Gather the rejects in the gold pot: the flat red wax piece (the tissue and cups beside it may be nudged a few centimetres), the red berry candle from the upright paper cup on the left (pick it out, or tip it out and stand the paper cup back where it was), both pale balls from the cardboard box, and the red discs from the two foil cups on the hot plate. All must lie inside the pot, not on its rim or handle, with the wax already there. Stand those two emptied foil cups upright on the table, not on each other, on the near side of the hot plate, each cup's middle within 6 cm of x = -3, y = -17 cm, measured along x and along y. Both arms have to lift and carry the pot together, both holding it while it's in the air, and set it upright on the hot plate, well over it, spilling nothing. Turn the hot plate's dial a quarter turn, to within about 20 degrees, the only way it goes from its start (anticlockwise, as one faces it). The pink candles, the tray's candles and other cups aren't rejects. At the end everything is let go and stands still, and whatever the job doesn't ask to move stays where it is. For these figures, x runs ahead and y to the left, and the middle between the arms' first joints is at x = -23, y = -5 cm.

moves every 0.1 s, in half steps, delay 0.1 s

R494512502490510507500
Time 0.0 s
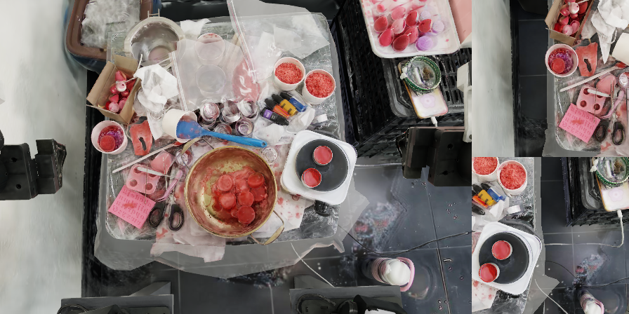C578 R569622283499587549600499503092 L431623278497588548600502503092

R488524505481520515500
R484530509475530521494
R483522515477534523494
R481514513479538523494
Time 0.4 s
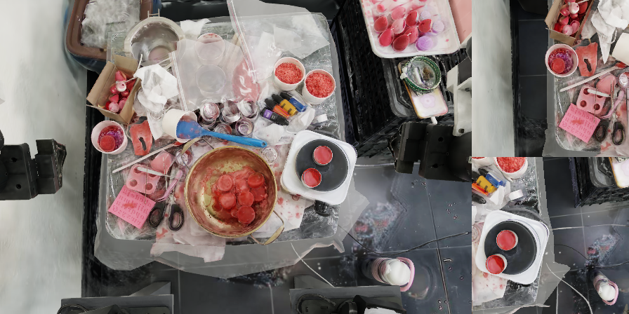C578 R567628283496593537600507494088 L431623278497588548600502503092

R479514513481538523500
R477516515483538523495
R475516515485538525500
R471516516487538527495
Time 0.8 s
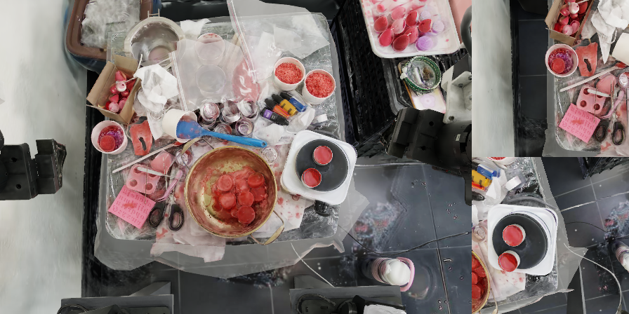C578 R565633284493597524595514474082 L431623278497588548600502503092

R469516514488538529500
R469520512486538529495
R467526512482538531500
R466532510478538531494
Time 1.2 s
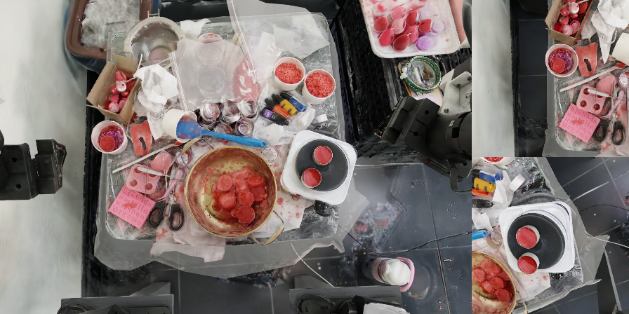C578 R562636286485597519585523453075 L431623278497588548600502503092

R468536510476538533500
R468534508474538533495
R468532508474540533500
R470532508472540534495
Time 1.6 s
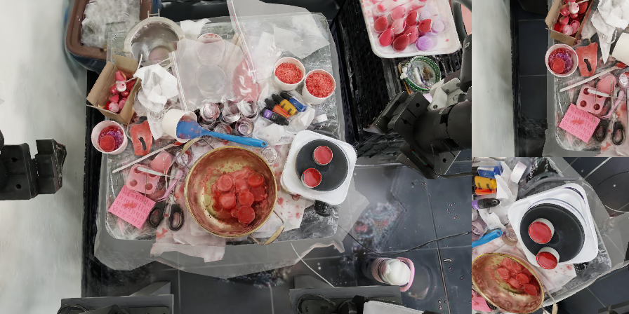C578 R558642288474596511572527436069 L431623278497588548600502503092

R472532508472540534500
R474532507470540534495
R472532508470540536500
R472530510468540536495
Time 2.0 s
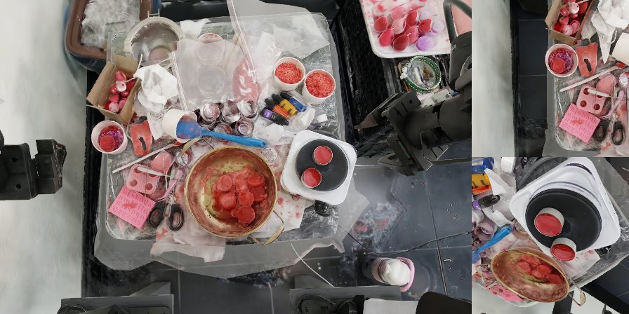C578 R555648289461592503554525420063 L431623278497588548600502503092

R472530510468538536500
R473530512466538534495
R473530512466538534500
R473530512464536534495
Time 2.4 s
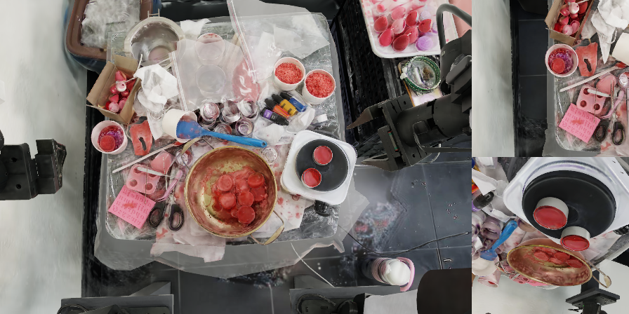C578 R552653290449586496538518409058 L431623278497588548600502503092

R475532511462536534500
R480522509473526525500
R486520509483516519500
R488518509489510513500
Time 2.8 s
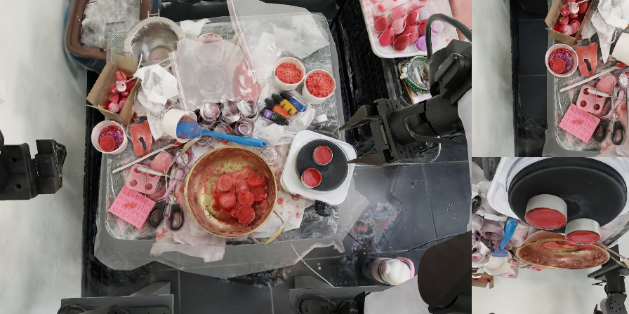C578 R550658291438578490523506403054 L431623278497588548600502503092

R492524506491506513500
R494526504491506511500
R494522504490504509500
R496518506492504508500
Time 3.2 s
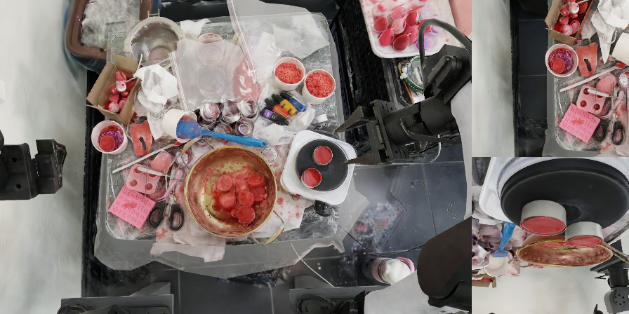C578 R549662291435575487521502402054 L431623278497588548600502503092

R496518506492504508500
R494520506494504508500
R496514504496504506500
R496508504496504506500
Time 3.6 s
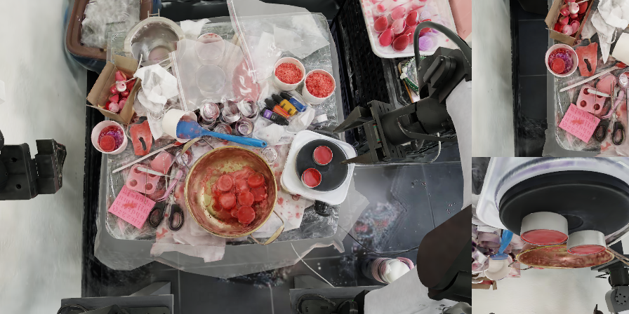C578 R549664291434574486520500402054 L431623278497588548600502503092

R496504504496504506500
R496504504498504506500
R498504504498504506500
R498504504498502504500
R498502504498502504500
R498502504498502504500
R498502504498502504500
R498502504498502504500
R498502504498504504500
R498502504
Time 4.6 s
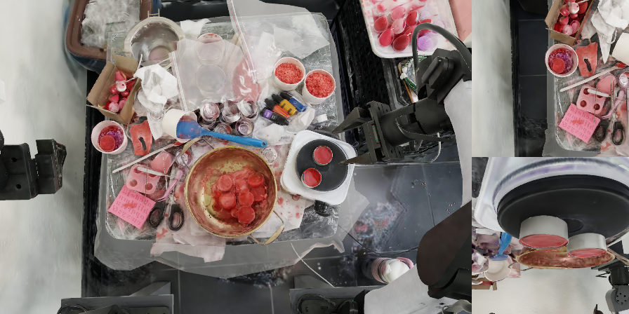C578 R548665292434573486520499402054 L431623278497588548600502503092

hold
hold
hold
R492524500
R484542499
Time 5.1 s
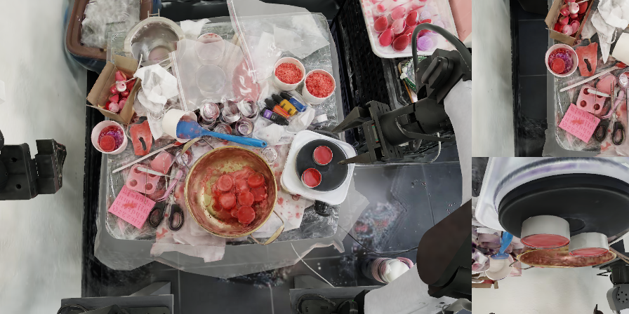C578 R548665292433573486519500402054 L431623278497588548600502503092

R477548491
R477538491
R479522491
R482518495
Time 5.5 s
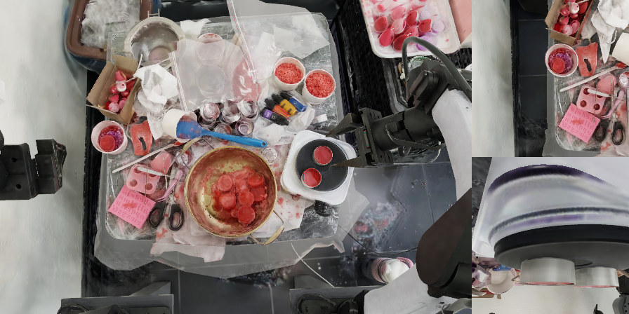C578 R547673292432573488517500402054 L431623278497588548600502503092

R486520497
R486522495
R486520495
R488518495
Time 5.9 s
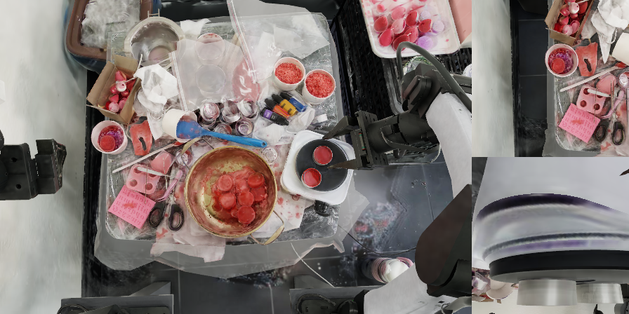C578 R546677292432573488517500401054 L431623278497588548600502503092

R488516495
R488518495
R488516497
R488512497
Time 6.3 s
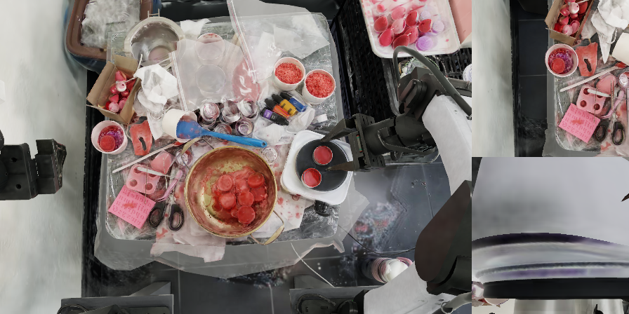C578 R546679291432572488517499401054 L431623278497588548600502503092

R490506497
R490502497
R490502497
R490502497
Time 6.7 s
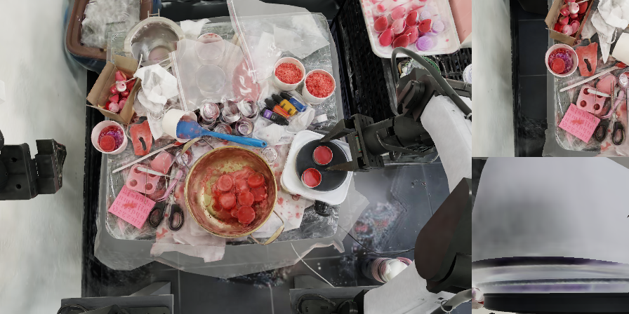C578 R546680292432573488517500401054 L431623278497588548600502503092

R490502497
R490502497
R490502497
R490502497
R494502498
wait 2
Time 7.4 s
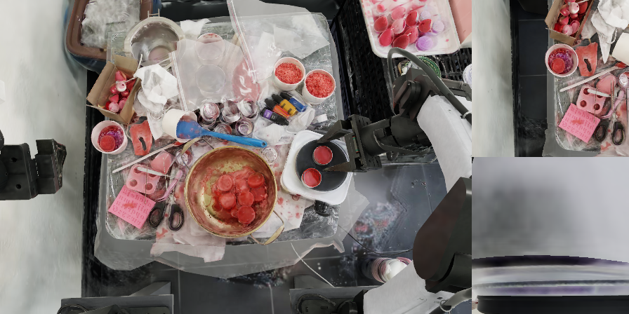C578 R545680291432572487518499402054 L431623278497588548600502504092

hold
R498500500500498500495
R500500500500498500495
R500500500500500500495
R500498500500500500495
R500500500500498500495
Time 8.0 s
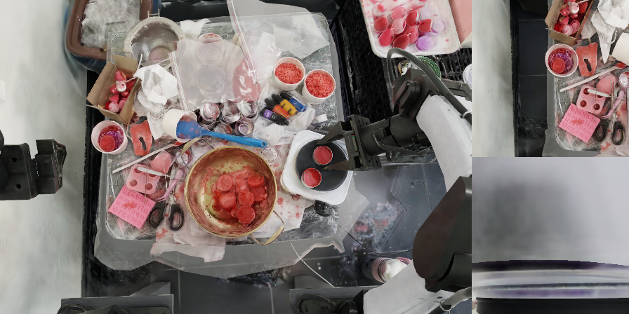C578 R545680291432572487518499402047 L431623278497588548600502504092

R500500500500500500495
R500498500500498500495
R502500500500498500495
R500500500500498500495
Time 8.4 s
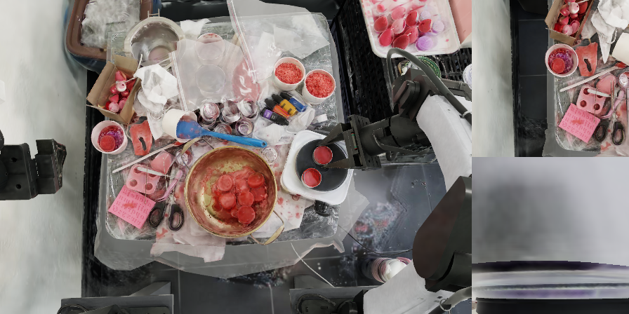C578 R545680291432572487518499402041 L431623278497588548600502504092

R502500500502498500495
R502500500502500498495
R502498500502500498495
R502498500500498498495
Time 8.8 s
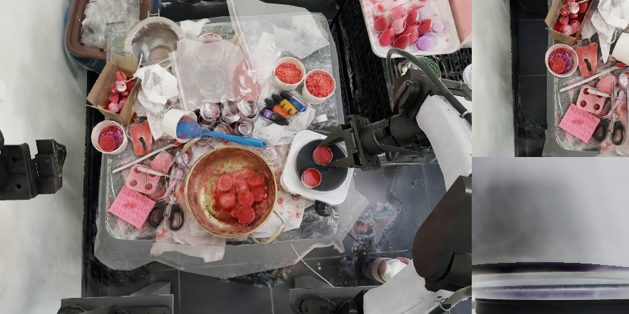C578 R545680291431572487518499402037 L431623278497588548600502504092

R502498498500498498508
hold
hold
hold
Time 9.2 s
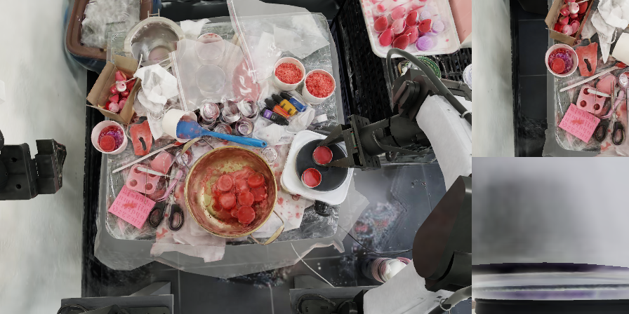C578 R544680291431572486518499402037 L431623278497588548600502504092

hold
R504474502513494487500
R504450502523490477500
R504430502534486468500
R506416506540486464500
R500428506542486462500
R492444508540486462500
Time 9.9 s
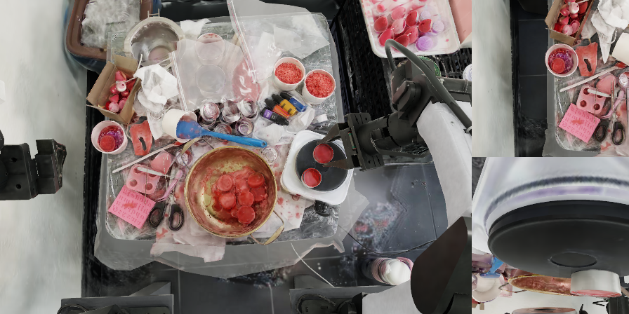C578 R543671290442581492527510404037 L431623278497588548600502504092

R480462505540488460500
R472478498536490460500
R465494488534492460500
R465500488532496460500
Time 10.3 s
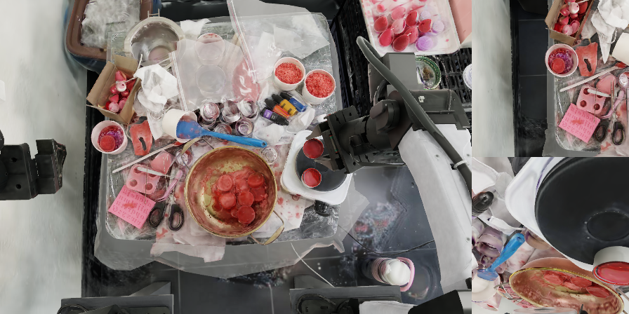C578 R536666291457590506540525412037 L431623278497588548600502504092

R467504490534496460500
R468502494534498460500
R470502496536498460500
R472500500538500460500
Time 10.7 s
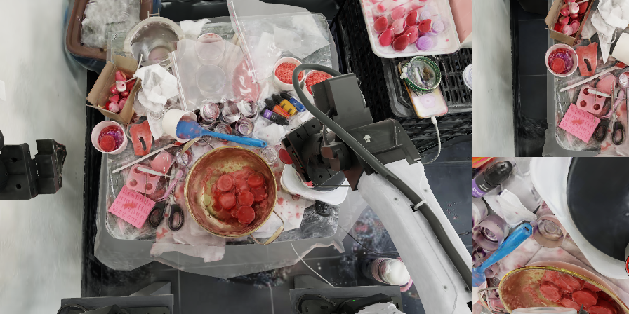C578 R523668288473594520555533423037 L431623278497588548600502504092

R474498501540500460500
R474494505542500460500
R474492507544500460500
R474492509546500461500
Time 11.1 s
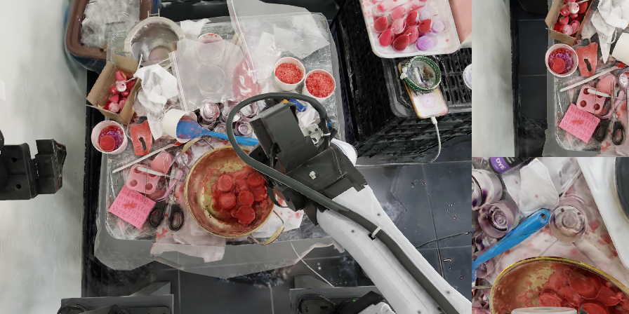C578 R513670286487592536567535435037 L431623278497588548600502504092

R475494511546500461500
R477498511546500459500
R481504513544500460500
R487506515546500459500
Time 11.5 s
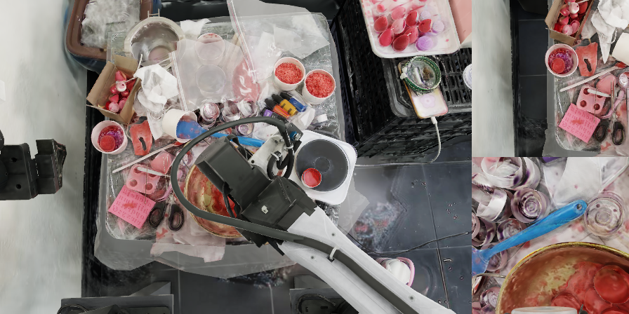C578 R504671285496586552577536447037 L431623278497588548600502504092

R499508516546500459500
R507512516548498459500
R519514517544498460500
R525512517538498462500
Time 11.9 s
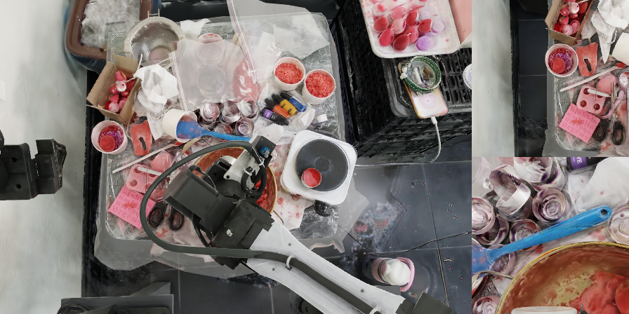C578 R498676285505572570585533459037 L431623278497588548600502504092

R529506514534498464500
R525498513527498473500
R523498511526498471500
R521498511528496470500
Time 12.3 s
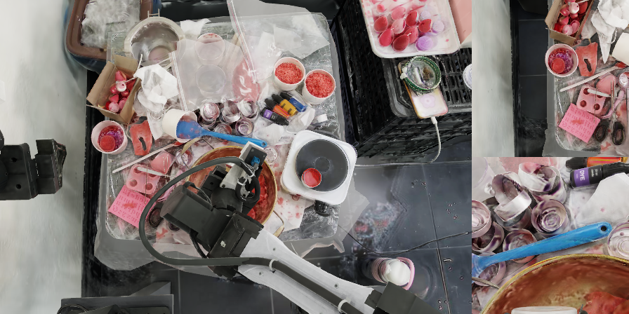C578 R499679286510563577589529465037 L431623278497588548600502504092

R520502507530494466500
R522498505534494460500
R522492507538492456500
R526488505539492452500
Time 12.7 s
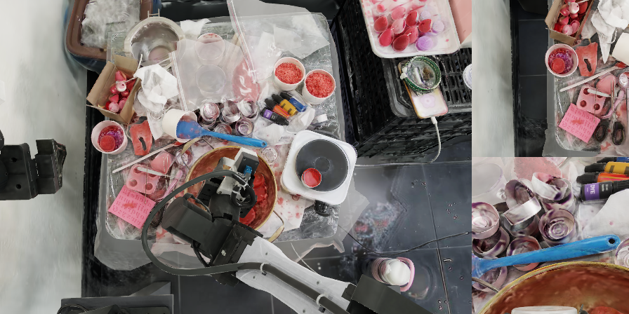C578 R498681287510550586593525474037 L431623278497588548600502504092

R530488504539492446500
R530490502539494442500
R532494498537494438500
R534500496521500443500
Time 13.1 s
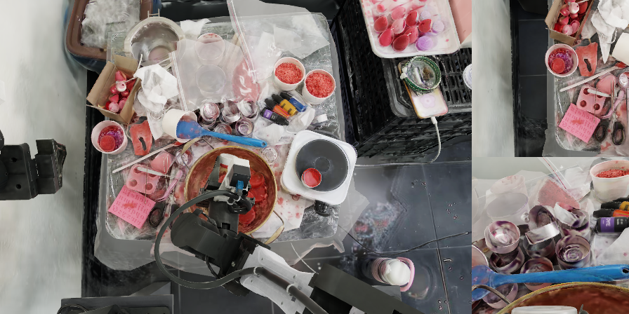C578 R497679289507526596597522487037 L431623278497588548600502504092

R534504494505504448500
R524496497502506468500
R518490499503506484500
R516492499503506490500
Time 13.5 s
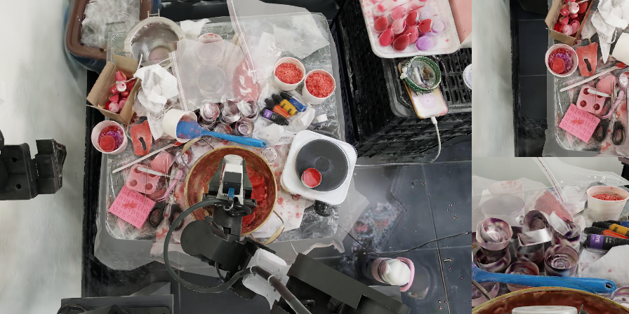C578 R500681288509520597599501490037 L431623278497588548600502504092

R514492499504506494500
R514492499504508496500
R514492499504508496500
R514492499504508496500
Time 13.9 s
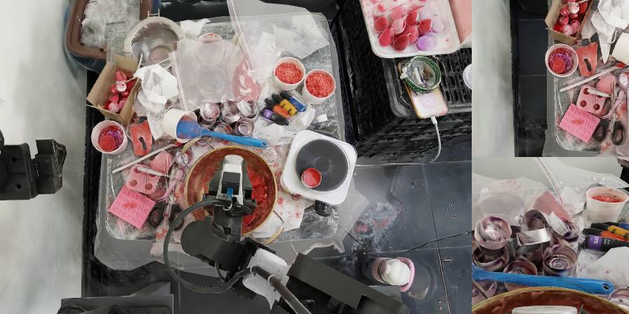C578 R500681288510520597600500490037 L431623278497588548600502504092

R512492499504506496500
R512492499504506496500
R512492499504506496500
R512492499504506498500
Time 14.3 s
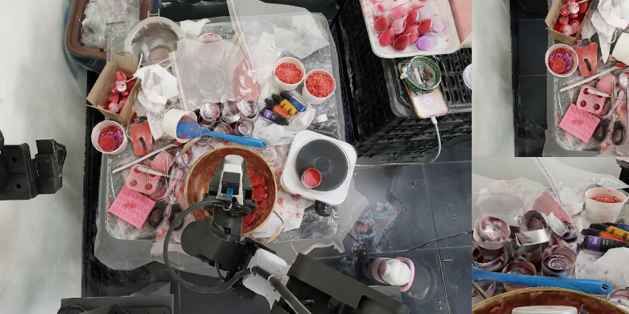C578 R500681288510520597599500490037 L431623278497588548600502504092

R512492499504506498500
R512492499504506498500
R512492499504506498500
R514462499494512502500
R514430499486516509500
R498394504488524539500
R483382513491530563500
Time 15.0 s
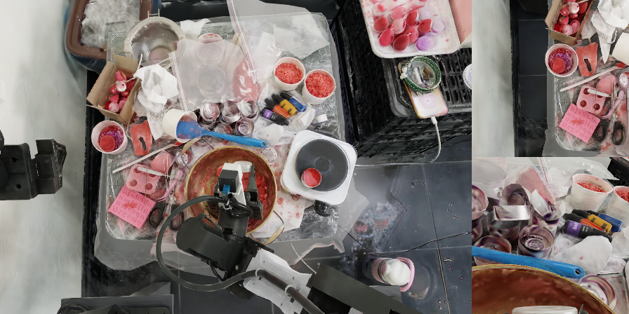C578 R504678286519532593597482487037 L431623278497588548600502504092

R496418502485532565500
R508444494482534565500
R521460485480534565500
R529468480479536563500
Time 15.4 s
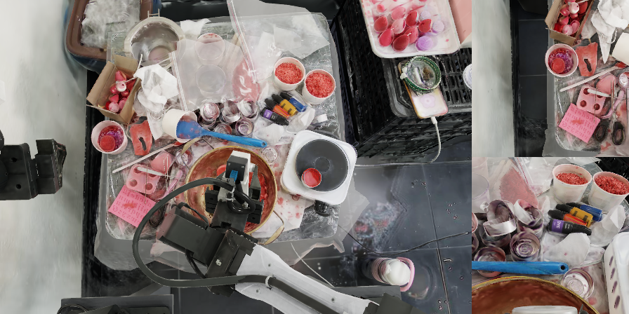C578 R506671283524547585597492477037 L431623278497588548600502504092

R537474474477536557500
R539478472475536553500
R538480470475534551500
R538482470473534550500
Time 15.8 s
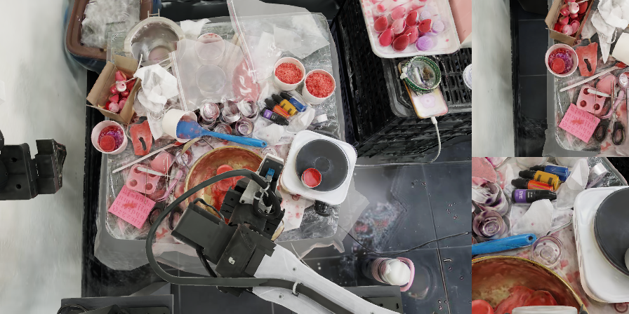C578 R515671276527566570592504461037 L431623278497588548600502504092

R540484468472532546500
R542486466470530542500
R542488462468528540500
R544492460468528538500
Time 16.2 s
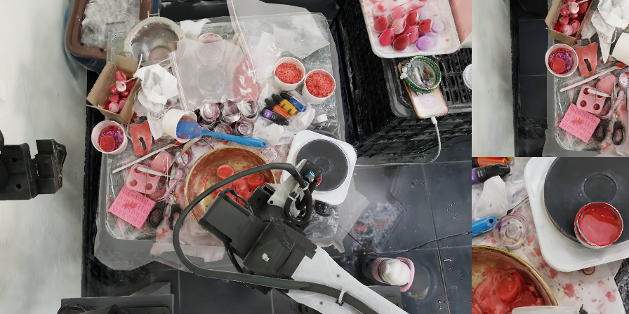C578 R523670270524582552583512445037 L431623278497588548600502504092

R544496458466526536500
R546500453466524534500
R547504451464524534500
R545508451464522532500
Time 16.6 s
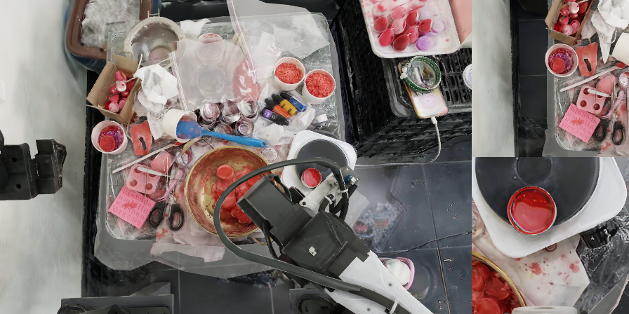C578 R532670264515593532571513430037 L431623278497588548600502504092

R536514456462518532500
R528520460462516530500
R512534471462514530500
R503544480464514532500
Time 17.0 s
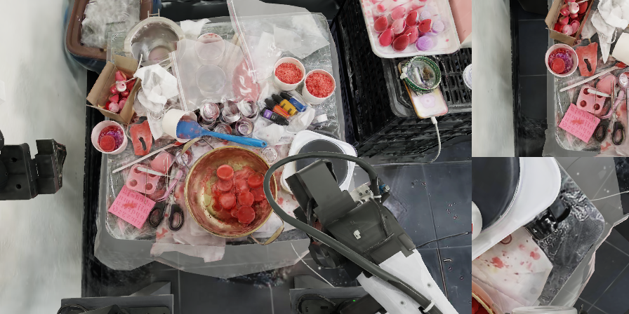C578 R540673258503600508556506417037 L431623278497588548600502504092

R497556484469510526500
R493556490479506521500
R494546492487502515500
R498540494492500508500
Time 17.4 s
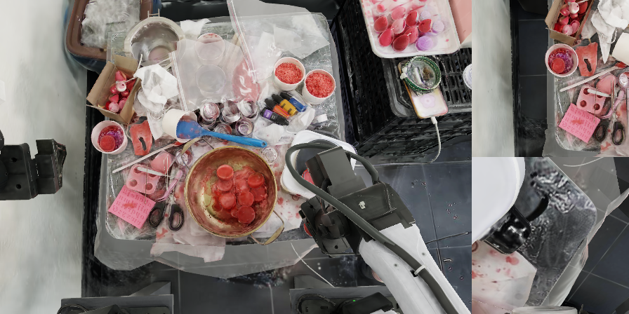C578 R539682256493600494551499414037 L431623278497588548600502504092

R500532498
R504528498
R506522500
R506514500
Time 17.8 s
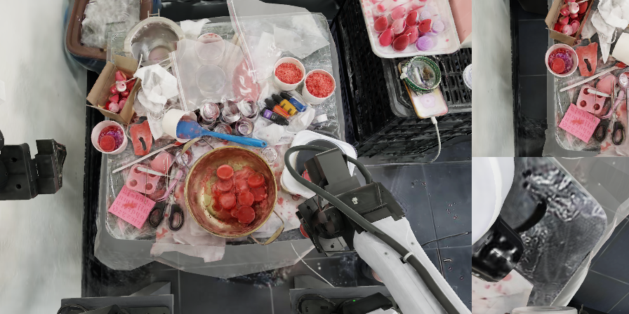C578 R539687255491599492551498414037 L431623278497588548600502504092

R506514500
R506516502
R506518500
R506518500
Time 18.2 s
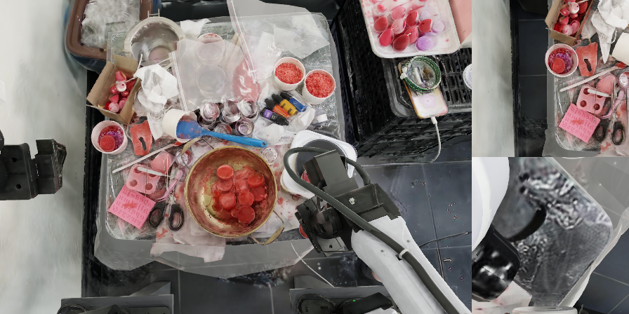C578 R539690255491599492551498414037 L431623278497588548600502504092

R506512500
R506506502
R506502502
R506502502
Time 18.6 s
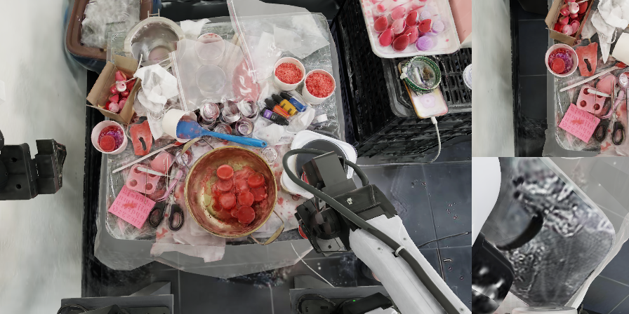C578 R539691255491599492551497414037 L431623278497588548600502504092

R506500502
R506500502
R506500504
R506500504
R506500504
R506500504
R506500504
R504500502
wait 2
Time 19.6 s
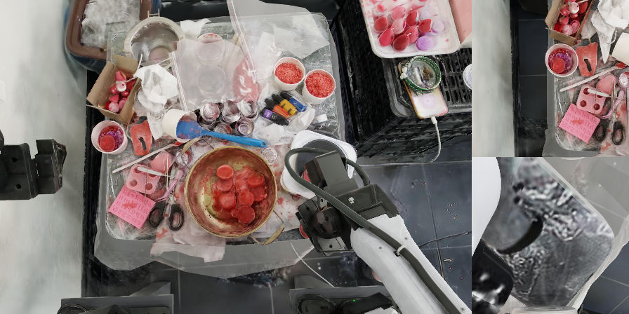C578 R539691255491599492551498414037 L431623278497588548600502504092

hold
hold
R502500502502500500519
R502500502502500500519
R500498500502500500510
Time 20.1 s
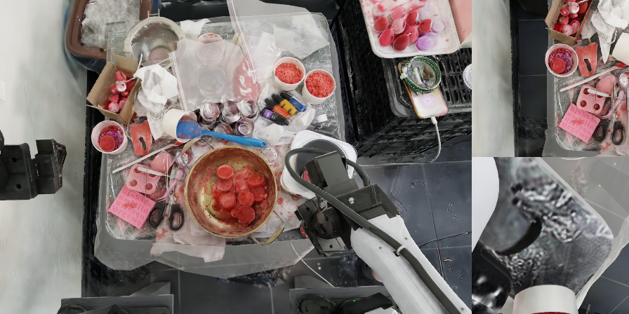C578 R539692255491599492551498414050 L431623278497588548600502504092

hold
hold
hold
R498486502
R498476504
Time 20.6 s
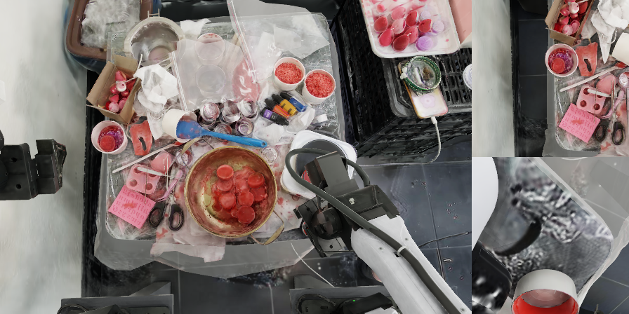C578 R539692255490599492551498414055 L431623278497588548600502504092

R495466510
R491456517
R489424523506500504500
R491398521506502504500
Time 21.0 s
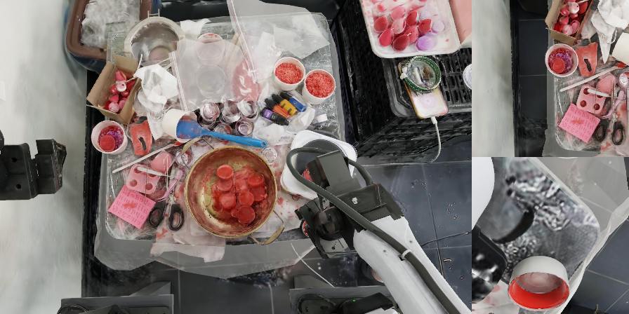C578 R540688254491599490551495414055 L431623278497588548600502504092

R492392529508502506500
R492402534510504505500
R496426538505514516500
R496442542501524526500
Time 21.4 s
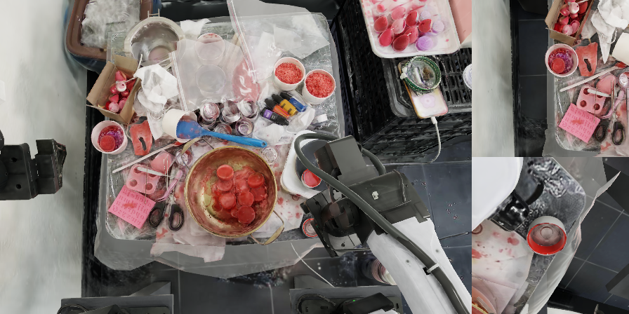C578 R540672256490599491549497413055 L431623278497588548600502504092

R496456544496530534500
R492462544494530538500
R490466545494530540500
R489466547494530540500
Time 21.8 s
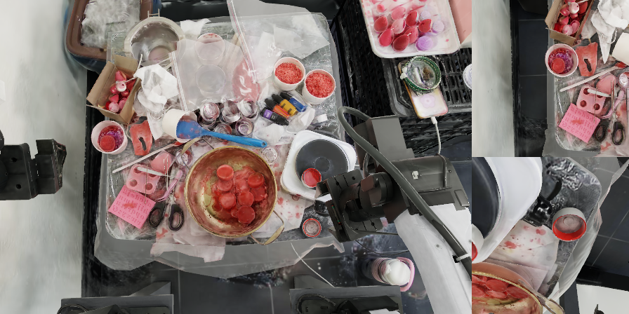C578 R542667263474596493533502405055 L431623278497588548600502504092

R489466547494530542500
R491466549496532542500
R491466551496534542500
R491464553496534542500
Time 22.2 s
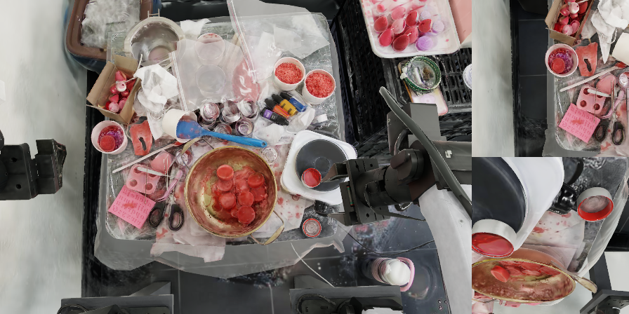C578 R543664269455589496515503401055 L431623278497588548600502504092

R491468553494536542500
R493470550494536542500
R490474541496526532500
R490486533497518522500
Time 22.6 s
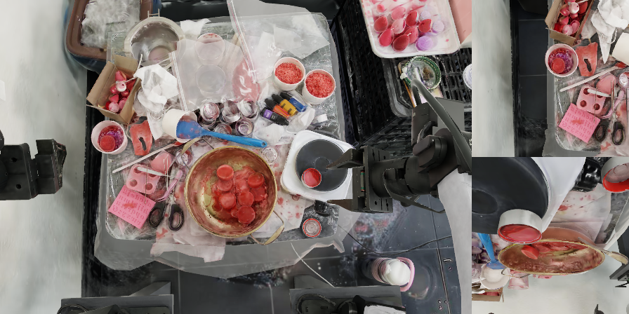C578 R543661275438578503495500400055 L431623278497588548600502504092

R491496527499512516500
R495504522499510512500
R497512514497508510500
R496516508495508510500
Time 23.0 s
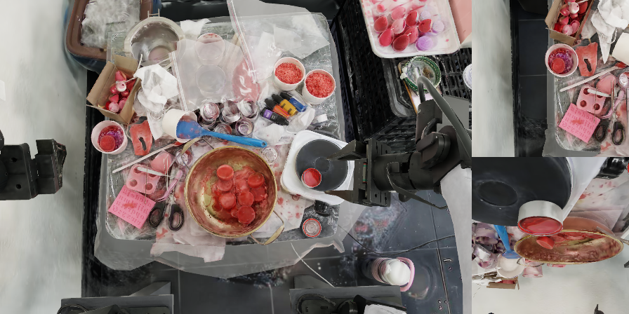C578 R542661278435575507492502400055 L431623278497588548600502504092

R496518506493508510500
R496518506493508510500
R496512504492506508500
R496508502492506506500
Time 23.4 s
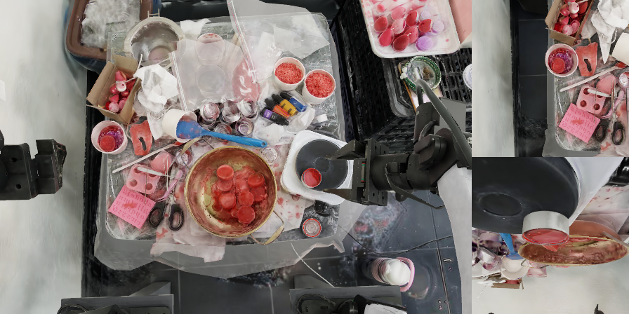C578 R543664279433574508490502401055 L431623278497588548600502504092

R496504502492504506500
R496502502494504506500
R498502502494504506500
R498502502494504504500
R498502502494504504500
R496502500494504504500
R496502500494504504500
R496502500494502504500
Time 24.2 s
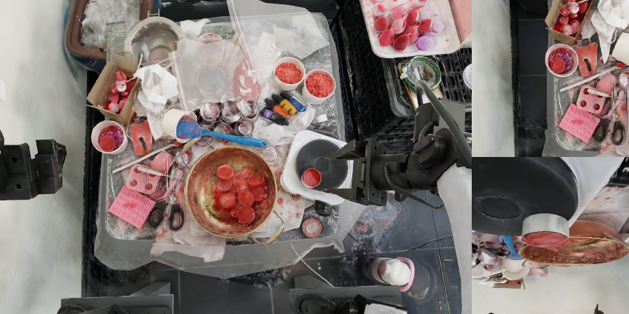C578 R543664279433573508489501401055 L431623278497588548600502504092

R496502502494502504500
R496502502494502504500
R496502502494502504500
R488526505496502504500
R482544505496502504500
R478554499492502504500
R476546495490502505500
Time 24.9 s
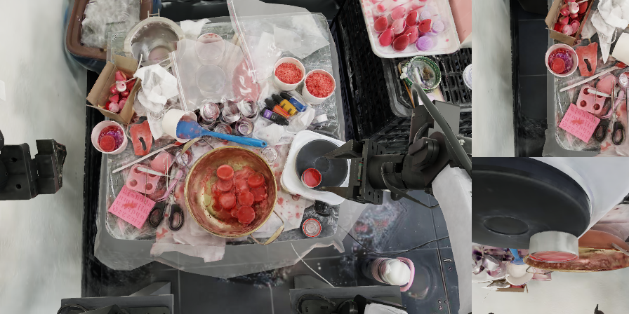C578 R542670280433573510488502401055 L431623278497588548600502504092

R480528495492502504500
R484522495492502504500
R486522497494500504500
R486524497494500504500
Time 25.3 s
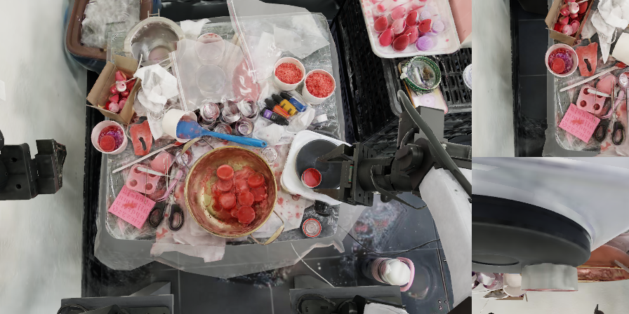C578 R541674280433573510487501401055 L431623278497588548600502504092

R488522497494500504500
R488518497494500504500
R488518497494500504500
R490520495494500504500
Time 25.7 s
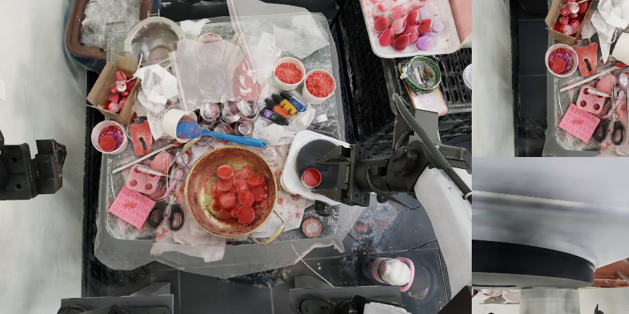C578 R540677280432573510487501401055 L431623278497588548600502504092

R490518495
R490512497
R490506497
R490504497
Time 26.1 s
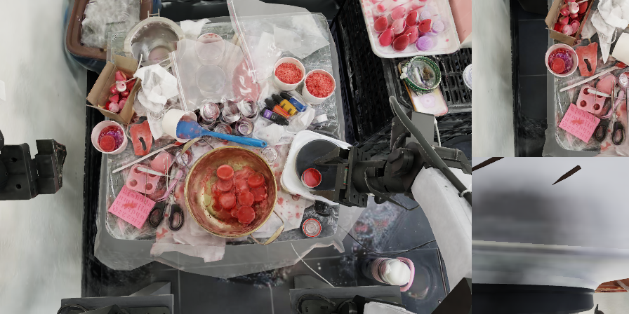C578 R540680280432573509487500401055 L431623278497588548600502504092

R490504497
R490502499
R490502499
R492502498
R494502498
R494502498
R494500498
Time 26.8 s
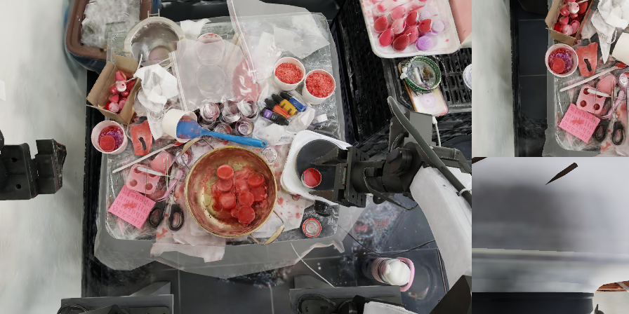C578 R540680280432573508487499401055 L431623278497588548600502504092

R496500498
R496500498
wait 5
R498502500500500500495
R498502500500500500495
R500500500500500500495
R500500500500500500495
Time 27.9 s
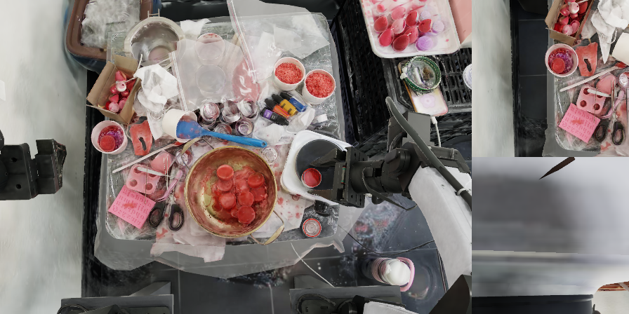C578 R539680280431572508487498401050 L431623278497588548600502504092

R500500500500500500495
R500500500500500500495
R500500500500500500495
R500500500500500500495
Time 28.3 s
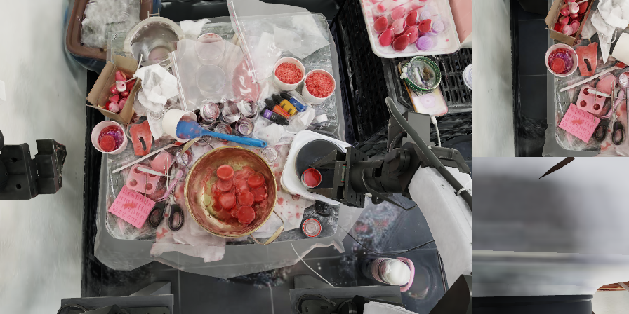C578 R539680280431572508487498401044 L431623278497588548600502504092

R500500500500500500495
R500500500500500500495
R500500500500500500495
R500500500500500500495
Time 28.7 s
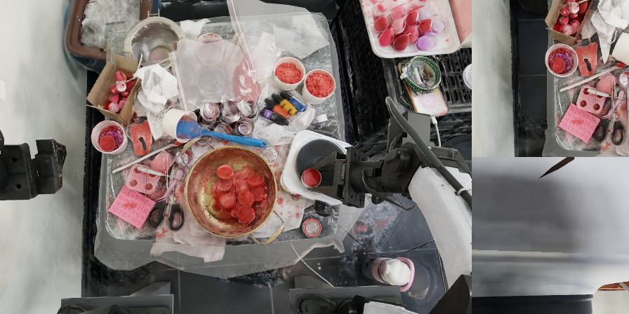C578 R539680280431572508487498401038 L431623278497588548600502504092

R500500500500500500495
R500500500500500500495
R500500500500500500508
hold
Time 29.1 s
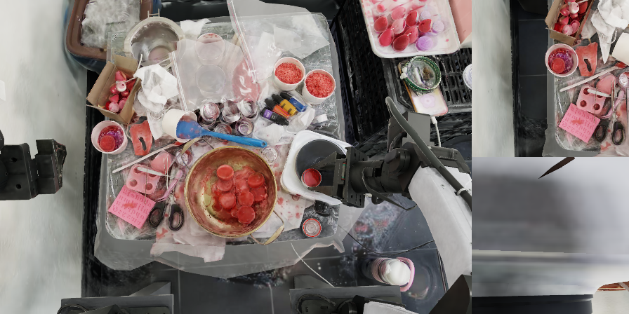C578 R539680280431572508487498401037 L431623278497588548600502504092

hold
hold
R500476500509494487500
R502450500519488475500
R504430506530484462500
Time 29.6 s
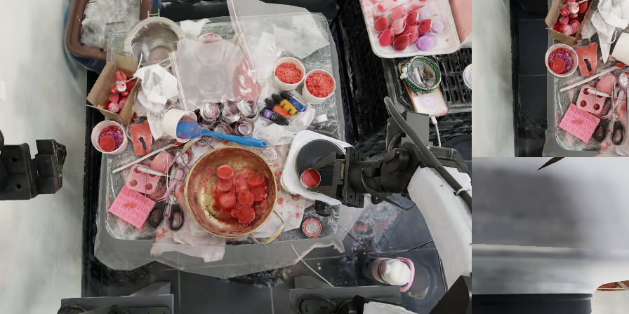C578 R538679279432573507489499401037 L431623278497588548600502504092

R511418519540482456500
R507432524542482454500
R501448522537484452500
R491466521535486452500
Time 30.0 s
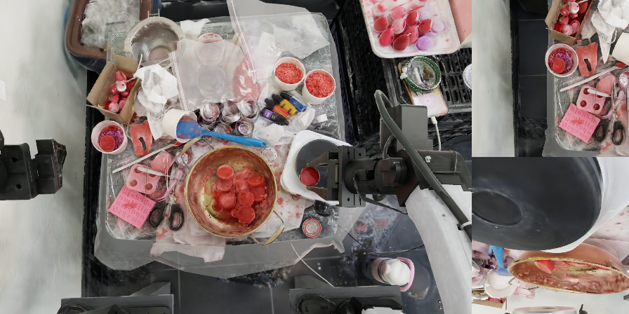C578 R535669278444582512502515401037 L431623278497588548600502504092

R487472525537488450500
R482480529539490452500
R480486529539492452500
R479492527539494452500
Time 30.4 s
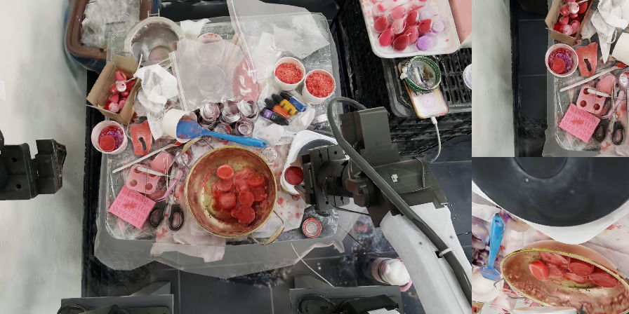C578 R526667280461590521522531408037 L431623278497588548600502504092

R481496525537494450500
R485498525537496450500
R485500527539496450500
R486502529539496450500
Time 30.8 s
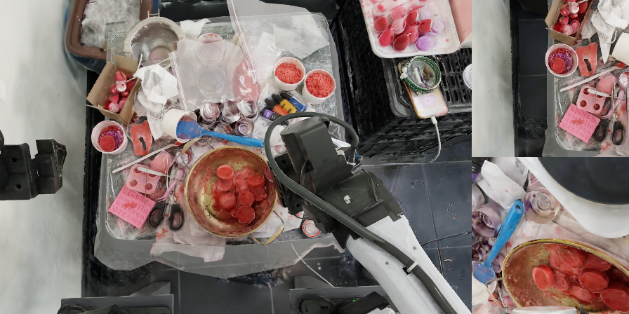C578 R518667281474591532537540416037 L431623278497588548600502504092

R486504531539496450500
R486500533541496450500
R484496533541496452500
R480490535543494452500
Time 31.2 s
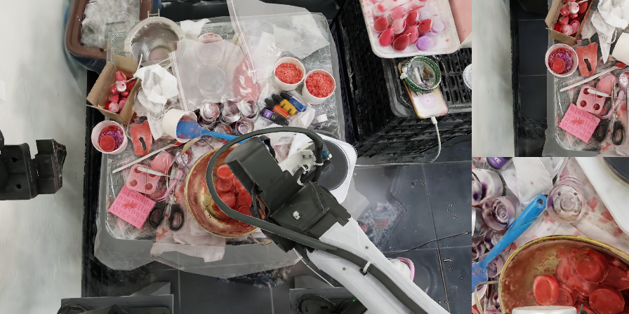C578 R510671282490589545553543427037 L431623278497588548600502504092

R476484539546494453500
R476478541548492453500
R478474543550488455500
R486476541550488455500
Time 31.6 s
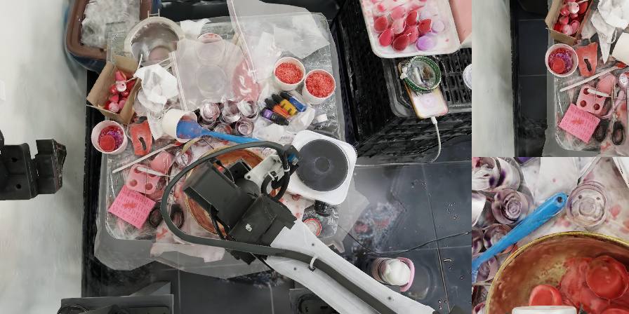C578 R504675283503582558568541439037 L431623278497588548600502504092

R494484536550486453500
R510496528543488452500
R523506517535490452500
R529504514532494456500
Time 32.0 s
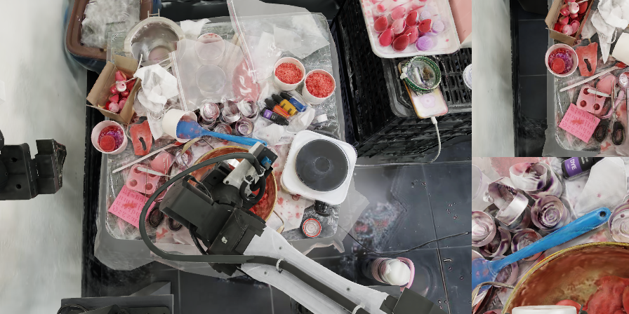C578 R499677286508567573579540454037 L431623278497588548600502504092

R525496515526496465500
R523494513526496465500
R519492513528494464500
R521496509528492460500
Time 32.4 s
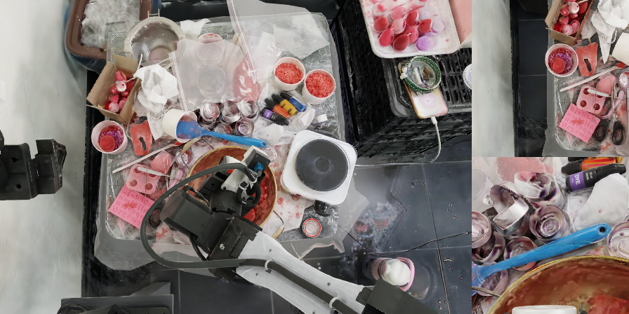C578 R500680287512558581586535463037 L431623278497588548600502504092

R523494509532490454500
R523490509535490448500
R524486507537488442500
R528486504537490436500
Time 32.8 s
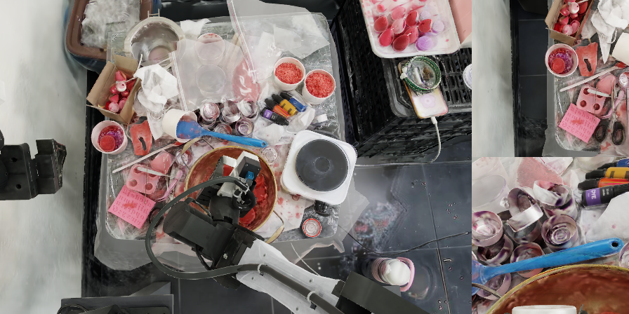C578 R498681288510544589592530475037 L431623278497588548600502504092

R530486502534490432500
R532490500532492428500
R532496496520498435500
R532502496507504444500
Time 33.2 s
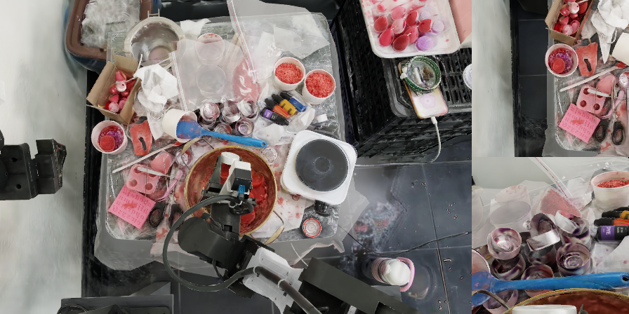C578 R499680288507521598598514490037 L431623278497588548600502504092

R524496499502506464500
R516488501505508480500
R516488501505508488500
R516490501506510492500
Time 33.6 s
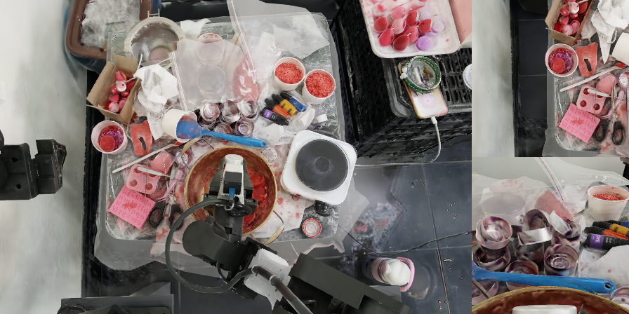C578 R500680288508520598600502491037 L431623278497588548600502504092

R516492501504510492500
R516492501504510494500
R514492501504508494500
R512490501504508496500
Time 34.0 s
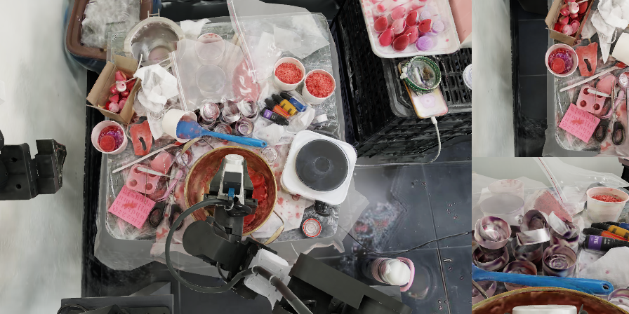C578 R500681288509520598600501491037 L431623278497588548600502504092

R514490501504508496500
R514490501504508496500
R512490501504508496500
R514490501504508496500
R512490501504508496500
R512490501504508496500
R514460501498516502500
R514428501491522511500
R498394508494530540500
R485388513499536562500
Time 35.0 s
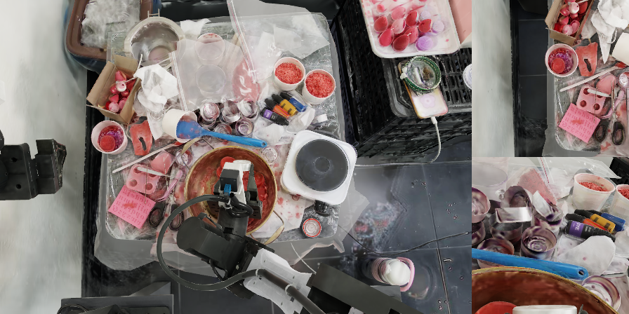C578 R504681286517531594598484488037 L431623278497588548600502504092

R492416508498540568500
R500436502494540568500
R506448498494542570500
R510452495494542568500
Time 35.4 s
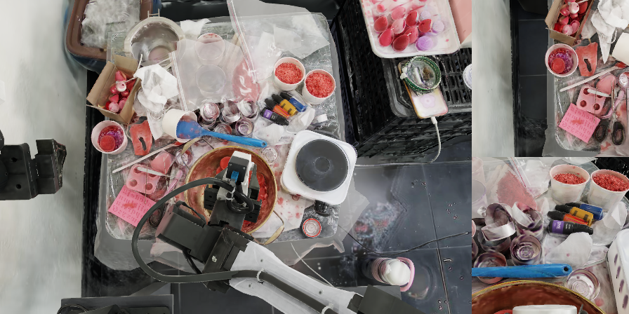C578 R505673284527545585596496472037 L431623278497588548600502504092

R518460493491542565500
R524464491489542561500
R525468487487540557500
R525470485485540555500
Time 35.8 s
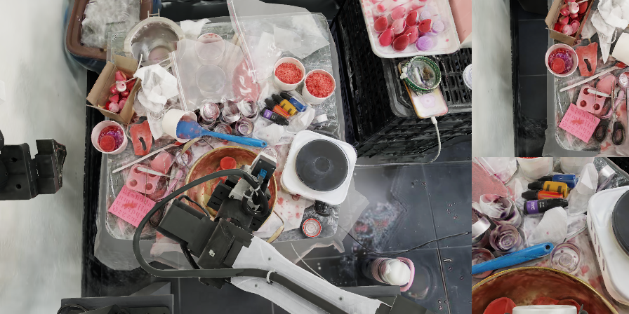C578 R510671280530561574587513453037 L431623278497588548600502504092

R525472485485538551500
R525472485483538549500
R527474483483536547500
R527474481482536545500
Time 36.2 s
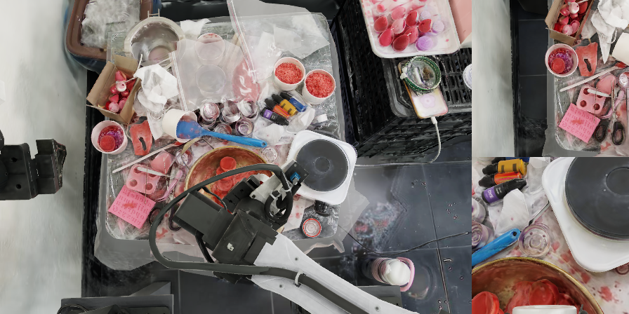C578 R516671275529576558573521435037 L431623278497588548600502504092

R527476481480534543500
R529480478478534541500
R529482478478532539500
R531484474478530539500
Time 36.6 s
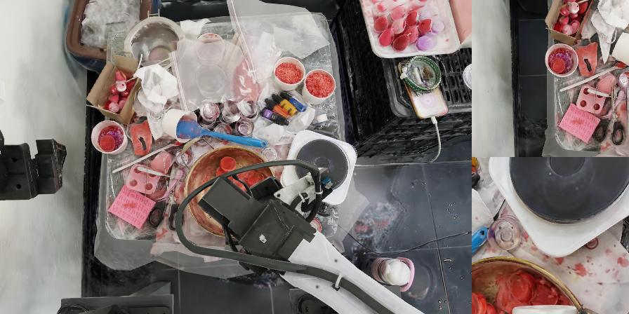C578 R522670271522588541555524420037 L431623278497588548600502504092

R533486472476530537500
R536492468474530535500
R534498468474530535500
R530502468474528535500
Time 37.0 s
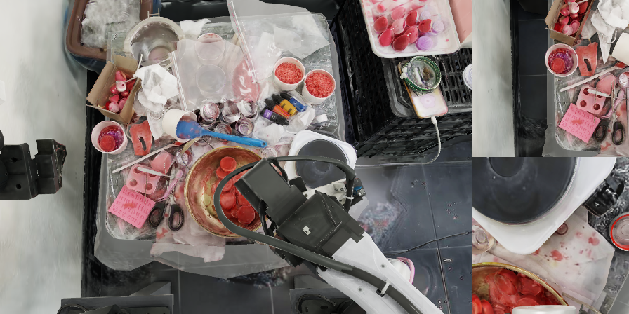C578 R527669266510596526536520409037 L431623278497588548600502504092

R525512473472526534500
R517522477472526534500
R509536481472526534500
R501544486472524534500
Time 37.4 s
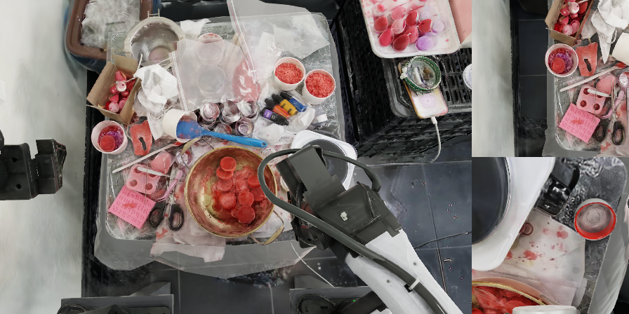C578 R532673262496600509517510402037 L431623278497588548600502504092

R494552494480518529500
R492556496483512521500
R496548494489508515500
R500538496494504506500
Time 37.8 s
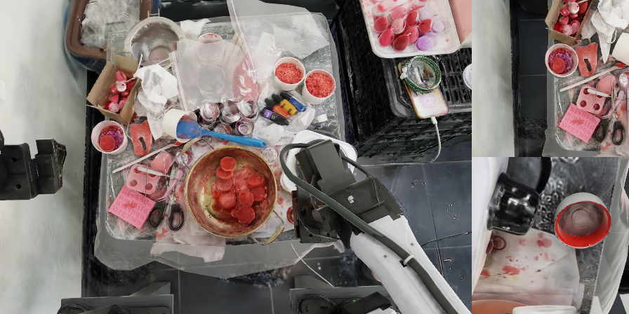C578 R531682261482598499506500400037 L431623278497588548600502504092

R502530500
R504526502
R506522502
R508514502
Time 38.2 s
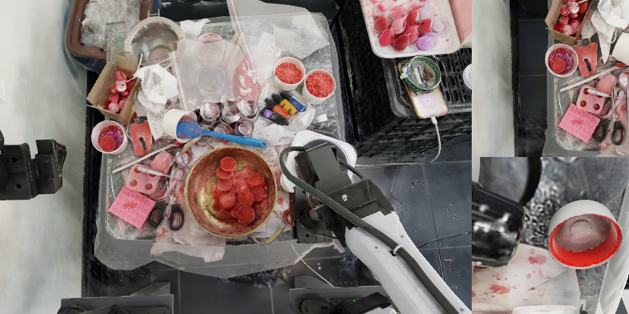C578 R531688261479598497505498400037 L431623278497588548600502504092

R506512504
R506514506
R506516506
R508516504
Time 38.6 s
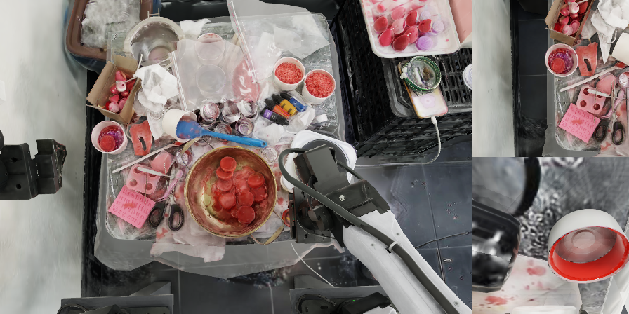C578 R531690261479598497505498400037 L431623278497588548600502504092

R508510504
R508506502
R508506502
R508506502
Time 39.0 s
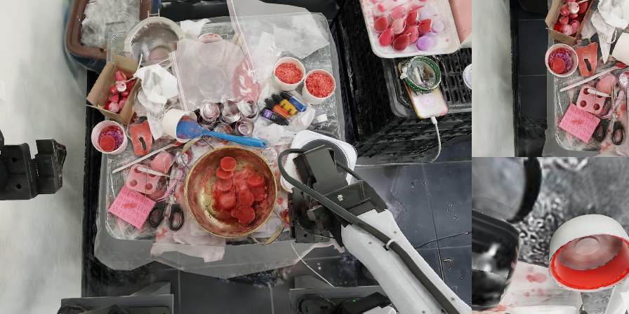C578 R530691261479598497505498400037 L431623278497588548600502504092

R508506502
R510506501
R510506501
R508506502
R508506502
R510506501
R508504502
R508506502
R508504502
R508504502500502496514
R508506502500502498509
R508504502
R508500504
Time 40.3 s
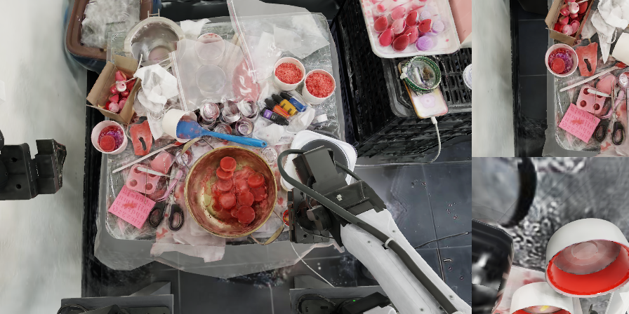C578 R531692260479598496505498400048 L431623278497588548600502504092

R506498506
R504496506
R504496506
R502486508
R501474510
R499462514
R493452524506502500500
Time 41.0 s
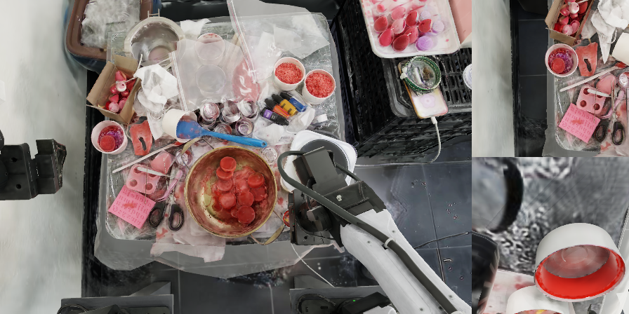C578 R531692259480598494505494400047 L431623278497588548600502504092

R496432528512500501500
R499416524516498503500
R511428523530490506500
R519448525543482510500
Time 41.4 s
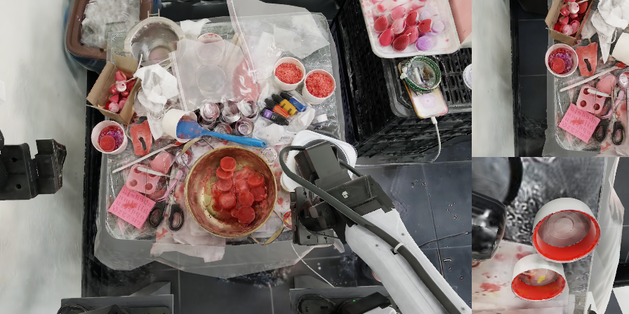C578 R531685259480598495505496400047 L431623278497588548600502504092

R533472516546474507500
R542492504544470504500
R542498500544466502500
R540498500546464503500
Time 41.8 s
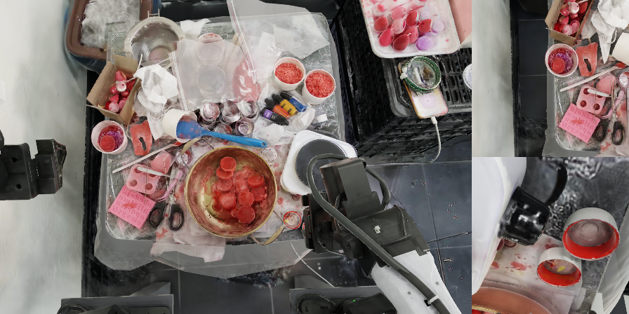C578 R535681261474595515513519403047 L431623278497588548600502504092

R538498500546462503500
R536496498546462503500
R532496498546460503495
R530496498548458503495
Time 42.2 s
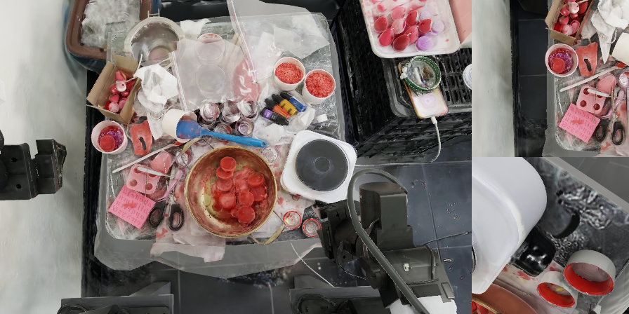C578 R543682260467589532523541412046 L431623278497588548600502504092

R526494499550456503500
R524492499552454503500
R520490501554452503500
R518488501558450503500
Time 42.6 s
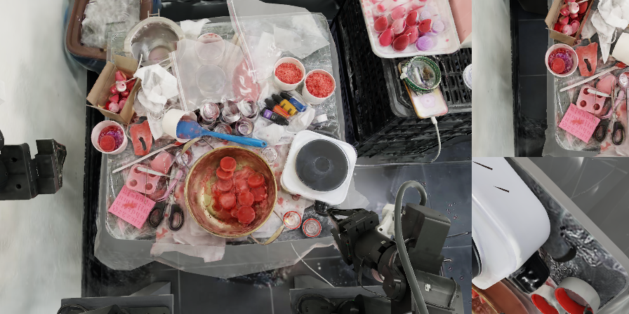C578 R550683259459578548531561427043 L431623278497588548600502504092

R516486501560448503500
R514488499562448503500
R510486505566450500500
R509484510570452498500
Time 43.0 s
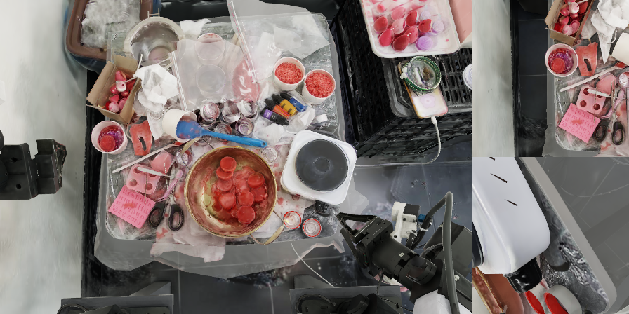C578 R554685258446566553536574443043 L431623278497588548600502504092

R501484516564462497500
R497482522556472493500
R497480526546480494500
R495486522536486498500
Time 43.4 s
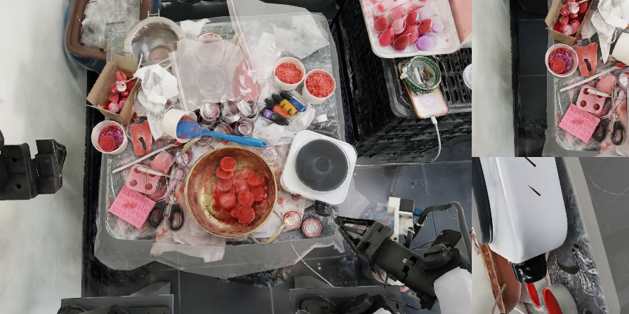C578 R553685259434550556540586469043 L431623278497588548600502504092

R491490521528488502500
R487492517524488505500
R489492511518490505500
R494490508514494501500
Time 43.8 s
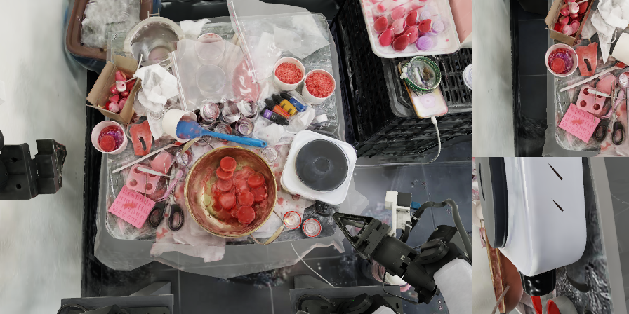C578 R552686260430544556539589478043 L431623278497588548600502504092

R500488508514496497500
R502488508512498497500
R502490508512498497500
R502490506510498497500
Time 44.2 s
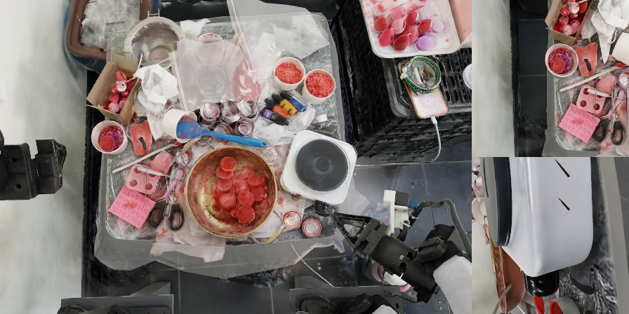C578 R551686261429543556538590480043 L431623278497588548600502504092

R502490506510498497500
R502490506510498497500
R502492508510498497500
R502492508510500497500
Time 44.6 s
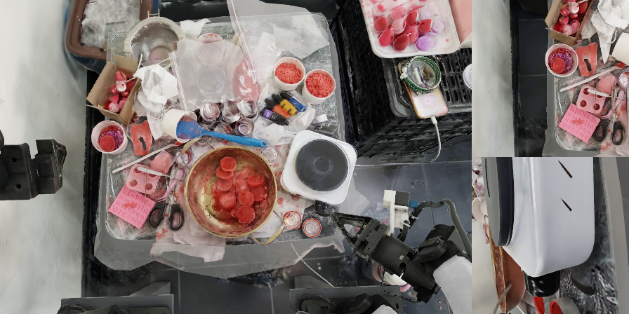C578 R551686261429542556539590481043 L431623278497588548600502504092

R502490506508500498500
R500490504506500500500
R502490506506500500500
R502490506508500498500
R491496515508500498495
R481502521506500500495
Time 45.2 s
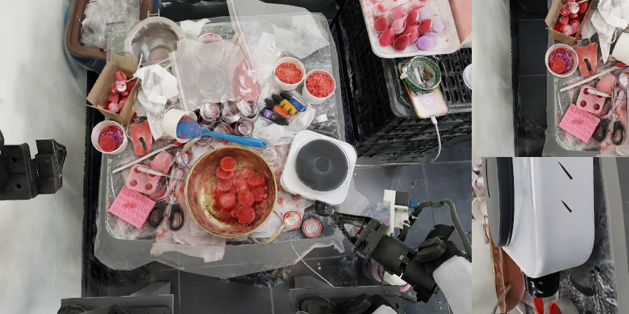C578 R551687261430543557541590484040 L431623278497588548600502504092

R475500519
R483494511495504510500
R484492509495504510500
R487494513498504508500
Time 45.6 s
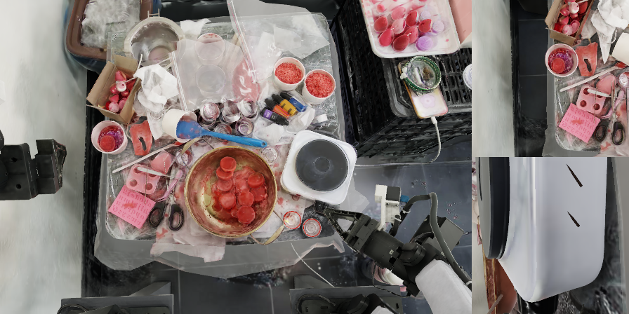C578 R548688263430543557542589485038 L431623278497588548600502504092

R485494513500502506500
R484496509496502508500
R487496511496502506500
R487498511498502506500
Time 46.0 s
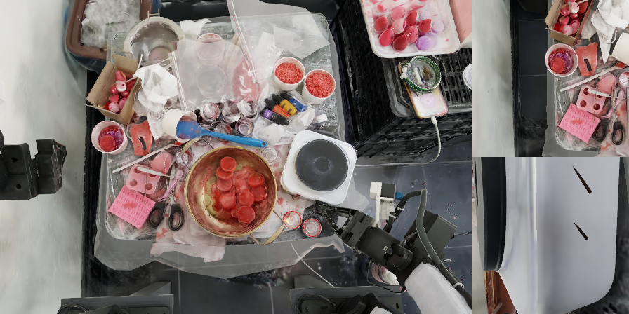C578 R546689265429542557542590485038 L431623278497588548600502504092

R490496509
R496496502496502504500
R500494502
R502494504
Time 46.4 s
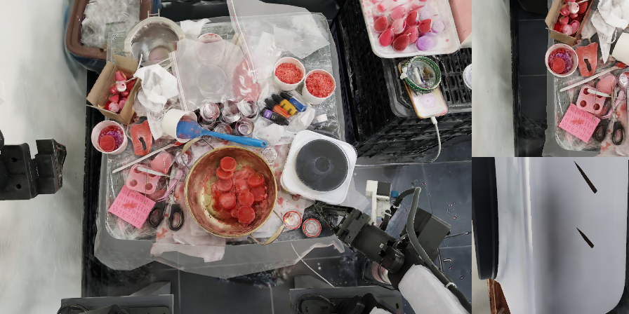C578 R545689266429541557539590483038 L431623278497588548600502504092

R502492504
R502492504
R502492506
R502492506
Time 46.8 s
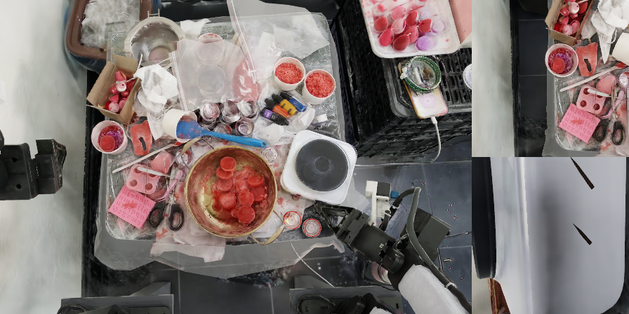C578 R544689266429541557538591482038 L431623278497588548600502504092

R502492506
R502492506
R502494506
R502494506
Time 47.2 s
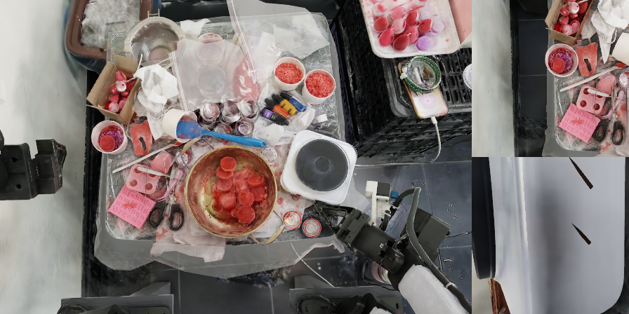C578 R544689266429541557538591482038 L431623278497588548600502504092

R502494504
R502494504504500498495
R502494506504500498495
R502496504504500498492
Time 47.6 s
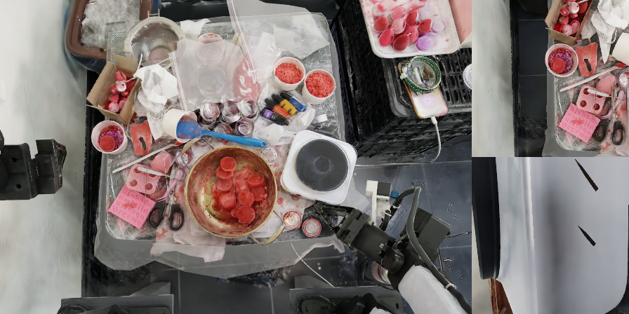C578 R544689266429541557539591483035 L431623278497588548600502504092

R502496504504500498492
R502496504504500498492
R502496502504500498492
R502496502504500498495
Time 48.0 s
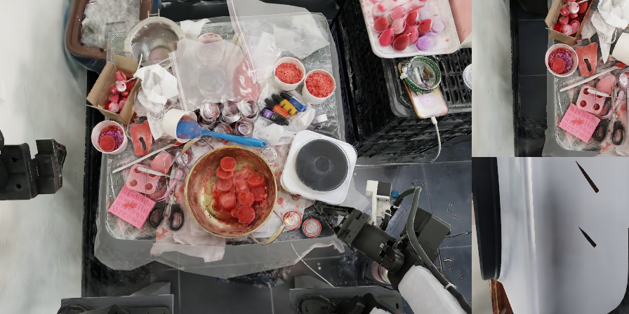C578 R544689266429541557538591483030 L431623278497588548600502504092

R502496504504500498495
R502496504504500498506
R502496502
R502496504
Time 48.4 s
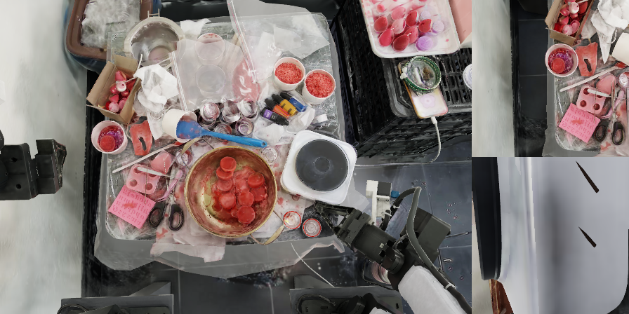C578 R544689266429541557539591483030 L431623278497588548600502504092

R502496504
R502496502
R502496502
R502496504
R502496504
R502496502
R502496504
R502496504
R502496502
R502496502
R502496504497500482500
R502496504492500468500
R504498506490500456500
R506498508486500455500
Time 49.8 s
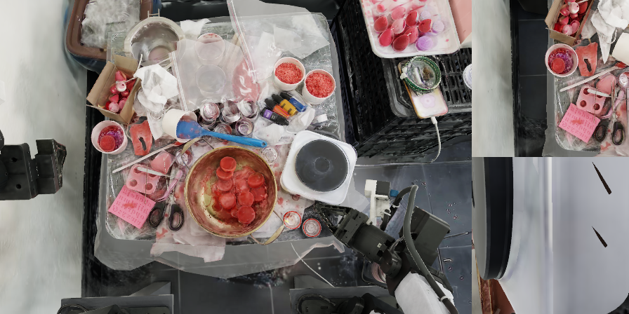C578 R544689266433550556548586481030 L431623278497588548600502504092

R509498510486502455500
R509498510485502453500
R508498508485504453500
R510498507483504453500
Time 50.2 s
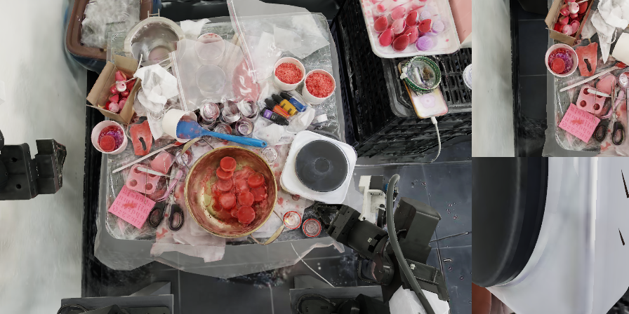C578 R544689265448569550568569475030 L431623278497588548600502504092

R510496507485504453500
R511494509487502453500
R511494509487504451500
R511494509487504451500
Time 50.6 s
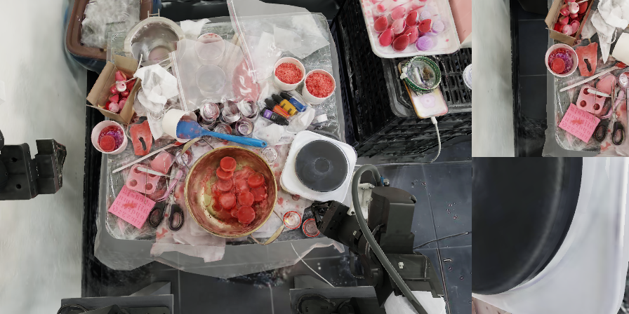C578 R544690265467584543583548470030 L431623278497588548600502504092

R511494509487504451500
R511494509487502451500
R511494509487502451500
R511494509489502451500
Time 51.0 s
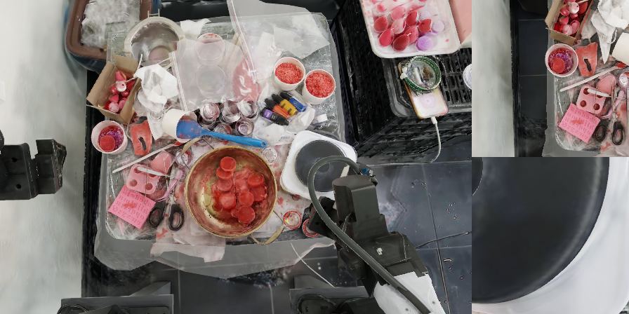C578 R544690265490594534592522467030 L431623278497588548600502504092

R511494509489502451500
R511494509489502451500
R511494509489502451500
R510496507489502451500
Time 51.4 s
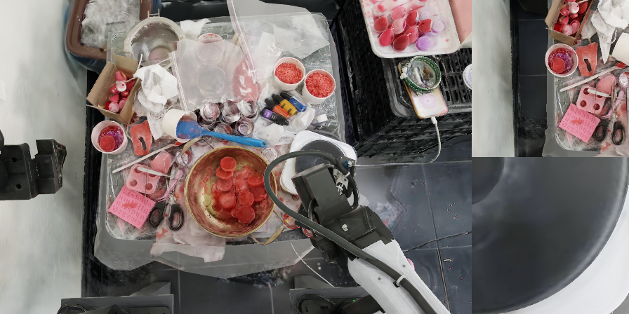C578 R544690265515596524594494467030 L431623278497588548600502504092

R511496509489500451500
R509496512489500453500
R507496510494500468500
R507496510501500482500
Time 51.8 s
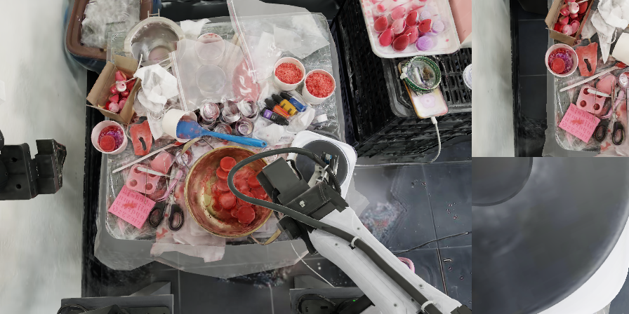C578 R545690265537591516590469469030 L431623278497588548600502504092

R507498510503500490500
R507498510504500492500
R507498510502500492500
R506498508502500494500
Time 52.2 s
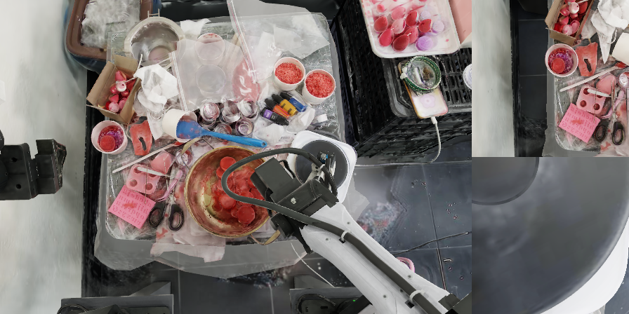C578 R545690265540590516589466469030 L431623278497588548600502504092

R507498510502500494500
R506498508502500494500
R508496508502500494500
R508498508502500494500
R508498508502500494500
R508498508502500494500
R508496508502500492500
R508498508502500492514
R508498508502500494510
R507496510502500494500
R507492510504500494500
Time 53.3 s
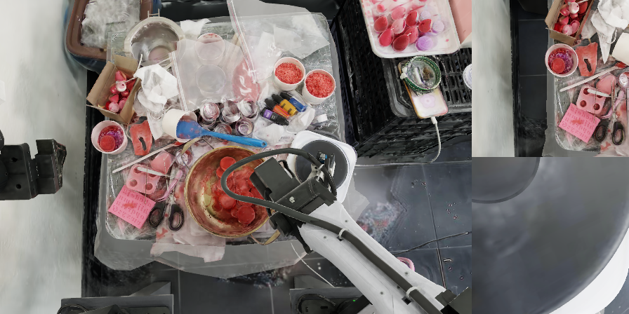C578 R545690265541590515588465469041 L431623278497588548600502504092

R507492510504500496500
R505492512504500496500
R500480508504500496500 L510528507500494500500
R496470506504500496500 L521554515500486500500
R491460511506500498500 L527572513496482498500
R481444517510498505500 L522574507496476500500
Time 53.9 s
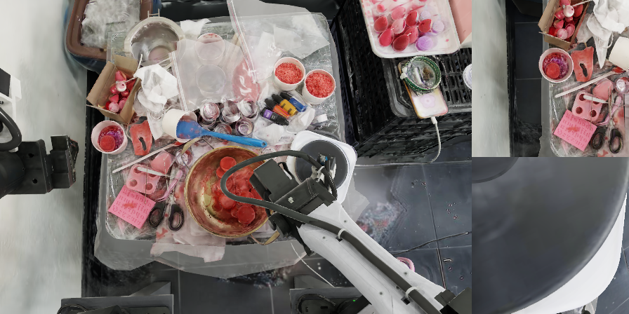C578 R545689263543589512588462471040 L435631281497588548600500505092

R481432517511496513500 L521574509498472500500
R479426515511496517500 L518570507498472502500
R489434517511492525500 L516572507498470502495
R501446518508488528500 L517572509498470502495
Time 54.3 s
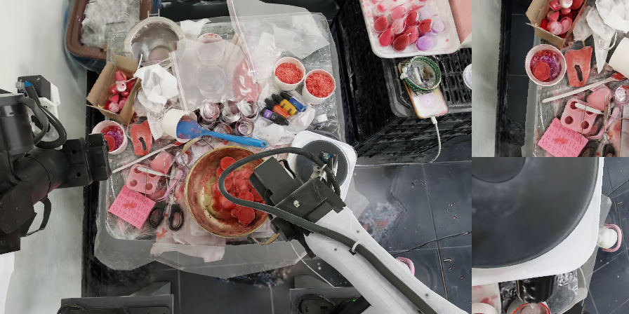C578 R543681263536592515591469471040 L441643284493588546599500514090

R511452515506486530500 L515570509498470502500
R521460513502484528500 L515572511498470502485
R529464510500482528500 L517580513496470502485
R530470508500480528500 L515584511494470502493
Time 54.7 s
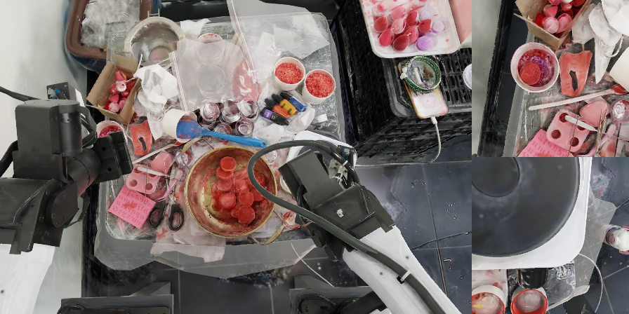C578 R546675264522596517595483472040 L445653286489588546597499523077

R543472510501478526500 L515586511494470502484
R553474509501476526500 L515584511496470504484
R555476509501476522500 L515580509496472504492
R532482506501476516500 L504558504496478504500
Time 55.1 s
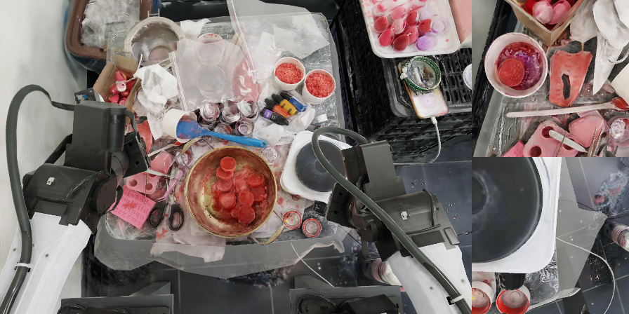C578 R555672265508598517596497474040 L450666289485589544594499534058

R527480509503476514500 L500546502496482504494
R529476508505480514500 L500542504498486504494
R533472512507484512500 L504544504498490506500
R527470517509484510500 L502542498496492506500
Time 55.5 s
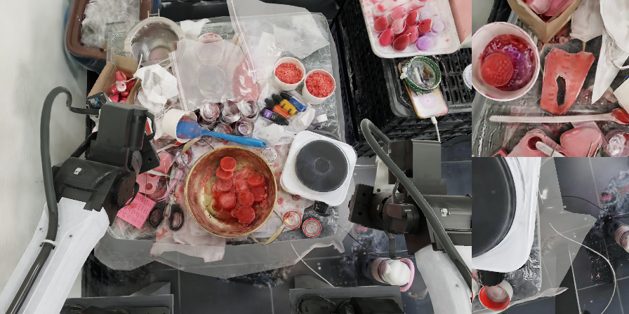C578 R561671265499599516598505479040 L452672291482589542591499541053

R523472517506486508500 L500536498496494506500
R519476515506488506500 L498532498498494506500
R519478515506490506500 L498530498498494506500
R519476515506490506500 L498528496496496506500
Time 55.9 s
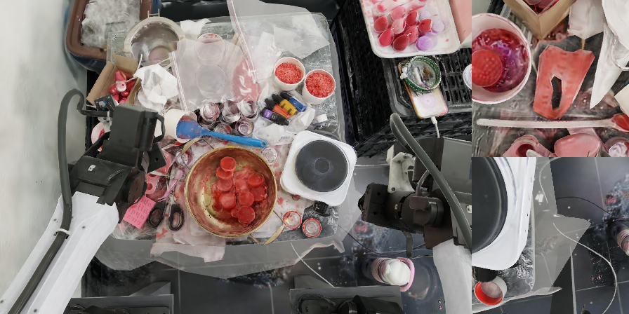C578 R564670265493598516598510482040 L454676292482589542591499542053

R521476515506492506500 L498528498496496506500
R519476515506492504500 L498526498496496506500
R513478513506492502500 L496522494496496506500
R509480514506494500500 L494518494498496506500
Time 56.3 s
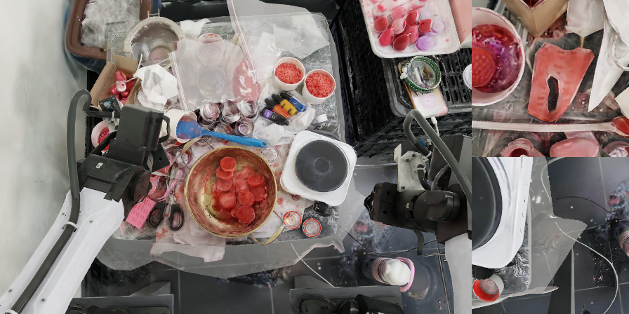C578 R567669266490598516598513484040 L454679292481589541590499543053

R509482512506496500500 L492514494498496504500
R509482512506498500500 L492512494498498506500
R509482512506498500500 L494512494498498506500
R509482512506498498500 L492512494498498506500
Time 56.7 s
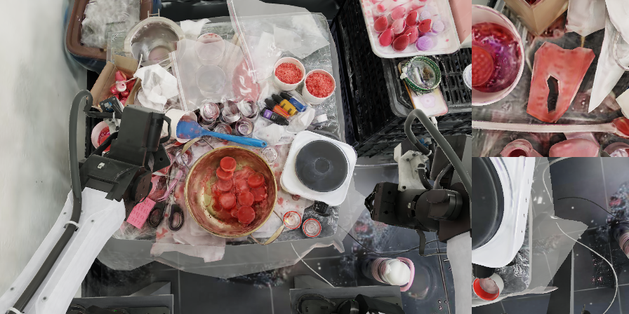C578 R567669266489598516598514485040 L455679292481589541590499544053

R509482512506498498500 L492512494498498506500
R509482512506498498500 L492512494496498506500
R509482510506498498500 L492512494496498506500
R509482510506498498500 L492510494498498506500
R509482510506498498500 L494510494498498506500
R509482512506498498500 L492510494498498506500
R509482512506498498500 L492510494498498506500
R507486510 L492510494498498506500
R506488506 L492510494498498506500
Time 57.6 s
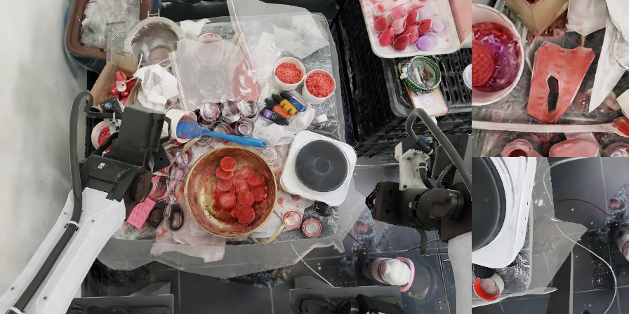C578 R567668267489598517598513486040 L455679292481589541590499544053

R506488506 L492510494498498506500
R506488506 L494508496
R506488508 L498506498
R506488508 L498506498
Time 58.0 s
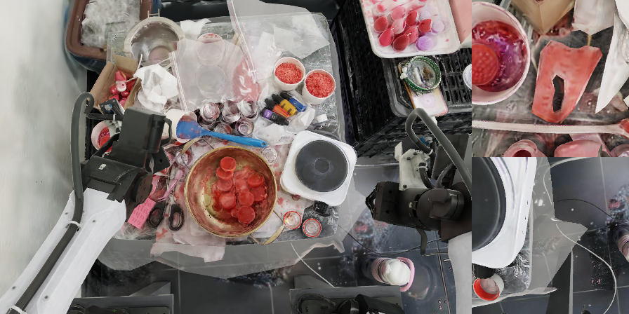C578 R567668267489598517598513486040 L454680292478589541590501544053

R504490506 L500504498
R504492504
R504492504
R504492504
R504492504
R504494504
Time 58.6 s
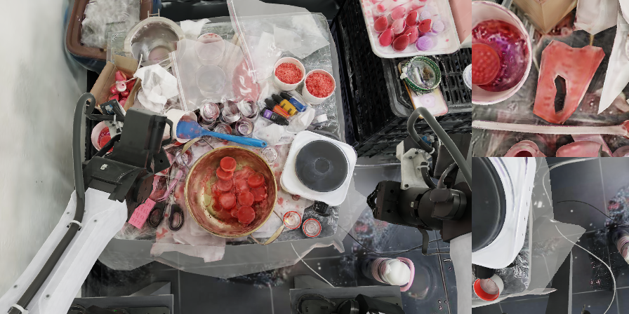C578 R567667267489598518598513487040 L454680292478589541590502545053

R502496502
hold
hold
L499520510
L497538518
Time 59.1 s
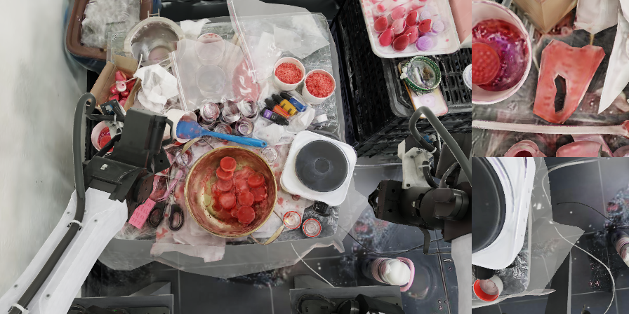C578 R568667267489598518598513487040 L454681293478588541590501545053

L495538512
L492534508
L493526514
L493520512
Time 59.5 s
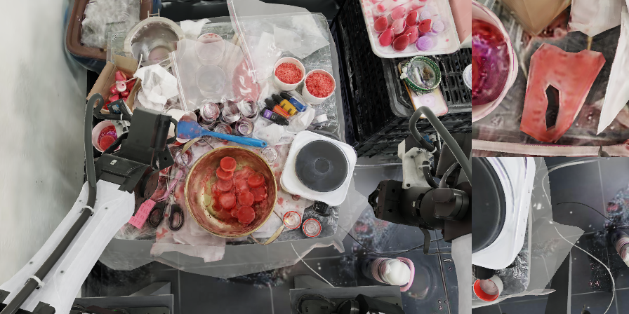C578 R568667267489598518598513487040 L454687295478588541590501545053

L488520509
L489516511
L489518511
L490514505
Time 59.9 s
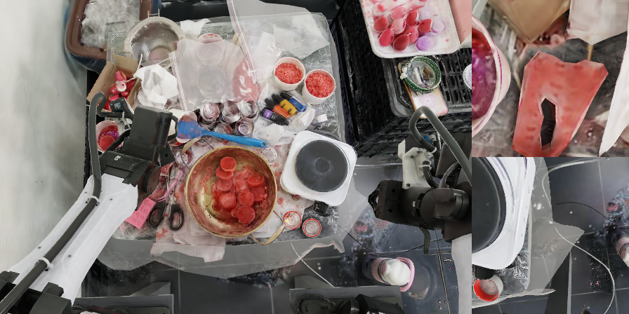C578 R568667267489598518598513487040 L454690297478588541589501545053

L490512505
L490514507
L490516509
L490516505
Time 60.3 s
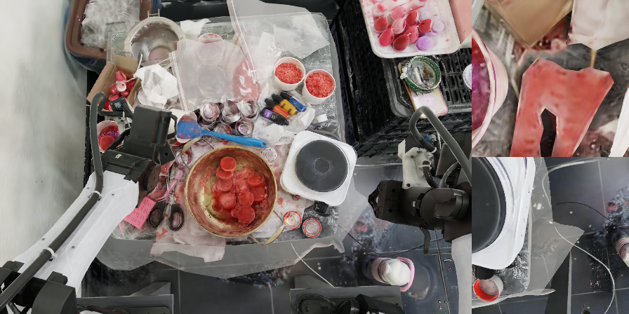C578 R568667267489598518598513487040 L453692298477588541589502545053

L492510502
L494504500
L496502500
L496502502
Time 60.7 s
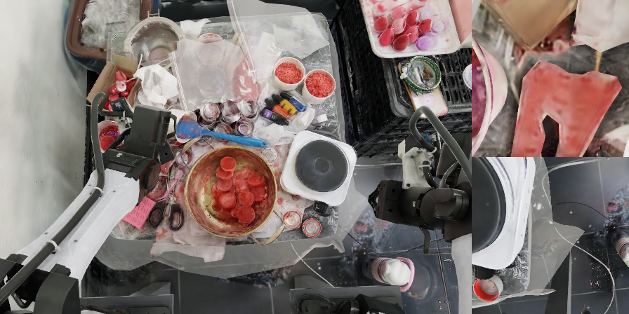C578 R568667267489598518598513487040 L453693298477588541589502545053

L496502502
L496502502
L496502500
L496502502
hold
L498502500498502496493
L498500500498502496493
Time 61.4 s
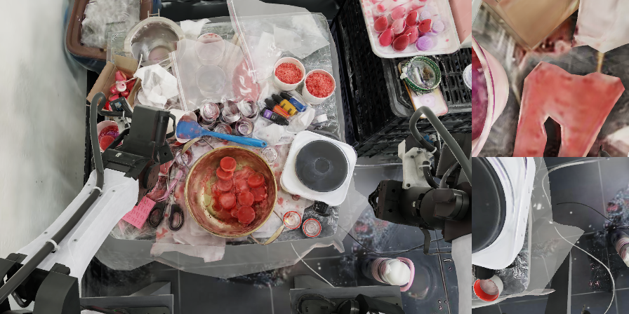C578 R568667267489598518598513487040 L452694298477588541589502545051

L498500500498502498486
L500500500498502498486
L500500502498502498486
L500500502498502498486
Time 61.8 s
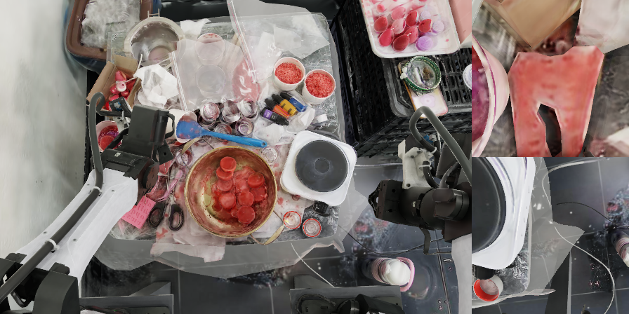C578 R568667267489598518598513487040 L452694298477589540589502545035

L500500502498502498486
L500500502498502498493
L500500502498502498493
L500500502498502498493
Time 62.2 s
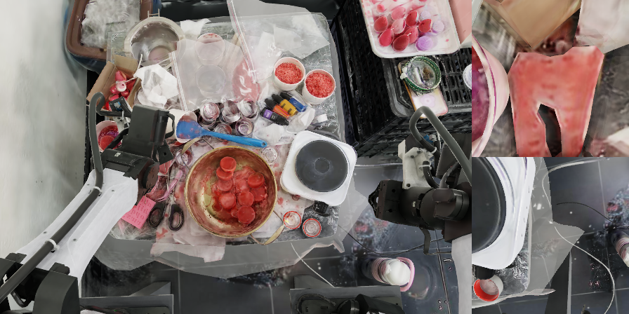C578 R568667267489598518598513487040 L452694298477589540589502545034

hold
hold
hold
hold
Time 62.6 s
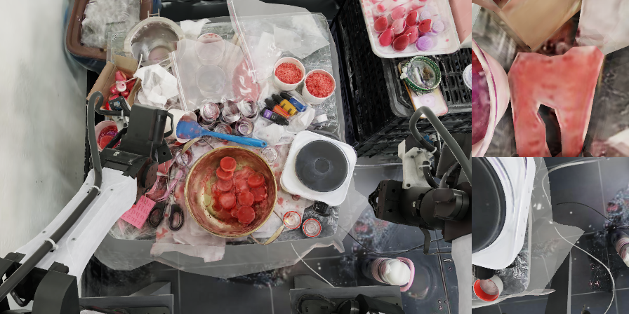C578 R568667267489598518598513487040 L452694298478589540590502545034

hold
hold
L500488506504500500490
L501474512506500498490
L499464518510500497490
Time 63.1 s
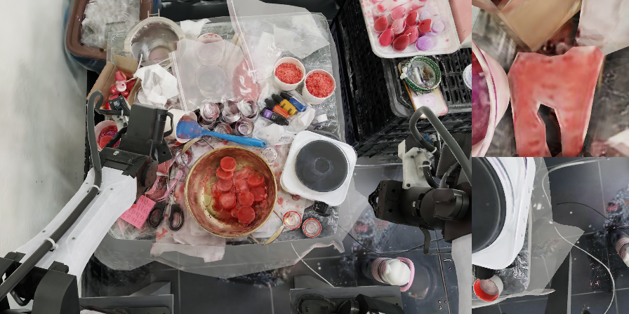C578 R568667267489598518598513487040 L452694298478589539590502544034

L499454524512500497490
L501416520514500499490
L501380516514500499490
L515376511518516499490
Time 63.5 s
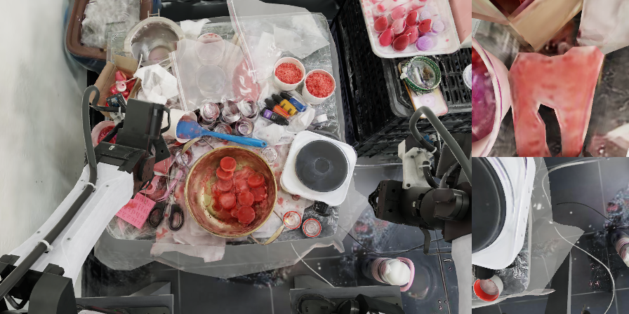C578 R568667267489598518598513487040 L452690298479591536590503544034

L529388510522532497490
L538418492514546499490
L547434483510554499490
L553446477510558499490
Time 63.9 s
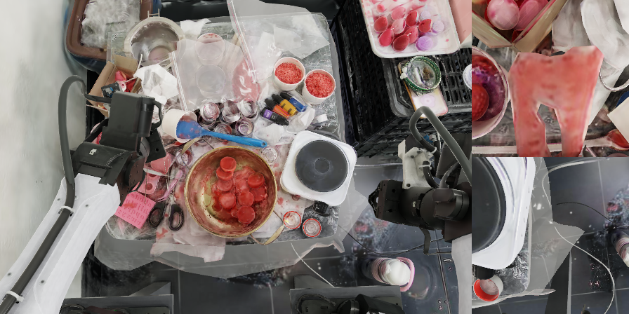C578 R568667267489598518598513487040 L454677297486590542595500532034

L559456471508560500490
L562470461506560502490
L562482455504560502490
L562488453502560502490
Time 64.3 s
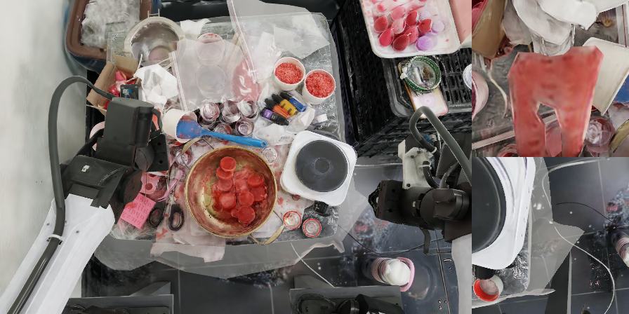C578 R568667267489598518598513487040 L461672294499589546600499504034

L562488453504560502490
L564488452504560500490
L561490451504560500490
L561490451504558500490
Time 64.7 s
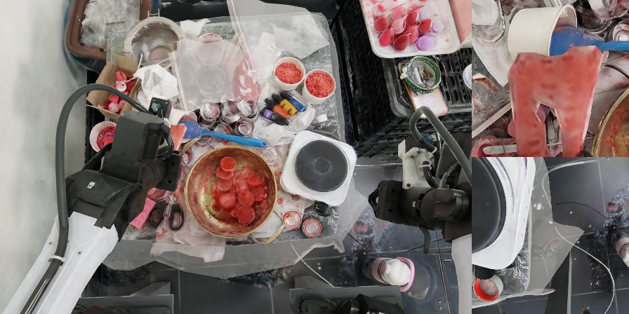C578 R568667267489598518598513487040 L470671287511589543597499476034

L561490449506558500490
L561490449506560500490
L561492449506560500490
L561494449504560498490
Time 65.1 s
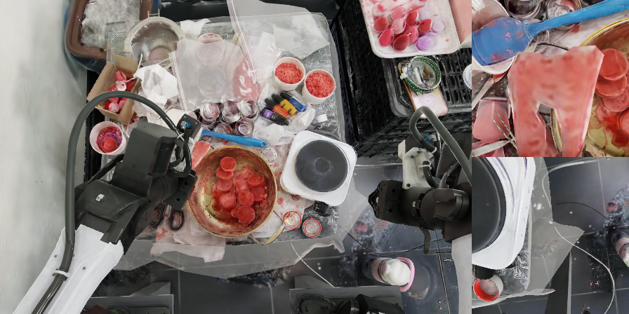C578 R568667267489598518598513487040 L479671280524590537584499446034

L559496449504558498490
L559498449506558498490
L559502449506560498490
L555514451504558498490
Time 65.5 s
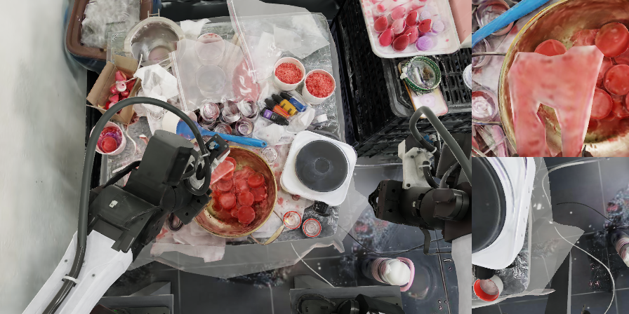C578 R568667267489598518598513487040 L488672274534590529566499425034

L552524455504558498490
L542544468502542500490
L533552482502526498490
L521548489502514498490
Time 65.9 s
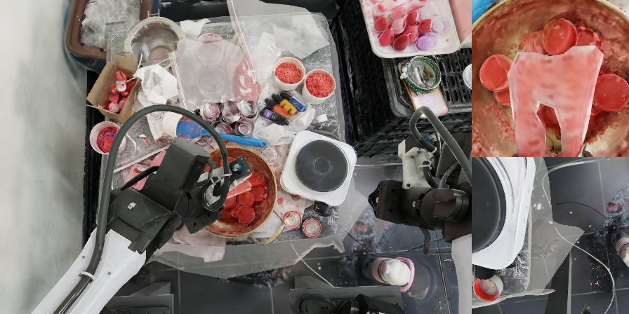C578 R568667267489598518598513487040 L494677271539590521548500412034

L515540489502508498490
L515532489502506498490
L513520489
L511518489
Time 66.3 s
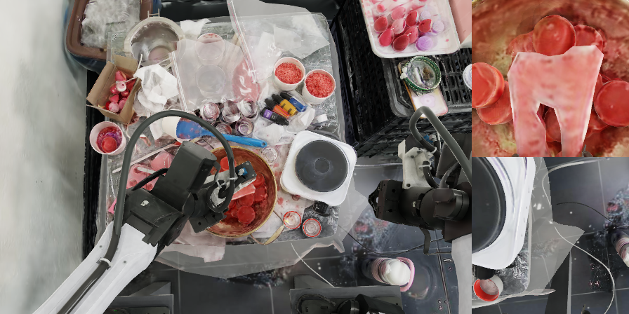C578 R568667267489598518598513487040 L495683271539590521546500411034

L512516493
L510520491
L509520489
L510520491
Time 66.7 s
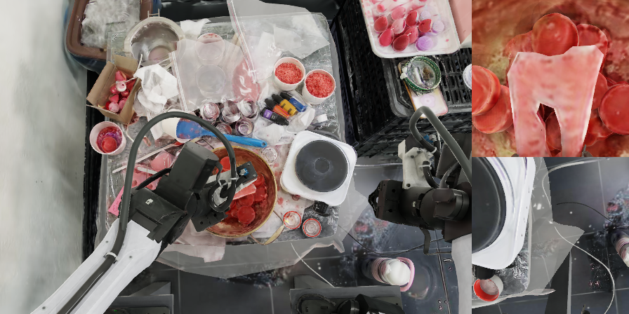C578 R568667267489598518598513487040 L495685271540590521546500411034

L510516491
L509512489
L507506490
L507502490
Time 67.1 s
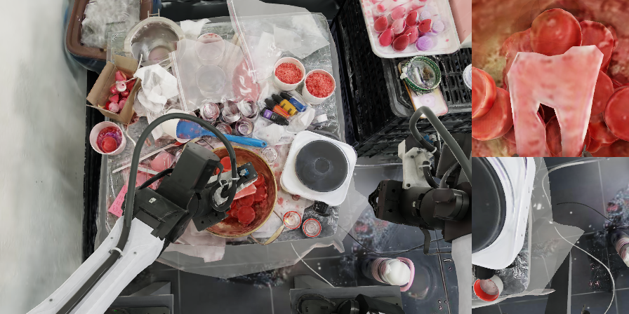C578 R568667267489598518598513487040 L496687271539590520546500411034

L509502489
L507502490
L507502490
L507502490
L507502490
L507502490
L507500490
L504498492
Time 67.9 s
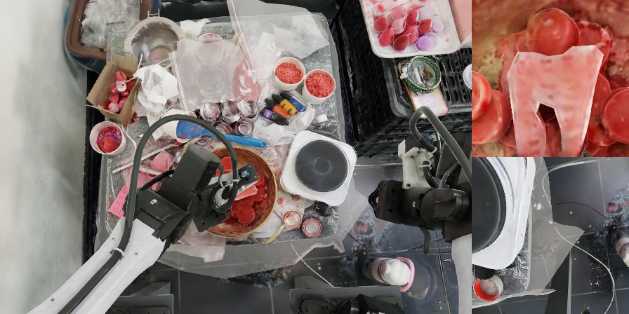C578 R568667267489598518598513487040 L496688271540589520545500411034

L502498494
L502498494
L502498494
L502498494
L502498494
L502498494
L500498496
L500498498
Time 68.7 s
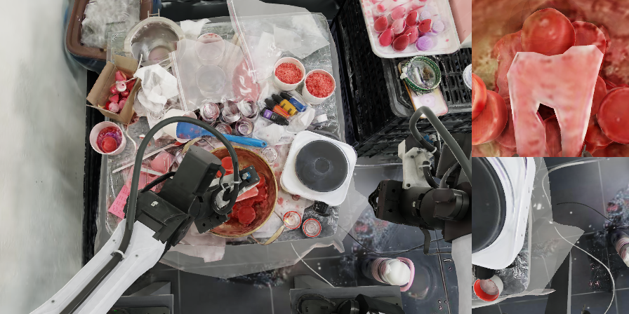C578 R568667267489598518598513487040 L497688270540589520545500411034

hold
hold
L500498500500498500514
L500498500500500500511
L500496502500498500507
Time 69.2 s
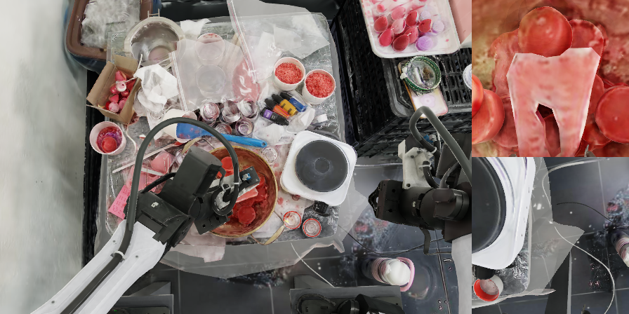C578 R568667267489598518598513487040 L497688270540589520544500410041

L500496504
L500496504
L498494504
L498478506504498498500
L497460510508498496500
L490440509510498493500
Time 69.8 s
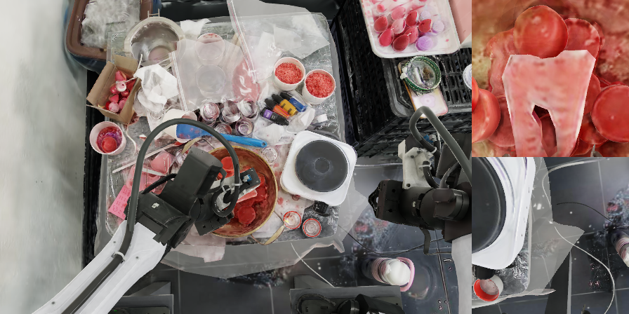C578 R568667267489598518598513487040 L497688269540589520544500410044

L486426507510498493500
L471408522504484500500
L456390544500470508500
L443392565499460510500
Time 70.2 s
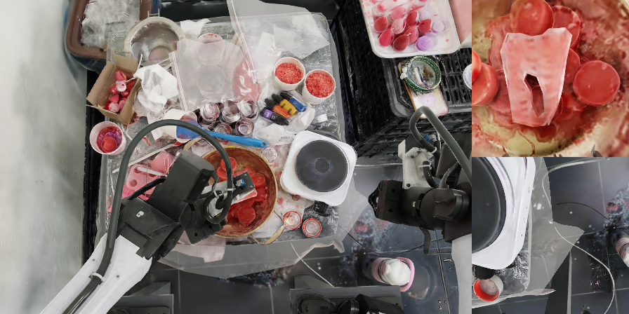C578 R568667267489598518598513487040 L493679266538591517546497411044

L428406574499452514500
L418438573495452514500
L414466571491454515500
L425482558491462513500
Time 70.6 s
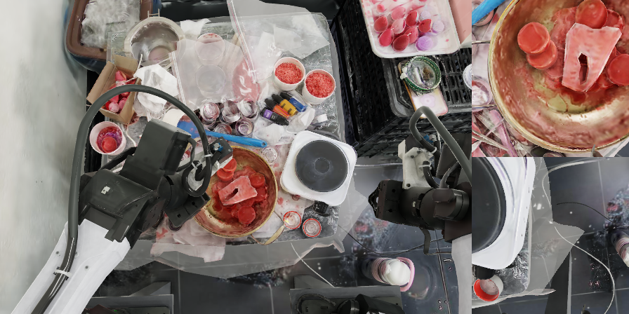C578 R568667267489598518598513487040 L481666274528594518566495425044

L423486556491466513500
L419486556491466513500
L421488556493466512500
L419490554491466513500
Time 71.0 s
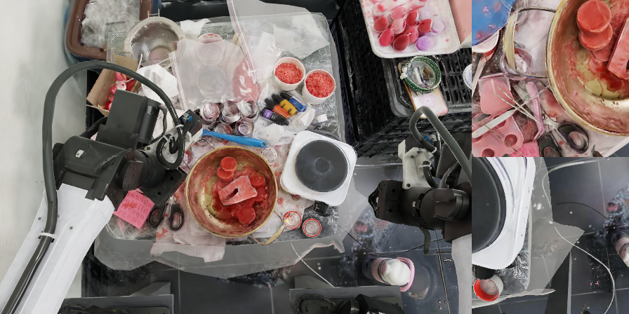C578 R568667267489598518598513487040 L472666279521597514577493436044

L415488555489466513500
L417490555491468513500
L415494553491466513500
L411494553489464515500
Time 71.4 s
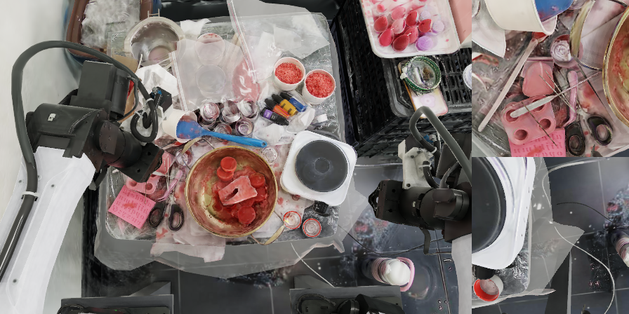C578 R568667267489598518598513487040 L459666286515599509587491451044

L415496549489466515500
L415504551489466513493
L414508547487466511493
L416510545486466509495
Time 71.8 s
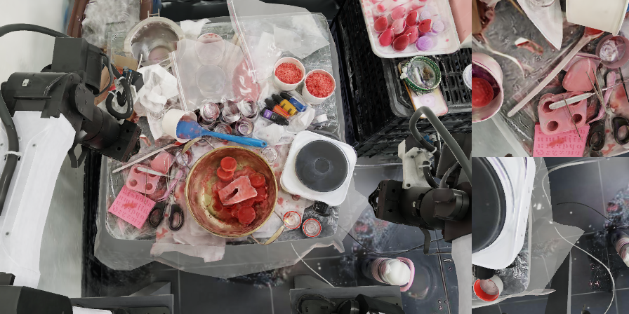C578 R568667267489598518598513487040 L450667292511599503593491465040

L438506531492476508500
L453512529498484508500
L461516526500490508500
L459522526498490506500
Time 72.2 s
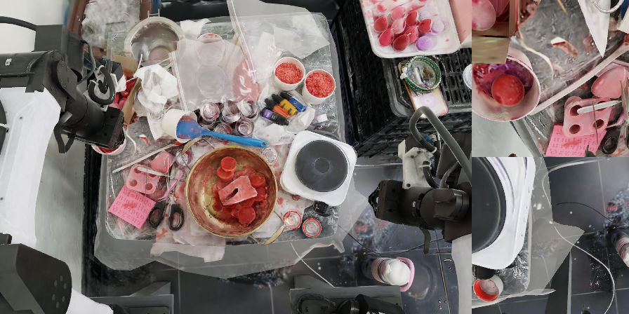C578 R568667267489598518598513487040 L443670295509600497596490475037

L459524528500492506500
L463518528502492506500
L467514526502494506500
L467512522500494506500
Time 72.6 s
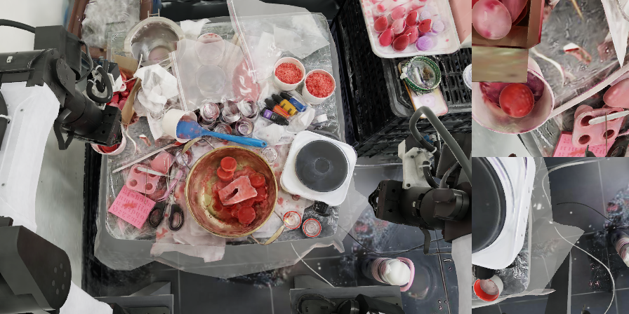C578 R568667267489598518598513487040 L441673297510599496597490477037

L465514524500494508500
L465512526502494508500
L467510524504494508500
L469504522504494506500
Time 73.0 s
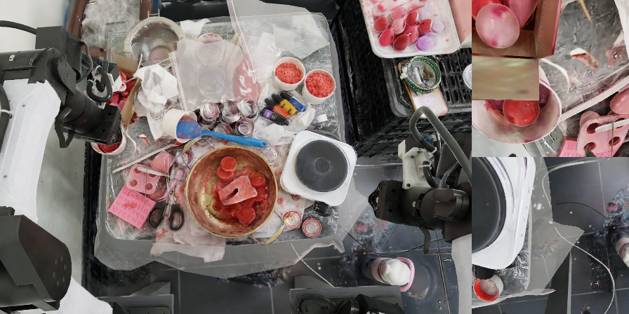C578 R568667267489598518598513487040 L440675298510599495597490478037

L473502515502496506500
L473502514500496506500
L475502515500496506500
L475502515500496506500
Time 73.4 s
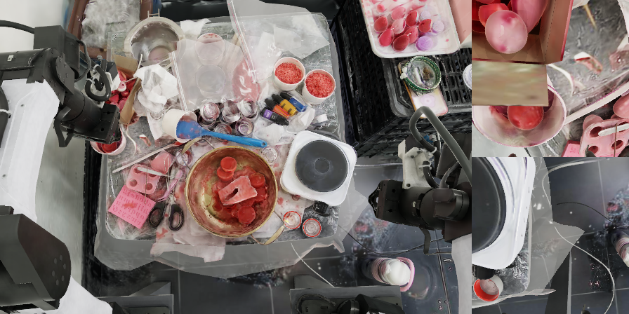C578 R568667267489598518598513487040 L439676298510599496597490479037

L475500515502496506500
L475500513502496506500
L475498513502496506500
L475500513502496506500
L475498513502496506500
L475498513502496506500
L475500513502496508500
L475500513502496508500
L475500513502496508500
L475498513502496506500
L475498513502496506500
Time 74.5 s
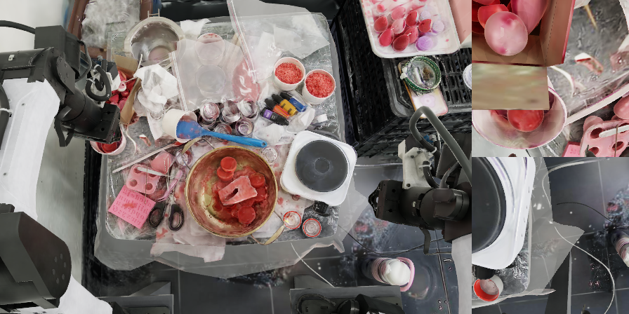C578 R568667267489598518598513487040 L439676298509599496597490479037

L479498513502496506500
L483500513
L483500513
L483500513
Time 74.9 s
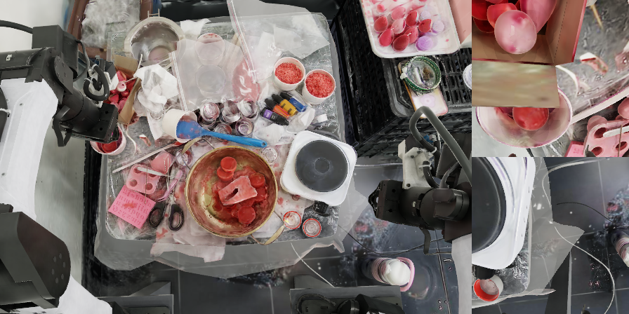C578 R568667267489598518598513487040 L438676298509600496597491480037

L485500513
L485500513
L485500513
L485500513
L485500513
L486500509
L488500505
L494498502
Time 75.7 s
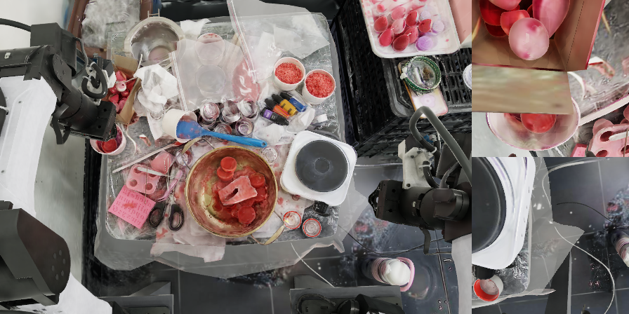C578 R568667267489598518598513487040 L437676300507600497598492480037

hold
hold
hold
L496520498
L492538494
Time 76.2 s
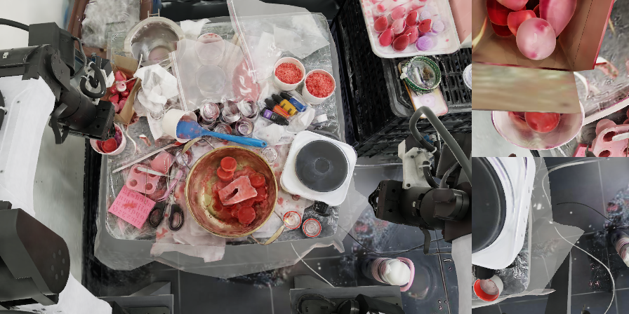C578 R568667267489598518598513487040 L436676300507600498598493480037

L491550482
L497552474490502499500
L501544480492502498500
L503540484492504498500
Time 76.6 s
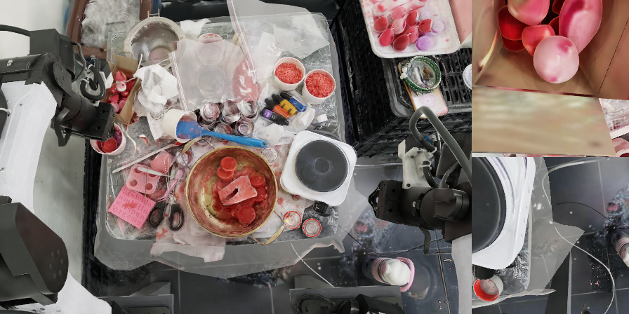C578 R568667267489598518598513487040 L434681302506600501598494482037

L505534482492504498500
L505532480492504498494
L505530480492504498494
L507532480492504498500
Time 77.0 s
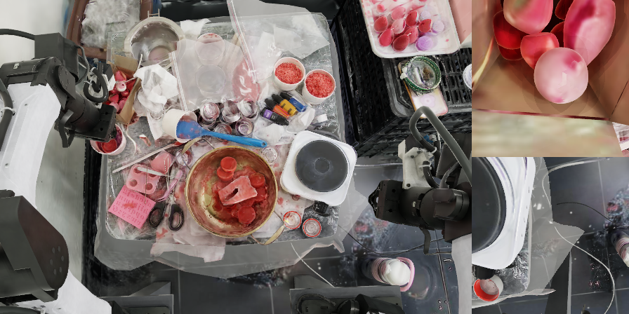C578 R568667267489598518598513487040 L434685302506600500598494482032

L507534480492504498500
L507532478492504498500
L507526478492504498500
L507520480492504498500
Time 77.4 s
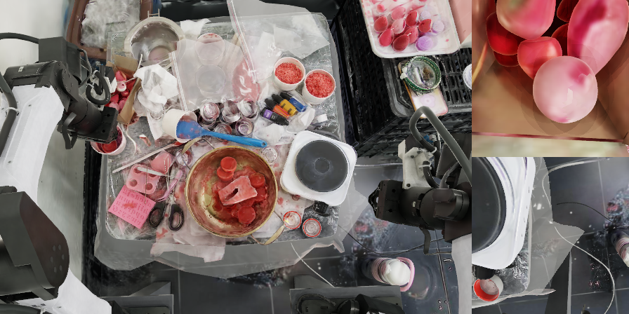C578 R568667267489598518598513487040 L434687302506600500598494482032

L507516482492504498500
L505516482494504498500
L505514482494504498500
L507514482494504498500
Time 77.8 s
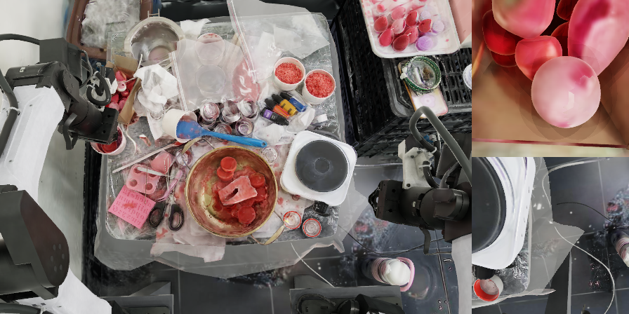C578 R568667267489598518598513487040 L434687302506600500598494482032

L507514482494504498500
L507514482494504498500
L507514482494504498500
L507514480494504498500
L507514480494504498500
L505508486494504498500
L505506490
L505506490
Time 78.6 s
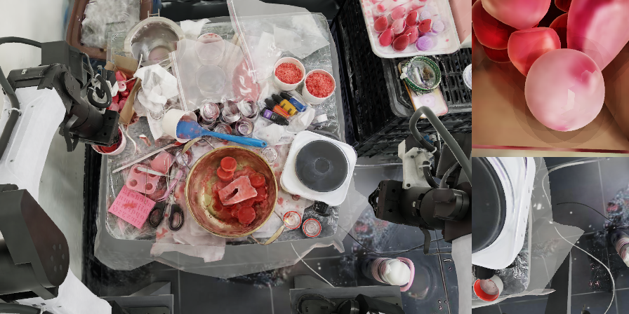C578 R568667267489598518598513487040 L435688300506600498598493482032

L503504490
L503504490
L505504490
L505506490
L505506490
L505506490
L505506490
L503504490
L504504492496502498495
L504506492498502498495
L504504494498502500495
L504504492496502500495
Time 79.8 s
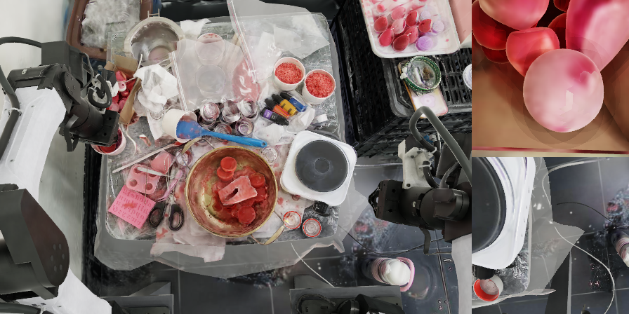C578 R568667267489598518598513487040 L435689300506600498598493481028

L504504492496502500495
L504504492498502498495
L504504494498502498508
L504504492
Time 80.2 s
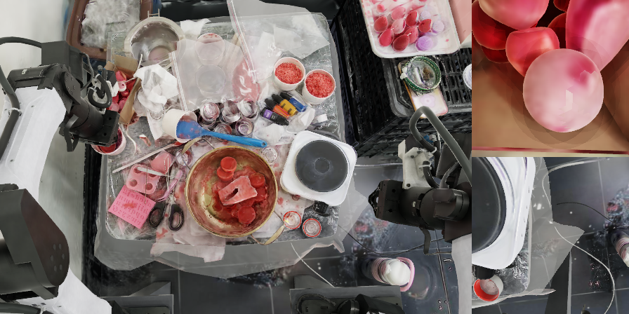C578 R568667267489598518598513487040 L435689300506600498598493481027

L504504492
L504504492
L504504492
L502504492
L502504492
L502504494
L502504494
L502504494
L502504494
L502504494
L502504494
L502504494
L502504494
L502504494498500500514
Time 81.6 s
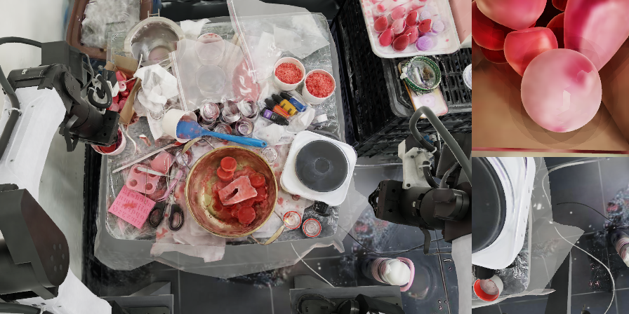C578 R568667267489598518598513487040 L435689300506600498598493480027

L502504494498500500507
hold
L500496506
L500494508
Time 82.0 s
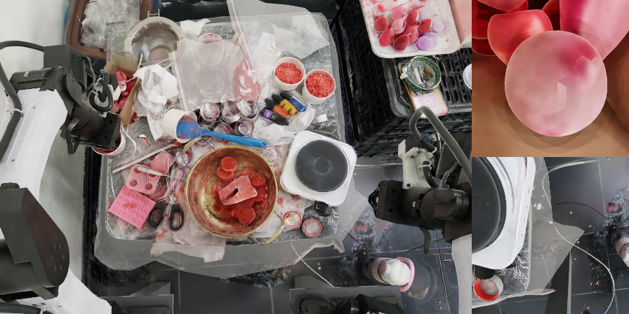C578 R568667267489598518598513487040 L435690299507600496598493480034

L498494506
L498494506
L498492502
L498490498
L498490498
L498490500
L498490500
L498490500
L498490500
L498490500
L498490500
L498490502
L498490502
L498490504
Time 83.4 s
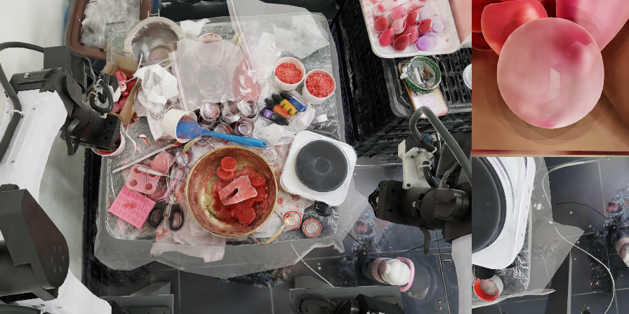C578 R568667267489598518598513487040 L435690298507600496598492480034

L498490504
L498492504
L498490504
L498490504504498500495
L498490504504498500495
L496488506504498502495
L496488508504500502495
L496488508504500502495
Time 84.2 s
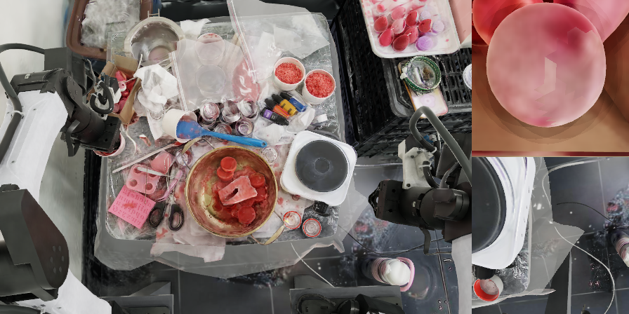C578 R568667267489598518598513487040 L435690297507600495598492480030

L500500500500500500495
L500500500500500500508
hold
hold
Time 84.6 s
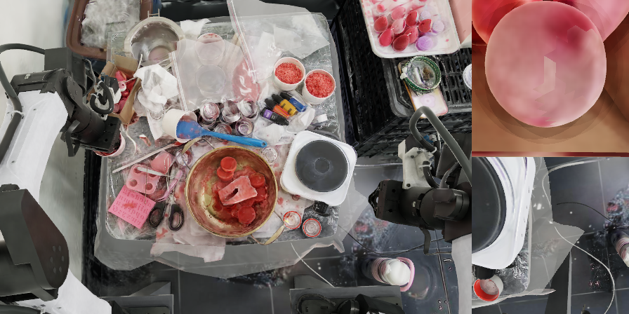C578 R568667267489598518598513487040 L435690297507600495598492480030

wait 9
L499476512504500502500
L497454522510500501500
L498420530512500501500
L497388546516500503500
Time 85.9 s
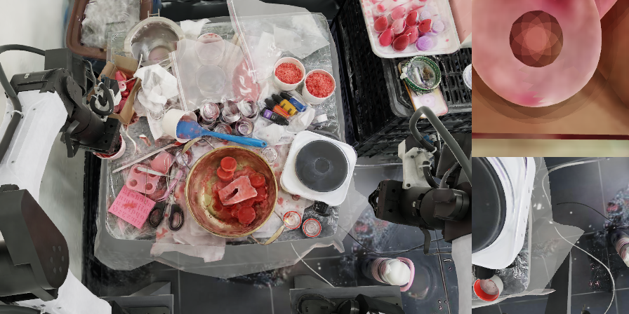C578 R568667267489598518598513487040 L435688296507599492598491480030

L520388529518516501500
L544404506518530501500
L565428480512542501500
L575442476512546501500
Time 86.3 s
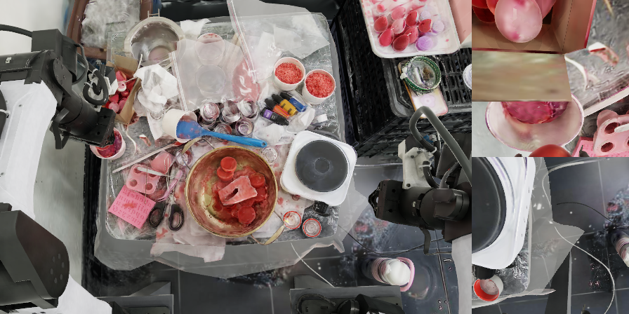C578 R568667267489598518598513487040 L438676296507600495596492473030

L555464479508536500500
L553478471504534500500
L560484465504536500500
L552482469506532500500
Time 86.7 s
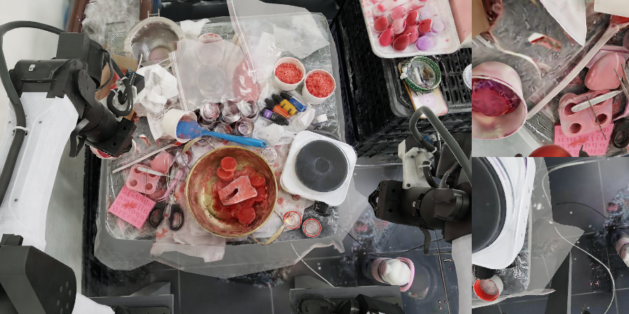C578 R568667267489598518598513487040 L448672291506600495588492454030

L559480471508534500500
L562482467506536500500
L553484473506530500500
L559484473506534500500
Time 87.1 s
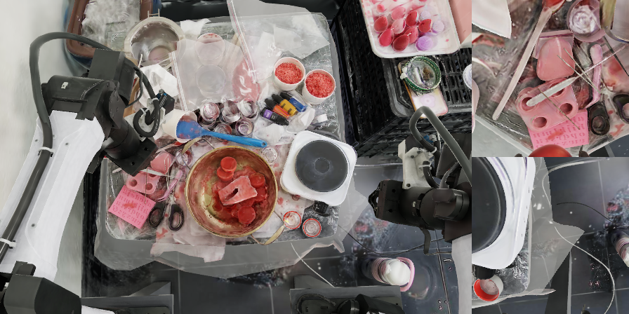C578 R568667267489598518598513487040 L458671284505600492578492438030

L562486469506536500500
L555486473506530498500
L557488471506532498500
L562490469506536498500
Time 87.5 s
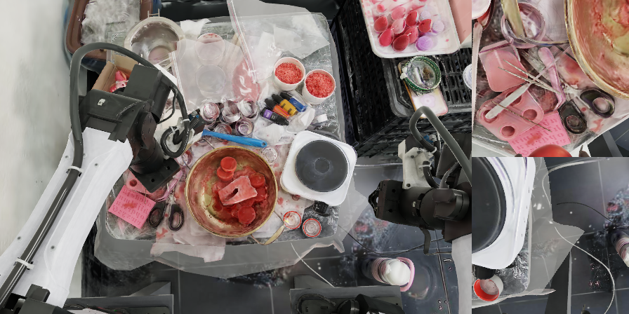C578 R568667267489598518598513487040 L466671278503600491566491425030

L555490475506530498500
L557498475508532498500
L560506471508536498500
L553504475506530498500
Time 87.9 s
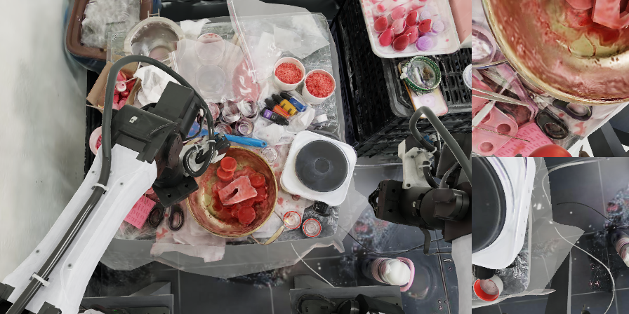C578 R568667267489598518598513487040 L475672272501600490552491415030

L551516479506530496500
L551528487508530496500
L539524488504524498500
L530528498504514498500
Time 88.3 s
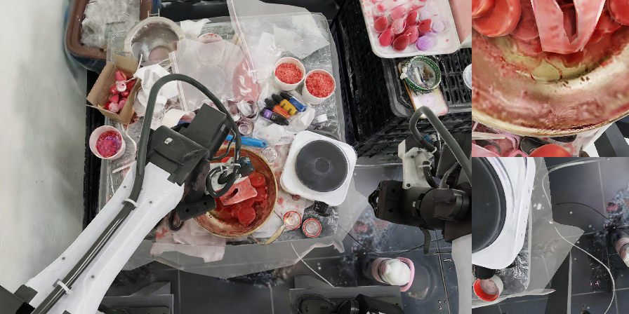C578 R568667267489598518598513487040 L483677268500600491537492407030

L519536511504506498500
L515542509
L514540505
L514534507
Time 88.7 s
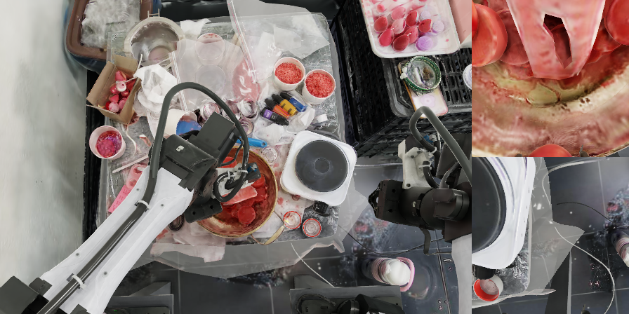C578 R568667267489598518598513487040 L485683268501600493534493406030

L512524507
L510520505
L510520505
L510522507
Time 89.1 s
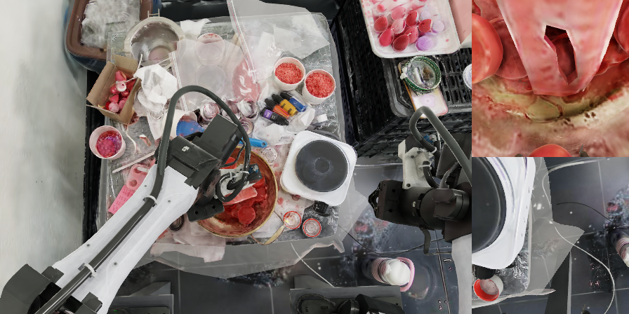C578 R568667267489598518598513487040 L486686269501600493533493406030

L512524507
L512524507
L510518505
L508512504
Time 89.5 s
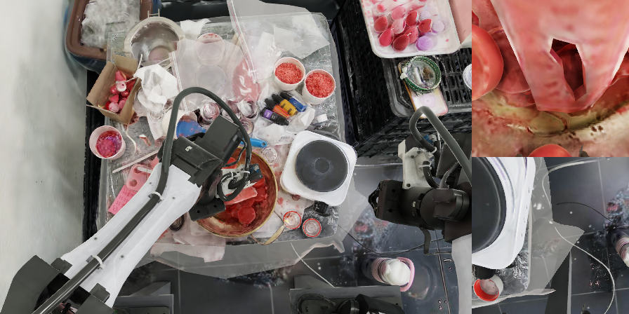C578 R568667267489598518598513487040 L486689269501600493533493406030

L508508504
L510506505
L510506505
L510506505
L510506505
L510506505
L508502506
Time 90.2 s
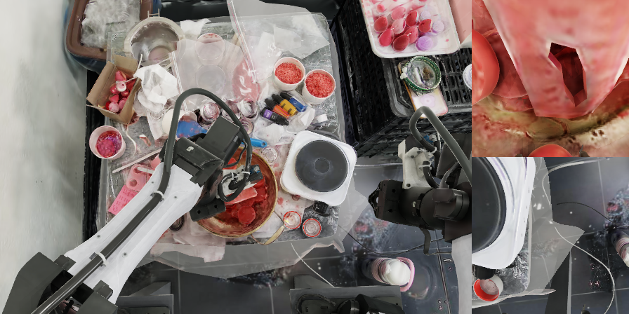C578 R568667267489598518598513487040 L486690269501600492533492406030

L506498506
L504496508
L504496508
L504496508
L504496508
L504496508
L504496508
L504496508
L504496506
L504496506
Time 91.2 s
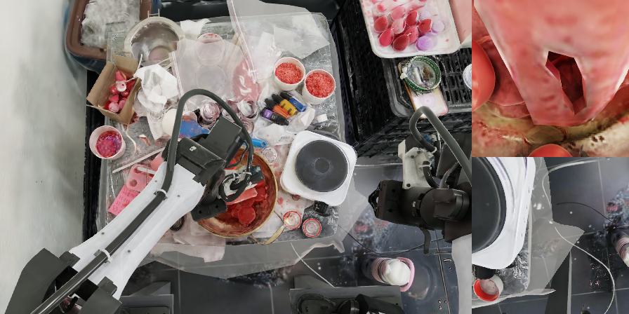C578 R568667267489598518598513487040 L487690269500600492532492406030

L502496504
L502496504
L502498502
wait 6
L502498502500500500514
L502498502500500500511
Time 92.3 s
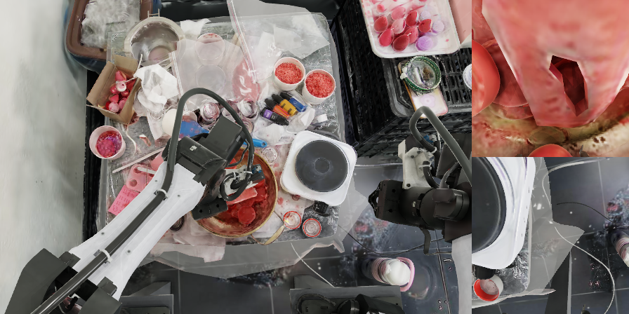C578 R568667267489598518598513487040 L487690269501600493532493406033

L500498500500498500505
hold
hold
hold
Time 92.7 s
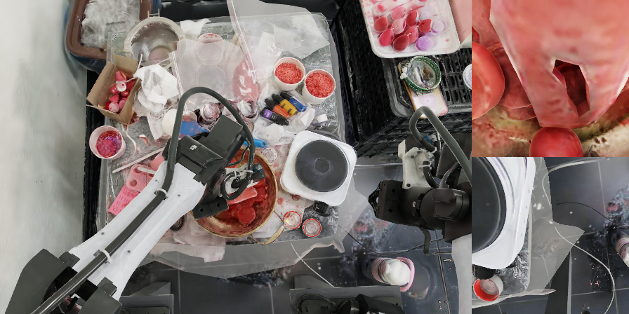C578 R568667267489598518598513487040 L487690270501600493532493406042

L500484502502500498500
L502468506506500496500
L502446508508500496500
L500428508508500496500
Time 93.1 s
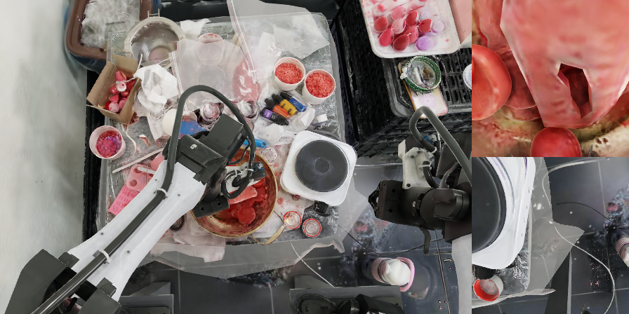C578 R568667267489598518598513487040 L488688271501600494532493406042

L489394523510504495500
L476372535512510497500
L463370550514516497500
L451376559516520497500
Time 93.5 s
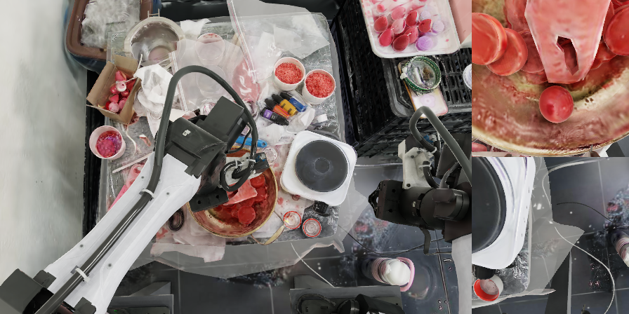C578 R568667267489598518598513487040 L487673273502600494531494405042

L443410561514522499500
L439442561510522501500
L441472553504520504500
L439492553500520506500
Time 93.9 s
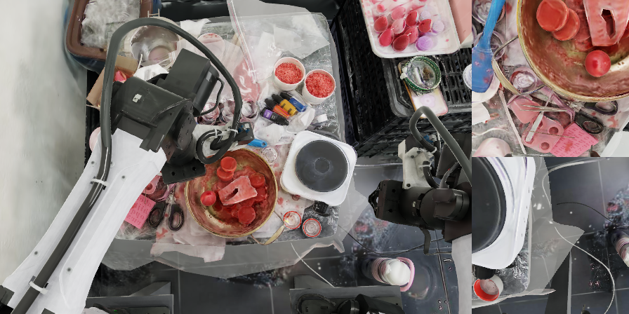C578 R568667267489598518598513487040 L479658284503600503525502403042

L437498556500520504500
L433500560502520504500
L450502541500518504500
L450502539500518504500
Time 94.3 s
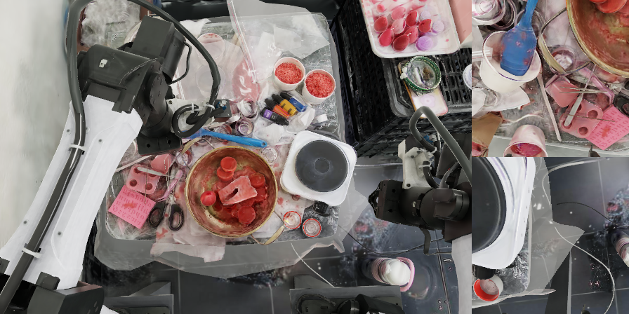C578 R568667267489598518598513487040 L470657295501600505519505402042

L446502545500518502500
L433502556500516502500
L448504539498514502500
L452506539498516502500
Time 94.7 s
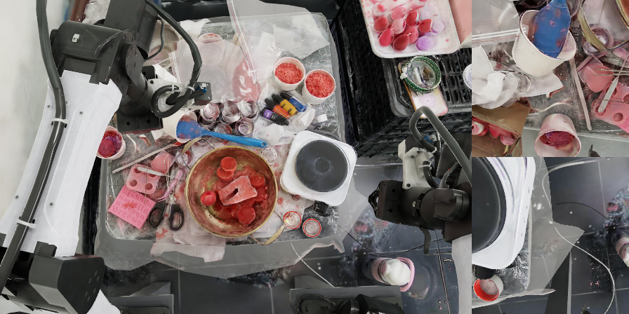C578 R568667267489598518598513487040 L462657304500600507514507401042

L448504545500518502500
L435506556500516502500
L448508537498514502500
L452514537498514502495
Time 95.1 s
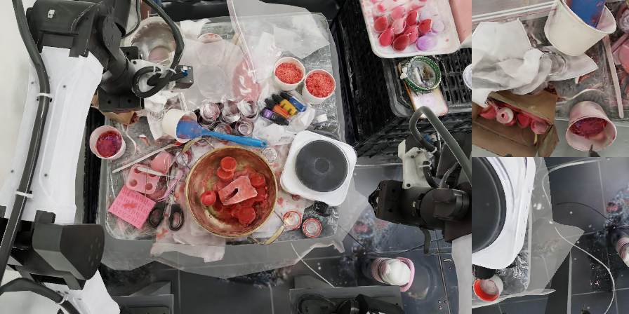C578 R568667267489598518598513487040 L454657313500600509508509401042

L450518543500516502495
L443522549500516502495
L450522533496512500495
L465528522496510500495
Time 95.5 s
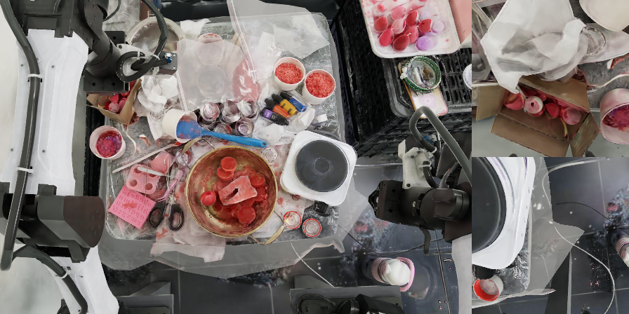C578 R568667267489598518598513487040 L446660322499599511503511401034

L477530517498508500495
L481532515496506498495
L479534515
L479532513
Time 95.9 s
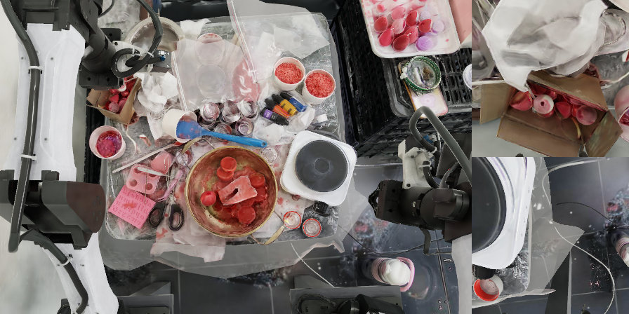C578 R568667267489598518598513487040 L444664324499600510500510400029

L483524511
L485518511
L485518511500504498500
L485520511
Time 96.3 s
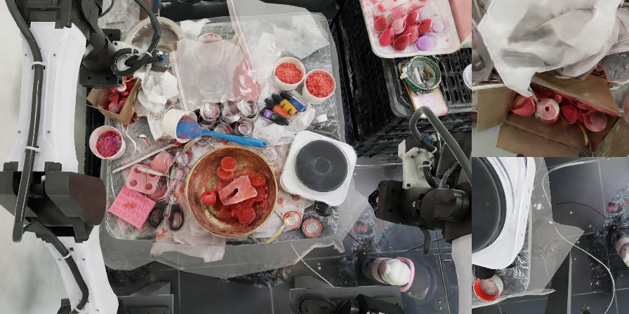C578 R568667267489598518598513487040 L443667326499600509500509400028

L484520509
L486516507
L488510503
L488506503
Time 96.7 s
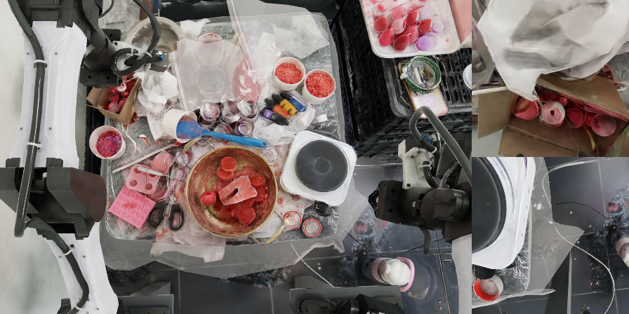C578 R568667267489598518598513487040 L442669327499600509499509400028

L488506501
L488506501
L490508501
L490508499
L490508499
L490508499
L490508499
L490508499
L490508499
L490508499
L486528497
L482546495
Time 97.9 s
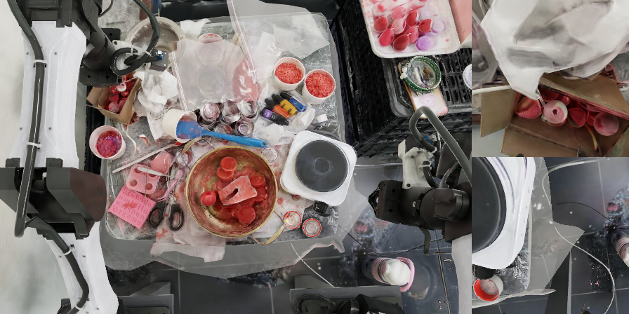C578 R568667267489598518598513487040 L442669328499599510499510401028

L481552483494502498500
L485528483
L489504491
L492492494
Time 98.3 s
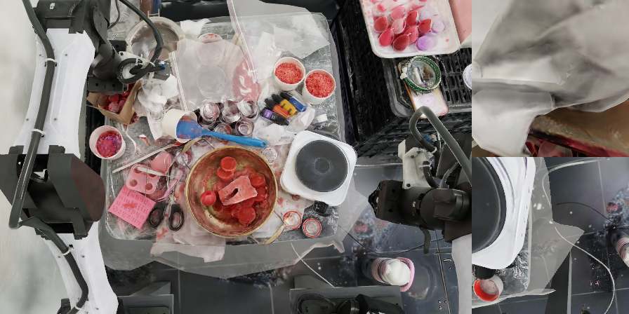C578 R568667267489598518598513487040 L441682328499600507499507400028

L494486492
L493488490
L493490490
L494490492
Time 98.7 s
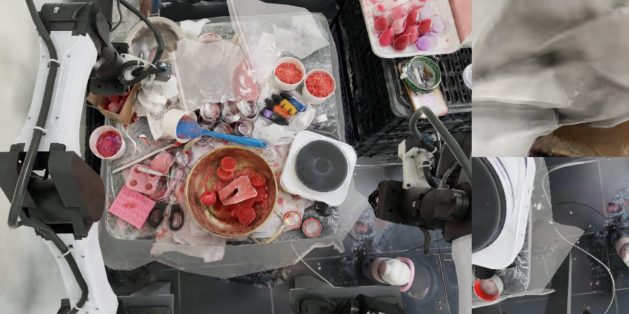C578 R568667267489598518598513487040 L441684329499600507499507400028

L494492492
L494494492
L493492490
L493492490
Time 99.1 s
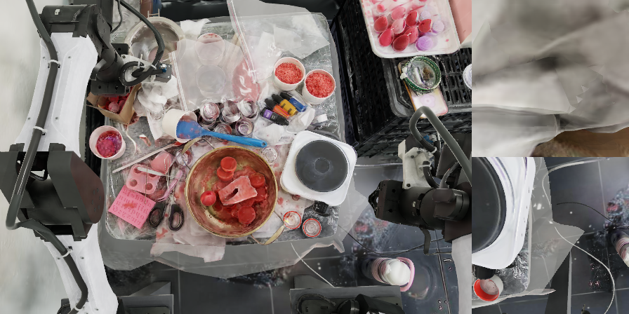C578 R568667267489598518598513487040 L441684329499600508499508400028

L493492490
L493492490
L493492490
L494492492
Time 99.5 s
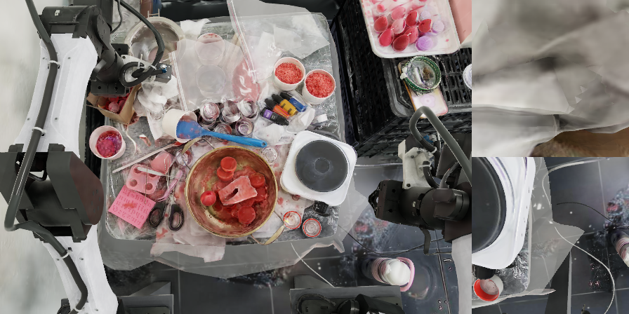C578 R568667267489598518598513487040 L441684329499600509498509400028

L494492494
L496492496
L496492498
L496492498
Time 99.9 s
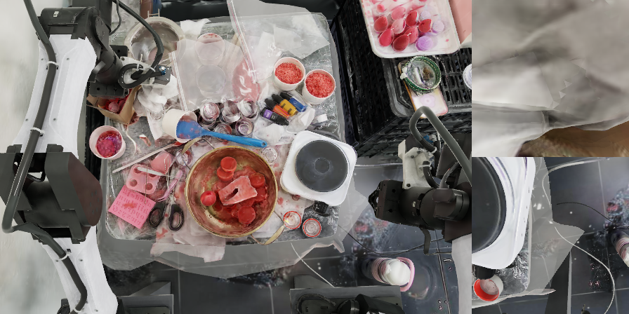C578 R568667267489598518598513487040 L441684328499600508498508400028

L498492498
L498492498
L498490498
L498492498
L498490498
L498492498
L498492498
L498490498502498498495
L498490500502498498495
L498492498502498498494
L498490500502498498494
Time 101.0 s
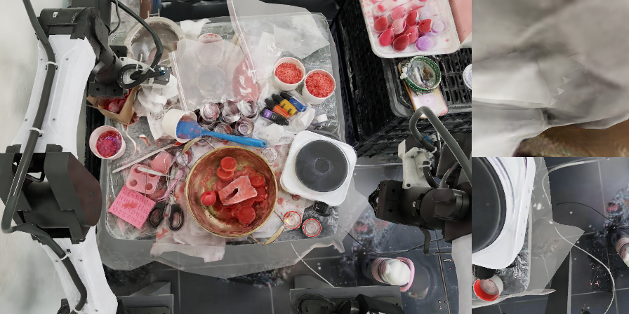C578 R568667267489598518598513487040 L440684328499600508498508400023

L500490498502498498494
L500490500502498498494
L500490500502498498495
L500490500502498498495
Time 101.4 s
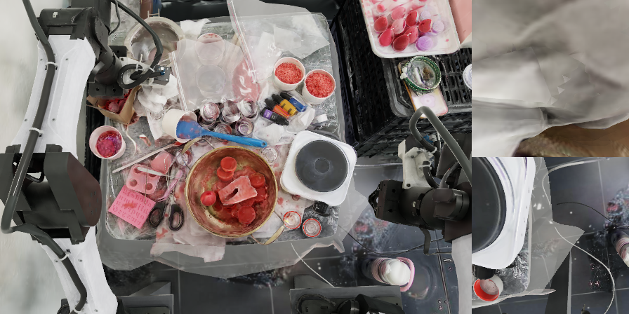C578 R568667267489598518598513487040 L440684328499600508498508400021

L500490500502498498507
L500490500
L500490500
L500490500
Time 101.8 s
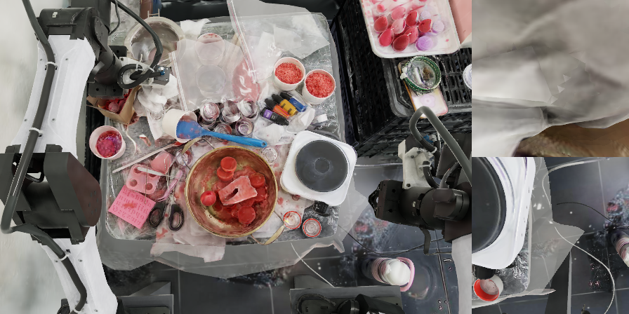C578 R568667267489598518598513487040 L440684328499600508498508400021

L502492500
L502496500
L504498500
hold
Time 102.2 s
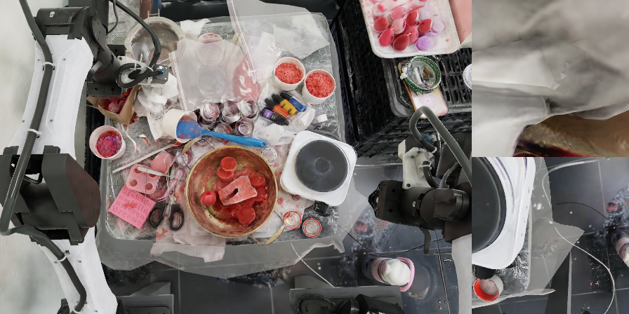C578 R568667267489598518598513487040 L440683328499600509498509400021

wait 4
L502472502504500500500
L500446504508500500500
L500410502512500499500
L500382502514500499500
L519394487512500499500
L537422474510500499500
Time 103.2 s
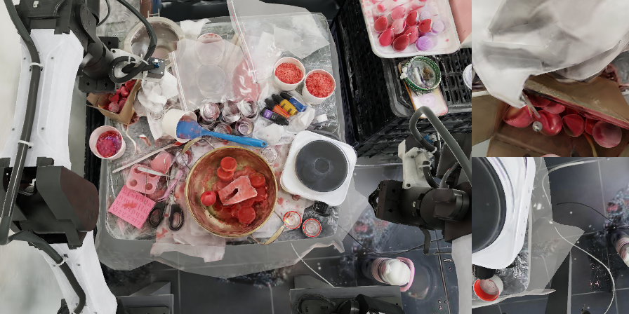C578 R568667267489598518598513487040 L440671326500599511498511401021

L552448459
L565476444
L571494440494500500500
L567500438494498502500
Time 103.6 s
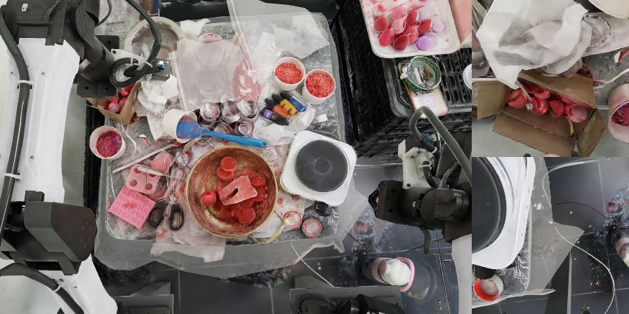C578 R568667267489598518598513487040 L449661317501599514498514401021

L563502444
L561502443498498504500
L561504443
L559506443496496504500
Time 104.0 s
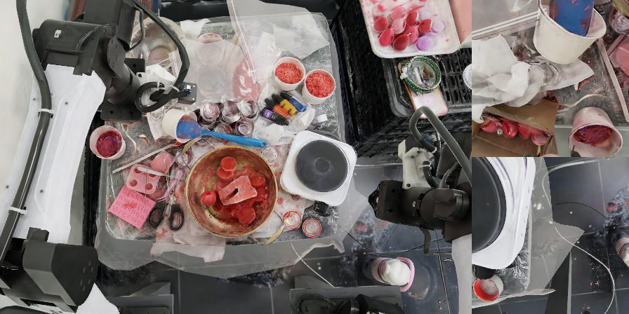C578 R568667267489598518598513487040 L460660307502599512497512401021

L559508443496496506500
L557510443498496506500
L536508464500496506500
L536510464500494506500
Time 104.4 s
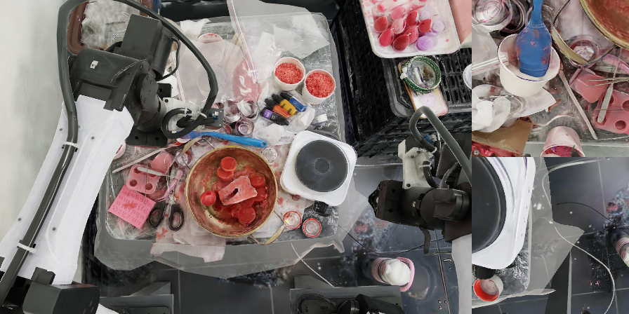C578 R568667267489598518598513487040 L470659296502599511496511401021

L542516460498494506500
L549522449498496506500
L553532451498496506500
L549542451500496506500
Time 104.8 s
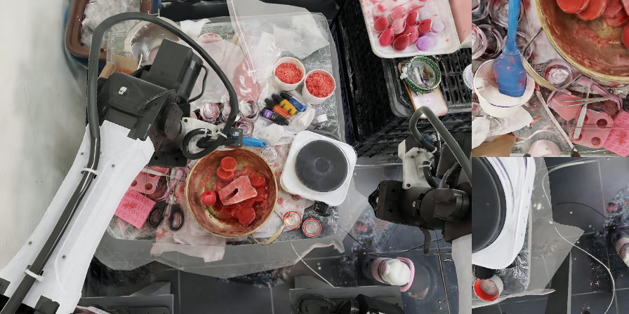C578 R568667267489598518598513487040 L477661290502599510497510401021

L544550456498494506500
L538560460498494508500
L534568466498494508500
L530568468498496508500
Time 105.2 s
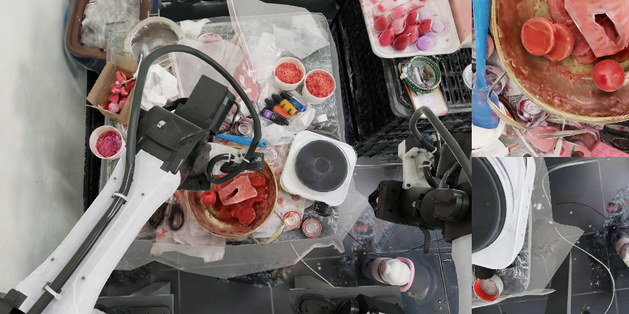C578 R568667267489598518598513487040 L486670281503599510498510401021

L519568483498496508500
L510562499500496508500
L504558506500498508500
L502560504497500510500
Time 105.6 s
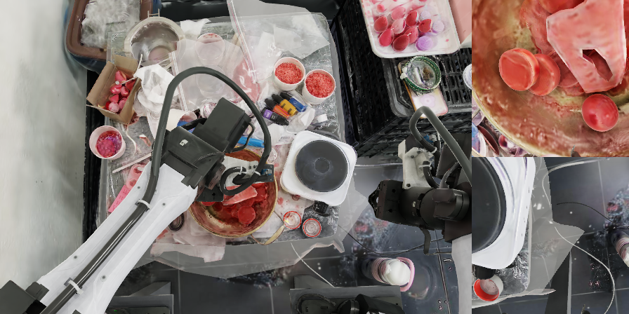C578 R568667267489598518598513487040 L490676280504599511499511401021

L500560500495500510500
L498554498495500512500
L498548498495500512500
L500546500495502510500
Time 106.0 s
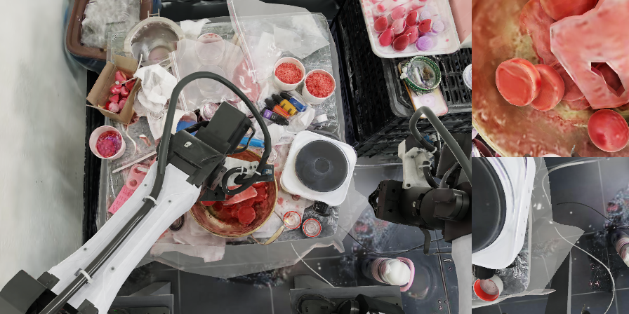C578 R568667267489598518598513487040 L490681280504599512500512401021

L498548500495502510500
L496550498495502512500
L496550500495502512500
L496546500495502512500
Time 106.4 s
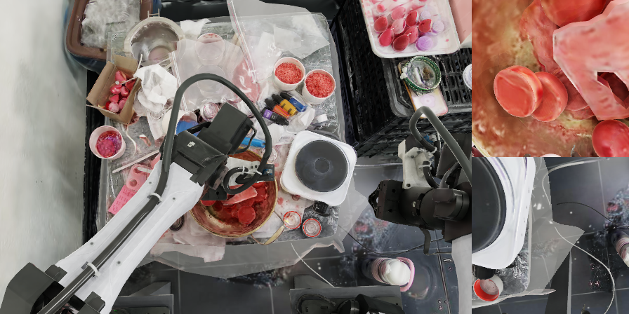C578 R568667267489598518598513487040 L491684281504599512500512401021

L496540498495502510500
L496536496495502510500
L496532496495502510500
L494532496497502510500
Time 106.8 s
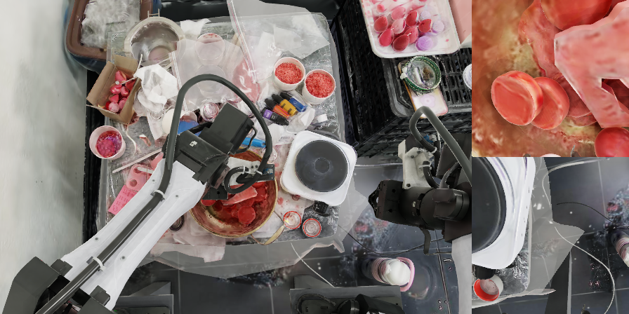C578 R568667267489598518598513487040 L491685281504599511500511401021

L494532496497502512500
L494532496497502512500
L496530498497502510500
L496530496495502510500
L496530496495502510500
L496530496497502510500
L496530498497502510500
L494530496497502512500
L496528496497502510500
L496528498497502510500
L496528496495502510500
L496528496495502510500
L496528498497502510500
L494530498497502512500
L494530498497502512500
L496528498497502510500
L496528496495502510500
L496528496495502510500
L496528498497502510500
L496528498497502510500
L496528498497502510500
L496528498497502510500
L494528498497502510500
L494530498497502512500
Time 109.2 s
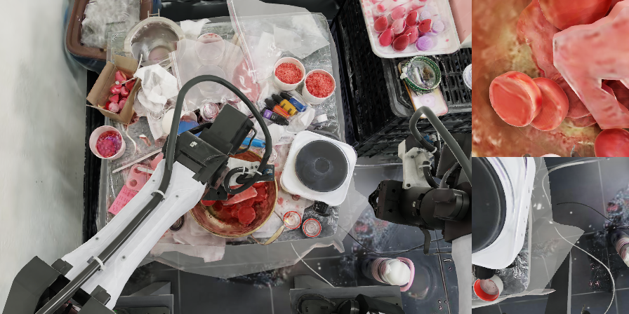C578 R568667267489598518598513487040 L491686281503599511500511401021

L496526496497502510500
L498522496496502508500
L498520498496500506500
L498520498496500506500
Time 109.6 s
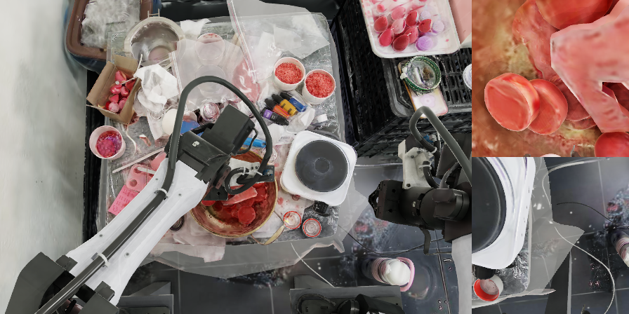C578 R568667267489598518598513487040 L491686281502599511500511401021

L498520498496500506500
L498520498496500508500
L496520498496500508500
L498514498498502506500
L498508500
L500508500
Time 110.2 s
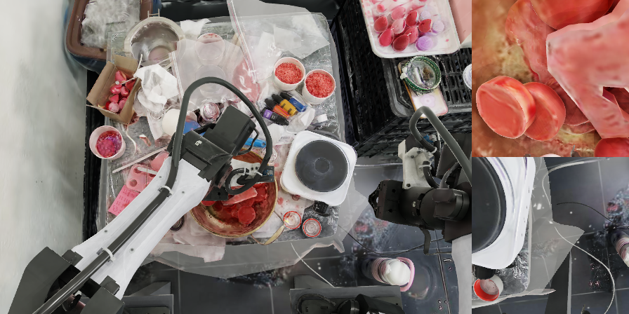C578 R568667267489598518598513487040 L490688281501600509499509400021

L500508500
L500508500
L500508500
L500508500
L500508500
L500504500
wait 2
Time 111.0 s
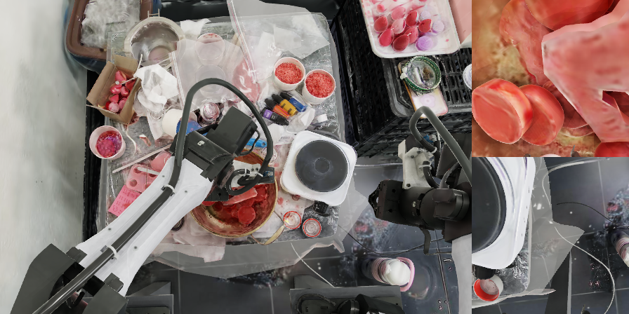C578 R568667267489598518598513487040 L490689281499600509499509400021

hold
L500500500500500500514
L500500502500500500511
L500500502500500500505
hold
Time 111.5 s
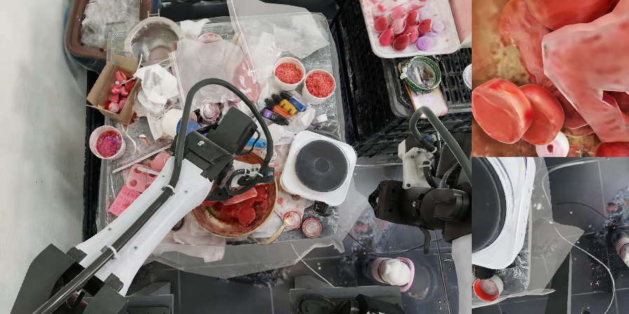C578 R568667267489598518598513487040 L490689281499600509499509400032

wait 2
L502482504504500498500
L504462508508500496500
L506440506510500493500
L508416508512500491500
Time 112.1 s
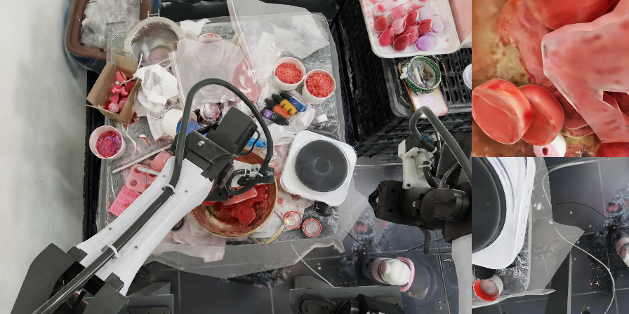C578 R568667267489598518598513487040 L490688281499600509499509400032

L499392516512484491500
L489382527510468491500
L480384533508456494500
L470388536508448494500
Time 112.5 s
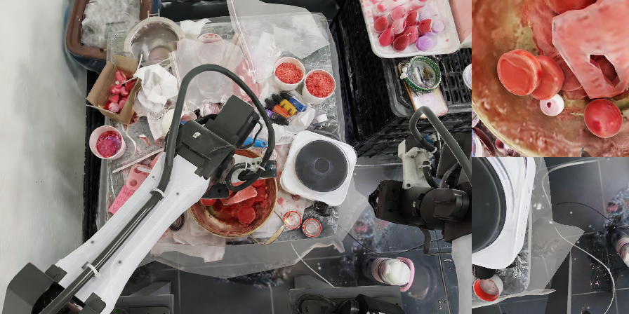C578 R568667267489598518598513487040 L490676281498600508505508400032

L458404540506446494500
L450422541504444494500
L438448545502444496500
L434466546498444496500
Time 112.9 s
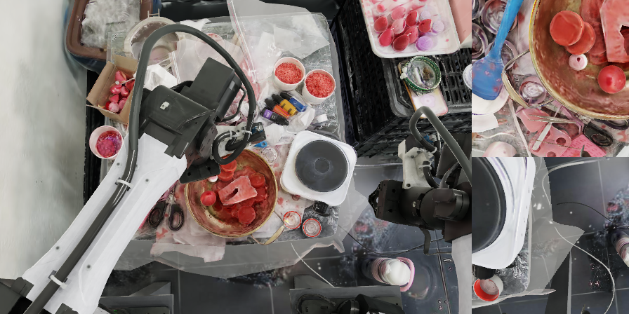C578 R568667267489598518598513487040 L483661286497600509531509405032

L428480548498446496500
L425486548498448494500
L444490535500462496500
L446490533500464494500
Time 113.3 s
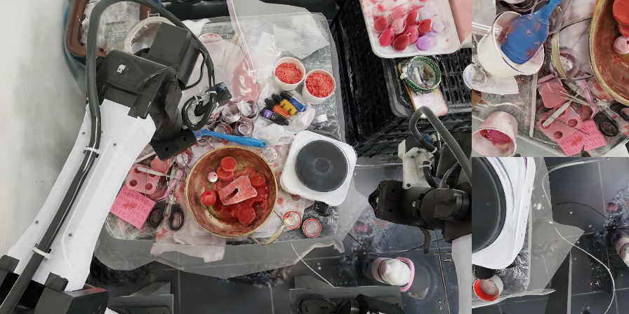C578 R568667267489598518598513487040 L471659294495600506555507417032

L442490535498462494500
L450490531498466494500
L446494535498464494500
L444494537498462492500
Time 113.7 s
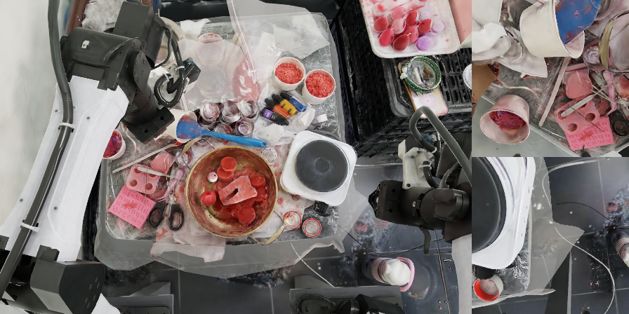C578 R568667267489598518598513487040 L462658299494600503569506428032

L452494533500466492500
L448498531500464492500
L446496533500462492500
L454496531502466492500
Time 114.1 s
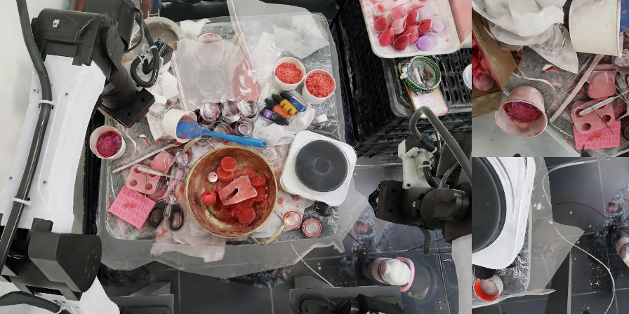C578 R568667267489598518598513487040 L453659305495600501580505440032

L450506533502464492500
L454510531501464490500
L457512528501466490495
L467520522500476492495
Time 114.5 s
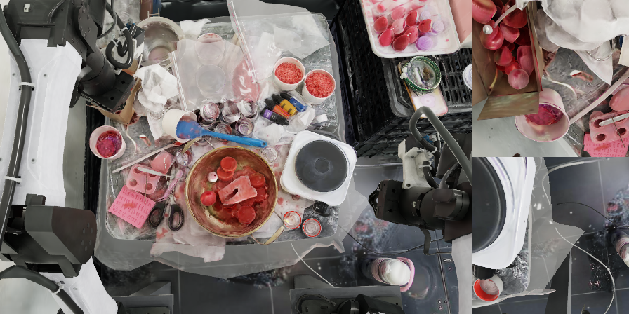C578 R568667267489598518598513487040 L444661311496600501589504455031

L481520519500484492500
L489520519500490494500
L489516519502492494500
L489512517504494494500
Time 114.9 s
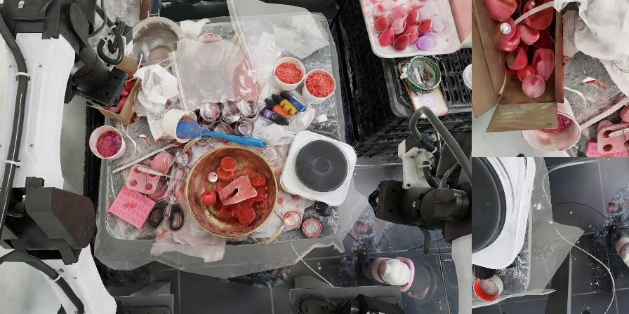C578 R568667267489598518598513487040 L441666313497600497592502461028

L489508517504494494500
L491508515502494494500
L491512517502496494500
L491510515502496494500
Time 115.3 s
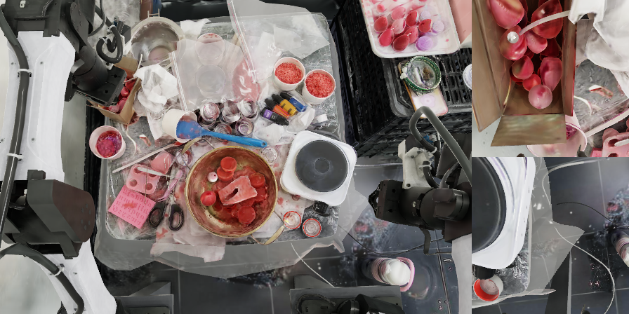C578 R568667267489598518598513487040 L440669314497600497593501462028

L491504513504496496500
L493498512506496496500
L495496510504496496500
L494496506504496496500
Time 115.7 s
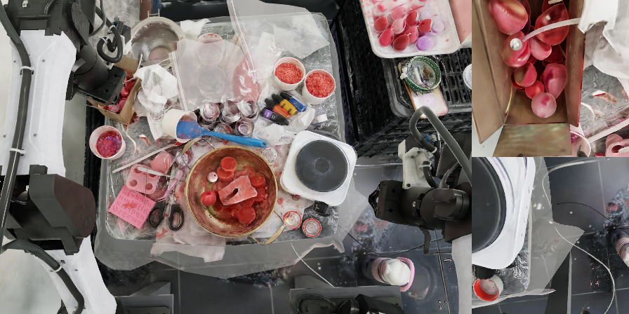C578 R568667267489598518598513487040 L439670315497600497593501463028

L494496506504496496500
L494496504502496496500
L494496504502496496500
L494496504504496496500
L496496504504496496500
L494494502502496496500
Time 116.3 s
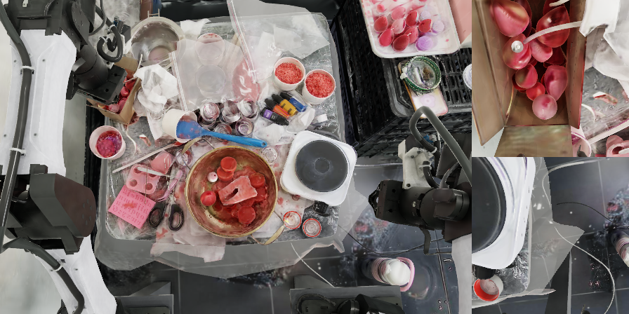C578 R568667267489598518598513487040 L439670316497600497593502463028

L496494500
L496494502502496496500
L496494502502498496500
L494494502502496496500
L492518500502496496500
L488534501502496496500
L487544491500496494500
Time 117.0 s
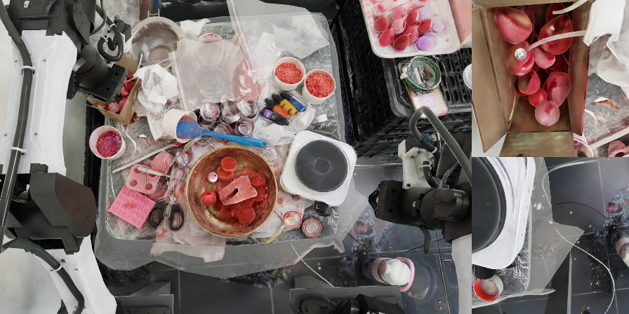C578 R568667267489598518598513487040 L439672317497600498593502463028

L489518489
L494506492
L498498502506498496500
L498498500506500496500
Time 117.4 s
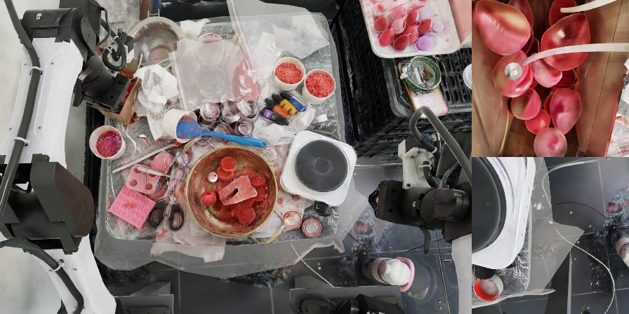C578 R568667267489598518598513487040 L438680316497600496593501464028

L498496500506500496500
L500496496504498496500
L500496498504498496500
L498498498504498496500
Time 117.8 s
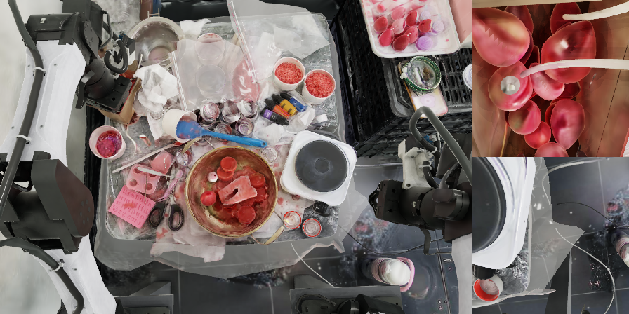C578 R568667267489598518598513487040 L438683316497600496593501464028

L500500498504498496500
L500500496504500496500
L500496494
L500496494
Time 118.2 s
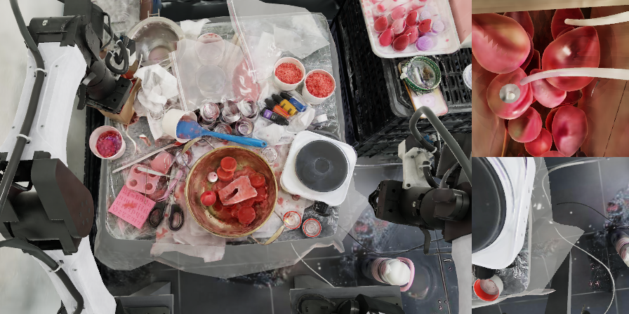C578 R568667267489598518598513487040 L438684317497600497593501464028

L500496494
L500496494
L500496494
L500496496
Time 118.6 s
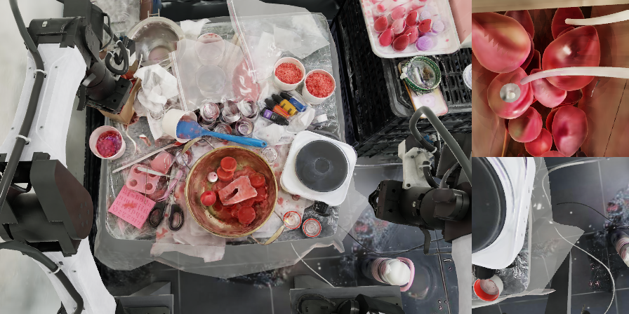C578 R568667267489598518598513487040 L438684317498600498593502464028

L500496496
L500496496
L500496496
L500496496
L500496496
L500496496
L500496496
L500496496500500498495
L500496496500500498495
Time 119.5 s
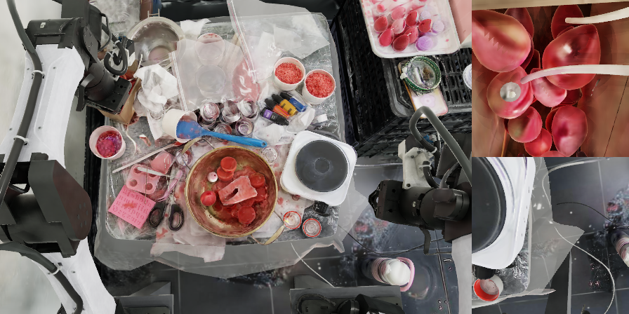C578 R568667267489598518598513487040 L438684316499600498593500464027

L498496498500500500494
L496496498500500502494
L494494498500500502494
L494494498500500502494
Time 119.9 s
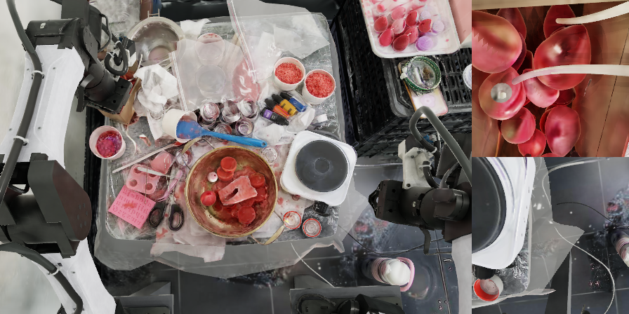C578 R568667267489598518598513487040 L439684316501600498593499464020

L494494498500500502495
L494494498500498502495
L492494498500498504507
L494494498
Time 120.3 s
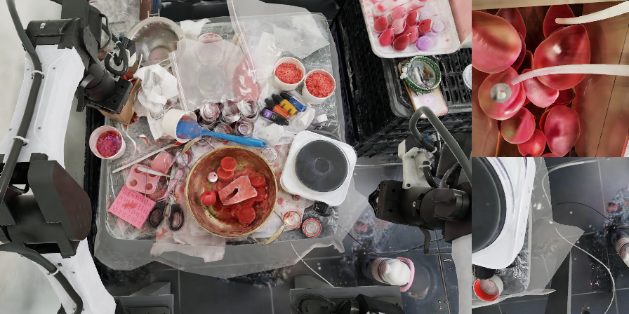C578 R568667267489598518598513487040 L439684316501600498593499464019

L494496498
L494494498
L494494498
L494494498
L492494498
L492496498
L494494498
L494494498
L494494498
L492494500
L494496498
L494470502506498502500
L494444506510498503500
L494408506512498503500
L495378510512498503500
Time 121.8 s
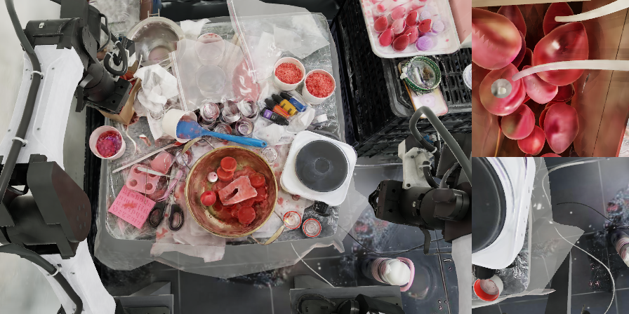C578 R568667267489598518598513487040 L439682315501600497593498464019

L512382499516500503500
L529408486518500503500
L546434463510498503500
L559454449
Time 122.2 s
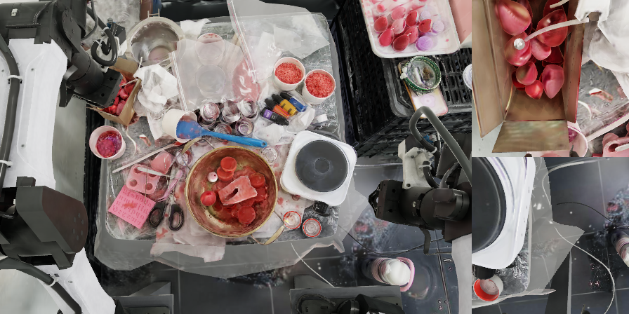C578 R568667267489598518598513487040 L440667313501600502593500464019

L565468444502498502500
L561474443
L559480447504496502500
L561482449504494502500
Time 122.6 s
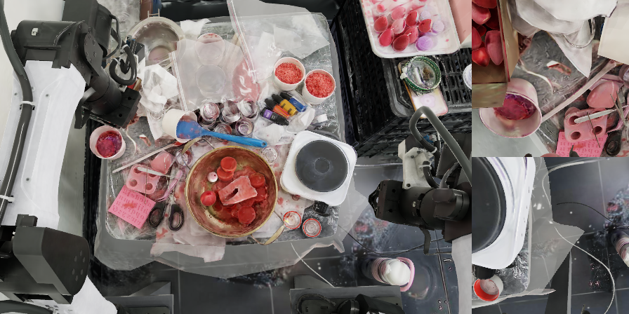C578 R568667267489598518598513487040 L450663302501600499593499463019

L561484447504494502500
L561486449504494502500
L561488447506494502500
L561488449506494502500
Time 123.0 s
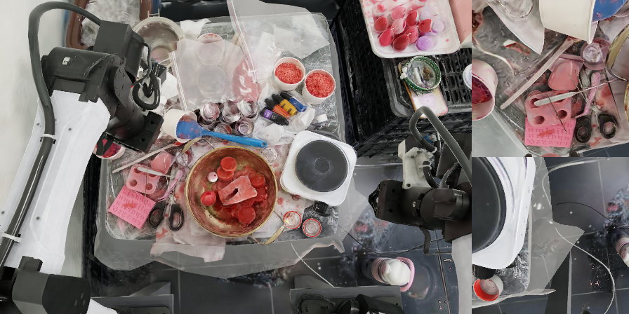C578 R568667267489598518598513487040 L460663291500600498593499462019

L561488447506494502500
L561490447504492502500
L559490447504492502500
L559496447504492502500
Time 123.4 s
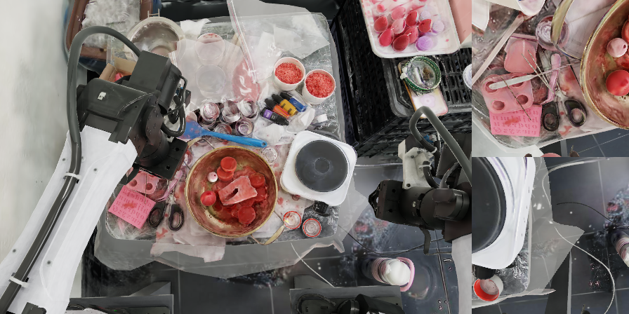C578 R568667267489598518598513487040 L470662280500600497592499461019

L559502447506492502500
L557504451506492502500
L554514453504490502500
L554524455504490502500
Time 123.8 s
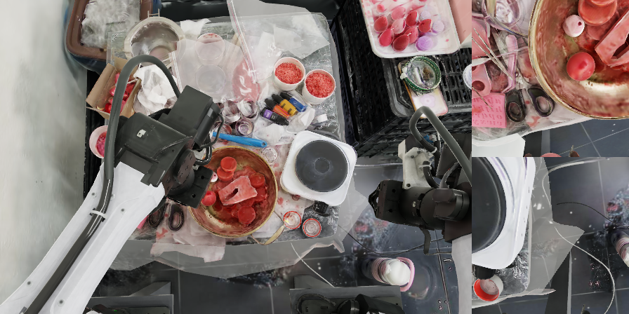C578 R568667267489598518598513487040 L481664269500600497592499461019

L550530455504490502500
L548538459504492502500
L544546466504492500500
L538544470502492500500
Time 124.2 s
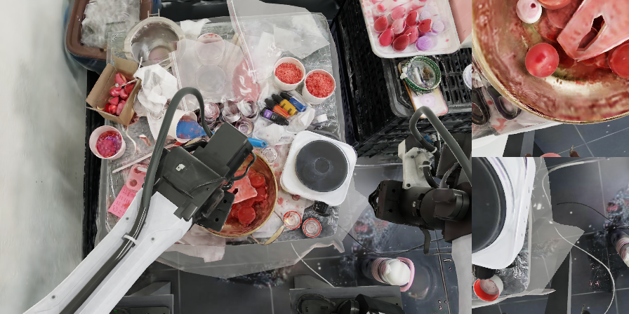C578 R568667267489598518598513487040 L488671262499600497592500462019

L527546485502492502500
L522542499502492500500
L516542505502494502500
L514542505
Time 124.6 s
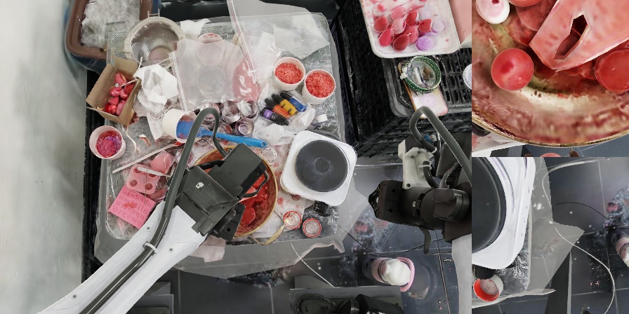C578 R568667267489598518598513487040 L492678260500600499593499464019

L512540503
L510530503
L508526504
L510524503
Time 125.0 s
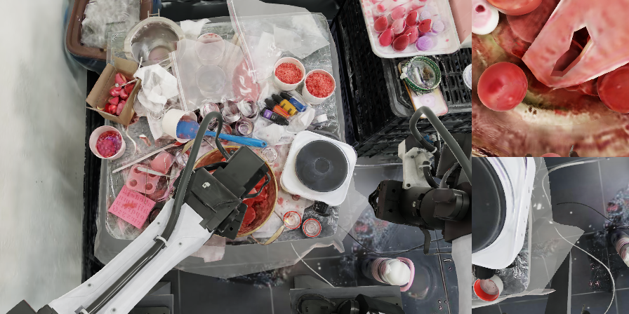C578 R568667267489598518598513487040 L493683260500600499594499465019

L508526504
L508526504
L508528504
L508522504
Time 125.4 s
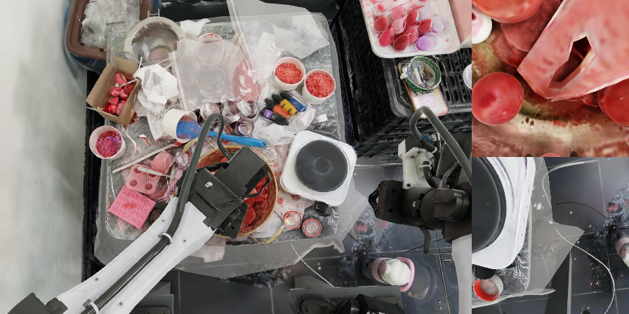C578 R568667267489598518598513487040 L494685260500600499594499465019

L506516502
L506512502
L506510502
L506510502
L508510502
L508510502
L506510502
L506510504
L506510504
L506510504
L506510504
L506510504
L506510504
L506510504500500504514
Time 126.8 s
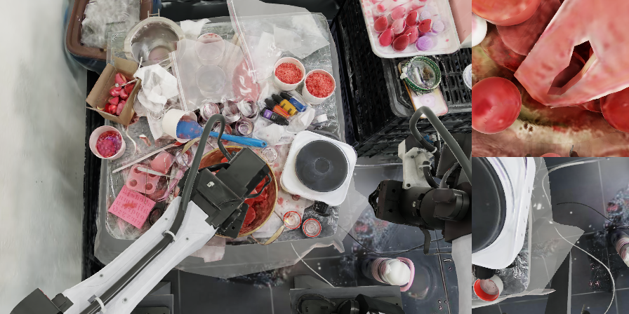C578 R568667267489598518598513487040 L494687260500600499594500465019

L506506502500500502511
L506500506502500502505
L504500506
L504500506
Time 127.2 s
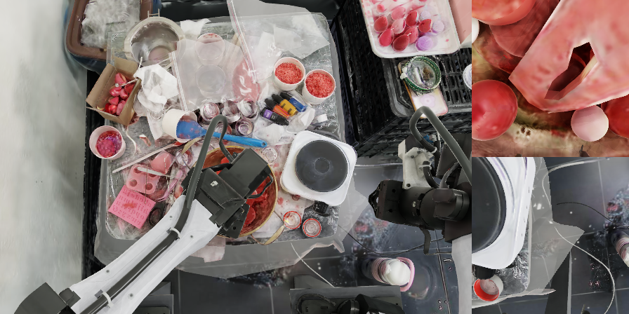C578 R568667267489598518598513487040 L494688260499600497594500465030

L504498506
L509480510506500498500
L511462513510500495500
R470502500500502502500 L511442513510500493500
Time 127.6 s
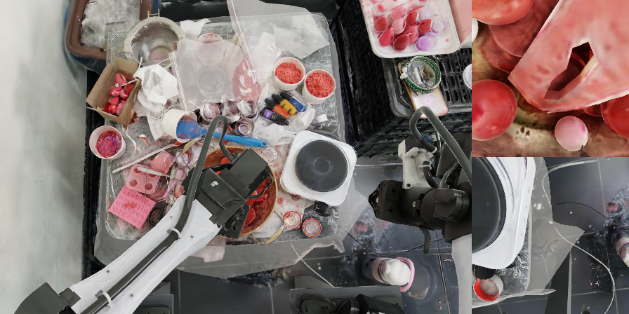C578 R568667267489598518598513487040 L494688260499600497594500465030

R440506499498502504500 L513424517512500491500
R430508498498506504500 L515420519514500491500
R428512494496510504500 L503416524513494487500
R426514494496514504500 L489412527511490483500
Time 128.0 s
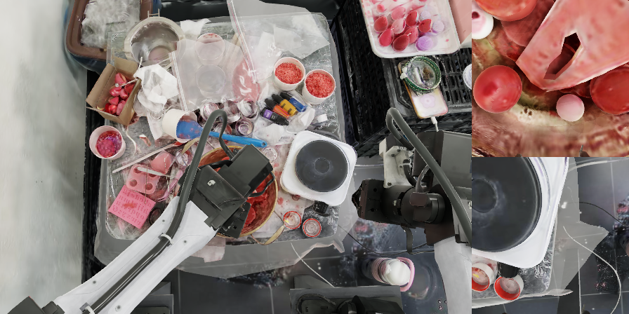C578 R557667268486597518598516490040 L494680260500600499594499465030

R432512494496514502500 L486414529511490481500
R431512492496516502495 L470428540511488477500
R428514494496518502495 L460446542509490475500
R434514494496516502500 L456458536507492478500
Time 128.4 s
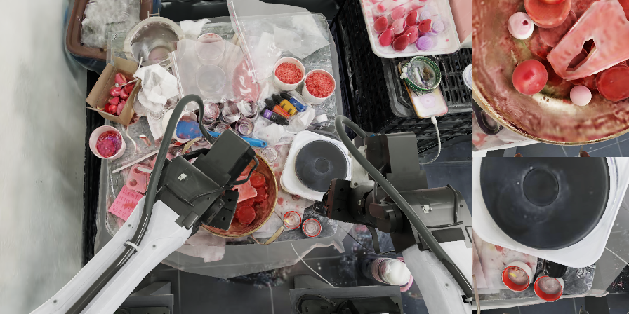C578 R543668267483597518598519489036 L488671266507600503596494474030

R436516493494518500492 L452472533507496480500
R440520495494516500495 L451482529507498480500
R442518497494516500500 L453492527505498482500
R462514498496514498500 L471492518505502484500
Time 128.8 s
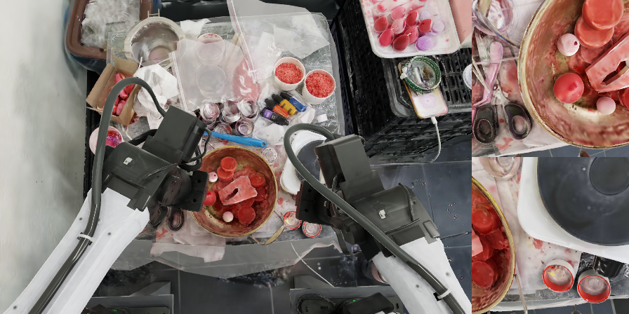C578 R531669266481597516597521486029 L478670272514599506597487481030

R474518503498514496495 L487502515505506486495
R480520509500510496495 L497508512505506488495
R484524509500508496500 L499510510504504492500
R490524505498506496500 L498510508502504492500
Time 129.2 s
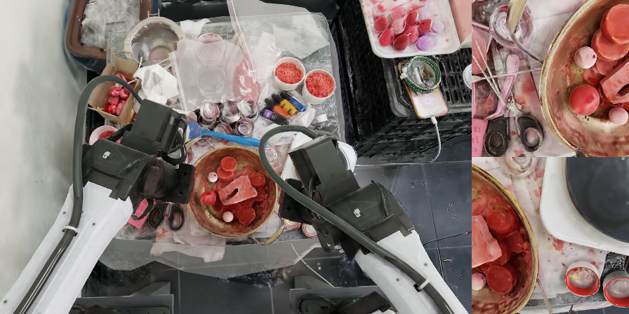C578 R527671267481597516596521483026 L476672274518598507597484481026

R494524500498504496500 L499510510502504494500
R494524498498504494500 L498514508502502494500
R494524498498502494500 L498516508
R494524500498504494500 L496516506
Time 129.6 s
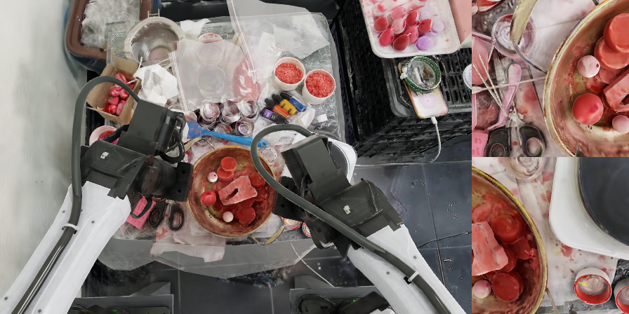C578 R524673268481597517596522482026 L476674275519598509597483481026

R496524500498504494500 L496514506
R500520498498502494500 L500510504
R504516496 L502506502
R504514496 L502502502
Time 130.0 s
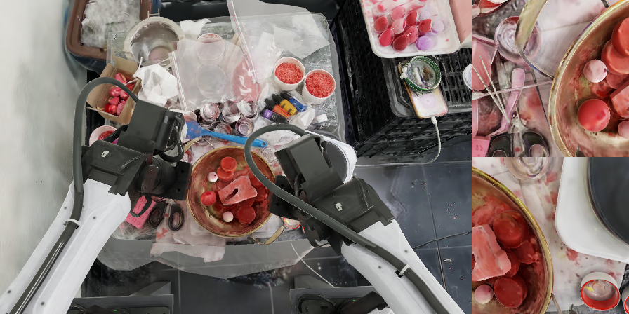C578 R523674269481597516596522481026 L475676276520598509597482481026

R504514498
R504514498
R504512496
R504512496
R504512496
R504512496
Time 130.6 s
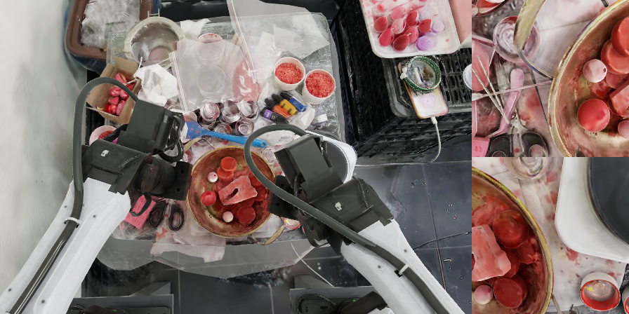C578 R523674269481597516596522481026 L475676276520598508596481481026

R504512498
R504510498
R504506500
R502504500
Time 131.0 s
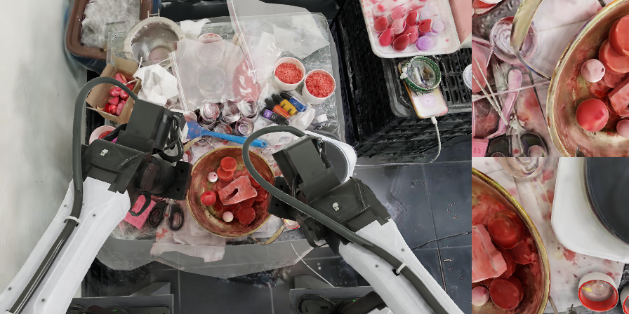C578 R523675268483597516596520480026 L475676276521597508596481480026

R502504500
R502504500
R502504500
R502504500
R502504500
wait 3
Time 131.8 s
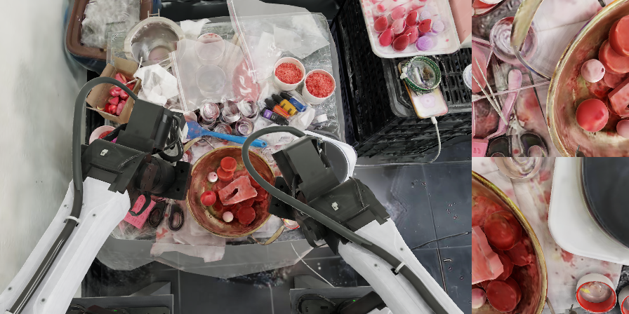C578 R524676268484597516596519480026 L475676276521597508596481480026

hold
R492520502 L504520504
R488534507 L508534506
R490540503 L508546496
R494534502 L507544490494500500500
R494526502 L507536490
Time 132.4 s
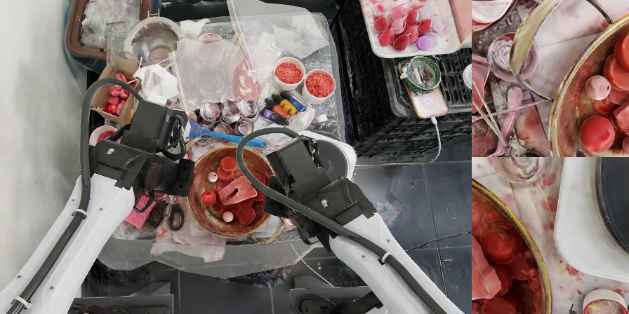C578 R522681270483597516596520481026 L476680279522597510596480480026

R496522502 L507528490
R498516500 L507522488
R498514500 L507520490
R498514502 L507520490
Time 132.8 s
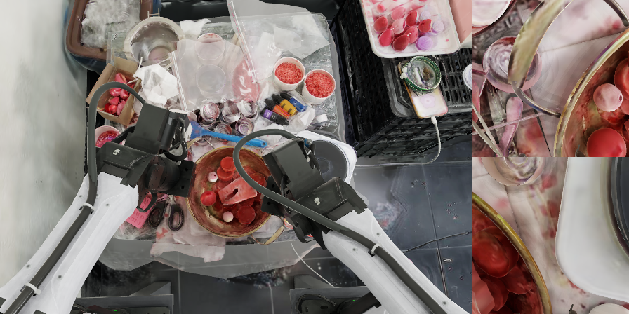C578 R521685270484597516596520480026 L476684279522597510596480480026

R498516502 L509524487
R498518502 L509524487
R498512500 L509518487
R500506498 L509512487
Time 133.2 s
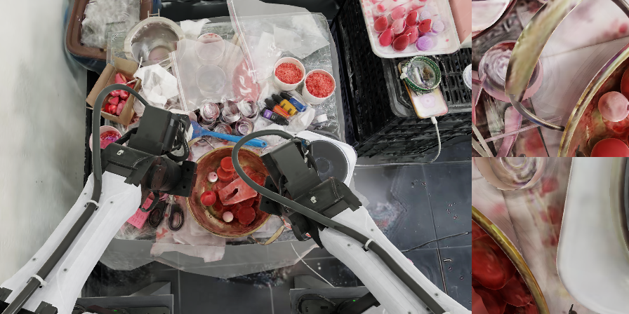C578 R521688271484597516596519480026 L477687279522597510596480480026

L507508488
L507506488
L507506488
L507506488
L507506488
L507506488
L505506490
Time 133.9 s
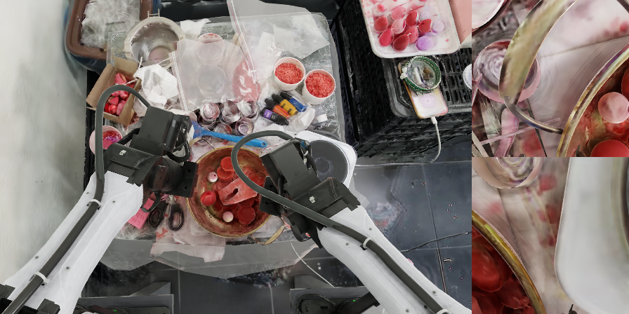C578 R521688270484597516596519480026 L477688278522597509596480480026

L502504494
L502502496
hold
R500498500500500500492 L502500498498500500492
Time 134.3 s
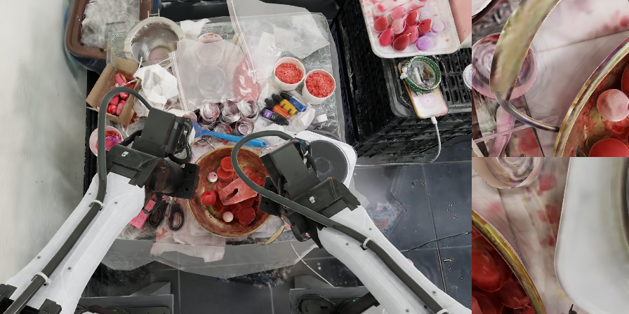C578 R521688270484597516596519480026 L477688278522597509596480480026

R500498502500500500492 L500500498498500500492
R500498502500500502486 L502500498500500500486
R500498502500500500488 L502498500500500500488
R500498500500500500491 L498500500500500502491
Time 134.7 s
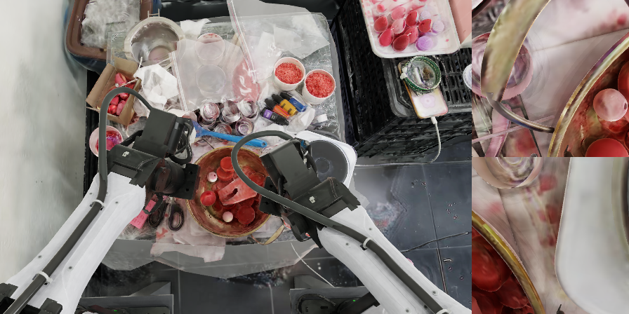C578 R520688270483597516596520480009 L478688277523597508596479480010

R502500500500500498494 L492500500500498504494
R504500500500500498495 L492500502500500504495
R504500500500500498495 L492500502500500504495
L492500502
L492500502
L492500502
L492500502
L492500502
L494500502
L496500502
L496500502
L496500502
L496500502
L496500502
L494500502
L494500502
L496500502
hold
R500476502 L496476502
R500454502 L496454502
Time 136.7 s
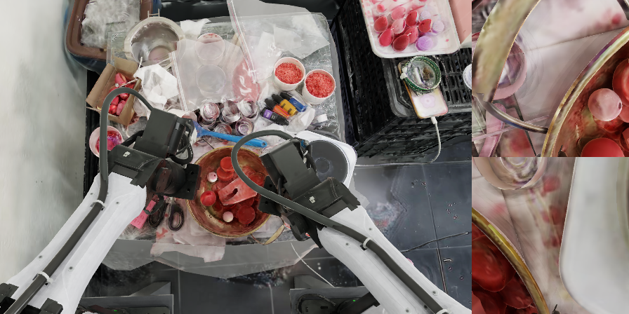C578 R520688270483597515596520480007 L479688277524597507596478481006

R504422508 L503422510506502504495
R509398522510500501494 L507396524512502503495
R528394535514498501494 L524390535516500503494
R544400540516496503494 L542396540518498505494
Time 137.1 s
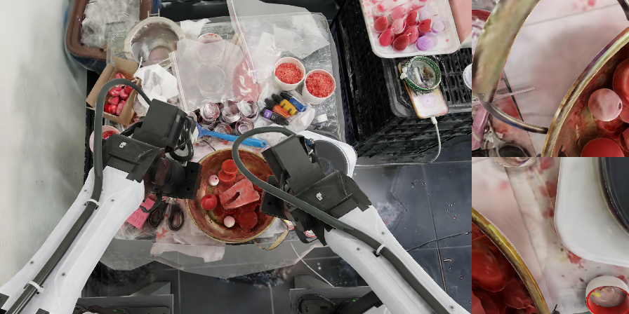C578 R522678268484598510596518477007 L480679275525597501595476481006

R562424543514496503494 L560420539516496505494
R574446538512496501494 L570442538512498505494
R556468529508494502494 L554466527508496504494
R558476529508494502494 L556474527508496504494
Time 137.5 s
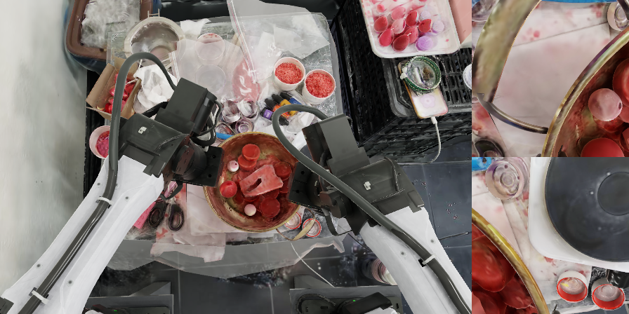C578 R532668273484598514595519477007 L491669280524597504595477480006

R564478533508494502494 L562476529510496505494
R560480531508494502494 L558478529510496503494
R562482533508492502494 L560482529508496504494
R566484532506492504494 L564482531508496506494
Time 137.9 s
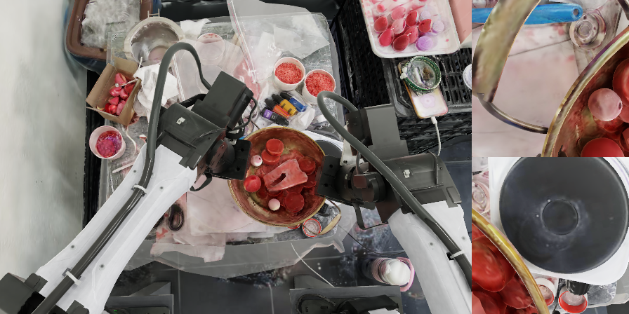C578 R543667275484598514595519477007 L502668283525597504595477480006

R560486533508492504494 L556484531510494505494
R560490533508492504494 L558488529510494505494
R562492533508492504494 L558490531510494505494
R552492531508492502494 L548492529510494505494
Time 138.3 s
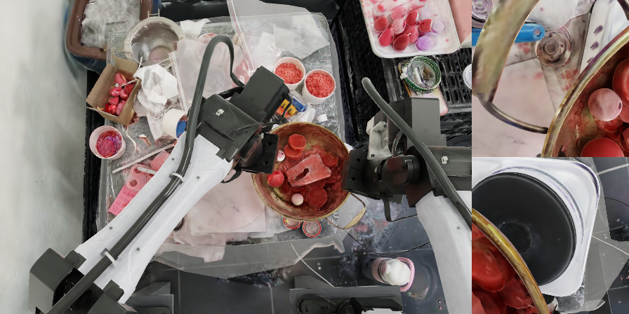C578 R555668278484598513595519476007 L513668286524597504595477480006

R542500528508492502494 L539502526510494505494
R533506526508492504494 L529506524510494505494
R532508528510494503494 L527510525510496505494
R523506527510494501494 L519506523510496505494
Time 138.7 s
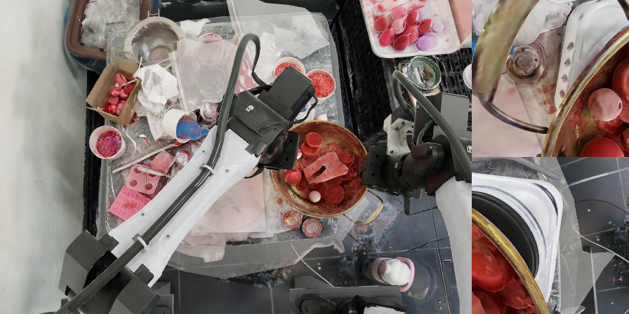C578 R563671280484598512596519477007 L522671287524597503595477481006

R515508521510494503494 L511508519510496505494
R509510518508494504494 L505512518510498505494
R505514514508496504494 L501514514508498506494
R501512510506496504494 L497514510506498508494
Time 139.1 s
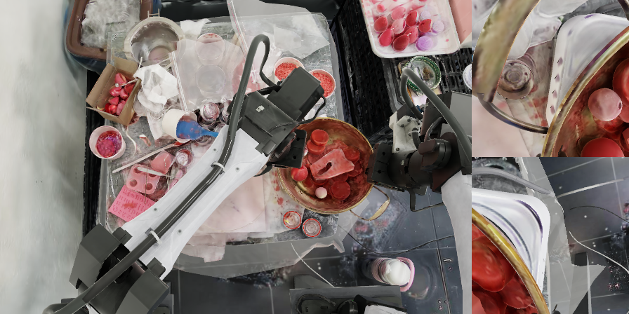C578 R565672282484598515596519478007 L524673289524597506595477480006

R500514506504496504494 L494516506504498508494
R500514506504496502494 L496518506504498506494
R498518506504496502494 L494522506504498506494
R498516506504494502494 L494520504504498506494
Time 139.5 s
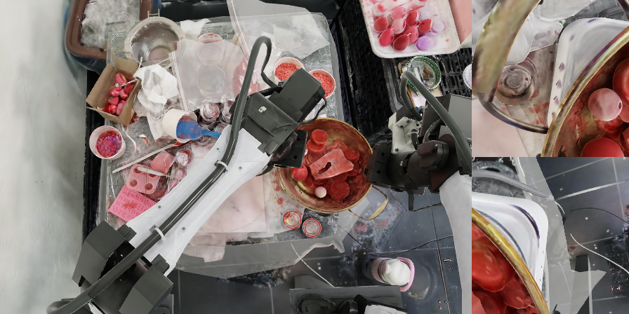C578 R565674282483597515595520478007 L524674289524597506595478480006

R498510506504496502494 L494514504504498506494
R498508504 L494514504504498506494
R498508504 L494514502504498506494
R500508504 L494514502504498506494
R500508504 L494514502504498506494
R498508504 L494514502504498506494
R498508504 L494512502504498506494
R498508504 L494514502504498506494
R498508504 L494514502504498506494
R498508504 L494514502504498506494
R498508504 L494514502504498506494
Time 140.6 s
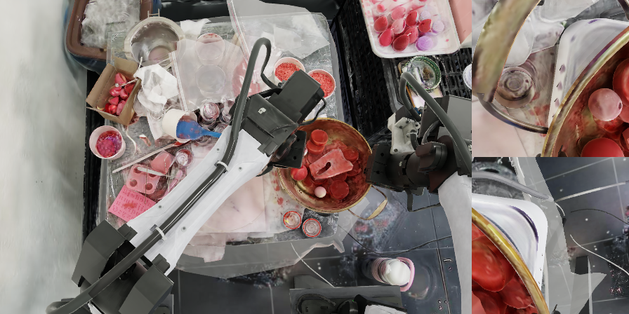C578 R565675282483597515595520478007 L524675289524597506595478480006

R498508504 L494512502504498506494
R498508504 L494512504504498506494
R498508504502496502526 L494512504504498506526
R498508504502496502526 L494512504504498506526
R498506502500496504518 L494512502502498506518
R494502502500498506500 L498508500
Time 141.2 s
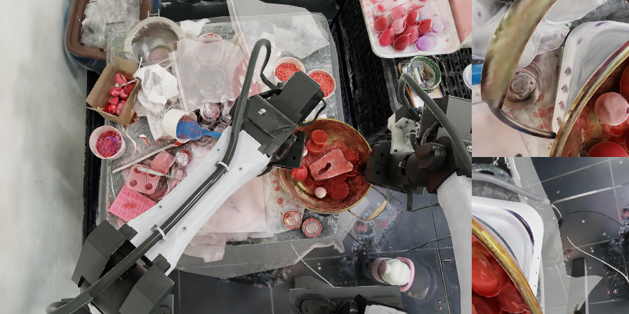C578 R566676282485598516596518479031 L523676290522597508596480480031

R492502504502498506500 L500506498
R492500504502500508500 L502504498
R494472504508500506500 L502474498504498496500
R496444506512498505500 L502444500508498492500
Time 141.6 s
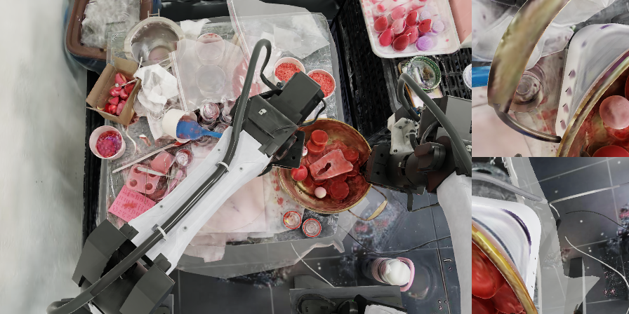C578 R566676282486598515596517480031 L523676290521597508596481480031

R504406498514498505500 L490402495508498492500
R512370501518500505500 L479358489508500492500
R532390498520500503500 L462358500515500487500
R546428492518498503500 L446382509519500483500
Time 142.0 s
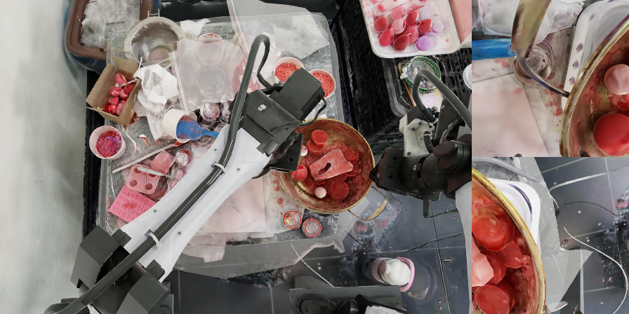C578 R569665278486598514596517479031 L520669287518598505597483481031

R551460479512496505500 L424420506513500487500
R535470486512494505500 L430454498506502494500
R514470503516492507500 L441468491502504496500
R497468512516492507500 L451470489502506494500
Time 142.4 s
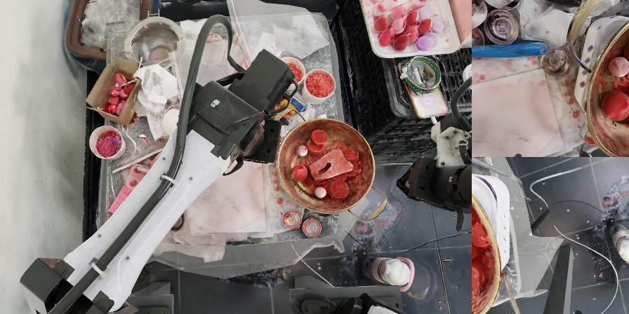C578 R578661273488598514596516477031 L510659289521597512596481482031

R489470515514494507500 L453466491504506494500
R487470517515496509500 L461462490504506492500
R487470517515498509500 L469462488504506492500
R487470517515498509500 L475466487504504492500
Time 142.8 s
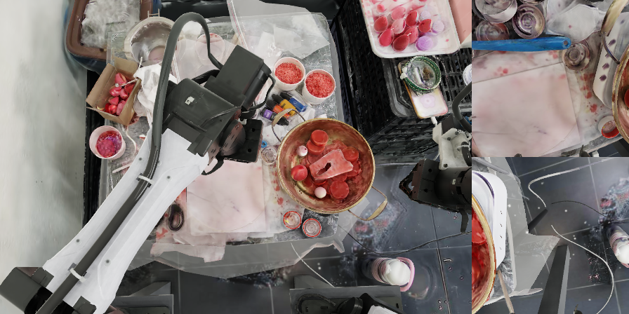C578 R579661273488598514597515480031 L502657289520597511597482481031

R487472517515500509500 L477468489504504492500
R487472517515500509500 L479470489502504492500
R487472517515500509500 L479470489502504492500
R487472517515500509500 L479470489503504490500
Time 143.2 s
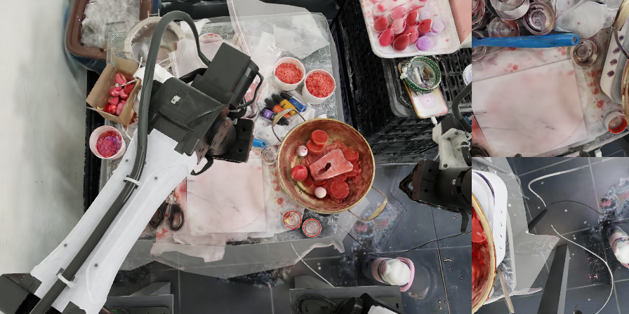C578 R579661273488598514597515480031 L500657289520597511597482481031

R487472517515500509500 L485470489503504490500
R487472517515500509500 L491470488503504490500
R489476515512500507500 L497472490504504492500
R491484511508500506500 L497474490504502492500
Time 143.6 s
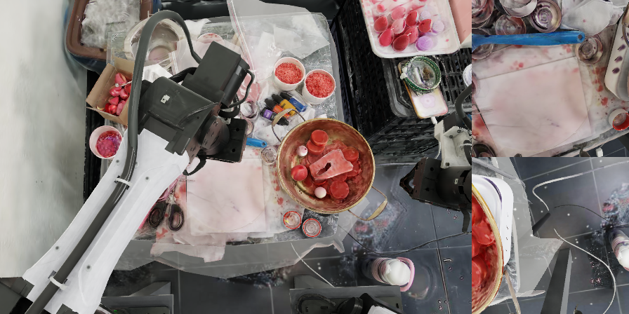C578 R578659274486597518597517481031 L498656289521597511596482481031

R494492504504500506500 L497474490504502492500
R496496504 L497474490504502492500
R496496504 L497472490504502492500
R496496504 L497472490504502492500
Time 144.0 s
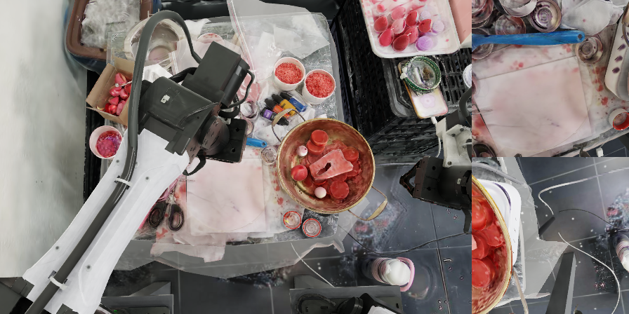C578 R577658274485597520596519481031 L498656289521597511596482480031

R498496502 L497472490504502492500
R498498502 L497472490504502492500
R498498502 L497472490504502492500
R498498502 L498478492504502492500
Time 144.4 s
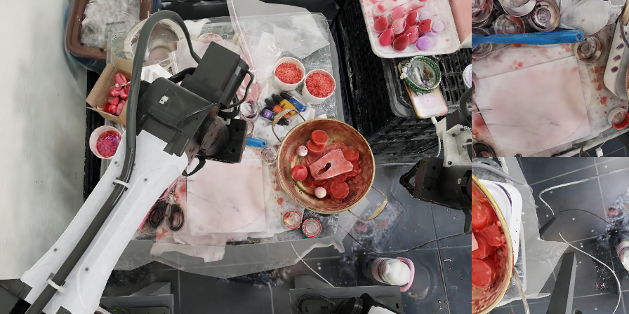C578 R577658274484597520596520481031 L498655288522597511596481480031

R498498502 L498488496
R498498502
hold
hold
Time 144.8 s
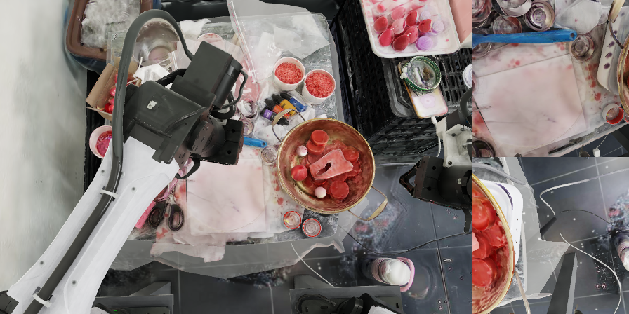C578 R577658275484597520596520481031 L497653288524596512595479479031

hold
hold
hold
hold
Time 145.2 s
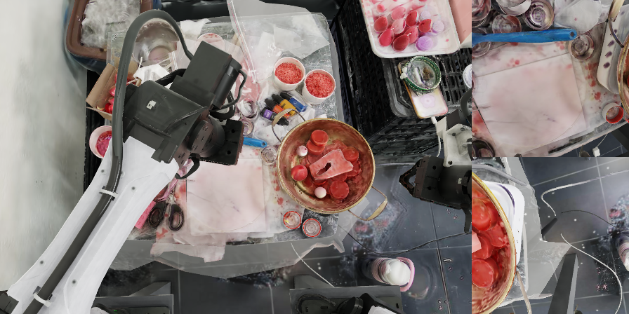C578 R577658275483596521596521481031 L497653288525596512595478479031

hold
hold
hold
hold
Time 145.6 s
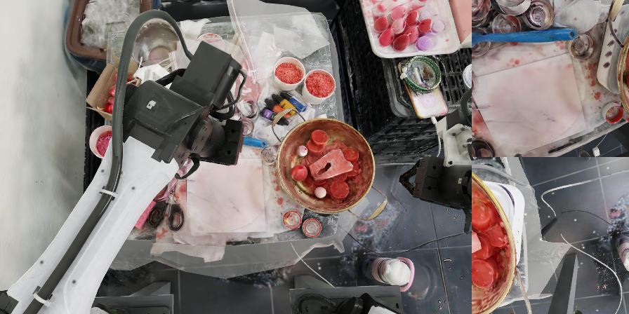C578 R577658275483596521596521481031 L497653288525596512595478479031

hold
hold
hold
hold
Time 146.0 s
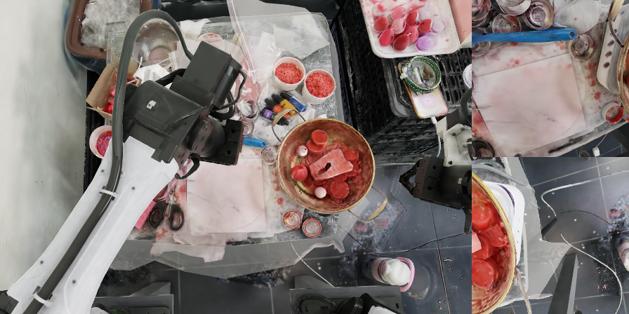C578 R577658275483596521596521481031 L497653288525596512595478479031

hold
hold
hold
hold
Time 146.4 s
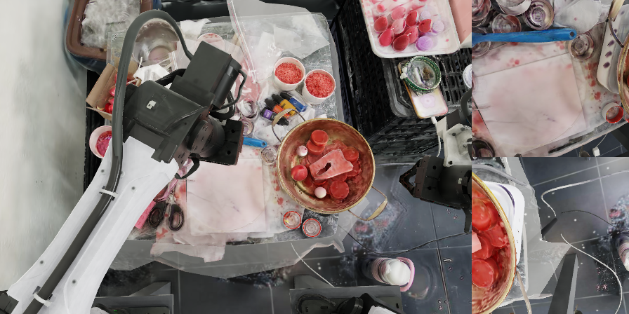C578 R577658275483596521596521481031 L497653288525596512595478479031

done
